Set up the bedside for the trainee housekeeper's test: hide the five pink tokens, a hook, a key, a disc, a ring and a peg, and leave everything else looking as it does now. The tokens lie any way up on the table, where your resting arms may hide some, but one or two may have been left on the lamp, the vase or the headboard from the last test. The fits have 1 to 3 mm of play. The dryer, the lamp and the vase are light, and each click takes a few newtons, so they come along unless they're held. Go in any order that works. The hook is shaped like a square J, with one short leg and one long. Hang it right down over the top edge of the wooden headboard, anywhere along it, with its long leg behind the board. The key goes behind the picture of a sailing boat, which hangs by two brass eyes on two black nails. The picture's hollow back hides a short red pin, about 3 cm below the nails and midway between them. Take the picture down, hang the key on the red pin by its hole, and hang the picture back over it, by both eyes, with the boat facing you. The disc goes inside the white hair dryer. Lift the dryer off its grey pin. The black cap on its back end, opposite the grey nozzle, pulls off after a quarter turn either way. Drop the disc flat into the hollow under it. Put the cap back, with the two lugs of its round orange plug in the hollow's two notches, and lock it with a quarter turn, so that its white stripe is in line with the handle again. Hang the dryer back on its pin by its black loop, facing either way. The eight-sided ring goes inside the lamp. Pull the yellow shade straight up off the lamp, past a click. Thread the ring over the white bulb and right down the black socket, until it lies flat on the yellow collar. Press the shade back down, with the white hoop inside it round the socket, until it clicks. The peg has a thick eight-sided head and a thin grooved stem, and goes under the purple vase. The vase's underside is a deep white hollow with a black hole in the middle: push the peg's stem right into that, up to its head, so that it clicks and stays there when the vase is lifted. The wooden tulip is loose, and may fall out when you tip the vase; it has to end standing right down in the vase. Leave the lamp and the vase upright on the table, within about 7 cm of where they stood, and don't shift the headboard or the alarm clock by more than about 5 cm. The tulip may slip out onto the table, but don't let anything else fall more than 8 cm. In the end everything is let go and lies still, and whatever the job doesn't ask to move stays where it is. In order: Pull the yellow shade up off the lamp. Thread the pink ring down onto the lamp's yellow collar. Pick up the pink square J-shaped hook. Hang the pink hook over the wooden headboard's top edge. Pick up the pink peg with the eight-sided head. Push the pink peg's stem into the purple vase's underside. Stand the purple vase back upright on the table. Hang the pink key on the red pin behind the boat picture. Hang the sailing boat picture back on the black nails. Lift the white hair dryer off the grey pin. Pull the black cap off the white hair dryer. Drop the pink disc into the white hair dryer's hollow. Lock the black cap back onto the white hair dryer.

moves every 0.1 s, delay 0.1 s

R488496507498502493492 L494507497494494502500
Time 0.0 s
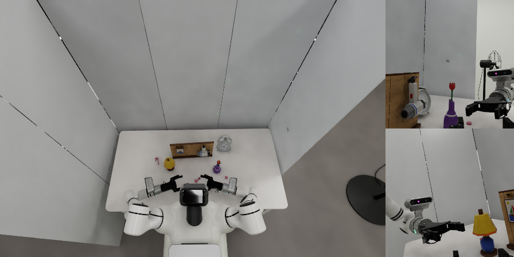C559 R506826348404500528527516595062e569781300 L482821346595498530530497405062e427784293

R477491514495505487492 L489514493488489504500
R460474518497507487486e487512417 L489518489486486504500
R448460519497508489490e492504434 L489518490487486504500
R450460518496509489490e494500456 L487518492487486504500
R463475517496508486495 L482518494487484504500
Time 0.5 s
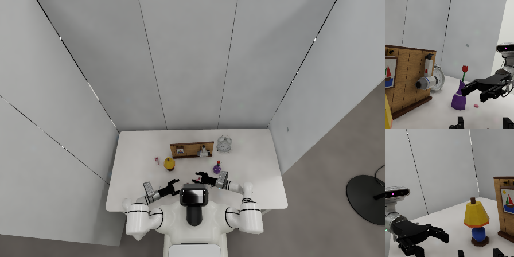C559 R495823355409526533538517591047e564786279 L476828342588513546547482414062e435786277

R476490519496507484489 L476520501488484506500
R475491518497506484491 L472521507489484508500
R478490516498504486492e506500525 L474515518495490508500
R481491513499503488500e505500531 L475510525501494507500
R485494512499503488500 L476507529503496507500e479500507
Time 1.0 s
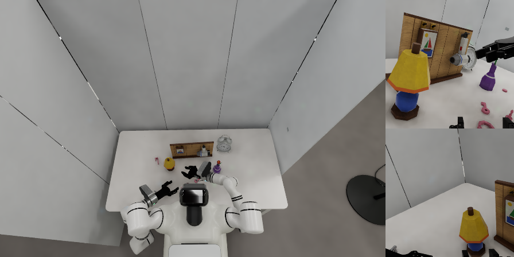C559 R481816363423550539553516584034e562786282 L465837346573531561568476431062e436784264

R489494507501501492500 L485504518502498505500e481498500
R487493507500501493500e498496530 L483504519503499505500
R485495509497502491500e497492543 L480506525504499506500
R482491511499501489500 L478504531505498507500
R488495507500501492500 L486502520503499505500
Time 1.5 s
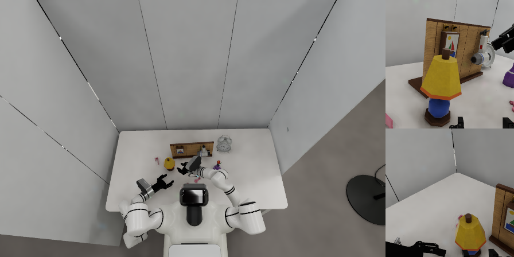C559 R474813367434563540559511580033e561783298 L456840359568534565572488432062e428784269

R486493507499501493500e489487535 L486503521503499504500e482497511
R487496508497502491500e486482541 L483504524504499505500e480496514
R486491509500501491500 L479503525504498506500
R488494507499501493500 L485502520503499505500
R491496503499500496500e494484523 L491501513502500503500
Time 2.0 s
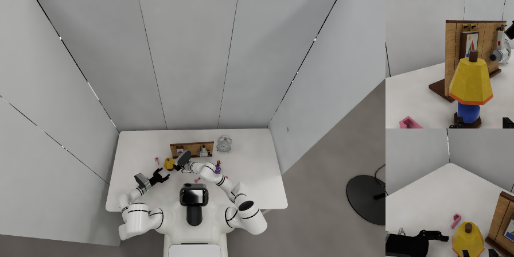C559 R468811372445573540564506577033e553776315 L448842370563535569574498433062e422783276

R491496503499501496500e494481525 L496500506
R492496507499501494500 L498500502
R491495506499501494500
R492495503499501496500
R493497501500500497500e496481518 Le494498496
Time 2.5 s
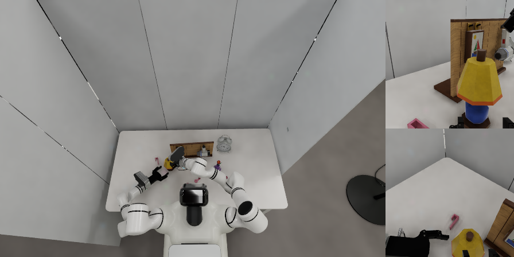C559 R464809374452579539566503575033e547768326 L447842372563536569574500433062e420783278

R495498503499501497500e500478520 Le493497496
R497496506500501496500 L497500499
R495495505500501497500
R495498501
R497499500e501487510
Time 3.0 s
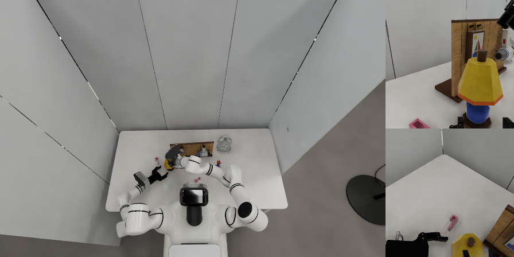C559 R461807376457581539567500574033e544761332 L446842372563536569574501433062e419783278

Re503489509
R501498503
hold
hold
hold
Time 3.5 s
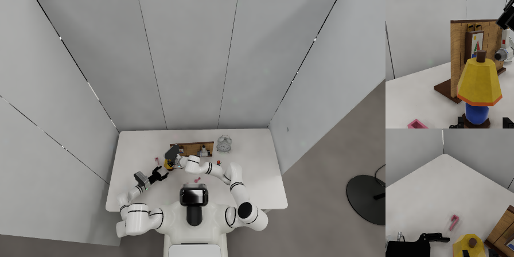C559 R461807375457582539567500574033e544758334 L447842372563536569574500433062e419783278

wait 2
R495510504 L507505509
R491518508 L513508515
R490520506e495494503 L517506517
R491513504e498490506 L513504512
R494508505500499499491 L510504510500500499492
R495508505500500499491 L508504509500500499492
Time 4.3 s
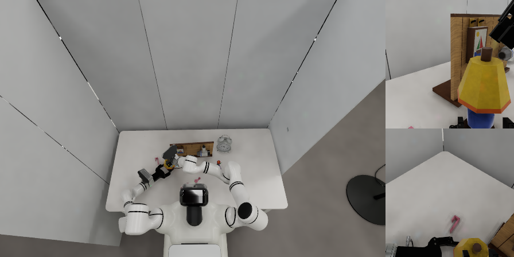C559 R457815379457582538567500574032e543756335 L452845378563536569574500433061e420783283

R495508502500500500494 L508502509500500500495
R495507501e500491505 L506501507
R497506502e501488507 L506502505e496498505
R499501504 L505502503e495498504
R498502503 L500501505
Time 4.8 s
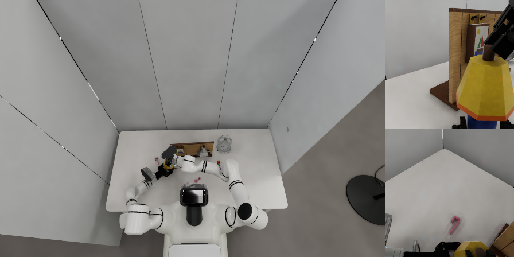C559 R455818380458582538567500574025e542753336 L455847381563536569574500433055e421783286

R497505501 L502502505
R497505500e499492504 L504501504
R498503500500499500492e500489506 L503500503500500499490
R499500502501500500492 L502500502500500499490
R500500502501500500484 L502499502501500500479
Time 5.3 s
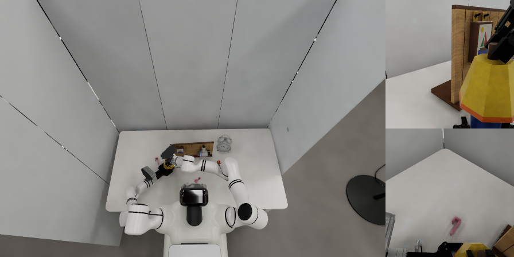C559 R454820381458582538567500574020e541751337 L456848382563536569574499433049e421783288

R500501500500499500488 L502499501501500500484
R500501499500500500493 L501499501500500500489
R500500499500500500493 L501499501500500500489
R500500499500500500493 L501499500500501500489
hold
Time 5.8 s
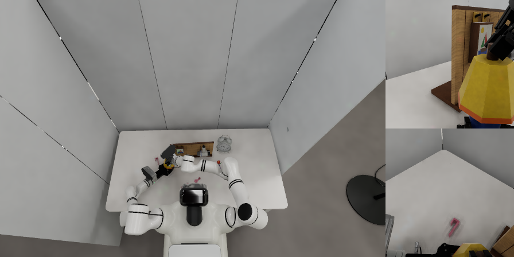C559 R454820381458582539567500574014e541750338 L456847382563536569574500433042e421783288

hold
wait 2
R500498499
R500496500
R499493500
R499492500e500488506
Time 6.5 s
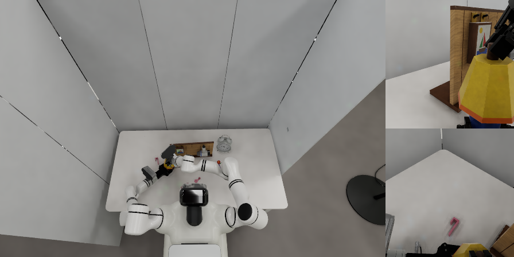C559 R455819381458582539568500574014e542750338 L456847382563536569574500432042e421783288

R498481500e500482508
R497468500 L498503501
R497464500 L499502500
R500465502
R501479503
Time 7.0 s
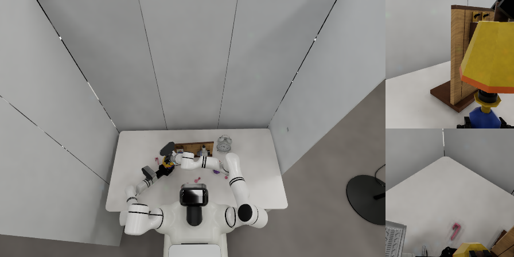C559 R454808380457582538567501574014e542743341 L456847383563536569574499432042e421783288

R501492503
hold
hold
hold
R503485504 L500500500501500500519
R506470507 L500500500500500500519
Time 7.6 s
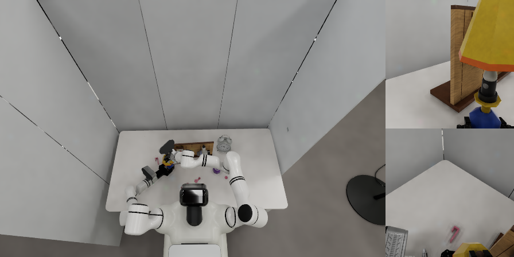C559 R455803381458582538567500574014e542739342 L456847382563536569574500432043e421783288

R504472508 L501500500500500499515
R508475510
R512473512
R509476513 L500499501
R513482515
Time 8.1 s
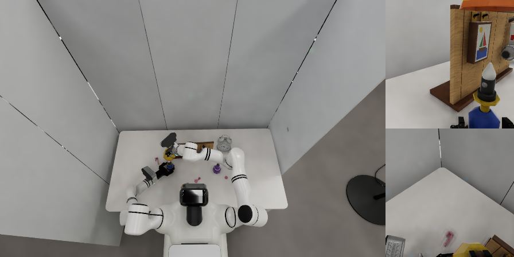C559 R458790385457582539567500574014e545732344 L456848382563536569574500432060e421783289

R518482519
R517484520
R509494510 L497498497e493498492
R502500501e499504499 L493496493e491498488
L485496490
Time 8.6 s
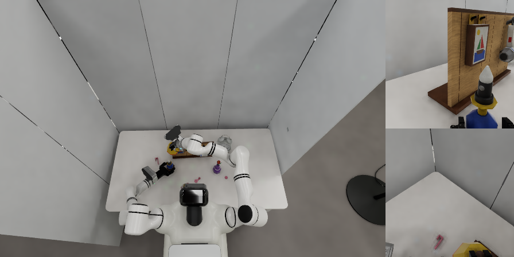C559 R464784391457582539567500574014e548728345 L457846382564535569573500432060e419782288

L486496487
L488495484
L486495484
L494498475498503502500
L503500466497507503500
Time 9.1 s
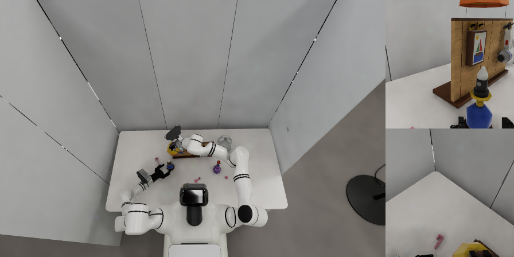C559 R464784391458582539567500574014e548729345 L450843375564535569573500432060e416782280

L513505464497510504496
L518508469497510504500
L522508471497511503500
L512505482498506502500
L513505482499506502500
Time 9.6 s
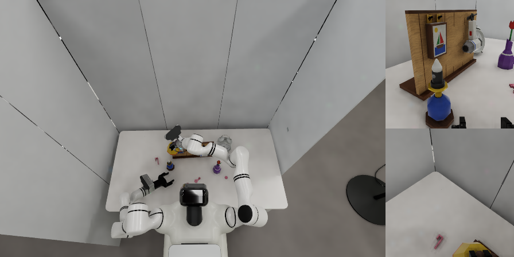C559 R464784391457582539567500574014e548730345 L458845360572541556561500421057e414780273

L519507476498509503500
L521508473497510503500
L512505483498506502500
L510505485499505502500
L511504485499505502500
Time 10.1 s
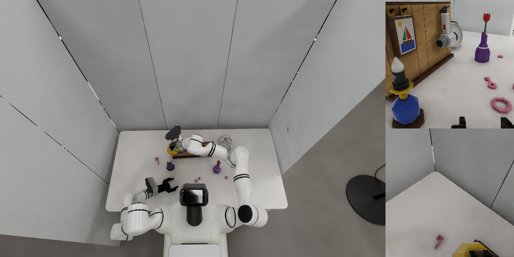C559 R464784391457582539567500574014e548730345 L466847351577545545550501414056e414780270

L510505486498505502500e495497496
L508504489498504502500e495497498
L504503492499503502500
L504503493
L504503493499502501500
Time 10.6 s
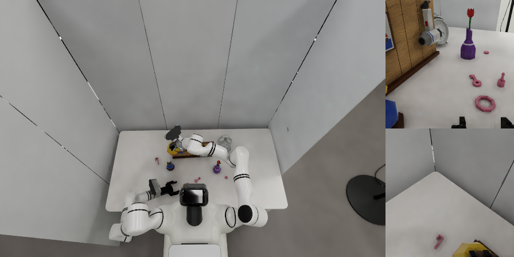C559 R464784391457582539567500574014e548730345 L471849345579548539544500410056e413779269

L504502493
L504502494500502501500
L503503494499502501500
L503502495
L502501497
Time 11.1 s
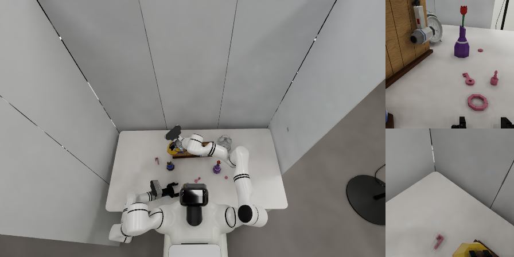C559 R464784391457582539567500574014e548730345 L473849342579549536541500409056e413779268

hold
hold
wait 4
L510499505
L520498509
L517497508
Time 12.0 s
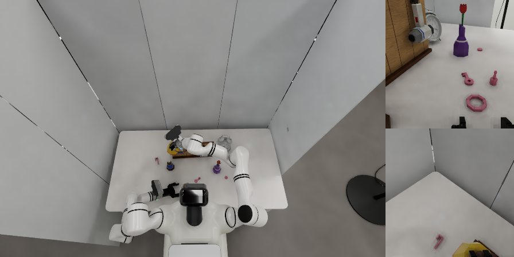C559 R464784391457582539567500574014e548730345 L475850343579550535541499409056e414779268

L514499507
L514500507
L516499507
L509499505
L507501503500500500492
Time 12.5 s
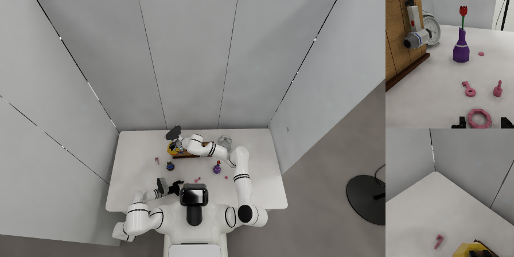C559 R464784391457582539567500574014e548730345 L482849346579550535541500409056e416781270

L507503503500500500492
L508503504501500500495e497500506
L507503503e496499506
L501502503
L501502503
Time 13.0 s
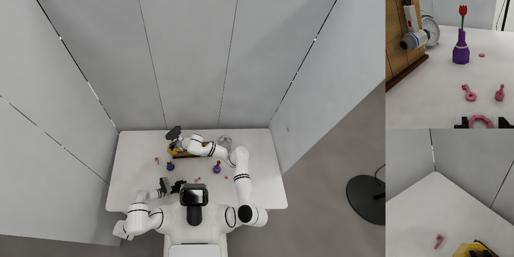C559 R464784391457582539567500574014e548730345 L486850347579550536541500409049e416781272

L504502502
L505502502
L504502501500501500492
L502501501500501500492
L501500501500500500480
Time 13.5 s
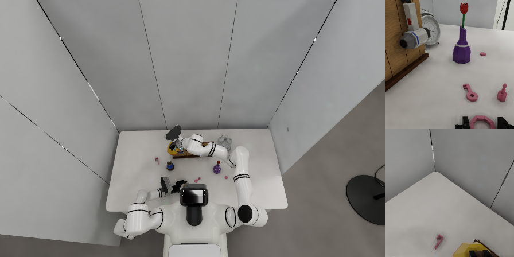C559 R464784391457582539567500574014e548730345 L487852348579550536541500409045e417781273

L501500500500500500484
L501500500500500500490e496499502
L501500500500500499490e496499502
L498500502500500500490
hold
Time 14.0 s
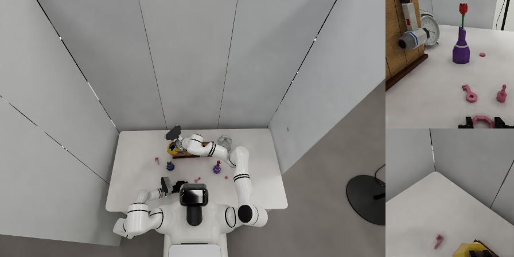C559 R464784391457582539567500574014e548730345 L487852348579550535541500409037e416781274

hold
hold
hold
hold
hold
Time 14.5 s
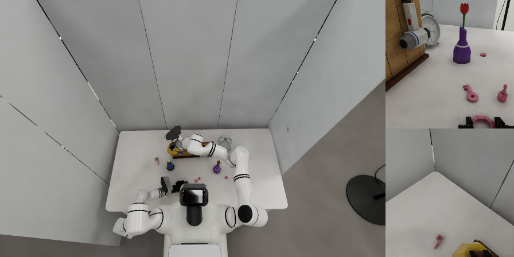C559 R464784391457582539567500574014e548730345 L487851348579550535541500409037e415781274

L500486500
L499472500
L488466509501499501490
L478466517500498502490
L471465525500497502490
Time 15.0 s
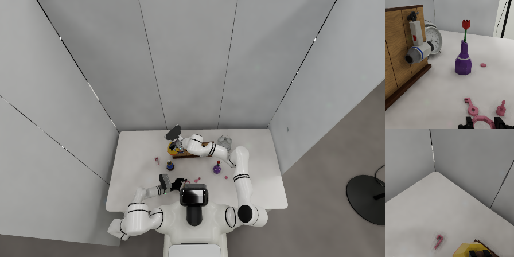C559 R464784391457582539567500574014e548730345 L485840351579549536542498409037e410778273

L470465528
L469466529500498501490
L470465529500497501490
L473473526
L477481525501498501490
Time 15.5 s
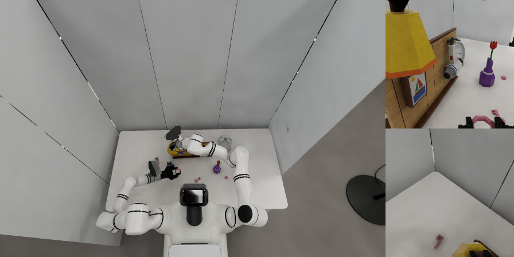C559 R464784391457582539567500574014e548730345 L471822365576551540547499412037e398770280

L478485524500497500490e495495514
L480487523500497500490
L483490519500498500490
L486492516501498499490
L488494514
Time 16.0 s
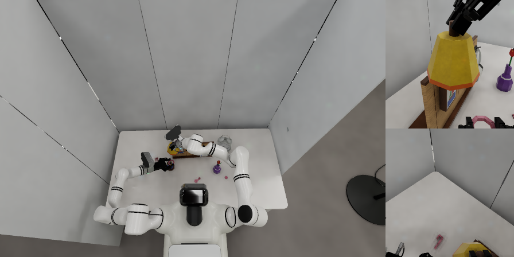C559 R464784391457582539567500574014e548730345 L460816377574551544551500414037e395767288

L491495510500499500490
L494495508
L496501505
L498505503500499499490
L499506502
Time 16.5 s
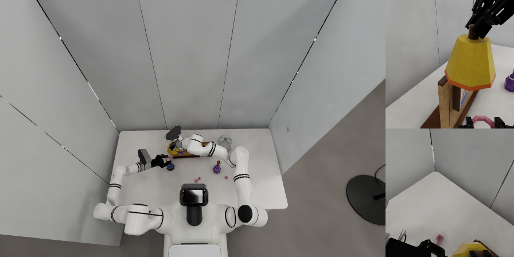C559 R464784391457582539567500574014e548730345 L456815381573551545552500415037e395766291

L500505502
L499505502
L500504502
L500503501
hold
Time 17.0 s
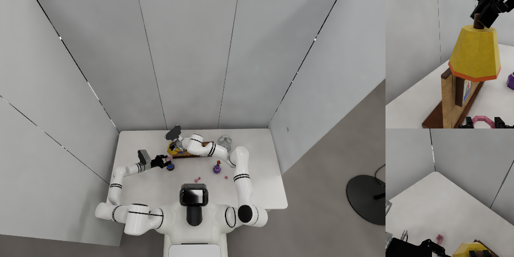C559 R464784391457582539567500574014e548730345 L456818382573550546553500415037e396767291

hold
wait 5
L500502500
L500505500
L500506500
L501506500
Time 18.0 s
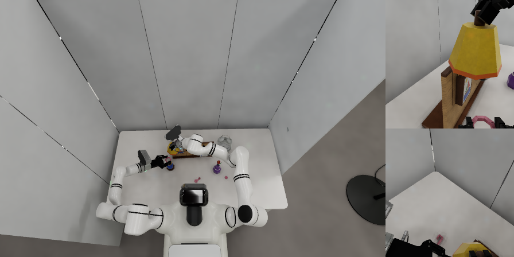C559 R464784391457582539567500574014e548730345 L456820382573550546553500415037e397768292

L501508500
L501510500
L501511499
L501511499
L501512499
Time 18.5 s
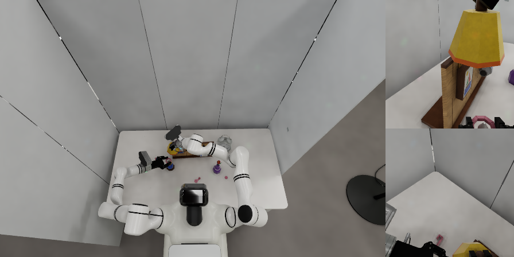C559 R464784391457582539567500574014e548730345 L456824382573550546553500415037e399769293

L501511500
L501506500
L501505500
L501506500
L501507500
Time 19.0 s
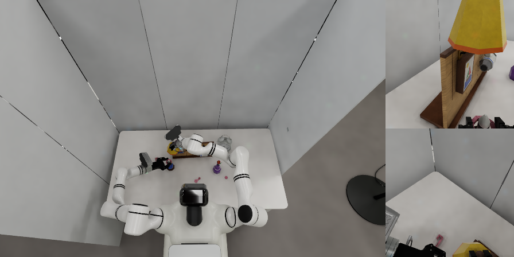C559 R464784391457582539567500574014e548730345 L456829382574550546553500415037e401771294

L501506500
L501506500
L501506500
L500504500
L500501500
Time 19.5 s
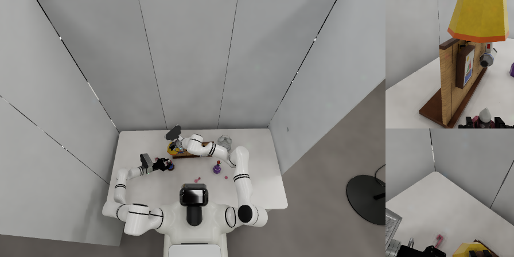C559 R464784391457582539567500574014e548730345 L456832382574550546553500415037e402772295

hold
hold
hold
L500500500500500501514
L500500500500500501512
L500501500500500500509
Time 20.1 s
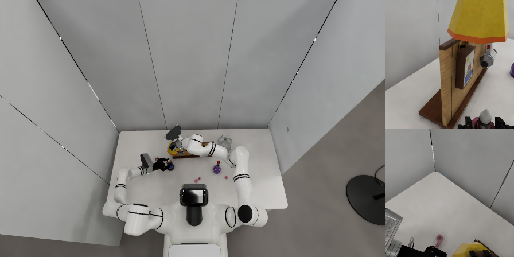C559 R464784391457582539567500574014e548730345 L456832382574550546553500415043e403772295

L499502499
hold
hold
hold
L496497498
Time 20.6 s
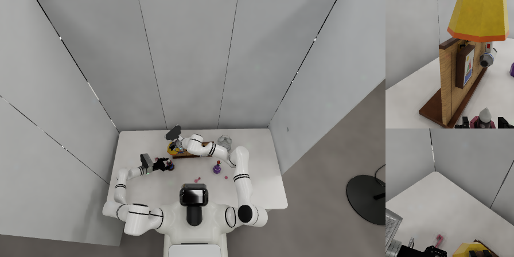C559 R464784391457582539567500574014e548730345 L456832382574550546553500415048e402772294

L492495496
L489493494
L488493493
R491507491 L489493494
R482515482 L490494495
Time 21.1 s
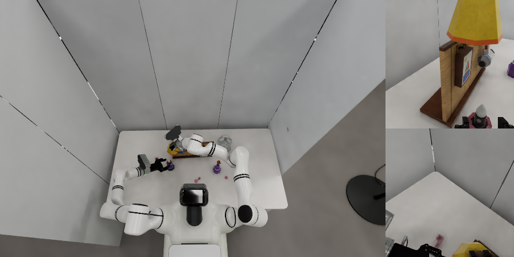C559 R464784391458582539568500573014e548730345 L452829380574550546553500415048e400770292

R477519476 L491495495
R482524482 L488494494
R488529488 L486493494
R492529491 L486493495
R494520494 L490495496
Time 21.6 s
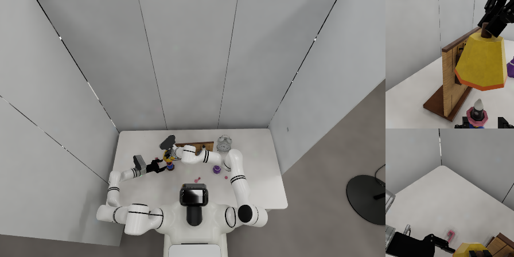C559 R456796383458582539567500574014e543736343 L447826377574550546553500415048e398769290

R497513497 L487498497
R499510500 L485499498
R500509500 L484499500
R499507500 L489498501
R500505500 L491499501
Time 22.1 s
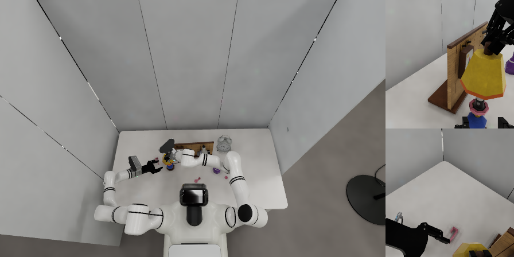C559 R455802381458582539567500574014e542740342 L441826376574550546553500415048e396767290

R500504500 L493499501
R500504500 L493498501
R499504500 L493498501
R499504500 L493499500
R500504501 L494499500
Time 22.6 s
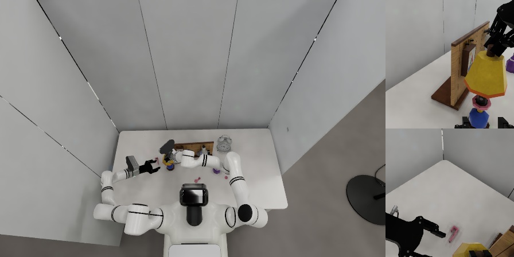C559 R455804381457582539567500574014e542741341 L437825376574550546553500415048e395766291

R500502501e499495501 L497499501
Re499495501 L499499502
R500498501
hold
hold
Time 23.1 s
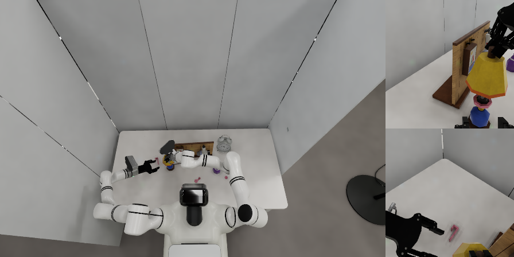C559 R455805381458582539567500574014e542741342 L436825376574550546553500415048e395765292

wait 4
R499505500
R499509500
R500512500499501499490
R500512500
R499511499
R498510499
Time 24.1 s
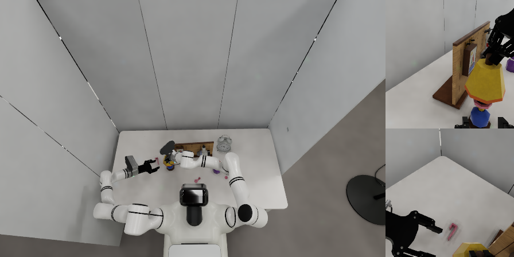C559 R455809382459582539568500573014e541742341 L436825376574550546553500415048e395765292

R501512500
R500511500
R500511499e501499500
R500511499e501498501
R500509501
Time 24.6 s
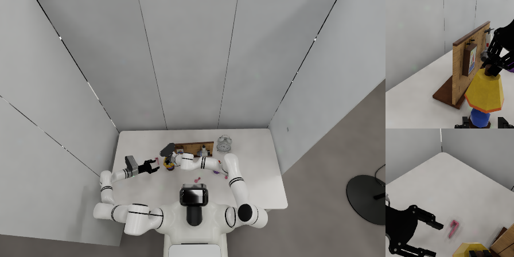C559 R455815381459582538568500573014e541744340 L436825376574550546553500415048e395765292

R499508501
R499506499
R500506499
R500506500
R500506499
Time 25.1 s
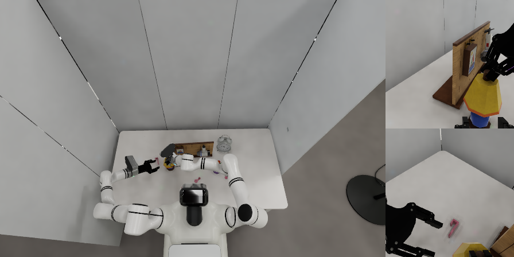C559 R454817382458582539568500573014e541744340 L436825376574550546553500415048e395765292

R500506499e501496502
R500506500e501495502
R500504501
R500502500
hold
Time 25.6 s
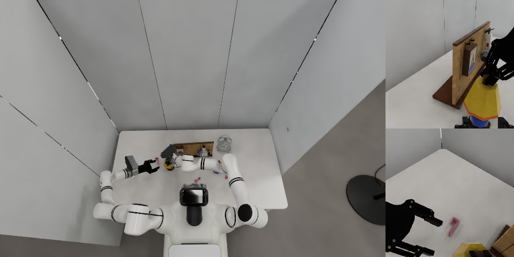C559 R454820382458582539568500573014e541744340 L436825376574550546553500415048e395766291

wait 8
R500501500500500500514 L499505498500492501493
R500501500500500500514 L498511496501485502493
R500501499500500500512 L497518492501482502487
L498518493501481502491
L499516493501481502489
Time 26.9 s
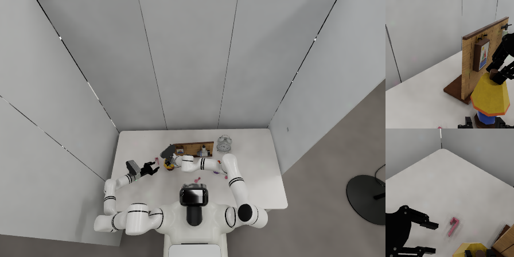C559 R454820382458582539568500573026e541744340 L435829375561551561569503427037e399770277

L499516493502481502493
R503496498e503491504 L499516494502481501488
R505492496e506489505 L500515494501481501491
R505488496 L499514495501481501495
R505486497 L499513496502481501500e542510478
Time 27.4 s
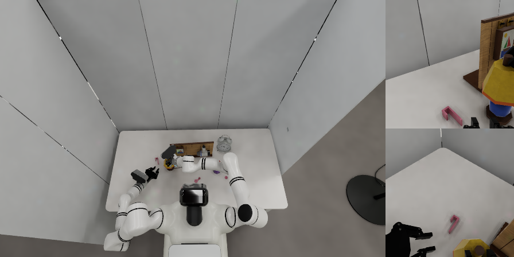C559 R456819380459583538568500573026e543742341 L434836373536550578588508454021e413775259

R509483496 L500513496502481500500e542508482
R513481495 L502511496502481499500
R519488500 L500508497501484499500
R521495503 L501505499500489499500
R520499504 L501502500501492499500e509500498
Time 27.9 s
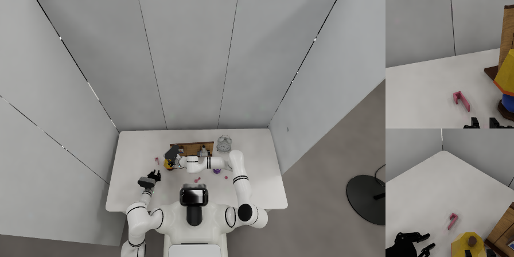C559 R462812377458582538567500574026e549739343 L434842370511549586598509482021e431778251

R515499503 L501502500501494499500e504500498
R512499502 L498503498500495500500
R510498502 L499502499500495500500
R506498502 L501501500500497499500
R503499502e503504499 L501502501500492498500e521501501
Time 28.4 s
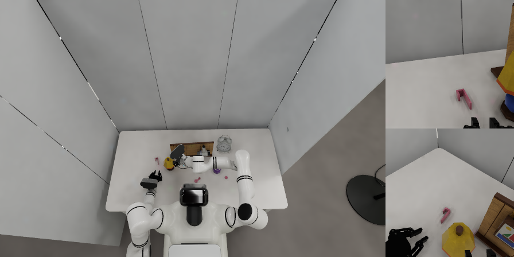C559 R468812377458582538568500573026e555739343 L434843370504548588599509491021e437779250

Re502504499 L502504500500487496500e522501501
L505503500500489496500
R499499500 L502501501502490496500
R499498501 L500501501498492497500
R499499501 L503501501497490496500
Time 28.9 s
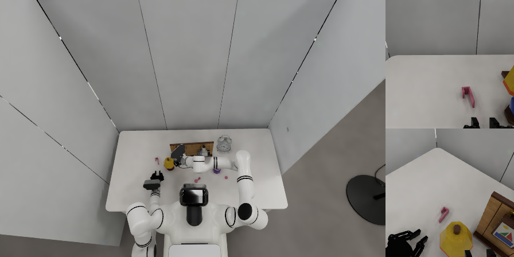C559 R469812378459582539568500573026e556739343 L435845370492547588600505507021e442779251

L502500501498489493500e489503506
L503501501499495496500e492502504
L497500500
hold
hold
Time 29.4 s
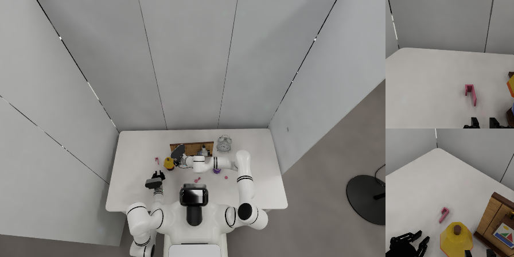C559 R469812378458582539568500573026e556739343 L436845371485550585599500517021e439781253

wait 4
L497503514
L495507527
L497504521e481507522
L500503518e479505521
L494506518
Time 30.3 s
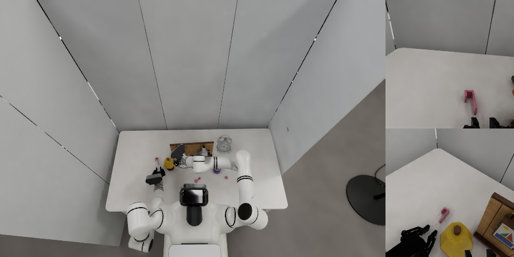C559 R469812378458582539568500573026e556739343 L435847378486550585598499517021e436783260

L494505519
L498503514
L499503511500501499493e483501516
L499504510500501499493e480500517
L494504509
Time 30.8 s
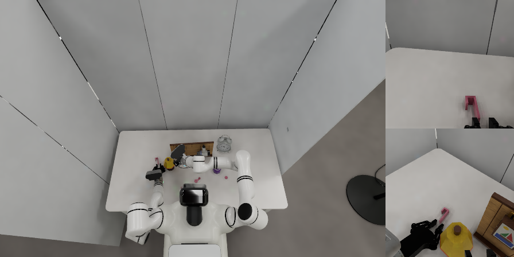C559 R469812378458582539568500573026e556739343 L434850385486550585599498517017e430785269

L497503507
L498502506
L498502505e486498513
L499502505e483497515
L495501506
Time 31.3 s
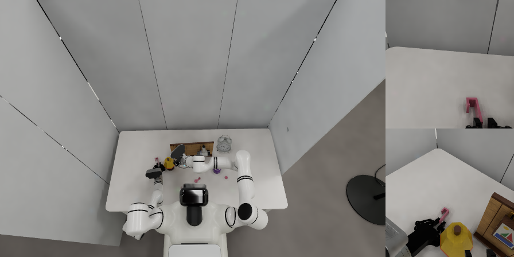C559 R469812378458582539568500573026e556739343 L434852388487550585599498516014e426785274

L495502504500499501494
L499501502500500500494
L499500501500500500489e492498506
L499500501500500500493e492498506
L497499501
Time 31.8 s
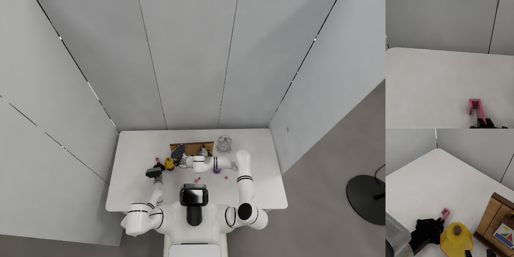C559 R469812378458582539568500573026e556739343 L433852389486550585599499516004e423784278

L497500500
hold
hold
hold
hold
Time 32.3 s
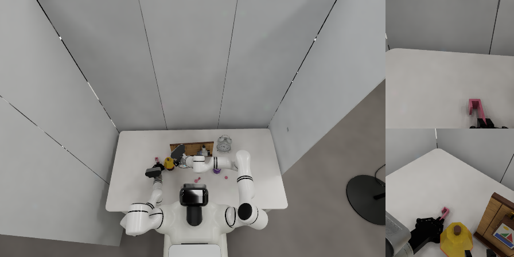C559 R469812378458582539568500573026e557739343 L433852390486550585599500516004e422784278

hold
hold
R508497494497493502506 L501485499501501500498
R516494488493486504506 L501470498
R524493489491486505506 L500470490505507502498
R523493488491487506500 L501477483509512505498
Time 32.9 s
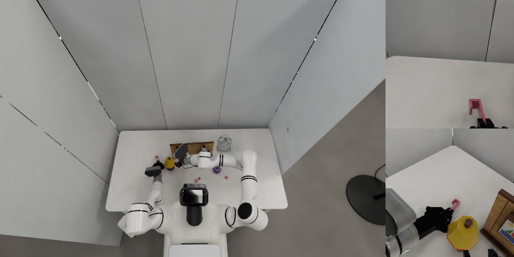C559 R472811374451583527555506583032e565738343 L434844389489548587599499513004e418782275

R523493487490487506500 L500484478510515508498
R523494487490487505500 L504483479510516508498e474483483
R522493486490486505500 L503486478510517509498
R522494484490486505500 L500483481511516509498
R521494483490486505500 L501481483512516511498
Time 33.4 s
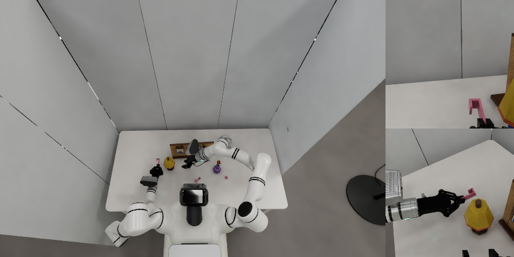C559 R483807367439579500528522593034e577738339 L436835379509531595599507488004e407775267

R521494482490485504500 L504481483512516509498
R520493481490484504500 L506483484512515509498
R518492481490484505500 L508484485513515509498
R509494487493491503500 L514486486512515509498
R500497493497497501500 L516486487512514509498
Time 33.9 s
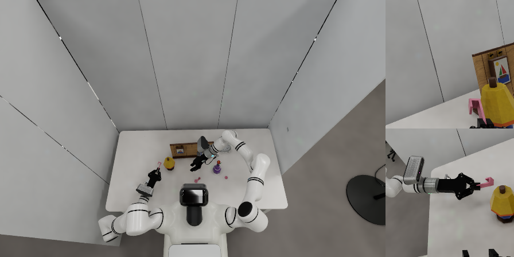C559 R494804360437572472502537593034e575740339 L440827370532514594590527465004e398769272

R497497497 L520487488513513509498
R499499499 L522490489513512509498
R499499498 L526491490513512509498
R499499498 L527491491513512509498
L528491491513512509498
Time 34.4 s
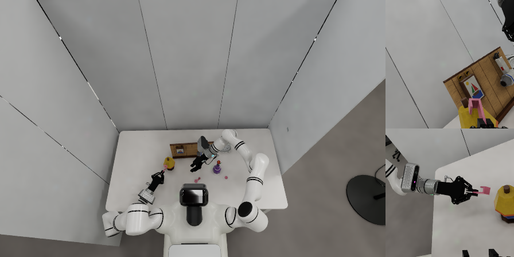C559 R494804360437572470500538592034e574740340 L449822364551501586574550456003e400771277

L529492491513512510498
L529493491513512510498e510508508
L528493491513512509498e509507508
L517496494508507505498
L515495495507506504498
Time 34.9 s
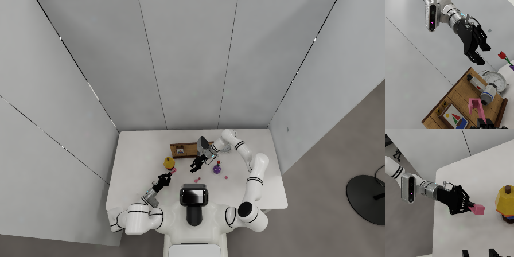C559 R493803359437572470500539592034e574740340 L462819359568493573555571456003e404774282

L516495494508507506498
L517495494508507506498
L510497497504504503498
L508498497503503502498
L509498497504504503498
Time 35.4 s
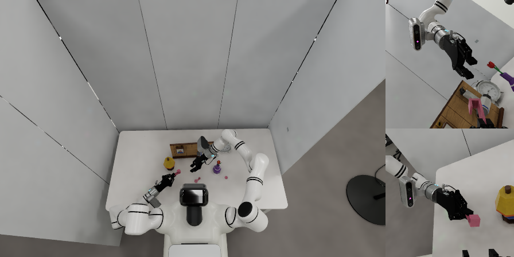C559 R493803359437571470500539592034e574740340 L468817357575491565545580459003e404775285

L509498497504504503498
L507498497504503503498
L507498497504503503498
L507498497503503502498
L507498497503503502498
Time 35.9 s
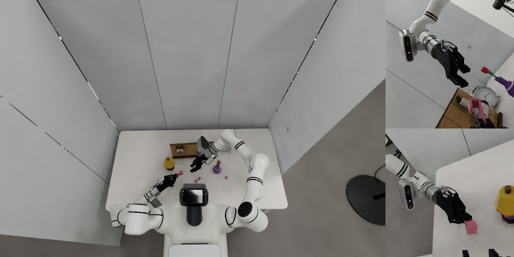C559 R493803359437571470500539592034e574740340 L472816355579491561538584462003e404775287

L505498498503502502498
L503499499
hold
hold
hold
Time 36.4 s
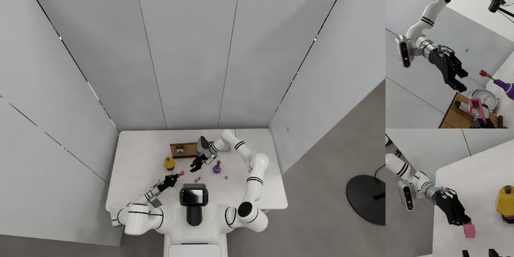C559 R493803359437571470500539592034e574740340 L473816355581491559536586464003e404774288

R489504498
R479507496
R484506497
R487507498
R486508498501500499500
R485507497
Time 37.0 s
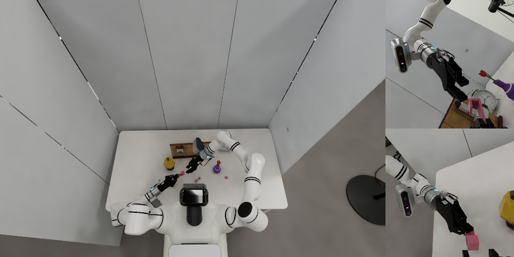C559 R486806358437571470500539592034e570742341 L474816355581491558536586464003e404774288

R492504499
R495505499
R496507499
R495507498
R496506498
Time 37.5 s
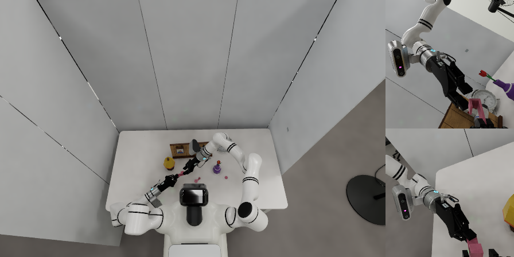C559 R482808357437572470499538592034e567743341 L474816355581491558536586464003e404774288

R498504499
R498505499501500500493
R497506499501500500493
R497505499500500500495
R499504500500501500495
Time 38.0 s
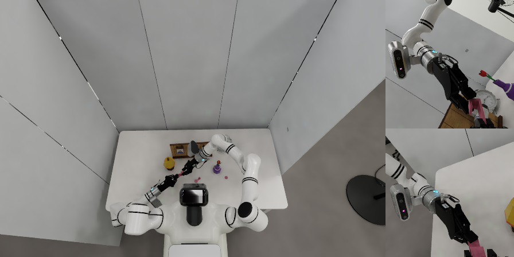C559 R480810356437572470499538593028e566744341 L474816355581491558536586464003e404774288

R500503500500501499495
R501502500500500499483
R501501501500500500485
R500501501500500500490
R500501501500500500490
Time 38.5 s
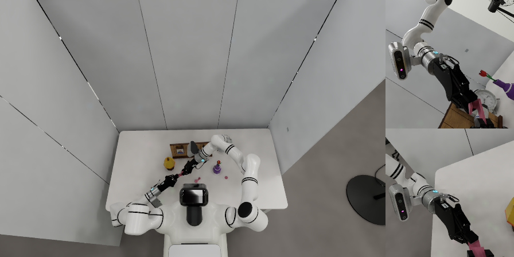C559 R480811356437572470499538592020e566745341 L474816355581491558536586464003e404774288

R500500501500500500490
hold
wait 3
L500499500500500500514
L500499500500500500509
L500500500500500500506
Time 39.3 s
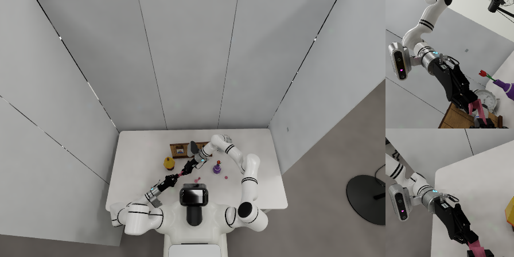C559 R480811356437572470499538592020e565745341 L474816355581491558536586464008e404774288

hold
hold
hold
L496500497
L492501494
L488502491
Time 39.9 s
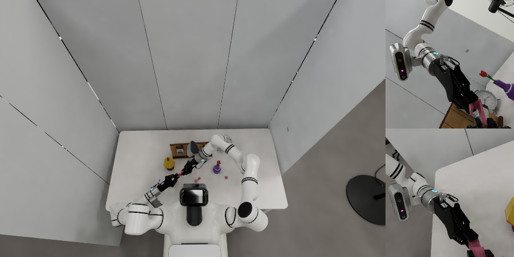C559 R480811356437572470499538592020e565745341 L473816354581490558536586465012e404774288

L487502490
L483503487
L480503485
R502496504505494498490 L488502490
R504492508510488495490 L498501496
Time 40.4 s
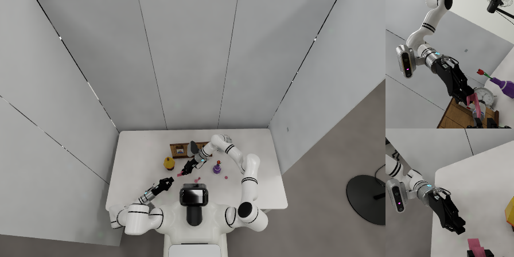C559 R480811356438572470498537593020e564744341 L464817349580491559536587465012e404774286

R504490509512485494490
R505491509512485493490
R506491509511485493490
R505490509511485494490
R505490508511485494490
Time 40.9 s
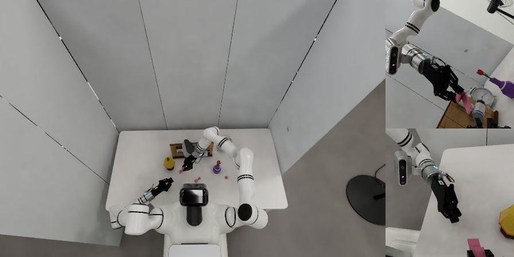C559 R482806361453584472476518595020e555734344 L464817348580491559536586464012e404775285

R505490508511485493490
R505490510512486493490
R505490509512485494490
R506490510512485494490
R506490510511486493490
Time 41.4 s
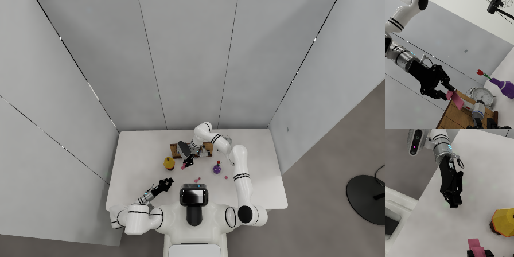C559 R484801366469593481452503588020e547725345 L464817348581491559536586464012e404775285

R505490510511486493490
R505490510512485494490
R506491510512485494490
R506490511512486494490
R505490512512486494490
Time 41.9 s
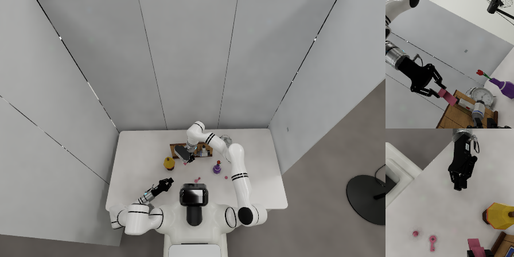C559 R487796371483598494431492572020e542718344 L464817348581491559536586464012e404775285

R505490513512485494490
R505491514512485494490
R505492514512486494490
R505493516512486494490
R505493517512486494490
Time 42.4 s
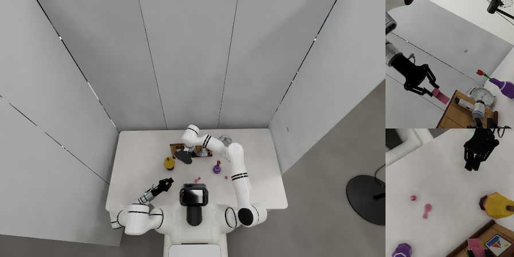C559 R489792377493599512413488548020e541713343 L464817348581491559536586464012e404775285

R504494519512486494490
R504496521512486494490e501502500
R504498524512486494490e502505501
R505502525511486494490
R505505529511486494490
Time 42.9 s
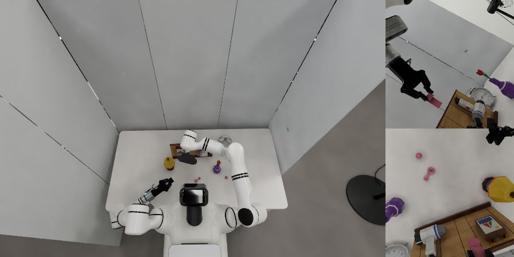C559 R490789388498595532403491520020e542712344 L464817348581491559536586464012e404775285

R505506531511486494490
R505506531511486494490
R504506528510487495490
R503505518506492497490
R503511507502498499490
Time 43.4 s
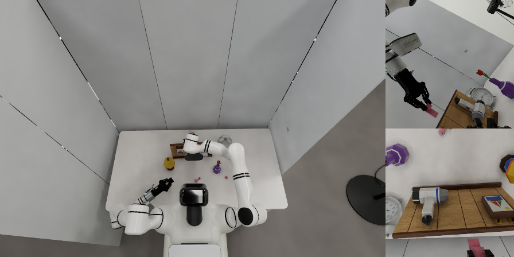C559 R492791403497587549400499494020e544715344 L464817348581491559536586464012e404775285

R502515500
R502517498
R501511499
R501509499
R501509499
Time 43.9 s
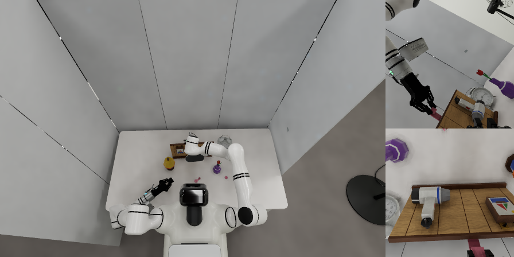C559 R492796404496587550400500493020e545718345 L464817348581491559536586464012e404775285

R502510498
R502509498
R501508498
R501508498
R501507498
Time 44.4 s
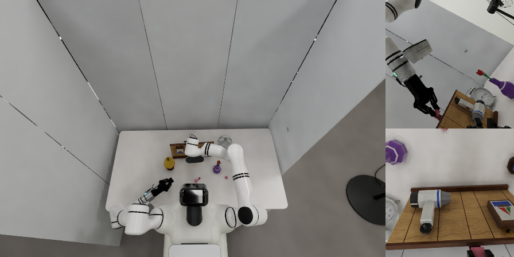C559 R492800403497587550400500494020e545720345 L464817348581491559536586464012e404775285

R502505499
R501503500
R501502500
R501502499
R502501500
R502501500
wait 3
R501501499
R501502498
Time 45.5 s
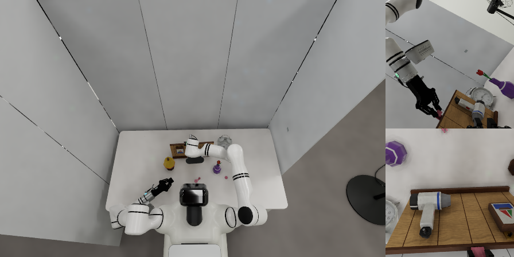C559 R493801403497587550400500494020e545720345 L464817348581491559536586464012e404775285

R501504499
R500505499
R499506500
R499506500
R499504500
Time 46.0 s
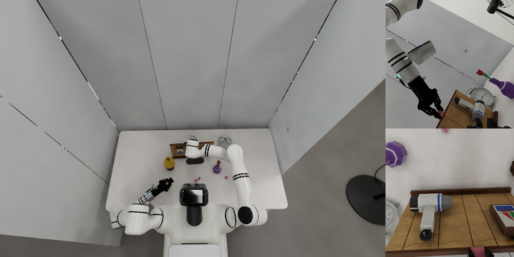C559 R493803403497587550400500494020e545721345 L464817348581491559536586464012e404775285

R499502500
hold
hold
hold
R500500500500500500514
R500500500500500500509
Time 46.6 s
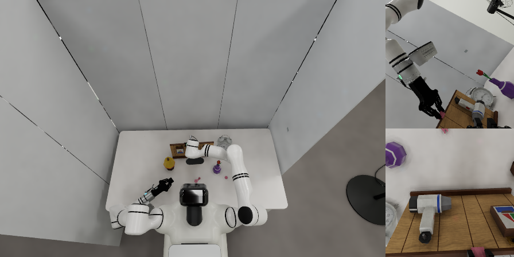C559 R493804403497587550400500494020e545722345 L464817348581491558536586464012e404775285

R500500500500500500506
hold
hold
hold
R500496497
R500492495
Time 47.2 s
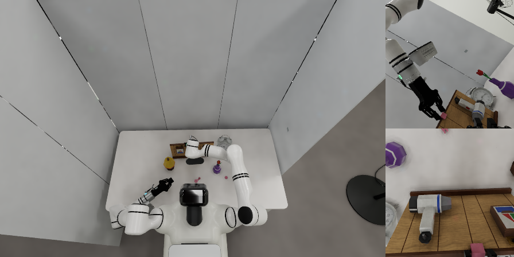C559 R493804403497587550400500494028e545722345 L464817348581491558536586464012e404775285

R501486493
R501483492
R503482486500499500500
R506483481499497499500
R512497477496494499500
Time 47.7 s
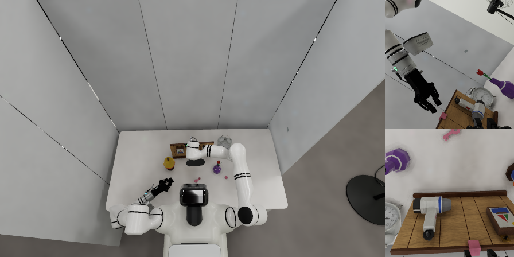C559 R493798397496587549400500492028e548718345 L464817348581491558536586464012e404775285

R517510475495493499500
R520517474494493499500
R518517474494492499495
R519517474494492499495e526513499
R518518474493492499500e525514498
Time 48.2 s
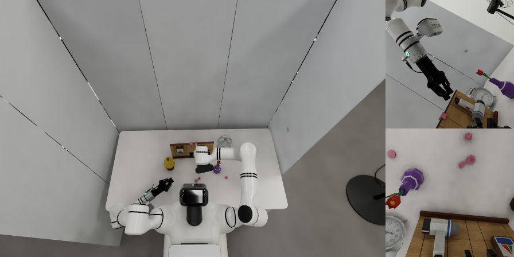C559 R500803383491591540403501477026e560718345 L464817348581491558536586464012e404775285

R517519475494493499500
R513520473496493499500
R511520472496492499500
R506521473498493500500
R502522474499495500500
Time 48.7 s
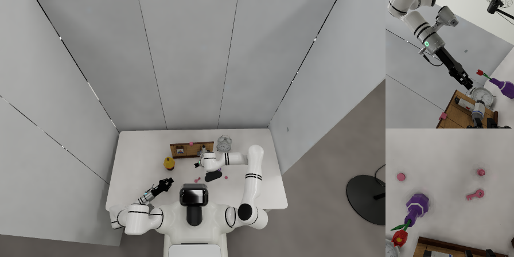C559 R507813369488594531407500464024e569725344 L464817348581491558536586464012e404775285

R499523472499494500500
R497522472500494500500e501524497
R497523472501494500500e499527496
R497522473500495500500
R498514483500497500500
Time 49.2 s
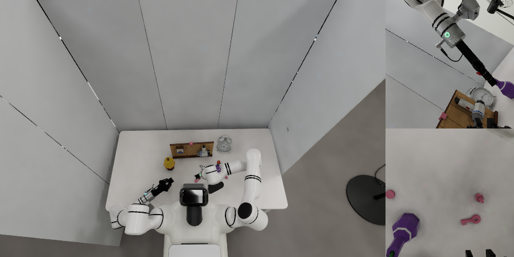C559 R506825356485594530411500454024e569734343 L464817348581491558536586464012e404775285

R498510487500497500500
R498511487501497500500
R499511486
R499508489500498500500
R499506492
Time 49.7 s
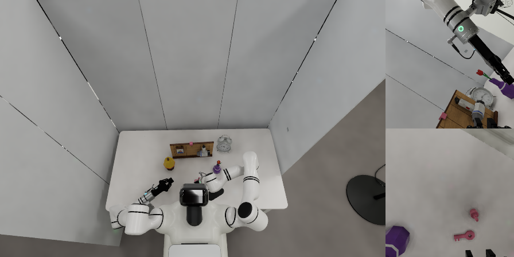C559 R505831349483594529413500450024e568740341 L464817348581491558536586464012e404775285

R499505493500498500500
R499505494
R500505494e502511495
R499504494e502513495
R499504494500499500500
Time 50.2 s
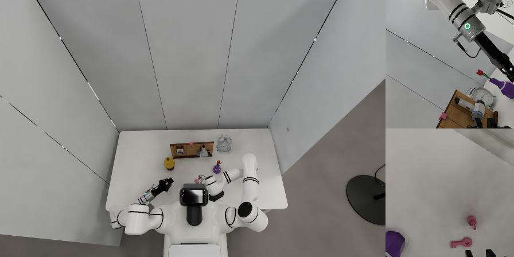C559 R505833346483594529414500448024e567744340 L464817348581491558536586464012e404775285

R499502496
R500501498
hold
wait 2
R503511498
R504522495
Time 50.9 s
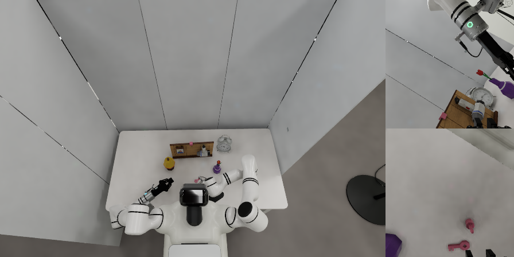C559 R505835344483594529415501447024e568747339 L464817348581491558536586464012e404775285

R502517495
R499513496e506518489
R500515498e508521487
R502516497
R500508498
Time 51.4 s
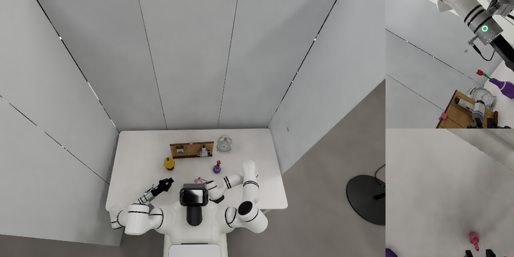C559 R506844343483594529415501447024e570754335 L464817348581491558536586464012e404775285

R498506500500500501493
R498508502500500500493e504512491
R499508502500500500495e504514489
R498507500
R499506501
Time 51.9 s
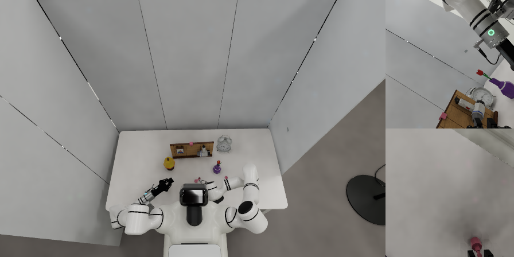C559 R506847343483594529415501447018e571759331 L464817348581491558536586464012e404775285

R498506502
R499505501
R499503500500500500492e503509492
R499502500500500500492e503510491
R500501500499501500485
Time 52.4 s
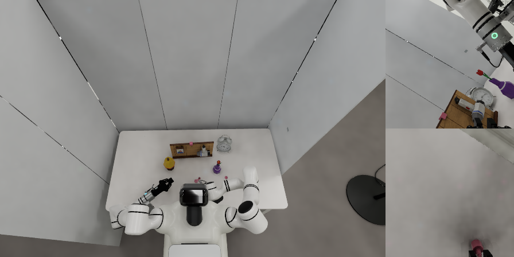C559 R505850344482594529415501447013e571761330 L464817348581491558536586464012e404775285

R500500500500500500490
R500500501500500500494
R500500501500500500494
R500500500500500500495
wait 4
R499485501499500501495 L500496504506502504507
R498470501498501502495 L501493507513503508507
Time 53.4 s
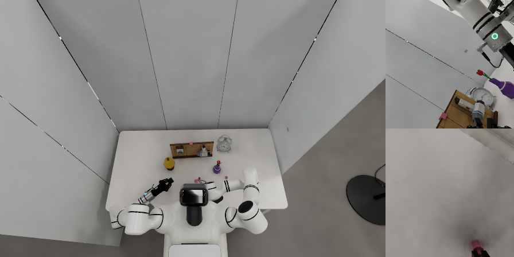C559 R505849344482594529415500447007e572762329 L465817348581491558535587465013e404775286

R496470506495504507495 L500492509517504510510
R496477509491507511495 L501492508516504510507
R496482511489508513495 L503491508516504510512
R494485509488508514495 L501492508516503510509
R494486509488509514495e525496488 L499492509516503510506
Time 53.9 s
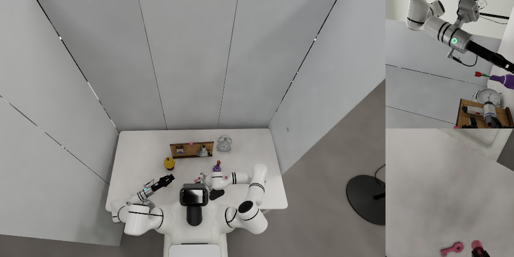C559 R501836347468593518413478456006e581755330 L465813352586490550517598490028e404774293

R494486509488509514495e522498487 L500492508517504510500
R494487508488509514495 L500492508517504510500
R493486509488510515495 L501491508517504509500
R493486509487510515495 L500491508517503509500
R493486509487509514495 L501491508517503509500e496491514
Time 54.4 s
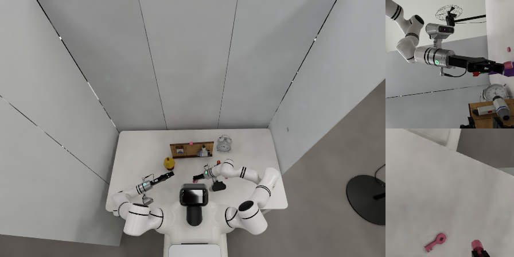C559 R497829351446584506418449476006e590754324 L466809356591491541500598521032e404771300

R492485509488509514495 L501491508516504509500
R491484508488509515495 L499490510517503509500
R491485507488509515495 L500491508517503508500
R491486507487508515495 L500491507517504508500
R490486506487508514495 L501490508518504508500
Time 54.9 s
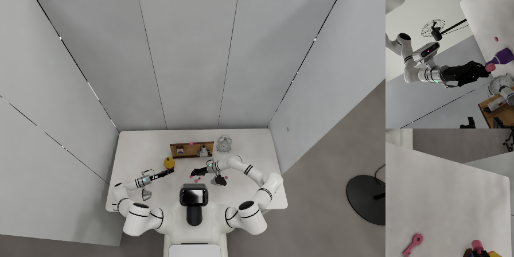C559 R493821357427568500432427499006e592758320 L466805359594494533488586550032e403767306

R490484507487508514495 L501490508517504508500
R489484506488507515495 L500490507517504508500
R490485507488508515495 L500490508518504508500
R490484506487508515495 L500491508518504508500
R490484508487508515495 L500491508517504508500
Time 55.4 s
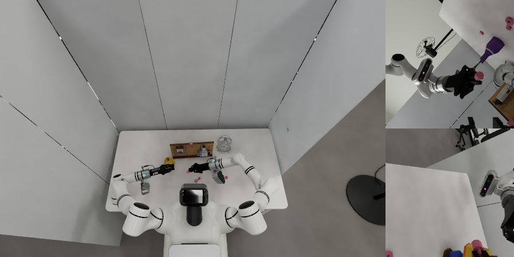C559 R489814362412547500454414524006e588764316 L467800363597498525482563576032e403763312

R491485507489507514495 L500494505510502504500
R492487505491506512495 L499497503503500501500
R493490504492505510495
R496494501496502506495
R497495501497502504495
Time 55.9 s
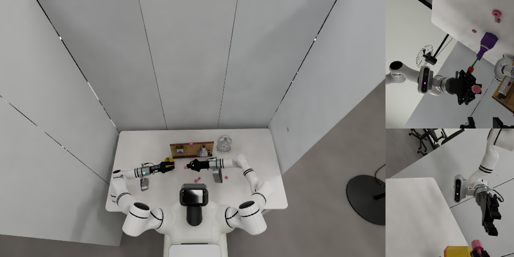C559 R486808365404528504476413542006e583769314 L467798364598500522482553583032e403761314

R497494503496503505495
R497494504495503506495
R497494502495502505495
R496493502496502505495
R496493503497502505495
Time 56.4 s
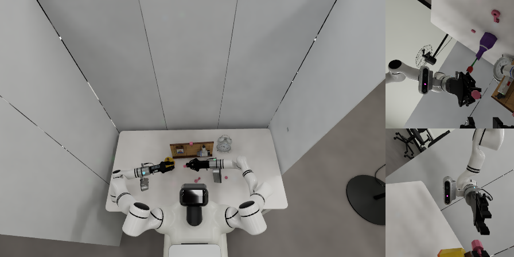C559 R485805367402521506484414549006e581771313 L467798364598500522481553583032e403761314

R497497501498501503495
R499498500
hold
hold
hold
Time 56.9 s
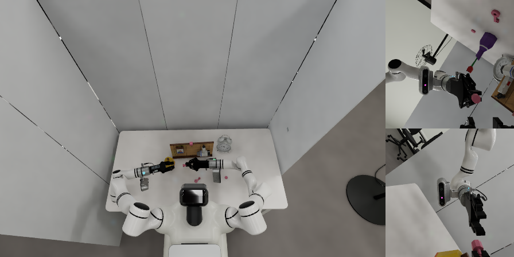C559 R484804367402518507488415551006e580772313 L467798364598500522481553583032e403761314

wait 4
L511505499
L521510499
L516508499
L515506499
L516506499
L515506498
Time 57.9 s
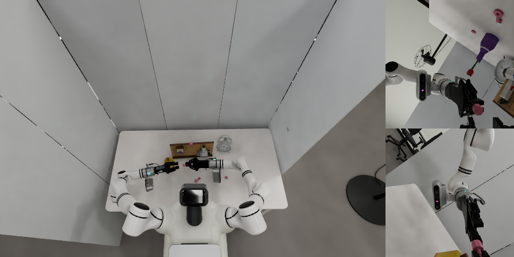C559 R484804367402518507488415551006e580772313 L475801365597500523481552583032e403762314

L509505498
L508503499499501500494e505501505
L509502500500501500494e504500505
L509499503
L508500501
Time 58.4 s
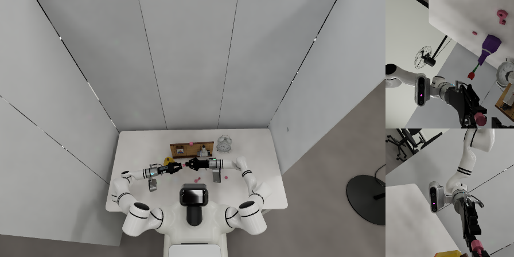C559 R484804367402518507488415551006e580772313 L479803365598500522481552583027e404762315

L506500500
L506499501
L506499501
L506499501
L504500501500500500492
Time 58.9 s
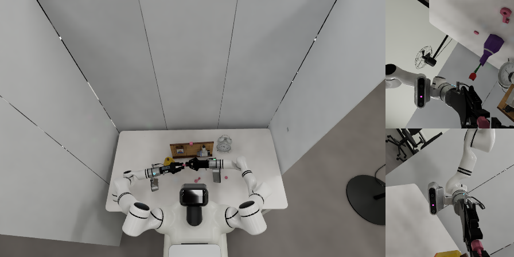C559 R484804367402518507488415551006e580772313 L482803365598500522482553583027e404762315

L502500502500500500492
L501499501500500500484
L501499500500500499487
L501499500500500499493
L501499500500500500493
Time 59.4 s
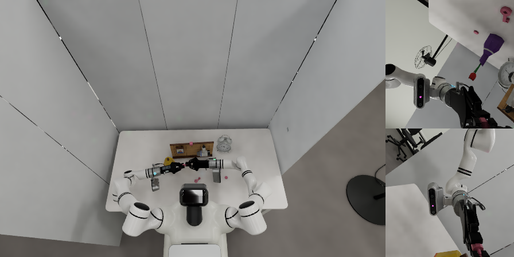C559 R484804367402518507488415551006e580772313 L483803365598500522482552583015e404762315

L501500500500500500493
hold
hold
hold
hold
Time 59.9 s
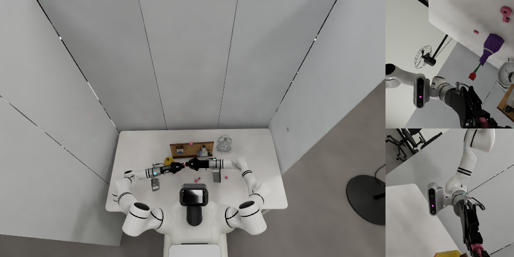C559 R484804367402518507488415551006e580772313 L483803365598500522481552583015e405762315

hold
R500500500500500500514
R500500500500500500509
R500500500500500500506
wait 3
R504499499
R509499499
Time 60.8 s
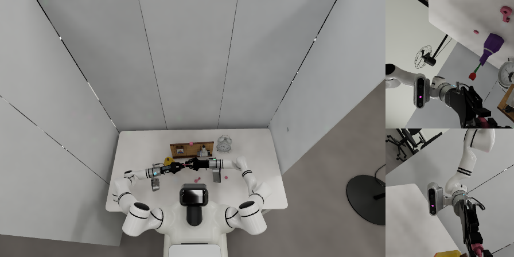C559 R484804367402518507488415551015e580772313 L483803365598500522481552583015e405762315

R516498499
R519497500
R524498499499502500500
R528498498497502500500
R531505496491506500506
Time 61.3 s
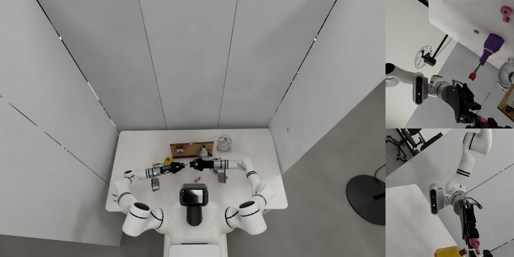C559 R492803366402518507489415552015e585771310 L483803365598500522481552583015e405762315

R531511496486509500506
R531516494485510499511
R531515495485510499508
R531515494485511500510
R530515494485511500506
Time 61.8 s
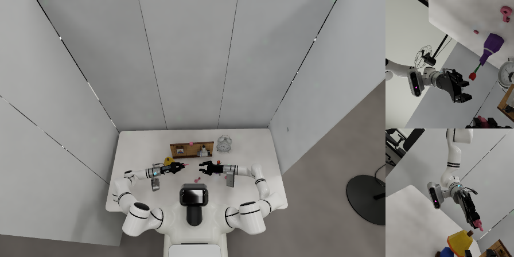C559 R507808363404520517498431572027e592770300 L483803365598499522481552583015e405762315

R530515494484510499509
R530515494485510499507
R530515494485510499505e507499479
R530515493484510500500
R529514495485510500500
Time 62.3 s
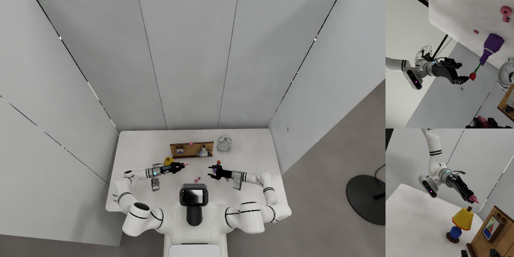C559 R522816360408527528513454588037e597769290 L483803365598499522481552583015e405762315

R529515496485510500500
R530515502485510499500
R530515505485510499500
R528513512486510499500
R523512515488508499500
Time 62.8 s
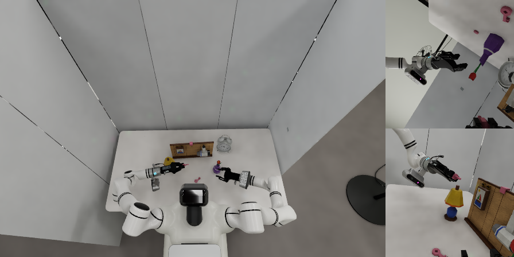C559 R536823360413536535530480593038e601766286 L483803365598499522481552583015e405762315

R517508515492506500500
R513506512493504500500
R510504510494503500500
R508502510496503500500
R506502507497502500500
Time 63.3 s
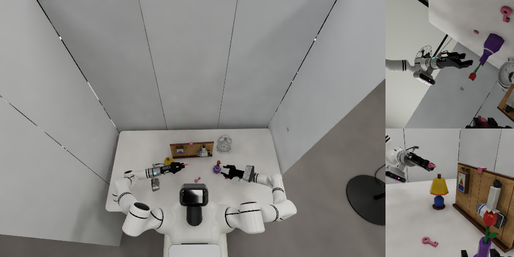C559 R544827366417541538539494592038e602765291 L483803365598499522481552583015e405762315

R505502506497501500500
R504501506497501500500
R504501505498502500500
R505502505498502500500
R506503505497502500500
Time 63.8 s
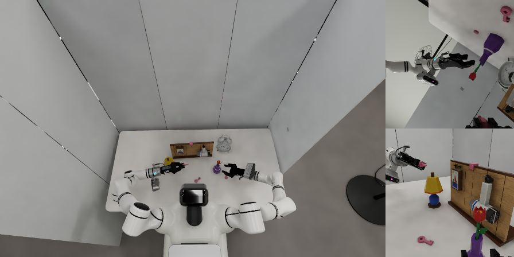C559 R547828369418543538542498591038e601764294 L483803365598499522481552583015e405762315

R502500503
hold
hold
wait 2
R490505505
R482509509
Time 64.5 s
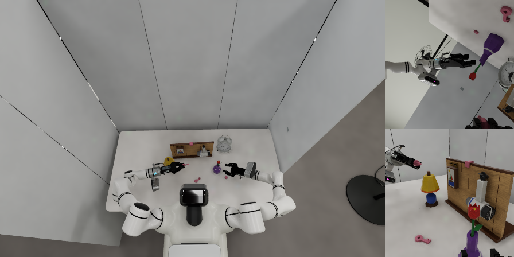C559 R547829370419544538543500590038e601764296 L483803365598499522481552583015e405762315

R480510509
R486508506
R489507504500500500492
R490506504500500499492
R491506504500500499495
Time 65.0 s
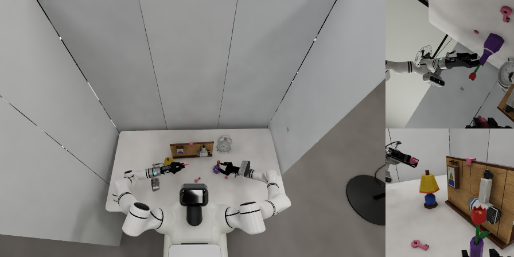C559 R540833374419544538543500590034e597767299 L483803365598499522481552583015e405762315

R493504504
R494504503
R496503502
R496504501
R496504502
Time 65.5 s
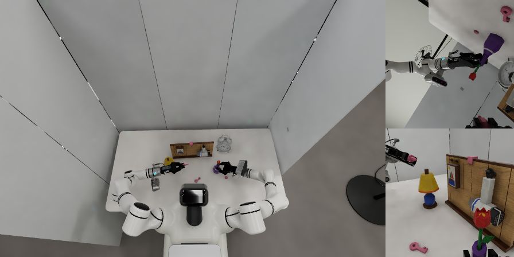C559 R537834375419544538543500590031e596768300 L483803365598499522481552583015e405762315

R496504502
R497503502500500500492
R498502501500500500492
R499501500501500500481
R499500500501500500485
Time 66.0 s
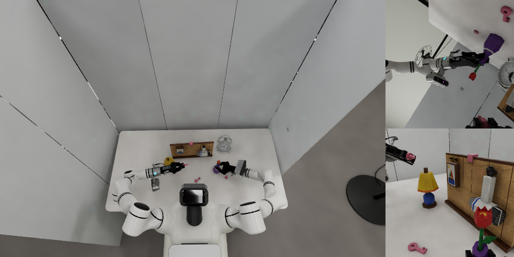C559 R536835376419544538543500590022e595768301 L483803365598499522481552583015e405762315

R500500500500500500490
R500501500500500500490
R500500500500500500490
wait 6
R500489500 L502503486498494497490
R499479500499500501490 L505505472497489494490
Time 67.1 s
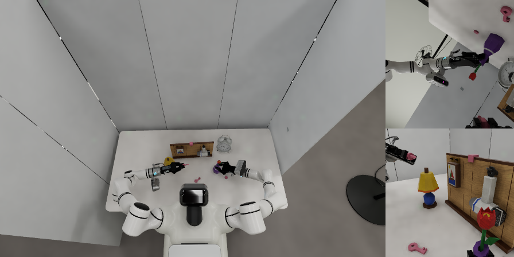C559 R535834376419544538543500591020e595768301 L484803364597498523481552583015e404763313

R502482500 L499508476496490496490
R499486499493502503490 L498508481497489496490
R492483498487504508490 L501508476497486494490
R489483499487504510490 L504512474495484493490
R487488499486503511490 L505511483495484492490
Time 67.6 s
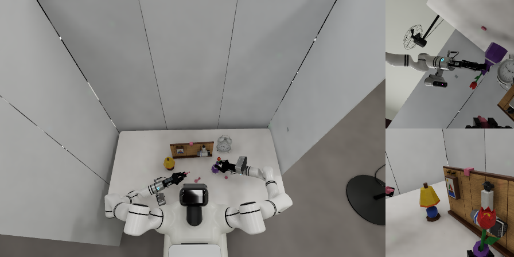C559 R533826375417542536545515588020e599765299 L485806351590490542470558576015e399768295

R486490498485503511490 L505509494495484492490
R485489498485503511490 L505508502496484492490
R485488498485503511490 L505508508496484492490
R486489498485504511490 L506508510496484491490
R485489498485503512490 L503504506497491494490
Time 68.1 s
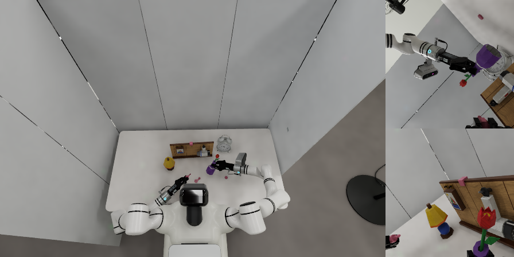C559 R527821374412535531545547576020e597765303 L488811350573484566459568561015e408777280

R486490497485503512490 L502500502499497498490
R485488498485503512490
R485488498484503511490 L498501500
R485489498485504511490 L498502500
R485489498486504511490e492508498 L498501500
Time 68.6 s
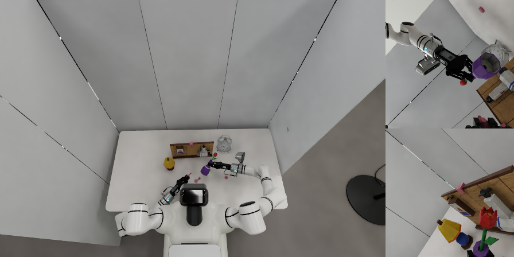C559 R520816373408525529537575555020e594767305 L489811351569482570459570558015e412780277

R486490498485504512490 L499501501
R487490497485503512490
R492494498491502507490
R492494499492502506490
R492493499490502507490
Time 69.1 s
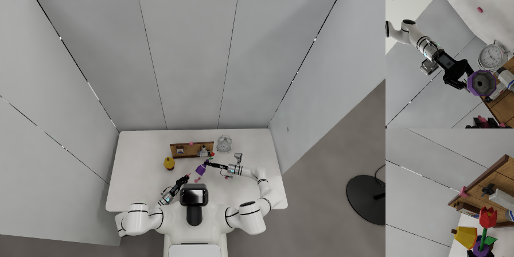C559 R514812373406516529526590534020e591769304 L488811351569482571458570558015e412780277

R492493498491502507490
R495495499495502504490
R496496500496502504490
R496496500494502505490
R494496499493501505490
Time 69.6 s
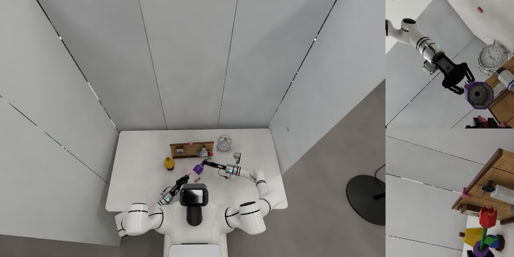C559 R511810372406511531519596522020e591771303 L488811351569482571458570558015e412780277

R494495499493501505490
R495495499494502505490
R497496500497501503490
hold
hold
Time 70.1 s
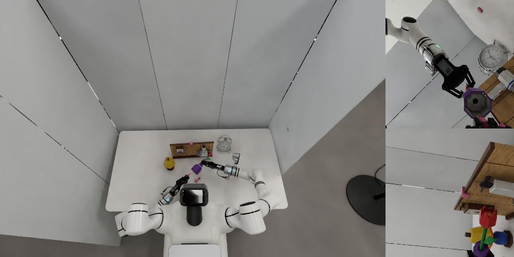C559 R509809372406508532513598513020e590772302 L488811351569482571458570558015e413780277

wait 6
L507502503
L512503505
L511502504
L509501504
L508501505499500499490
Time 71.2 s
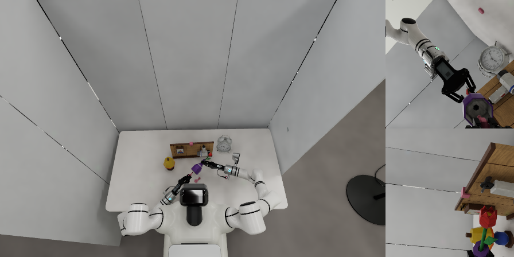C559 R509808372405508532512598512020e590772302 L492812353569482571458570558015e415781278

L508500504
L506501503
L505500503
L504499504
L505499505
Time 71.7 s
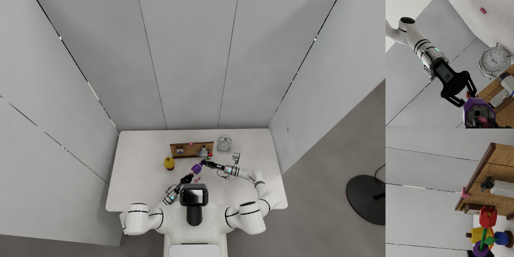C559 R509808372405508532512598512020e590772302 L495812354568482571459571557015e417782280

L505499505
L503499502
hold
hold
hold
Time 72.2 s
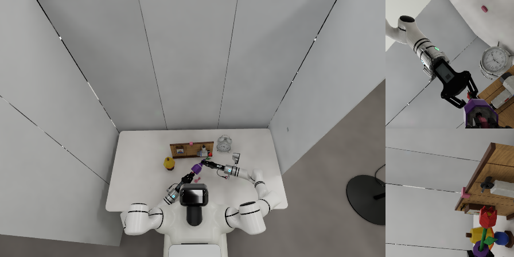C559 R509808372405508532512598512020e590772302 L497812356568482571459571558015e418782280

hold
L502500502
L503500504
L504499505
L505498504
L505498504
L505498505
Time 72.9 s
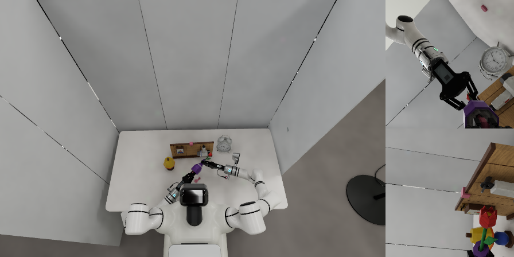C559 R509808372405508532512598512020e590772302 L498812357568483571459571557015e418782281

L504498504
L503499503
L503499503
L503499503
L503499503
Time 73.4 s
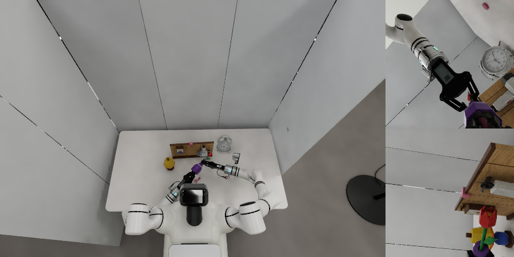C559 R509808372405508532512598512020e590772302 L500811359569482571459571557015e419783282

L503499503
L503499503
L503499503
R499501498 L503499503
R499501498 L503499504
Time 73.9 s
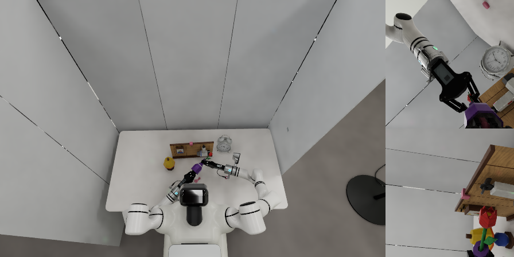C559 R509808372406508532512598512020e590772302 L501811360568482571459571557015e420783283

L503499503
L501499501
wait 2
L501499500500500501514
L501499500500500501506
hold
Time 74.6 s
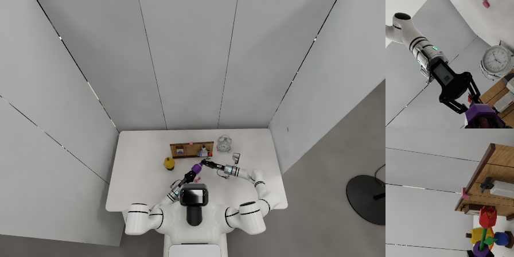C559 R509808372405508532512598512020e590772302 L501811361569483571459571558020e420783283

R502500502
R502500502
R501499502
hold
L495501496
L491502491
L489503488
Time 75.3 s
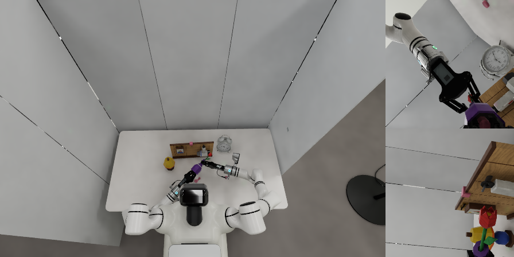C559 R509808372405508531512598513020e590772302 L500811360568483571458570558021e419783283

L490504488
L486502488
L485499489
L485498491
L492499494
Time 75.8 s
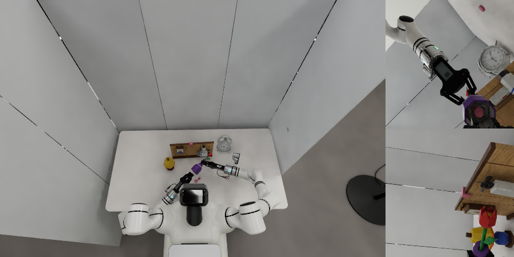C559 R509808372405508532512598512020e590772302 L493811355568483571458570558021e415781279

L494499495
L494498495
L493499495
L495499495
L495499496
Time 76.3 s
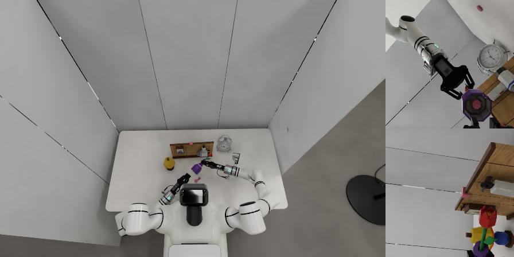C559 R509808372405508532512598512020e590772302 L490811353568483571458570557021e412780278

L495499496
L495499496
L497499496
L499500498
hold
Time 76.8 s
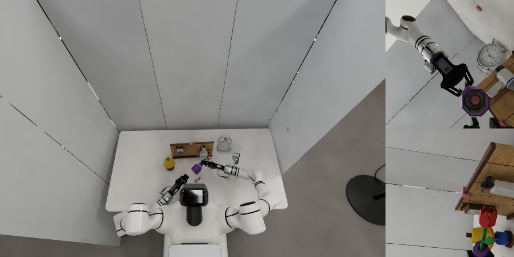C559 R509808372405508532512598512020e590771302 L487810352568483571458570557021e411779277

hold
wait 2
R505504501507499496490
R510508501513497491490
R513510501515496489490
R512509501515496489490
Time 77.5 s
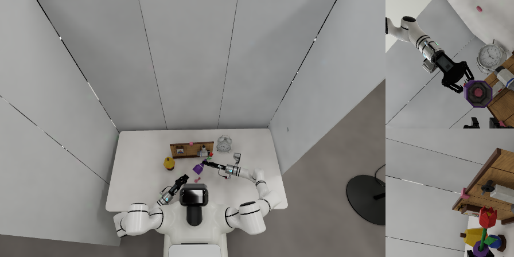C559 R512810372406512531520595525020e591771303 L487811351569483571458570557021e411779277

R512509501515496489490
R512509501515495489490
R513509502515496489490
R513509501515496489490
R513510502515496490490
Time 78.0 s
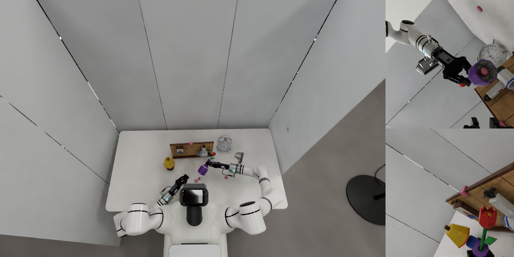C559 R518815373407522529534579551020e593768305 L487811351569483571458570557021e411779277

R513511502515496489490
R512510501515496489490
R513509501515496490490
R515511501515496489490
R514510502515497489490
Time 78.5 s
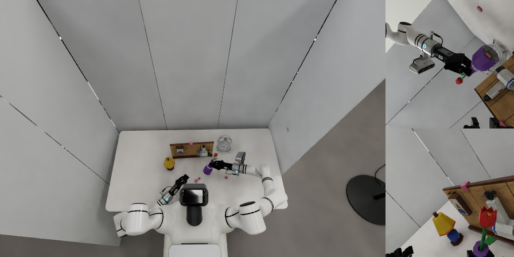C559 R524819374410531529542553573020e595766304 L487811351569483571458570557021e411779277

R514510502515497489490
R514511501514497489490
R514511501515496489490
R514511501515496489490
R514512502514497489490
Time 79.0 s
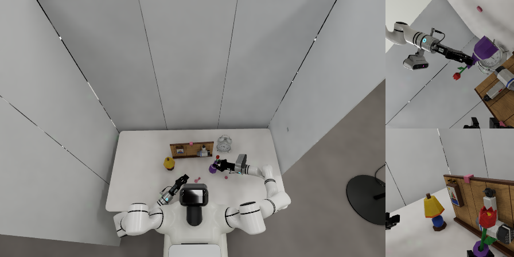C559 R531823375415540534544521587020e598765301 L487811351569483571458570557021e411779277

R513512502514497490490e498506491
R509510500508498494490e497506494
R502510497502499498490
R500510498
R500510499501499499490
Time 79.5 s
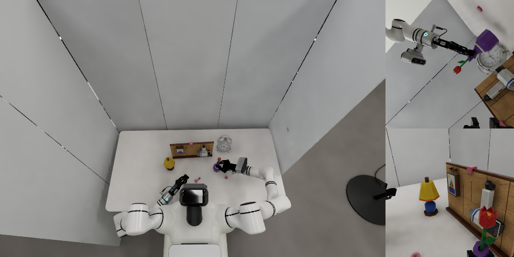C559 R535828376418544538543502590020e597767298 L487811351569483571458570557021e411779277

R498508499
R498507499
R499507499
R499507499501500500490
R498504499
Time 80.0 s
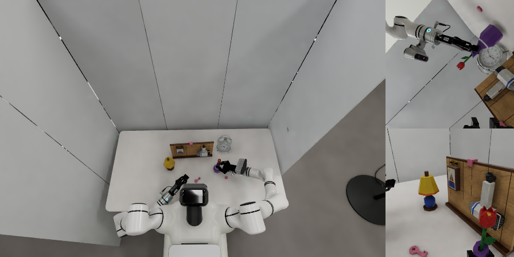C559 R536832376419544538542501591020e595768300 L487811351569483571458570557021e411779277

R498502499
hold
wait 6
R500502500
R500504500
R499505500
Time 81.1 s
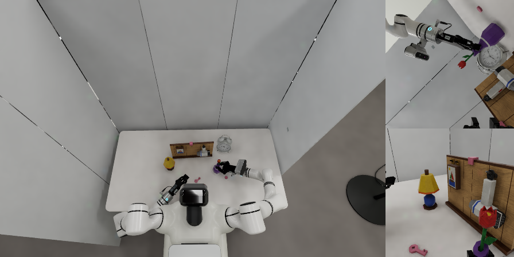C559 R536834376419544538543500590020e594769300 L487811351569483571458570557021e411779277

R498503500
R498501500
hold
hold
hold
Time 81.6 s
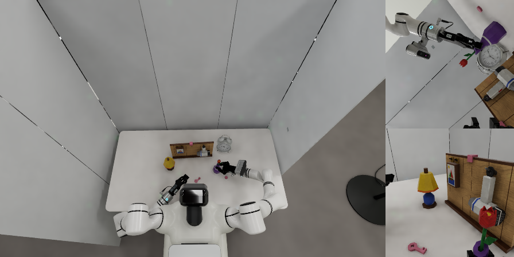C559 R536835376419544538543500590020e593769301 L487811351569483571458570557021e410779277

R499500499500499499514 L502506500500503507504
R499500499500499499514 L504512500501505514500
R500500500500500500511 L503516500501506518505
L503516501501506518500
L501516502501506518507
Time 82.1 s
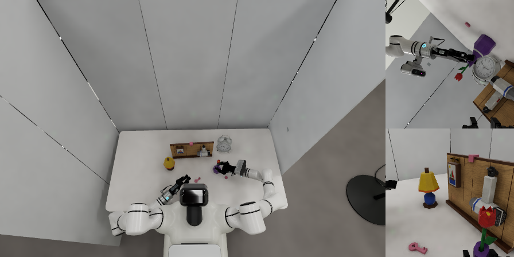C559 R536835376419544538542500591032e593769301 L490815351575495566450561561025e405775278

L501516502501506519506
R504498498 L502516501501506519507
R508496496 L502516501501506518500
R514493494 L502516502501506518505
R516492493 L502516502502505519500
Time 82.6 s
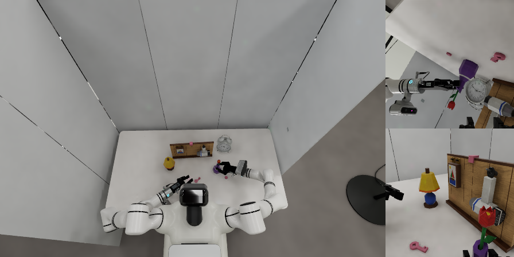C559 R537834375418544538542500591032e595769300 L492823351580519557441543569035e397769282

R521490492 L502516501502505518500
R522489490 L501515501501505516500e494493510
R517492493 L500509502500504511500e495494510
R507497497 L501509501500504512500
L502513501501505516500
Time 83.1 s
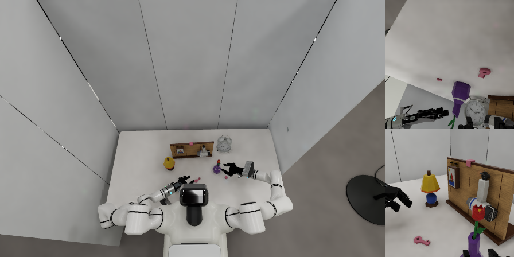C559 R545830371419544538542500591032e599766297 L494829352577539551438525575037e394766285

L501508501501503510500
L501507501501503509500
L502509501501504511500
L504507502501504511500
L502504502501502506500
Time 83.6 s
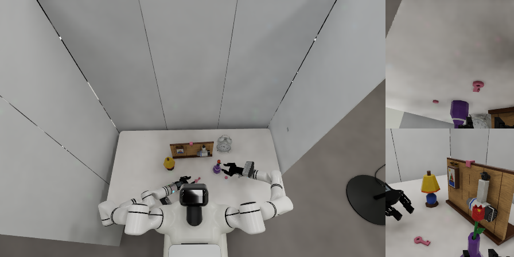C559 R545830371419544538542500591032e599766297 L495835352570554546440511579037e395766288

L502503501501502505500
L501505501501502507500
L502504502501503507500
L502505501501503507500
L502505501501502507500e508508499
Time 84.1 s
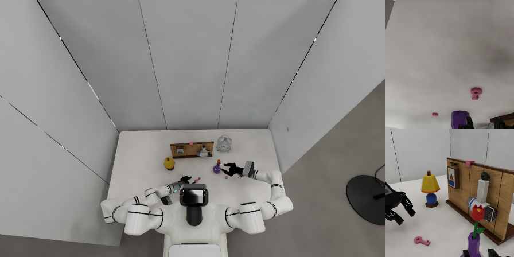C559 R545830371419544538542500591032e599766296 L495837352565561544442503581037e397768291

L502501501500501503500e507507495
hold
hold
hold
hold
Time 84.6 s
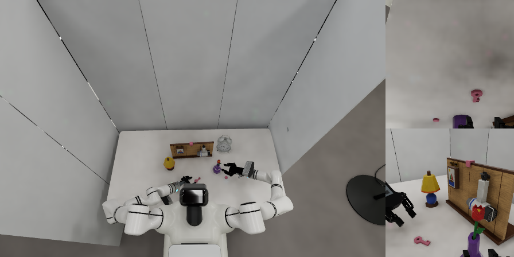C559 R545830371419544538542500591032e599766296 L496838352564564543443501582037e399770291

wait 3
L502512502
L505522503
L506516501
L508510502
L507513503
L506514502
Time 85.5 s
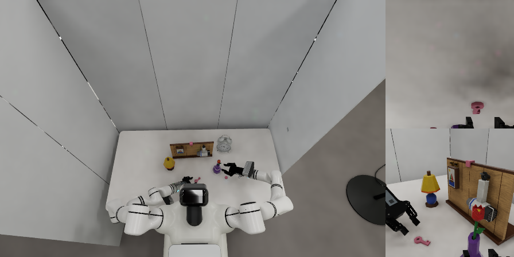C559 R545830371419544538542500591032e599766296 L497846354563564543443501582037e402772292

L506506501
L506504501500501500495
L506505502500501500495
L506505503e508505500
L506504502e507505499
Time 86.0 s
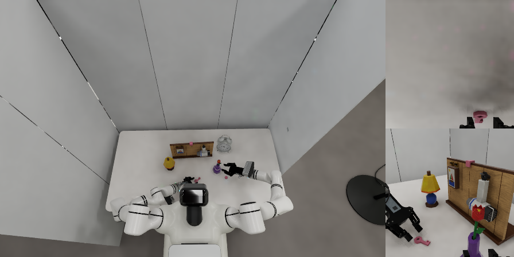C559 R545830371419544538542500591032e599766296 L499850355563564543444500583033e405774294

L504502501
L503503501
L504504502
L505503501
L504501500500500500492
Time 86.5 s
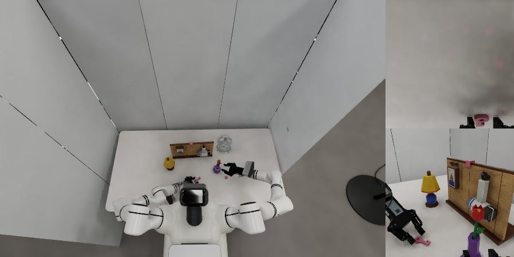C559 R545830371419544538542500591032e599766296 L501852356563564543443501582033e408776294

L503501500500500500492
L501501501500500500481
L500501501501500500484
L500500500501500500490
L500500500500500500490
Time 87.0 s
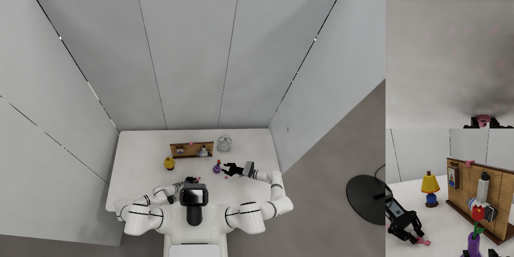C559 R545830371419544538542500591032e599766296 L502852356563564543443500582021e409776294

L500500500500500500490
hold
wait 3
R493491504495505498520 L500491500
R485482508489511496520 L500483500
R484479510489513494523 L499479501
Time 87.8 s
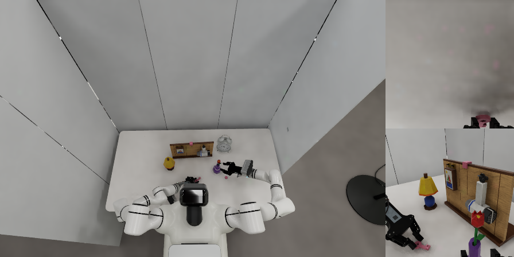C559 R542826373421547539547506588044e601764294 L502849356564564543443500582021e408776293

R488482510489513492512 L497482500
R486479513490511493507 L498490500
R484476516491510493500 L498498500
R489482513495506494500 L498501500
R487480514498504494500e503468529
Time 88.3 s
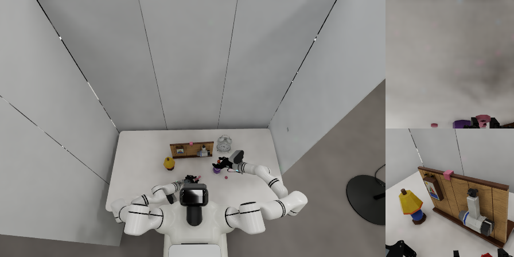C559 R533816377434562542566521572061e611748297 L502843356563564543443500582021e406775292

R482480514494508495500e498464537
R477474517496506495500
R479475518496505495500
R477475517495506495500
R475475515494506495500
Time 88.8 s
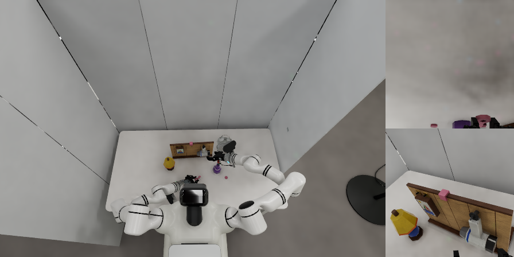C559 R524806384445572542578526557061e608732315 L502844356563564543443500582021e406775292

R474476515494506495500
R472477514494507496500
R471478513495507496500
R467486509499508495500
R462496505502510495500
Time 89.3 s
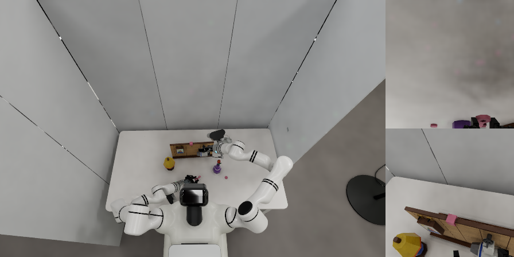C559 R511795391457580541588526540061e593725332 L502844356563564543443500582021e406775292

R463501501503507495500e454507525
R465506498506506494500e453514520
R466514496507508494500
R466516492507506494500
R466514493508506495500
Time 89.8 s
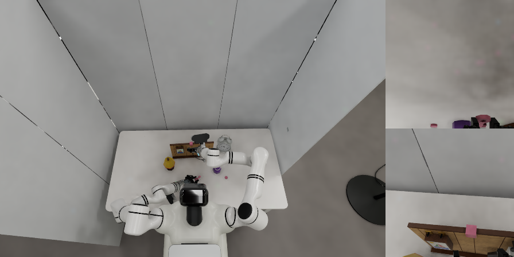C559 R496799392473580553596516524061e570728343 L502844356563564543443500582021e406775292

R467515494509507495500
R468515492508505495500
R478509494505502496500e464516495
R483507495503502497500e471514493
R485508498504504498500
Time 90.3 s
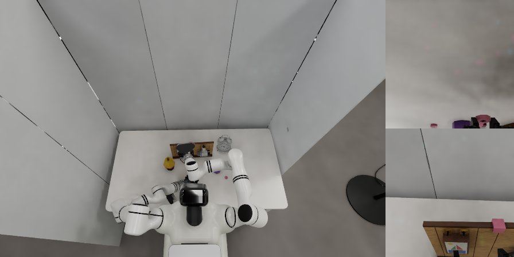C559 R483805390486575565599506515061e546736344 L502844356563564543443500582021e406775292

R483508495504503498500
R486506495503502498500
R489504497502501498500
R491504498502501498500
R493503499502501499500
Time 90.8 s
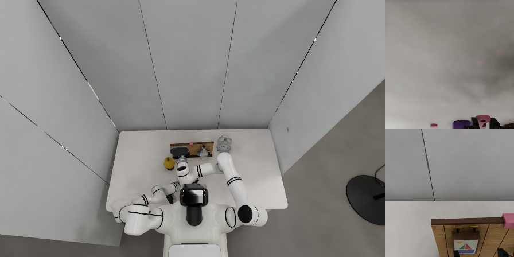C559 R478808389492572569600502509061e535739340 L502844356563564543443500582021e406775292

R493503498502501499500
R493502499502501499500e484494495
R492502498502501498500e484492495
R493501499
R496501498
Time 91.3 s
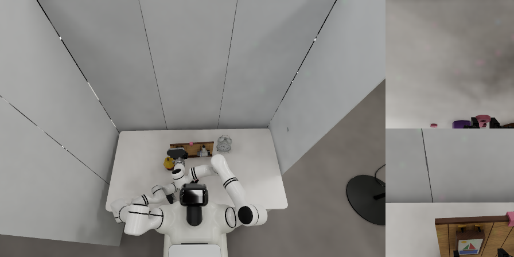C559 R475809389496570571600500506061e529738338 L502844356563564543443500582021e406775292

R498501499
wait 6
R499508508
R499515515
R500516516
R499512510
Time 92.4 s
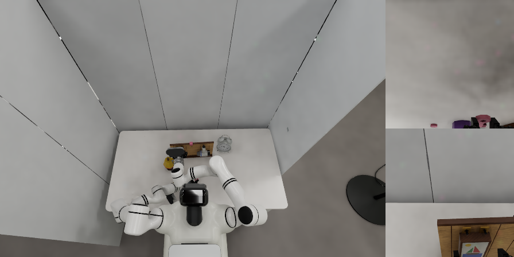C559 R474813392496570571600499507061e527739337 L502844356563564543443500582021e406775292

R499510508
R499509507e497497499
R501508507e497495500
R499504506
R500503506
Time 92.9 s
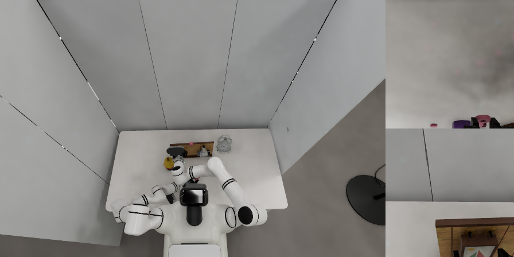C559 R474818396496570571600499507061e526740336 L502844356563564543443500582021e406775292

R500503503
R499504502
R500504504
R500504504e497496500
R500503502499500500493e497494500
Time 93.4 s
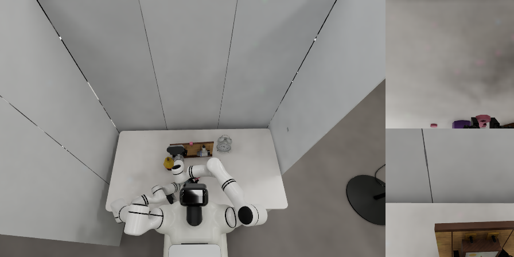C559 R474820398496570571600499507061e526740336 L502844356563564543443500582021e406775292

R499500501499500501493
R500499502500501501481
R501499501500501500484
R501500501500500500489
R501500500500500500489
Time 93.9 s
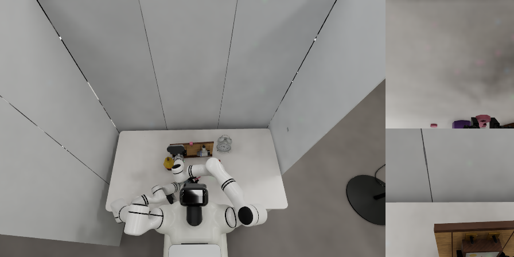C559 R473820399496571571600500506052e525739336 L502844356563564543443500582021e406775292

R501500501500500500489
R500500501
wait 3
R500499500
hold
R500498495
R501496491
R501496489
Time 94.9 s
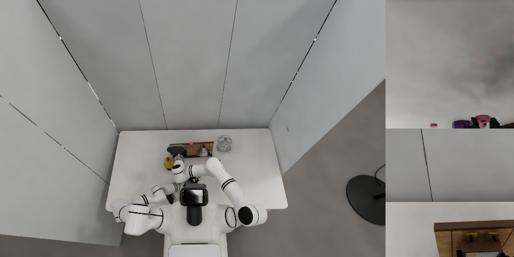C559 R474820397496571571600500506052e525739336 L502844356563564543443500582021e406775292

R501496489
R503494483
R505492478
R519490487e514489510
R532490498e526489515
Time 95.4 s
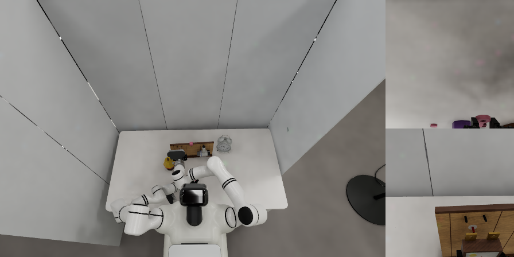C559 R475818388495571570600500507052e528737337 L502844356563564543443500582021e406775293

R538490505
R536490504 L500497505503502505490
R537490503 L499494510505504510490
R537491504e537502508 L501491511506505510490
R537491504e539505505 L501492510507505510490
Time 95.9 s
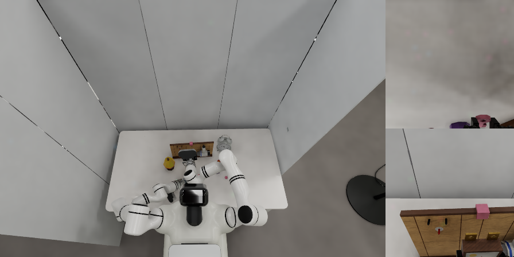C559 R492813388495571570600500507052e542732343 L501842359559568544446492584021e408775294

R538491503 L501493511507505511490e513506506
R536491503 L502492511506504510490
R536491504 L502492510506504510490
R537491503e541501497 L501492511507505511490
R536492503e541503494 L501492512506505510490
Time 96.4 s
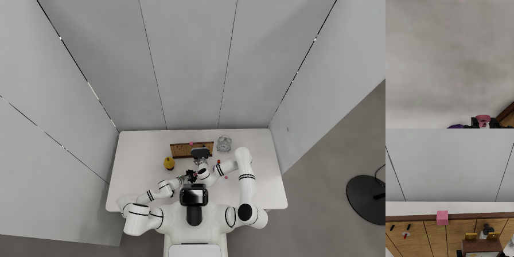C559 R509809389495571570600500507052e559731345 L500839364549573548456473586021e413777299

R523496502 L500491512507507512490
R509498501 L498490513509509514490
L497489513509510515490
L496490512508511515490
L495490512508512515490
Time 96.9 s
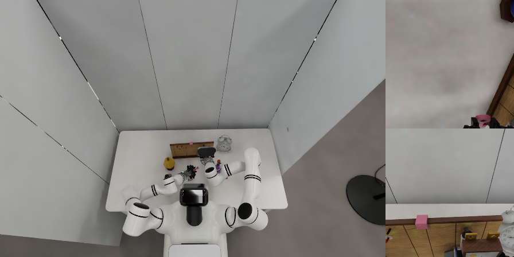C559 R517807389496571571600500506052e569732343 L499835371538576552477453585021e417774309

L492491511508512514490
L491491510507512514490
L490492510507512514490
L491492509507513514490
L489492508506513514490
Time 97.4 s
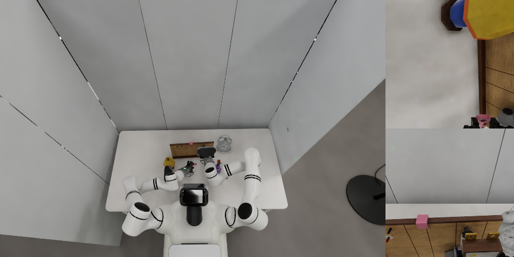C559 R517807389496571571600500506052e569732343 L495830376531577555509440579021e417766320

L489492509506513514490
Re502505499 L488492509506514514490
Re502505499 L488492508506514513490e496475517
L488492509506513513490
L489491510506513514490
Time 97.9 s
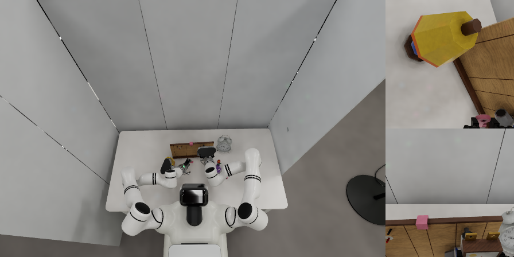C559 R517807389496571571600500506052e569733343 L489827380525578557542438566021e416756329

L489491509506513513490
L488491508506514513490
L488492508506514513490
L489491509506513513490
L489492509506513513490
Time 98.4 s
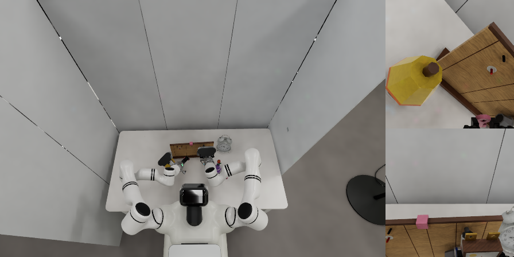C559 R517807389496571571600500506052e569733343 L483822384521578560570446546021e414746334

L489491509506513513490
L489492508506513513490
L490492508506513512490
L492493507505511510490
L493494506504508508490
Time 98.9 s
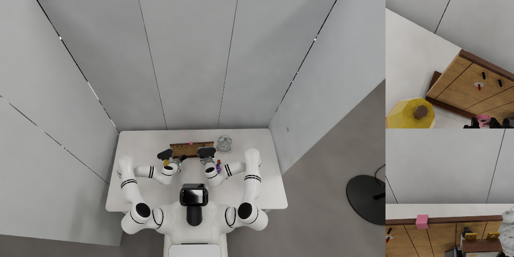C559 R517807389496571571600500506052e569733343 L478819388518576563589460523021e414738336

L497496503502504505490
L498497503502504504490
L496498503502506505490e497502498
L495497503502506506490e495502497
L495497503502505505490
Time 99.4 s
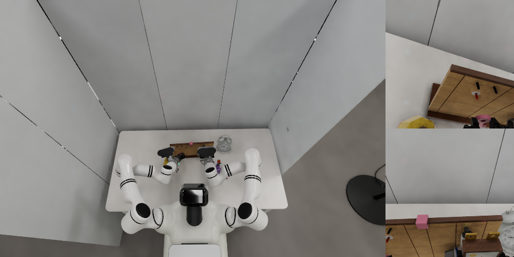C559 R517807389496571571600500506052e569733343 L476817390517574565594469511021e413735337

L496497503502505505490
L497499502502503503490
hold
hold
hold
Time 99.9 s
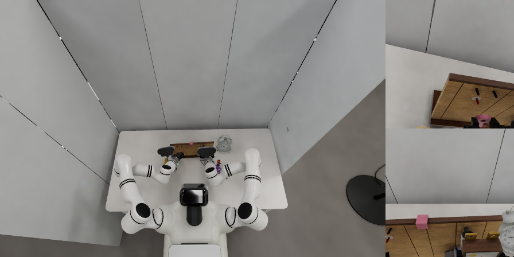C559 R517807389496571571600500506052e569733343 L475816391516573566596474506021e412734336

hold
L500502504
L499503510
L499503513
L500502511
L500502509
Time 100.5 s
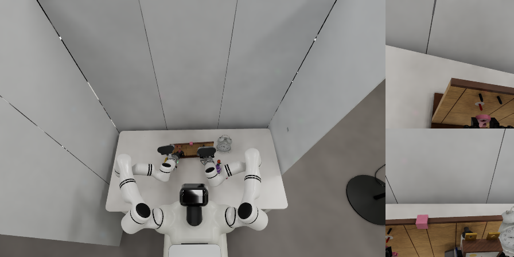C559 R517807389496571571600500506052e569733343 L474817394516574566596474506021e413734336

L500502506e499506498
L501501505e499507498
L500502505
L500502505
L501501505
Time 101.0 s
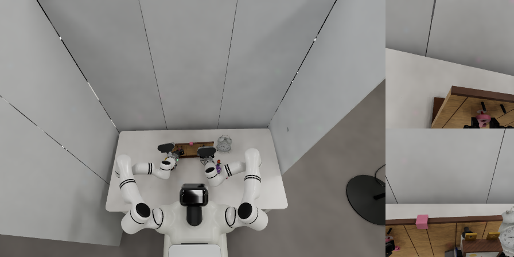C559 R517807389496571571600500506052e569733343 L474818398516573566596474506021e412736336

L501501506
L500500504
hold
hold
hold
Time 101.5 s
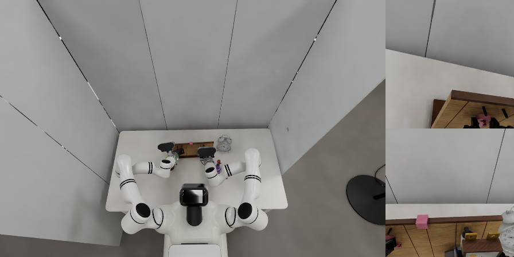C559 R517807389496571571600500506052e569733343 L474818399516573566596474506021e413736336

L500500500500500500514
L500500500500500500509
L500500500500500500506
hold
hold
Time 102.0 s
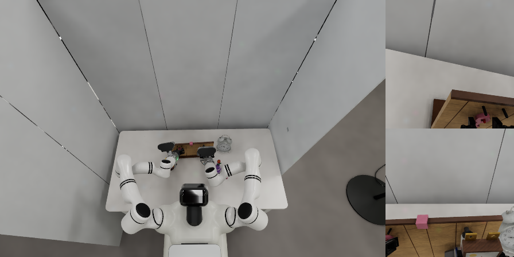C559 R517807389496571571600500506052e569733343 L474818399516574566596474506030e413736336

hold
L501498494
L501497488
L501497487
L499498494
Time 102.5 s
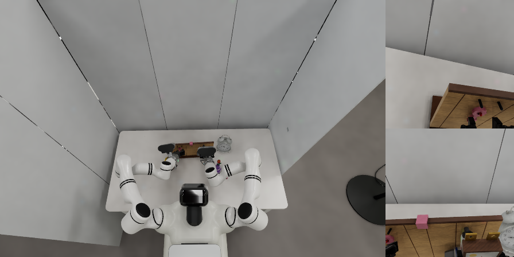C559 R517807389496571571600500506052e569733343 L475818396517574566596474505030e412736336

L499499495
L499498494
L499499493
L499499494
L499499494
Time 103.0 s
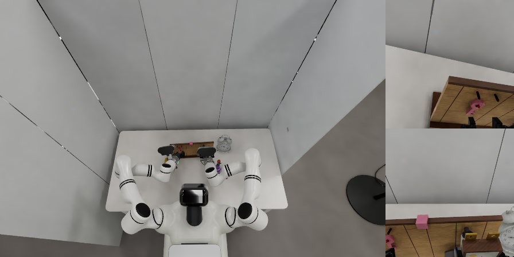C559 R517807389496571571600500506052e569733343 L475817393517574566596474505030e412736336

L499499494
L499500495
L499500498
hold
hold
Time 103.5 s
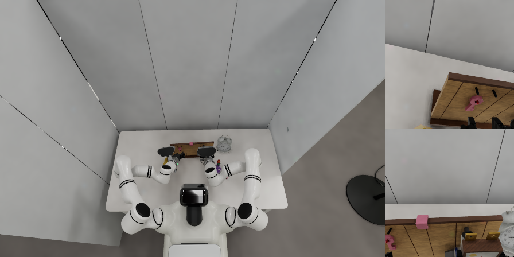C559 R517807389496571571600500506052e568733343 L475816391516573566596474505030e411736335

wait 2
R486504499 L485496499
R472507499 L471491499
R465508497 L463490501
R465508497 L464489501
R465508497e468517496 L464487501
R465507496e470517494 L465488502
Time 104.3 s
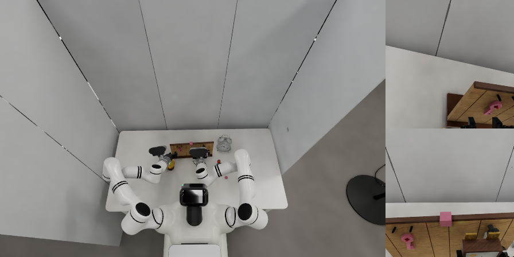C559 R504810390496570571600500506052e556737344 L462812390517574565596474505030e400729329

R466509496 L464488501
R465508497 L464487500
R465507496 L464488501
R464508496500498499490 L479492501
R466508496 L493497501
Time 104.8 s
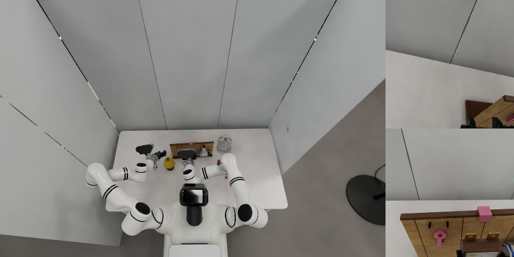C559 R488814390497570571600499506052e541743340 L445807390516574566596474506030e390718319

R469507495
R478505496
R484505501
R487505505
R489504505
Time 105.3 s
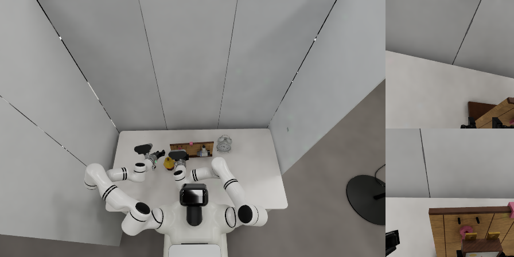C559 R477817390497570571600498507052e530744337 L444806390516574566596474506030e390717318

R491503503e490491498
R494502504e492490500
R497500507
R499500508
R499501506
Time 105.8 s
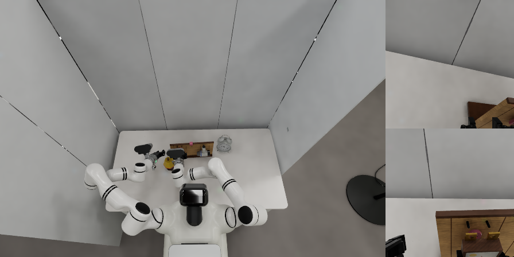C559 R474819392496570571600498507052e527742336 L444806390516574566596474506030e390717318

R498501506
R498501503e496492501
Re496492501
R498499501
hold
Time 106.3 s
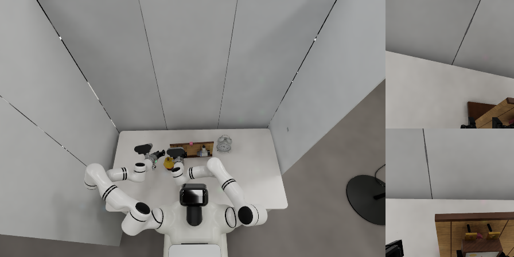C559 R474819394496571571600498507052e526740336 L444806390516574566596474506030e390717318

hold
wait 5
R501500502
R501500504
R501500505
R501501505
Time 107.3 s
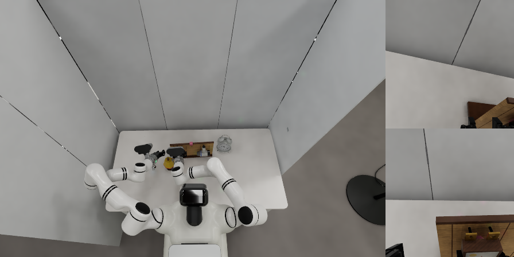C559 R474819395496570571600499507052e526740336 L444806390516574566596474506030e390717318

R500502505
R500502505e496494499
R500502505e495493499
R499500505
R500500503
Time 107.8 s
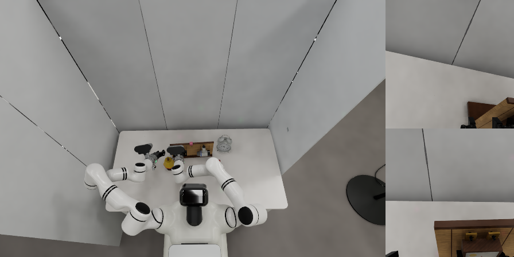C559 R474820398496571571600499507052e525738336 L444806390516574566596474506030e390717318

R500501500
hold
hold
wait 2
R500501500500500500514
R500501500500500500511
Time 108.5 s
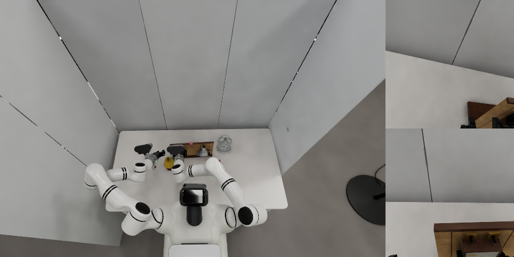C559 R474820398496570571600499507052e525738336 L444806390516574566596474506030e390717318

R500500500500500500509
hold
hold
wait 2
R500497496
R500493493
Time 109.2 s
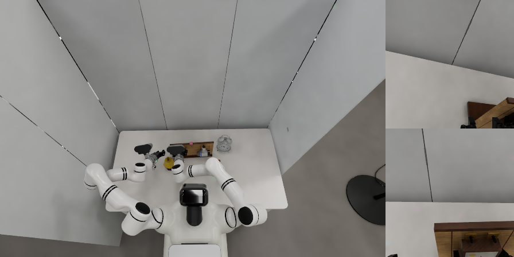C559 R474820398496570571600499507061e525738336 L444806390516574566596474506030e390717318

R500489490
R501486489
R511485484497501500500
R520484481495501500500
R531488485493502499500
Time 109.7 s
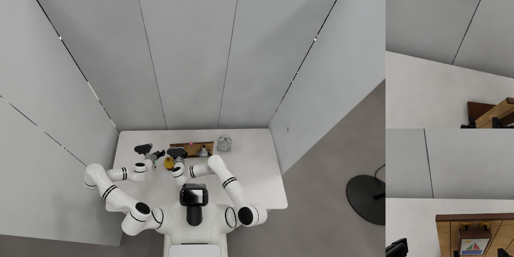C559 R476815390495573569600499508061e528734338 L444806390516574566596474506030e390717318

R535493488491502499500
R537495490490502499500
R535496490491501500495 L514503499496499502506
R535497490491502500495 L529506498492499504506
R535497490491502499500 L540505498491500504500
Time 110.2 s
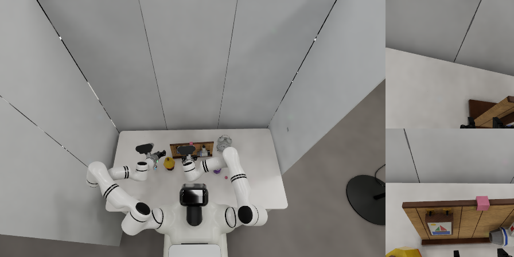C559 R492812383497583556600500507059e544728344 L447807390513576563597476508033e393717321

R523497494494501499500 L527504498494500503500
R523497493494501500500 L526505497494500503500e525507521
R527497488492501500500e530501500 L528508497492498504500e533509524
R534497488491502499500e534501499 L540508496491499503500
R524499492494502499500 L527505496494500503500
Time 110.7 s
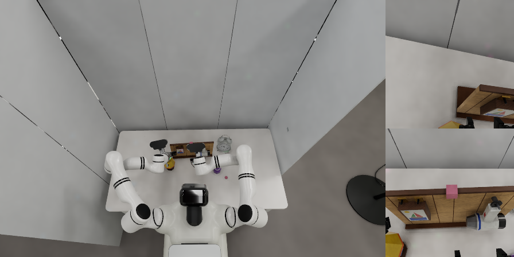C559 R505810377498590544600500506057e558725345 L462810389507585552598484513035e409718335

R524498492494502500495 L528503497496501503500
R527497489492500500495 L530505499496500504500
R534497488491501500500 L540505498496501503500
R522498492494502500500 L527503497497500502500
R522498492494502500500 L526501498500501503500
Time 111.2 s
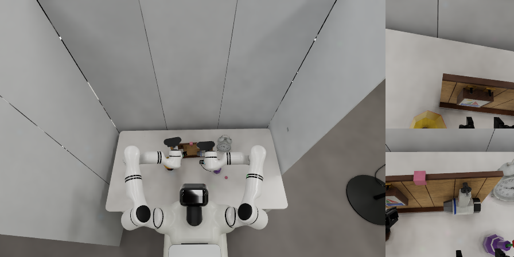C559 R518810372499595532600500504053e571724343 L478812388503589546598490514035e427720343

R526497489492500500500 L530500502502502504500
R533497488491502499500e529501489 L539500501503503503500
R522498491494502500500e518503493 L525501500502502503500
R523499490493502500500 L525500500503502503500
R528497488492501500500 L529499503505502503500e533509498
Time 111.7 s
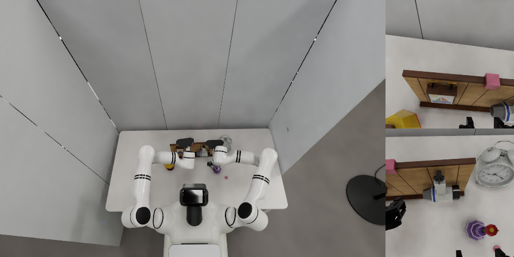C559 R530808367499598520600500504053e582723339 L492812389499587549599494512035e443722344

R531497488492502499500 L536499502505503503500e537510496
R523498491494501499500 L525500500503502503500
R518498493495501500500 L521499500503502502500
R517498493495501500500 L519499502503502502500
R517498493495501500500 L518499501503502502500
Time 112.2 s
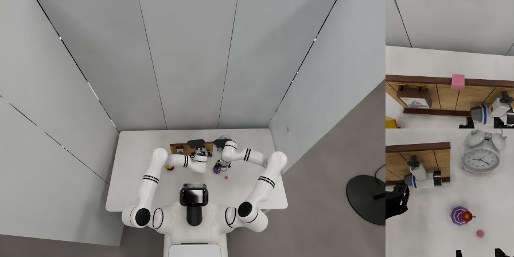C559 R541807362500600509600500503053e590721335 L505811391497584555600498509035e457724342

R513498495496501500500 L515499500502501501500
R511499496497501499500e505504496 L512499501502501501500
R509499496497500500500e504504497 L509499501
R507500496 L508500500501501501500
R506499497498501500500 L507499501
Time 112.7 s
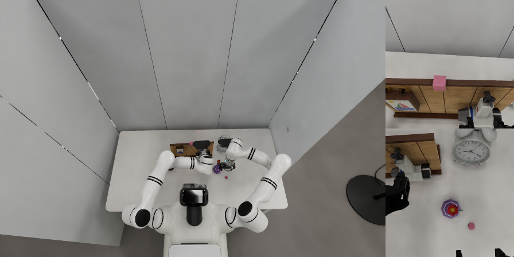C559 R547807359500600503600500503053e593722333 L511811391497582557600499507035e465726340

R506499497 L507499501501501501500
R506499497498500500500 L507499501
R505499497 L507500500502500501500
R503499499 L504500500
hold
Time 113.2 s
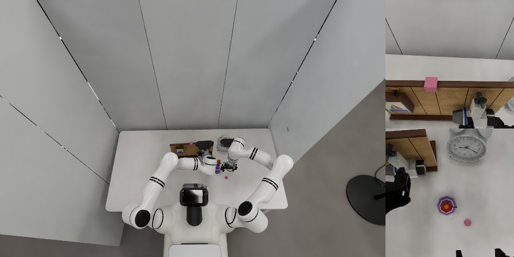C559 R550807358500600500600500502053e595721331 L515811391496581559600500506035e468726339

L498499501
L498499501
L498499501
hold
hold
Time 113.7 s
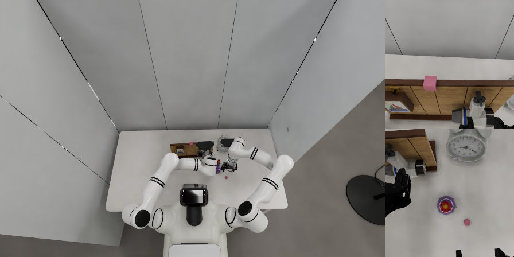C559 R550807358500600500600500502053e595721331 L515811391496581559600500506035e469727338

hold
L499509508
L499517514
L499521512
L501516506
L500513505
L500511505
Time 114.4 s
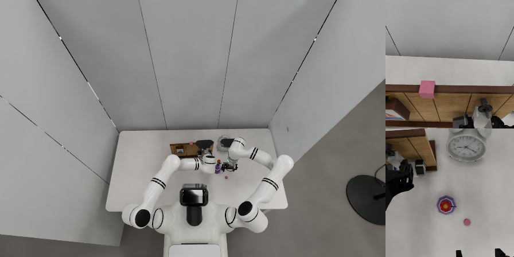C559 R550807358500600500600500502053e595721331 L514817397496580560600500507035e470731337

L500510504
L501509503
L501508502
L500506501
L500505501499501499494
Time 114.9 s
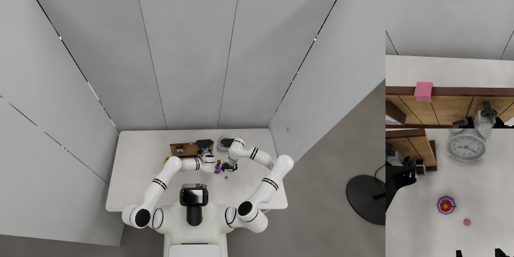C559 R550807358500600500600500502053e595721331 L514821399496580560600500507035e471734336

L500506503499501500494
L499505503
L501504500499500500495
L502504499499500499495
L501502499500500499482
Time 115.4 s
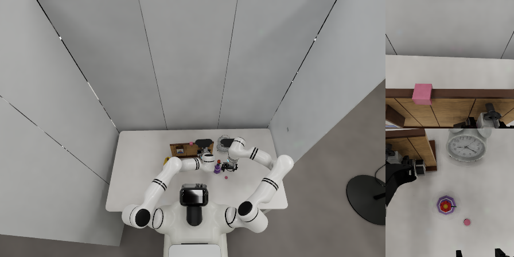C559 R550807358500600500600500502053e595721331 L513822401496581559600501506027e471735336

L501502498500500500484
L500501499500500500490
L500501499499500500489
L501501499499500500489
hold
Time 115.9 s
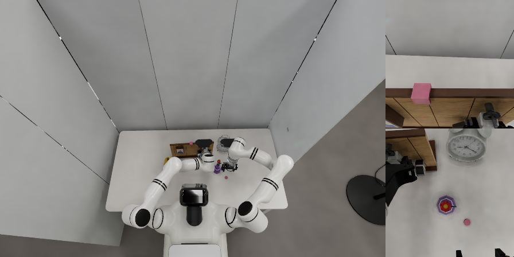C559 R550807358500600500600500502053e595721331 L514823400496581559600500506022e471735336

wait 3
L500500500
L500499500
L501498496
L501497493
L501496492
L501496491
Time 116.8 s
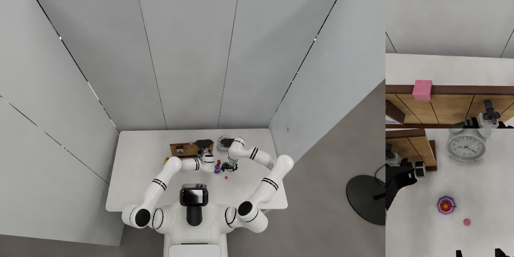C559 R550807358500600500600500502053e595721331 L514822399496581559600500506022e471734336

L501496491
L501496491
L500493485500501497490
L499489481499500495490
L494494487497501491490
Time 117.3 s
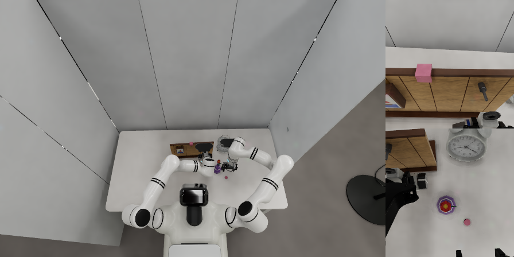C559 R550807358500600500600500502053e595721331 L515820391499582557600497505022e466732338

L493498494495501485490
L490501498494501483490
L490501500494501483490
R487500504499508500500 L492502499494501482490
R474499508497516501500 L492502499494500482490
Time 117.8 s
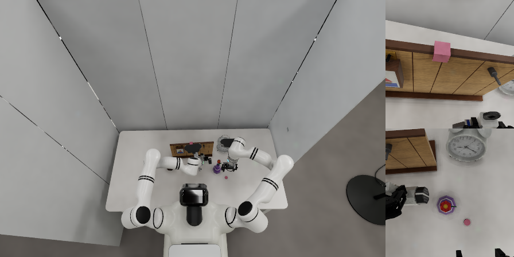C559 R550807358500600500600500499053e594721332 L513821385524585547596471503022e444732343

R464499509497516502500 L491502498495500482490
R465500508497516501500 L492502497495500482490
R465500508497516501500 L491503496496500482490
R465500509497516502500 L492503496497499481490
R465500508497516502500 L492504495498497481490
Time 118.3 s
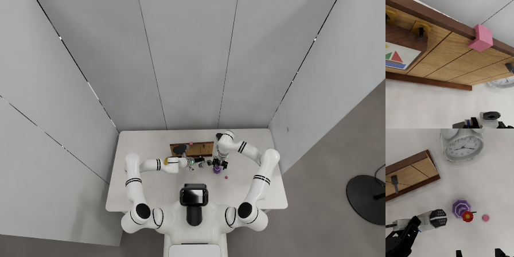C559 R534806364497600495594501467053e581723340 L511823382551577539581442506022e420740338

R466500508497516501500 L492504494499496482490
R465499508497516501500 L493504493500496482490
R465499508497516502500e470507507 L493503494502495482490
R479500503498508501500e482507503 L495502497501496489490
R483501503499507500500 L497503495501496490490
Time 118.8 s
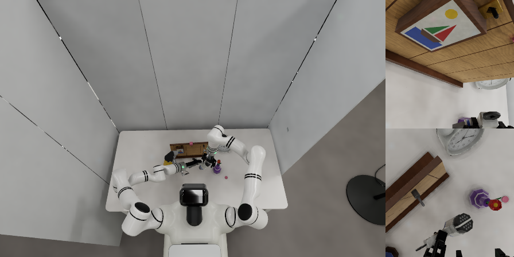C559 R518806368492599492581502441053e567725344 L507826379569558542560421512022e406754323

R481500506499511500500 L499499497503496489490
R478499506499510501500 L496505494501496490490
R486500503499505501500 L499500498501498493490
R493500501 L498500496503496491490
R497500500 L496502494504493486490
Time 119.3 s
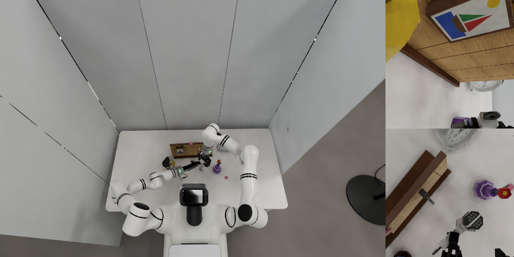C559 R511806370490599490572500430053e560726345 L505826377575545548545412512022e403763312

R498500500 L497504494501494490490
R498500500 L499501496502495491490
R498500500 L499497498504495489490
L497503495503495490490
L499500495503495490490
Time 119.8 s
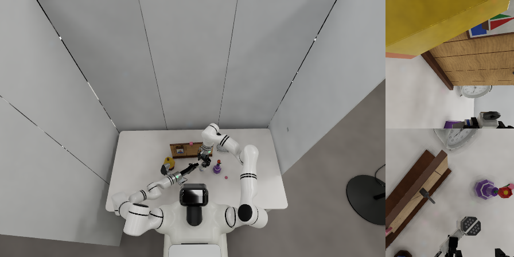C559 R511806370490599490572501430053e560726345 L503828375576529558527404512022e406773299

L499500495503495489490
L499501495503495490490
L500499496502497492490
L502497498501499496490
L502497500
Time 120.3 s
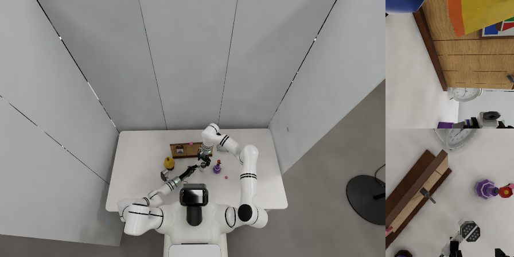C559 R511806370490599491572501430053e560726345 L502829373575515564512401510022e412778294

L501498500
hold
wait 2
R503512503
R505522505
R507519503
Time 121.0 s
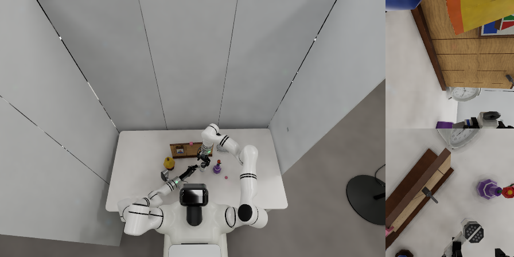C559 R511808371489599491572501431053e560727345 L502829373575515564511401510022e412778293

R505516502
R505517503499501500500
R506518503
R504510501
R502509500500500500493
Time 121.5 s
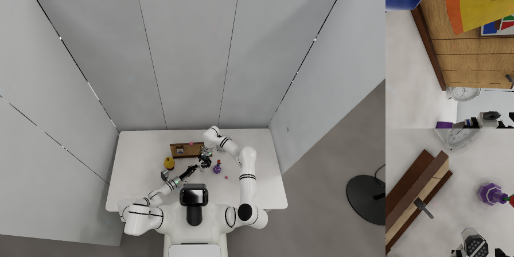C559 R513816372489599490571501430053e559731345 L502829373575515565511401510022e412778293

R502509500500500500493
R502510499
R502508500
R502506500
R502506500
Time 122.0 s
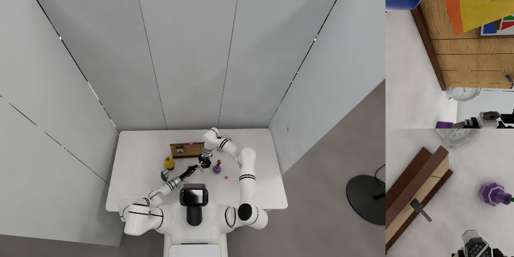C559 R512820372489599490572501430047e559733344 L502829373575515564511401510022e412778293

R502507499
R502507499
R502505500500501499492
R502503500500500500492
R502502501500500500480
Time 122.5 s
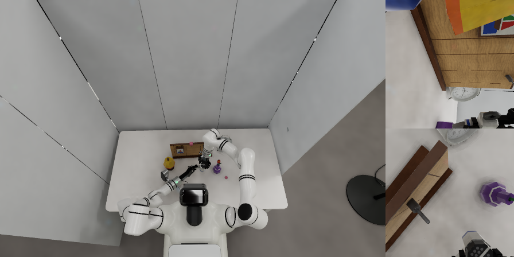C559 R512822372489599490572501430042e559734344 L502829373575515564511401510022e412778293

R502501501500500500484
R502501501500500499489
R502501501500501499489
R502500501500500500489
R502500500
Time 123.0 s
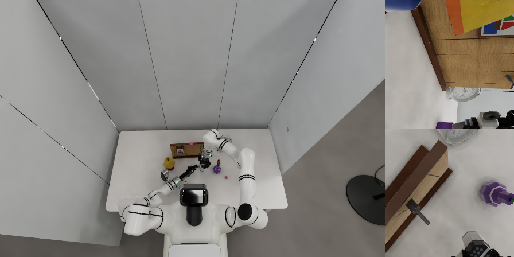C559 R512822372489599490571501430036e559735344 L502829373575515565511401510022e412778293

hold
hold
hold
R501500501502483501490
R501500501504465503490
R501500501505460504490
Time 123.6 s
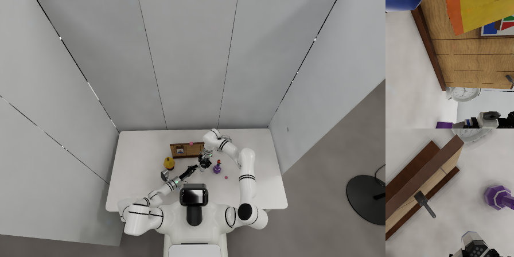C559 R512822372489599490583503445036e559735344 L502829373575515565511401510022e412778293

R500500501505460504490
R500500501505459504490
R500500501505459504490
R500500502505460504490
R499500502505460504490e498505499
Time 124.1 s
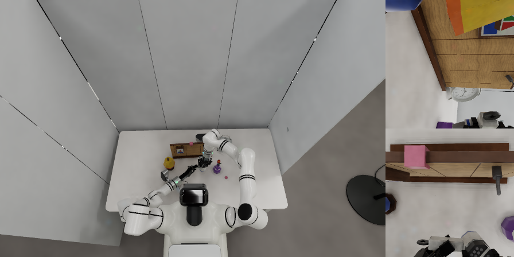C559 R513822372490599490597512520036e559734344 L502829373575515565511401510022e412778293

R499500501505460504490e498506499
R499501501504459504490
R499498501502477502490
R499496501501496500490
R499494501
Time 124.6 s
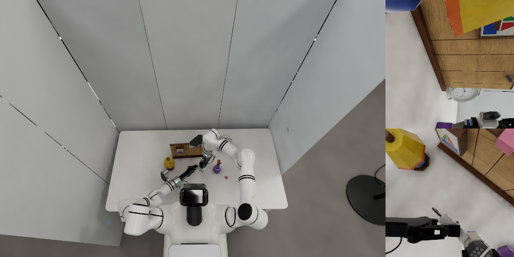C559 R513822372490599490570514570036e559735344 L502828373575515565511401510022e412778293

R499493501
R500485502
R500476503
R499483502
R497494499
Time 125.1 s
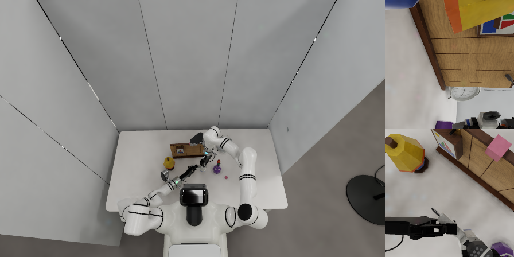C559 R514816373491599491570513570036e560732345 L502828373575515564511401509022e412778293

R497499498
R498499498
R497499498
R497499497
R498499498
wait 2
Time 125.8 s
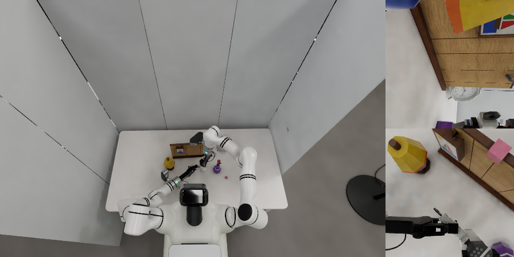C559 R514815373490599491570513571036e561732345 L502828373575515564511401510022e412778293

hold
R511504491500506497490
R523508483500511494490
R527509485500510494490
R526513486501511494490
R525518484502512495490
R523519485502511495490
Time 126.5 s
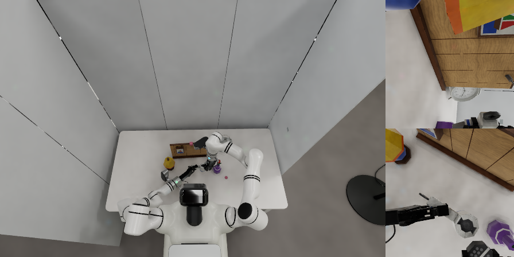C559 R523819365497600492582506557036e569734343 L502828373575515564511401510022e412778293

R518523488502511497490
R514528488503510499490
R515532487503511500490
R509521492502507500490e512519489
R508522492502506500490e509520488
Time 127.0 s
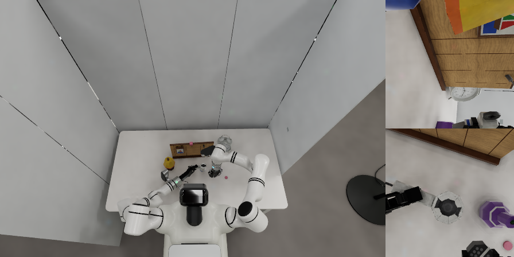C559 R531832358500600497592501540036e577742338 L502828373575515564511401510022e412778293

R507527490503508501490
R510529488502508500490
R506522493502506500490
R503513496501503500490
R501511497
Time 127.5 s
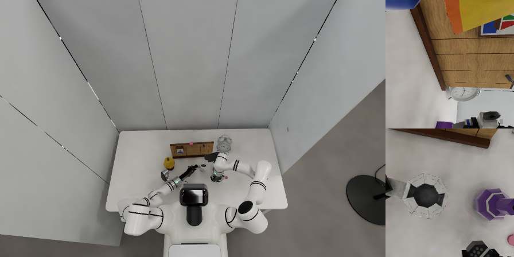C559 R535843354501600501596499529036e581750333 L502828373575515564511401510022e412778293

R500512499500501501490
R501513499
R501510500
R500508499
R500508499501501500490
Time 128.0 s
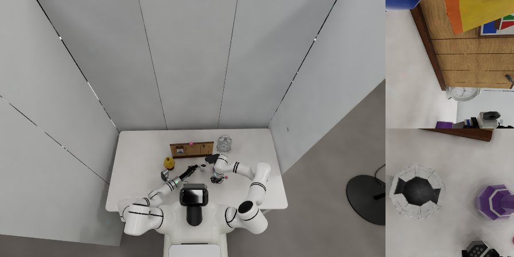C559 R535848354500600501596500528036e581753331 L502828373575515564511401510022e412778293

R500506500
R500506500
R499507501
R500506500
R500503500
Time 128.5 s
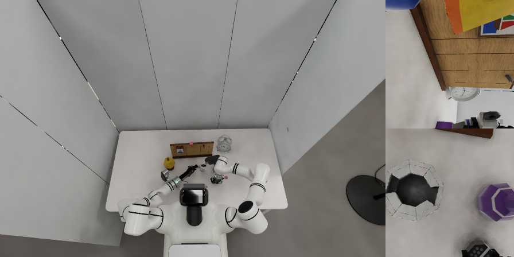C559 R535851354500600501596500527036e581754330 L502828373575515564511401510022e412778293

hold
hold
hold
R500501500500500500514
R500500500500500500512
R500500500500500500509
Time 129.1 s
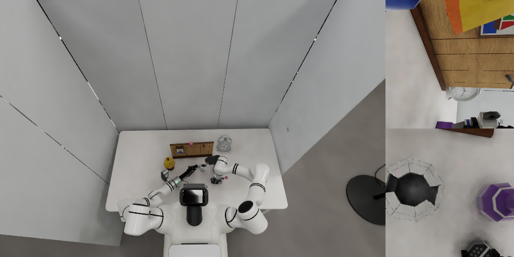C559 R535851354500600501596500527042e581754330 L502828373575515564511401510022e412778293

hold
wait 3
R501487500
R501474500
R516476503500499500491
R528484505500498499491
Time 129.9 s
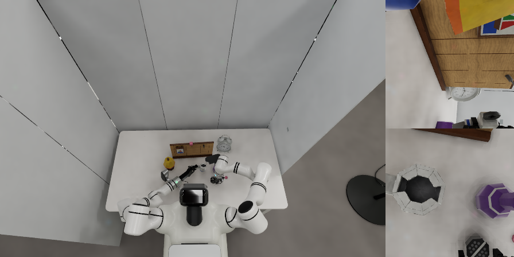C559 R536845353499600501596500528045e583752331 L502828373575515564511401510022e412778293

R533490505499500499494
R517494502
R514496501500500500500e509500493
R513496501
R518496502
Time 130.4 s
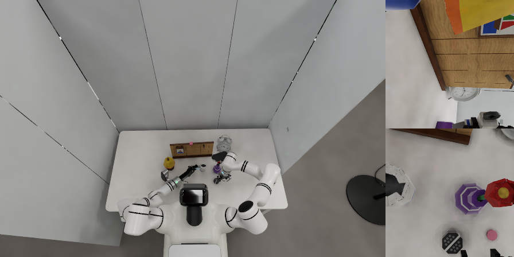C559 R546841355499600501595500530039e590748328 L502828373575515564511401510022e412778293

R514496501499500499500
R510497501
R508498501
R508498501500500500500
R507498500
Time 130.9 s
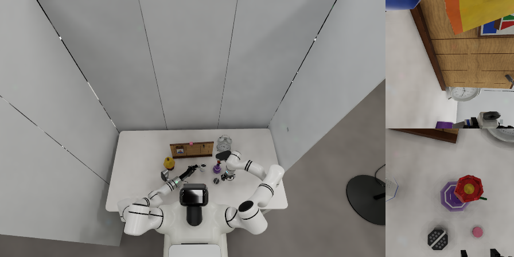C559 R552840356501600500595499531039e594746326 L502828373575515564511401510022e412778293

R507498501
R506498501
R504498500
R501499500
hold
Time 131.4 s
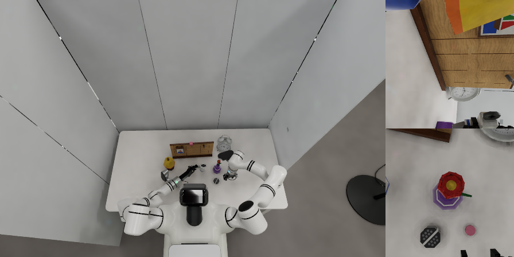C559 R555839356501600500595499531039e595746325 L502828373575515564511401510022e412778293

hold
R496509506500499500500
R494518512
R494513509
R495511507
R496513508
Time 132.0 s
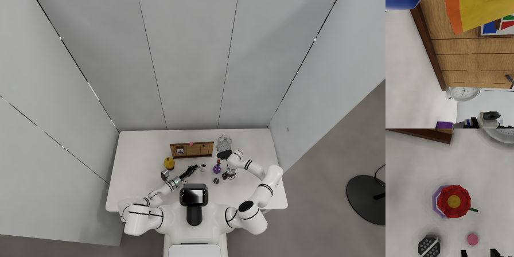C559 R554845359501600500595499532039e592748326 L502828373575515564511401510022e412778293

R496513507
R496507504
R498506502500499500491
R499507502500499500491
R499508501500499500494
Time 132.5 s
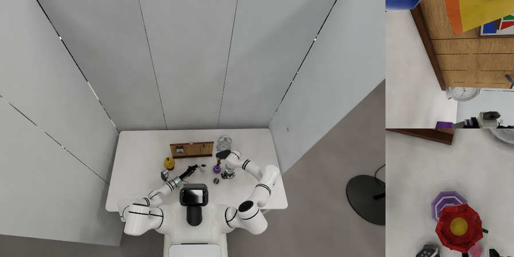C559 R553850361500600500595500532033e589751327 L502828373575515564511401510022e412778293

R499507501
R500507500
R500507500
R500506499
R500504500500500500492
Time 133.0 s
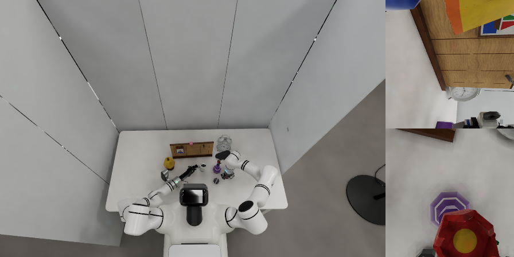C559 R553853362500600500594500533030e588752327 L502828373575515564511401510022e412778293

R500502500500500500492
R500501500500500500481
R500501499500500500486
R501501499500500500490
R501501500500501500491
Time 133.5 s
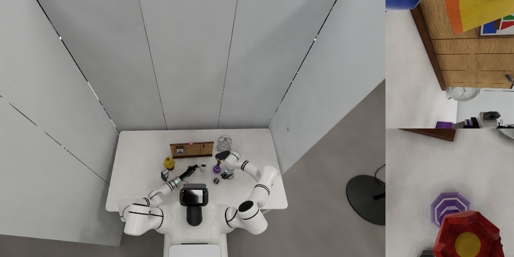C559 R553854362500600500594500533019e588753327 L502828373575515564511401510022e412778293

R500501499500501500491
R500501499
R501501499
R501501499
R500500499
R500487499
R499473499
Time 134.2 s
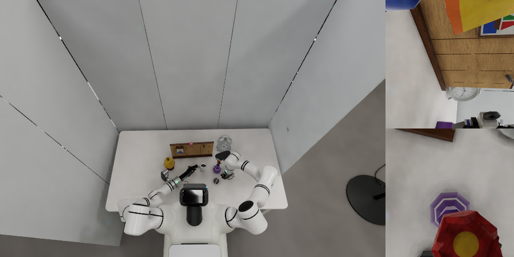C559 R552853361500600500595500532019e588752327 L502828373575515564511401510022e412778293

R487464497499500501490
R475463493498501502490
R464464490497501503490
R461464490497501502490
R459465499498500503490e476495516
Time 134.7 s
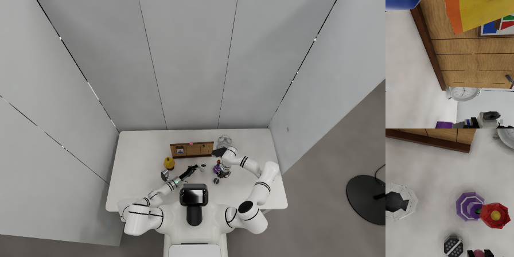C559 R542836358497600497596504529019e586746332 L502828373575515564511401510022e412778293

R458466507498500503490e471494517
R461469517497501503490
R461469525497500503490
R463470530498501503490
R461471529498501503490
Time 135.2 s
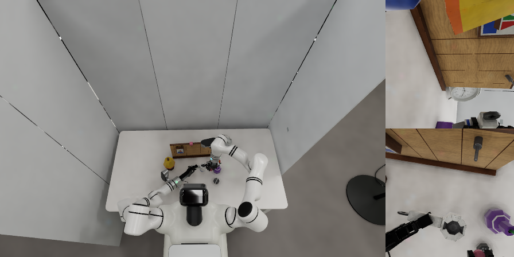C559 R523820366492599492596510527019e572740340 L502828373575515564511401510022e412778293

R475486516
R487500504
R496507499
R496506501
R496506501
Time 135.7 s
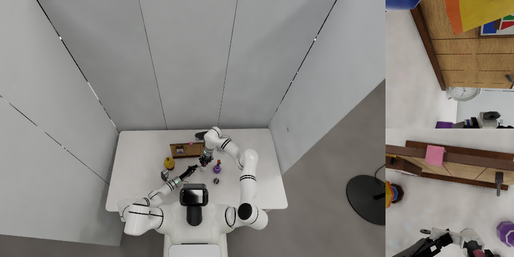C559 R514817372489599491596513526019e561736344 L502828373575515564511401510022e412778293

R497506501
R497505500
R498503500
hold
hold
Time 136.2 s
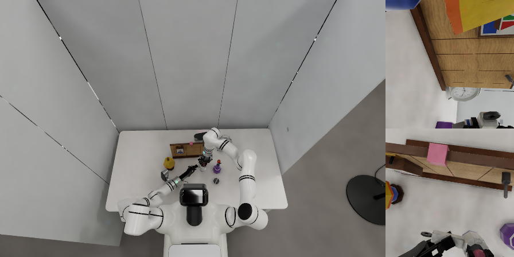C559 R513819372489599491596513526019e559737344 L502828373575515564511401510022e412778293

hold
R500502500
R499505500
R499506500
R500507500
R500507500
R499507499
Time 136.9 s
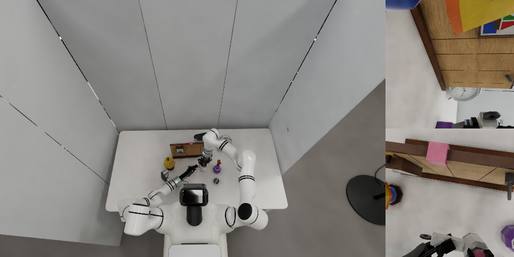C559 R513821373489599491596512526019e559738343 L502828373575515564511401510022e412778293

R499504499
hold
hold
hold
R501501499
hold
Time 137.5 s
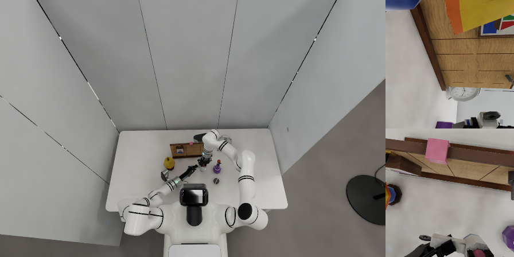C559 R512823372489599491596513526019e558739343 L502828373575515564511401510022e412778293

hold
hold
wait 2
R501500500500500500514
R501500500500500500509
R501500500500500500506
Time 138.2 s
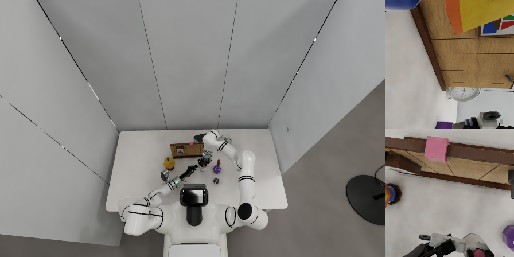C559 R513823372489599491596513526025e559739343 L502828373575515564511401510022e412778293

hold
hold
hold
R503484495
R507468490
R509461490
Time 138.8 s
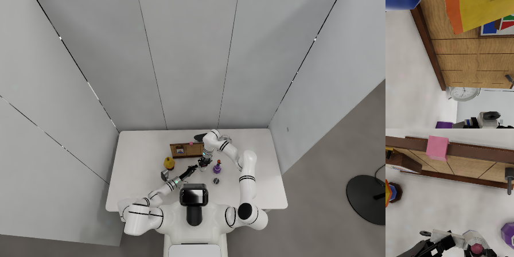C559 R513819371489599491596513526028e561738343 L502828373575515564511401510022e412778293

R511462490
R507477494
R503492499
hold
hold
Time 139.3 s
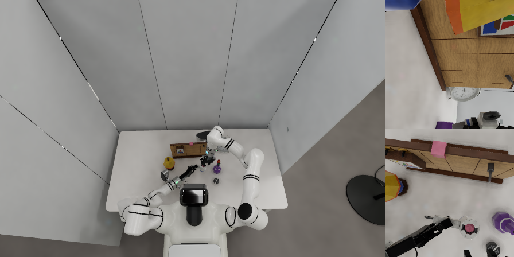C559 R516807368489599491596513526028e567733343 L502828373575515564511401510022e412778293

R507510492500500499509
R515521485501500498509
R518525485502500497507
R517525486502500498515
R517526485502500498514
R518524486502501497509
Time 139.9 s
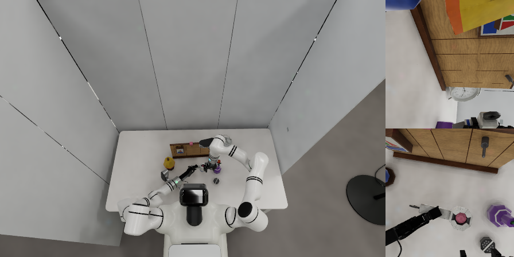C559 R523817361493600494596508527045e574739340 L502828373575515564511401510022e412778293

R517524486502500498500
R516524486502500498500
R516523486502500498500
R508514492e507513491
R507511494501500499500e505512492
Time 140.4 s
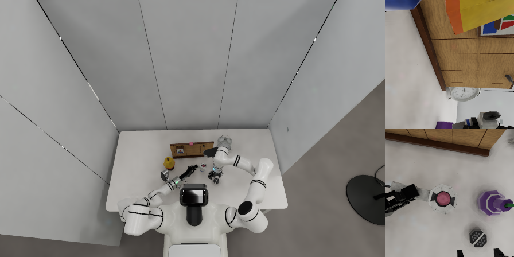C559 R531829354497600498596503528050e581746335 L502828373575515564511401510022e412778293

R507511493
R508512491500500499500
R506510494501501499500
R504507495
R502506496
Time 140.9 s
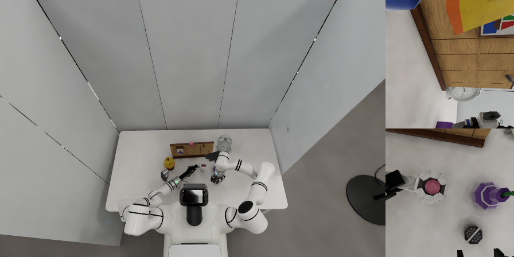C559 R535834351499600499596501527050e584750331 L502828373575515564511401510022e412778293

R502506497
R503505497501500499500
R502505496
R502505497
R501503498
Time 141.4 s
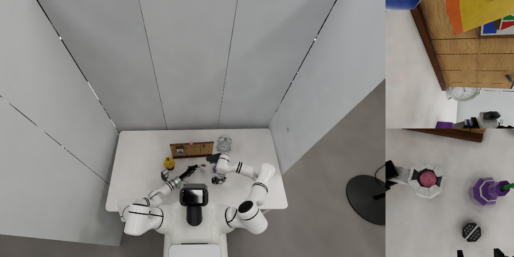C559 R537836349501600500596499527050e585751330 L502828373575515564511401510022e412778293

hold
hold
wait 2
R497510507
R496519512
R497514509
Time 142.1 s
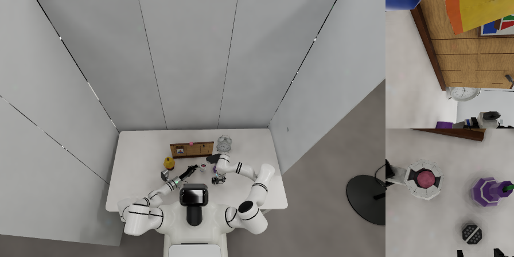C559 R537839350501600500596500527050e584753330 L502828373575515564511401510022e412778293

R495511507
R496513508
R497513507
R497507504
R498506502
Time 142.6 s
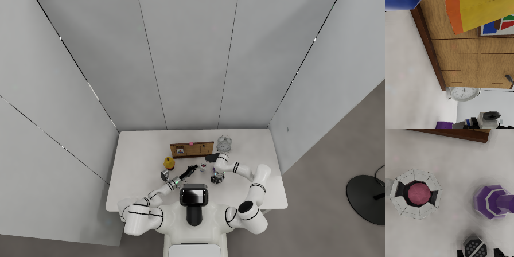C559 R535846354500600500596500527050e581755330 L502828373575515564511401510022e412778293

R499507501
R499508500
R499507500
R500507500500499500493
R500507500500499500493
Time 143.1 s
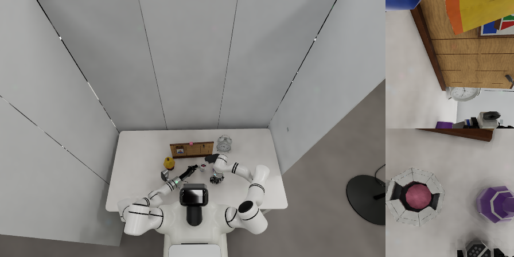C559 R535849354500600500596500527049e580757329 L502828373575515564511401510022e412778293

R500506500500500500495
R499503500500500500495
R500502500500500500495
R500501500500500500482
R500501500500500500484
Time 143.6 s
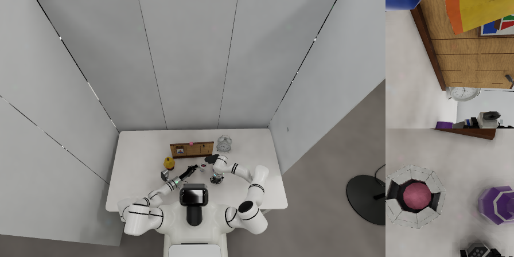C559 R535851355500600500596500528038e580757329 L502828373575515564511401510022e412778293

R500501500500500500489
R500501500500500500489
R500501500500500500489
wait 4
R500488500
R500475500
R496463506499495500490
R493458511498491500490
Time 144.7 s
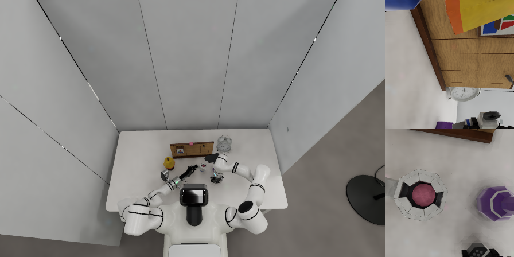C559 R534845354500600500596500529036e580754331 L502828373575515564511401510022e412778293

R487454516497488500490
R486454517496486499490
R480456520497484501490e475477518
R477459521497484503490e474479515
R475470519498486505490
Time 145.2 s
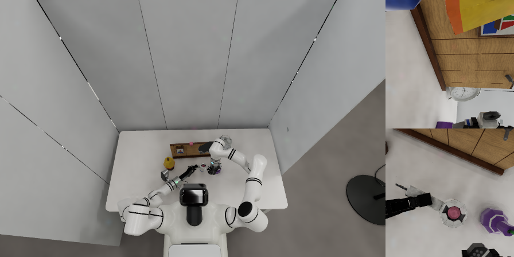C559 R527823363500600494586504552036e572742340 L502828373575515564511401510022e412778293

R474478518499487506490
R479485513499490505490
R480491512500493505490
R482496510500493505490
R483498509500494505490
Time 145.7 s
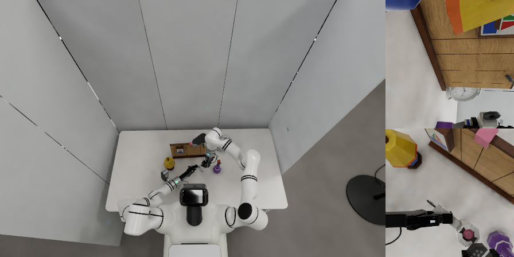C559 R518815371493599491573511567036e563736343 L502828373575515564511401510022e412778293

R487498506499496504490
R492502502
R495506499
R497507499
R499507499
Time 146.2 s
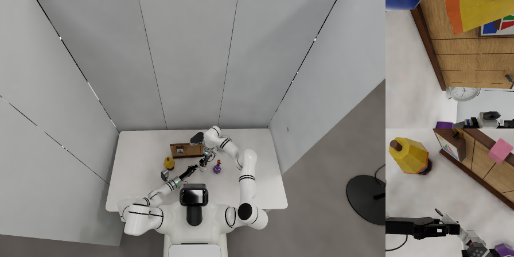C559 R513816373489599490569515570036e559736344 L502828373575515564511401510022e412778293

R499507499
R499507499
R499506499
R500503500
hold
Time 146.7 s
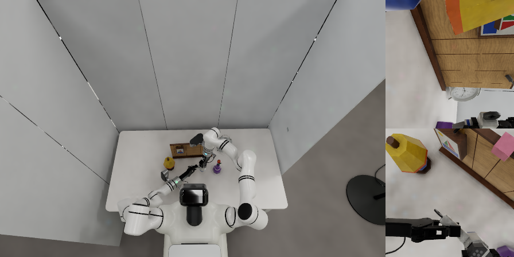C559 R513819373489599490569515570036e559738343 L502828373575515564511401510022e412778293

hold
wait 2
R499502500
R499504500
R499505499
R500504499
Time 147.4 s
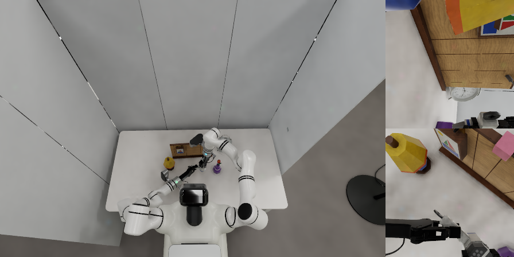C559 R513820373488599490569515570036e559738343 L502829373575515564511401510022e412778293

R500504499
R500505499
R500503499
hold
hold
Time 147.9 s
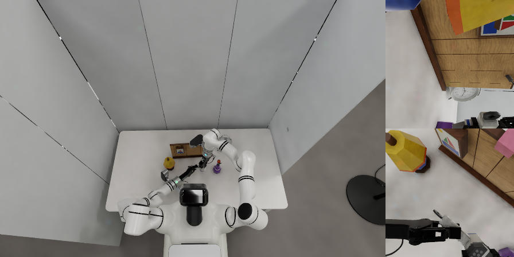C559 R512822372489599490569515570036e559739343 L502829373575515565511401510022e412778293

hold
R500500500498517498490
R500500500496535496490
R500500500496540495490
R500500500496540495490
R501500500496540496490
R500500500496540496490
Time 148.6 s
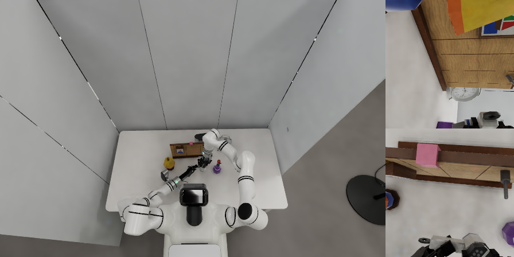C559 R513822373489599491599512512036e558740343 L502829373575515565511401510022e412778293

R500500500495540496490
R500500499495540496490
R500500500496540496490e496509497
R500500500496539496490e496510497
R501501500498522497490
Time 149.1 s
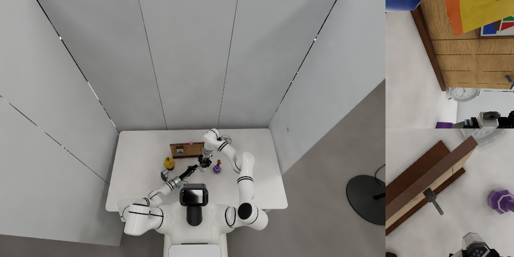C559 R512822373489599490579503439036e557742342 L502829373575515565511401510022e412778293

R501500500499505499490
hold
hold
hold
hold
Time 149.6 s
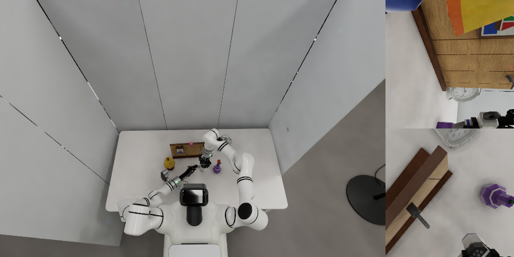C559 R513822373489599490571501430036e556743342 L502829373575515565511401510022e412778293

R500500500500500500514
R500500500500500500513
R500500500500500500510
hold
hold
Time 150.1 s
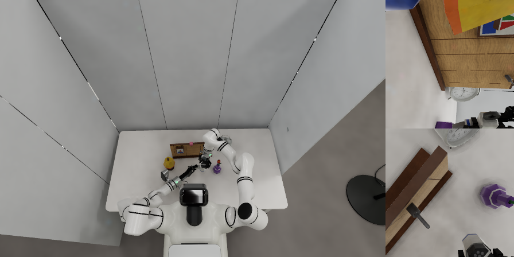C559 R513822373490599490571501430047e556743342 L502828373575514565511401510022e412778293

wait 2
R500495500
R501490501
R501485502
R501483502
R510479502501497503500
R520476503501495506500
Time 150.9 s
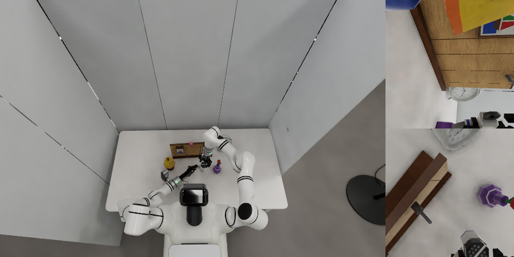C559 R513816373489599490572501431047e558741343 L502828373575515565511401510022e412778294

R532480503501495509500 L503498503498503506490
R535484502501494510500 L505496505496506511490
R530490501500496508500 L502494507498505510490
R529489501500495508500 L500498507497505511490
R531487500501493510500 L503497507496506513490
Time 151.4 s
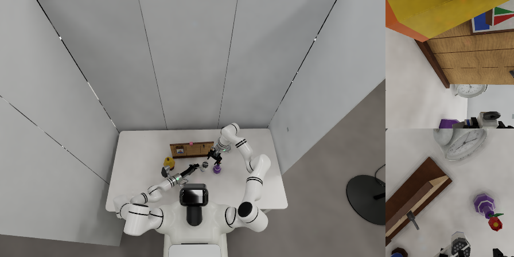C559 R526807374475596490579514440047e575740340 L504828374577527558524404513022e407774298

R529489501501496508500 L503493508498505511490
R529490500500496508500 L502495507497505511490
R531487500500494510500 L503496507496506513490
R528489501500496507500 L504494507498506511490
R514494500500499503500 L504495508498505513490
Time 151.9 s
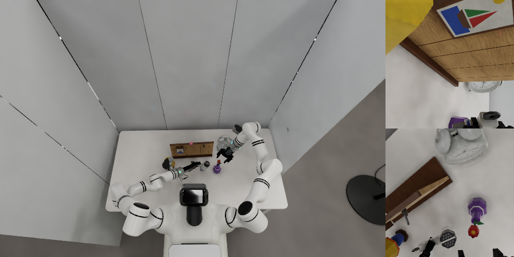C559 R541802374461591488582528450047e585738335 L506826377574547548545412515022e404764312

R502498499 L505495508498506517490
L508490510499506519490
L507491510500505519490
L507492509502504519490
L507492508503503519490
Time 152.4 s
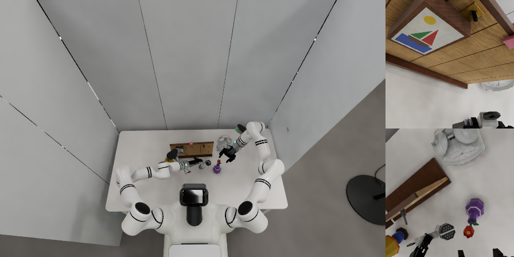C559 R543801374459591487582530451047e587737335 L508824381559569541572431513022e412749330

L509492507503502519490
L510491508504501519490
L510492508506501519490
L509492506506501518490
L509494504506500518490
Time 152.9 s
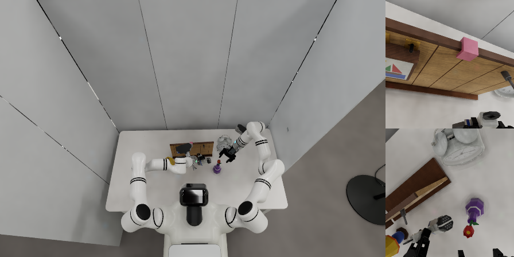C559 R543801374459590487582530451047e587737335 L511821385533582546591459508022e433739341

L508494505507500518490
L509494504507500519490
L508495504507500519490
L508497506506501516490
L507500507504501513490
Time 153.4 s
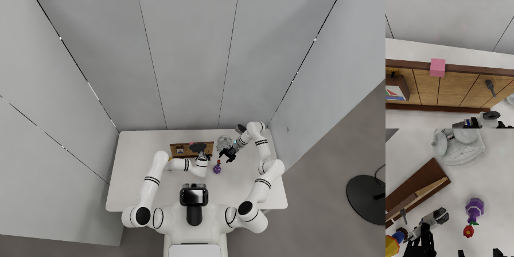C559 R543801374459590487582530451047e587737335 L513818389505582557599490506022e458733341

L504501506503500509490
L503502504501500504490
L500503504
L499502506
L500503505
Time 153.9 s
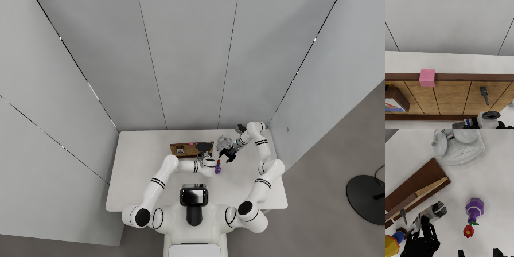C559 R543801374459590487582530451047e587737335 L514819393497580559600500506022e468734338

L499503506
L499503505e503496499
L500501503e503495500
L502498501
L500498502
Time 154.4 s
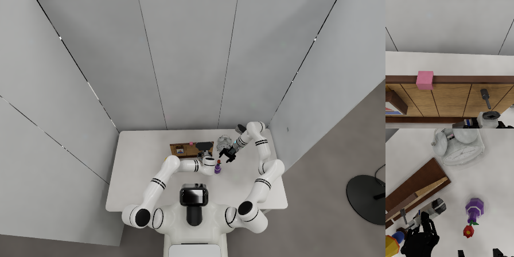C559 R543801374459590487582530451047e587737335 L514820395497581559600500506022e469733337

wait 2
L500500503
L500500505
L500502504
L501503503
L500503504
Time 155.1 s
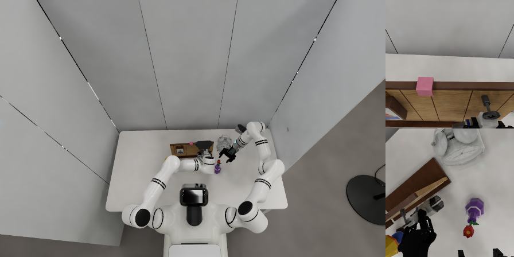C559 R543801374459590487582530451047e587737335 L514820397496580560600500506022e469734337

L500503504
L500504504
L500503504
L500503503
L500503503
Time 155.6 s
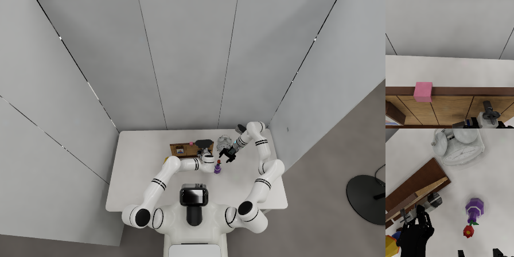C559 R543801374459590487582530451047e587737335 L514821399496580560600500506022e470735337

L500503502
L500503500
L500502499e503497499
Le503496499
hold
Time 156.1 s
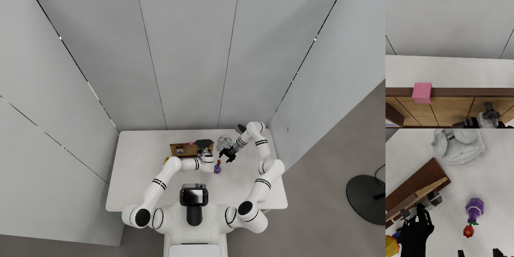C559 R543801374459590487582530451047e587737335 L514822400497580559600500506022e470735336

hold
hold
hold
hold
hold
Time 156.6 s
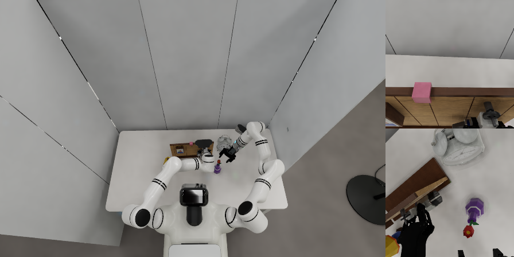C559 R543801374459590487582530451047e587737335 L514822400497580559600500506022e471734336

hold
hold
L501500500500500500514
L501500500500500500512
L500500500500500500509
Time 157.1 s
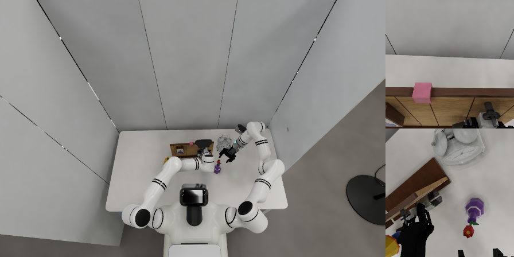C559 R543801374459590487582530451047e587737335 L514822400496580559600500506027e471734336

hold
hold
hold
L500496497
L500492494
L500488494
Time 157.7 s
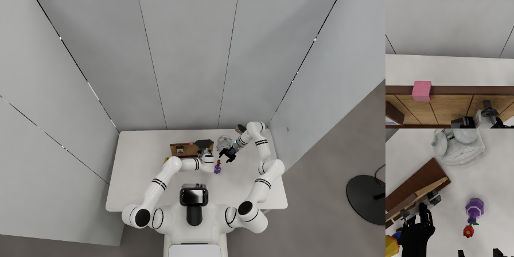C559 R543801374459590487582530451047e587737335 L514821399497581559600500506032e470733337

L500487493
L501483491
L500479490
L500467495
L499457499
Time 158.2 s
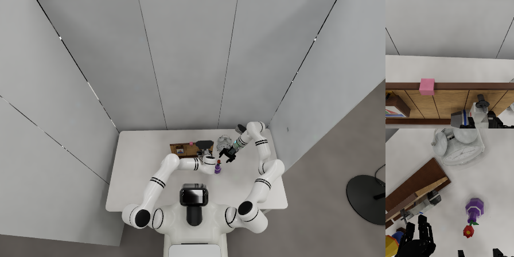C559 R543801374459590487582530451047e587737335 L514813394497581559600500506032e469728338

L499469503
L499489503
hold
hold
hold
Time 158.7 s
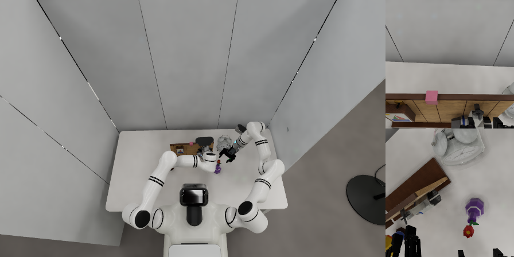C559 R543801374459590487582530451047e587737335 L514804394496580560600500506032e467722339

hold
hold
hold
hold
hold
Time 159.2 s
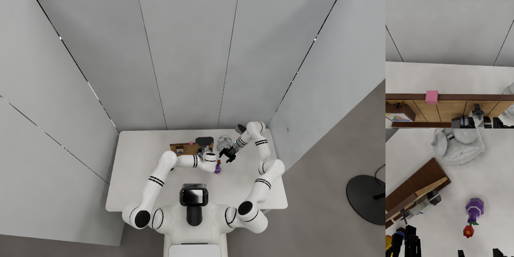C559 R543801374459590487582530451047e587737335 L514804394496580559600500506032e467722339

hold
hold
hold
hold
hold
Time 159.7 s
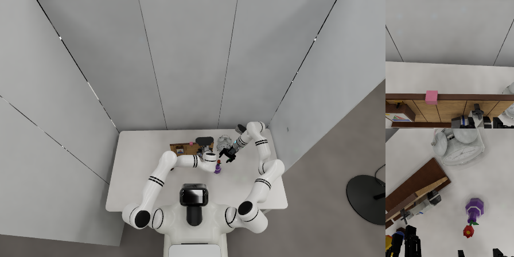C559 R543801374459590487582530451047e587737335 L514804394496580559600500506032e467722339

done
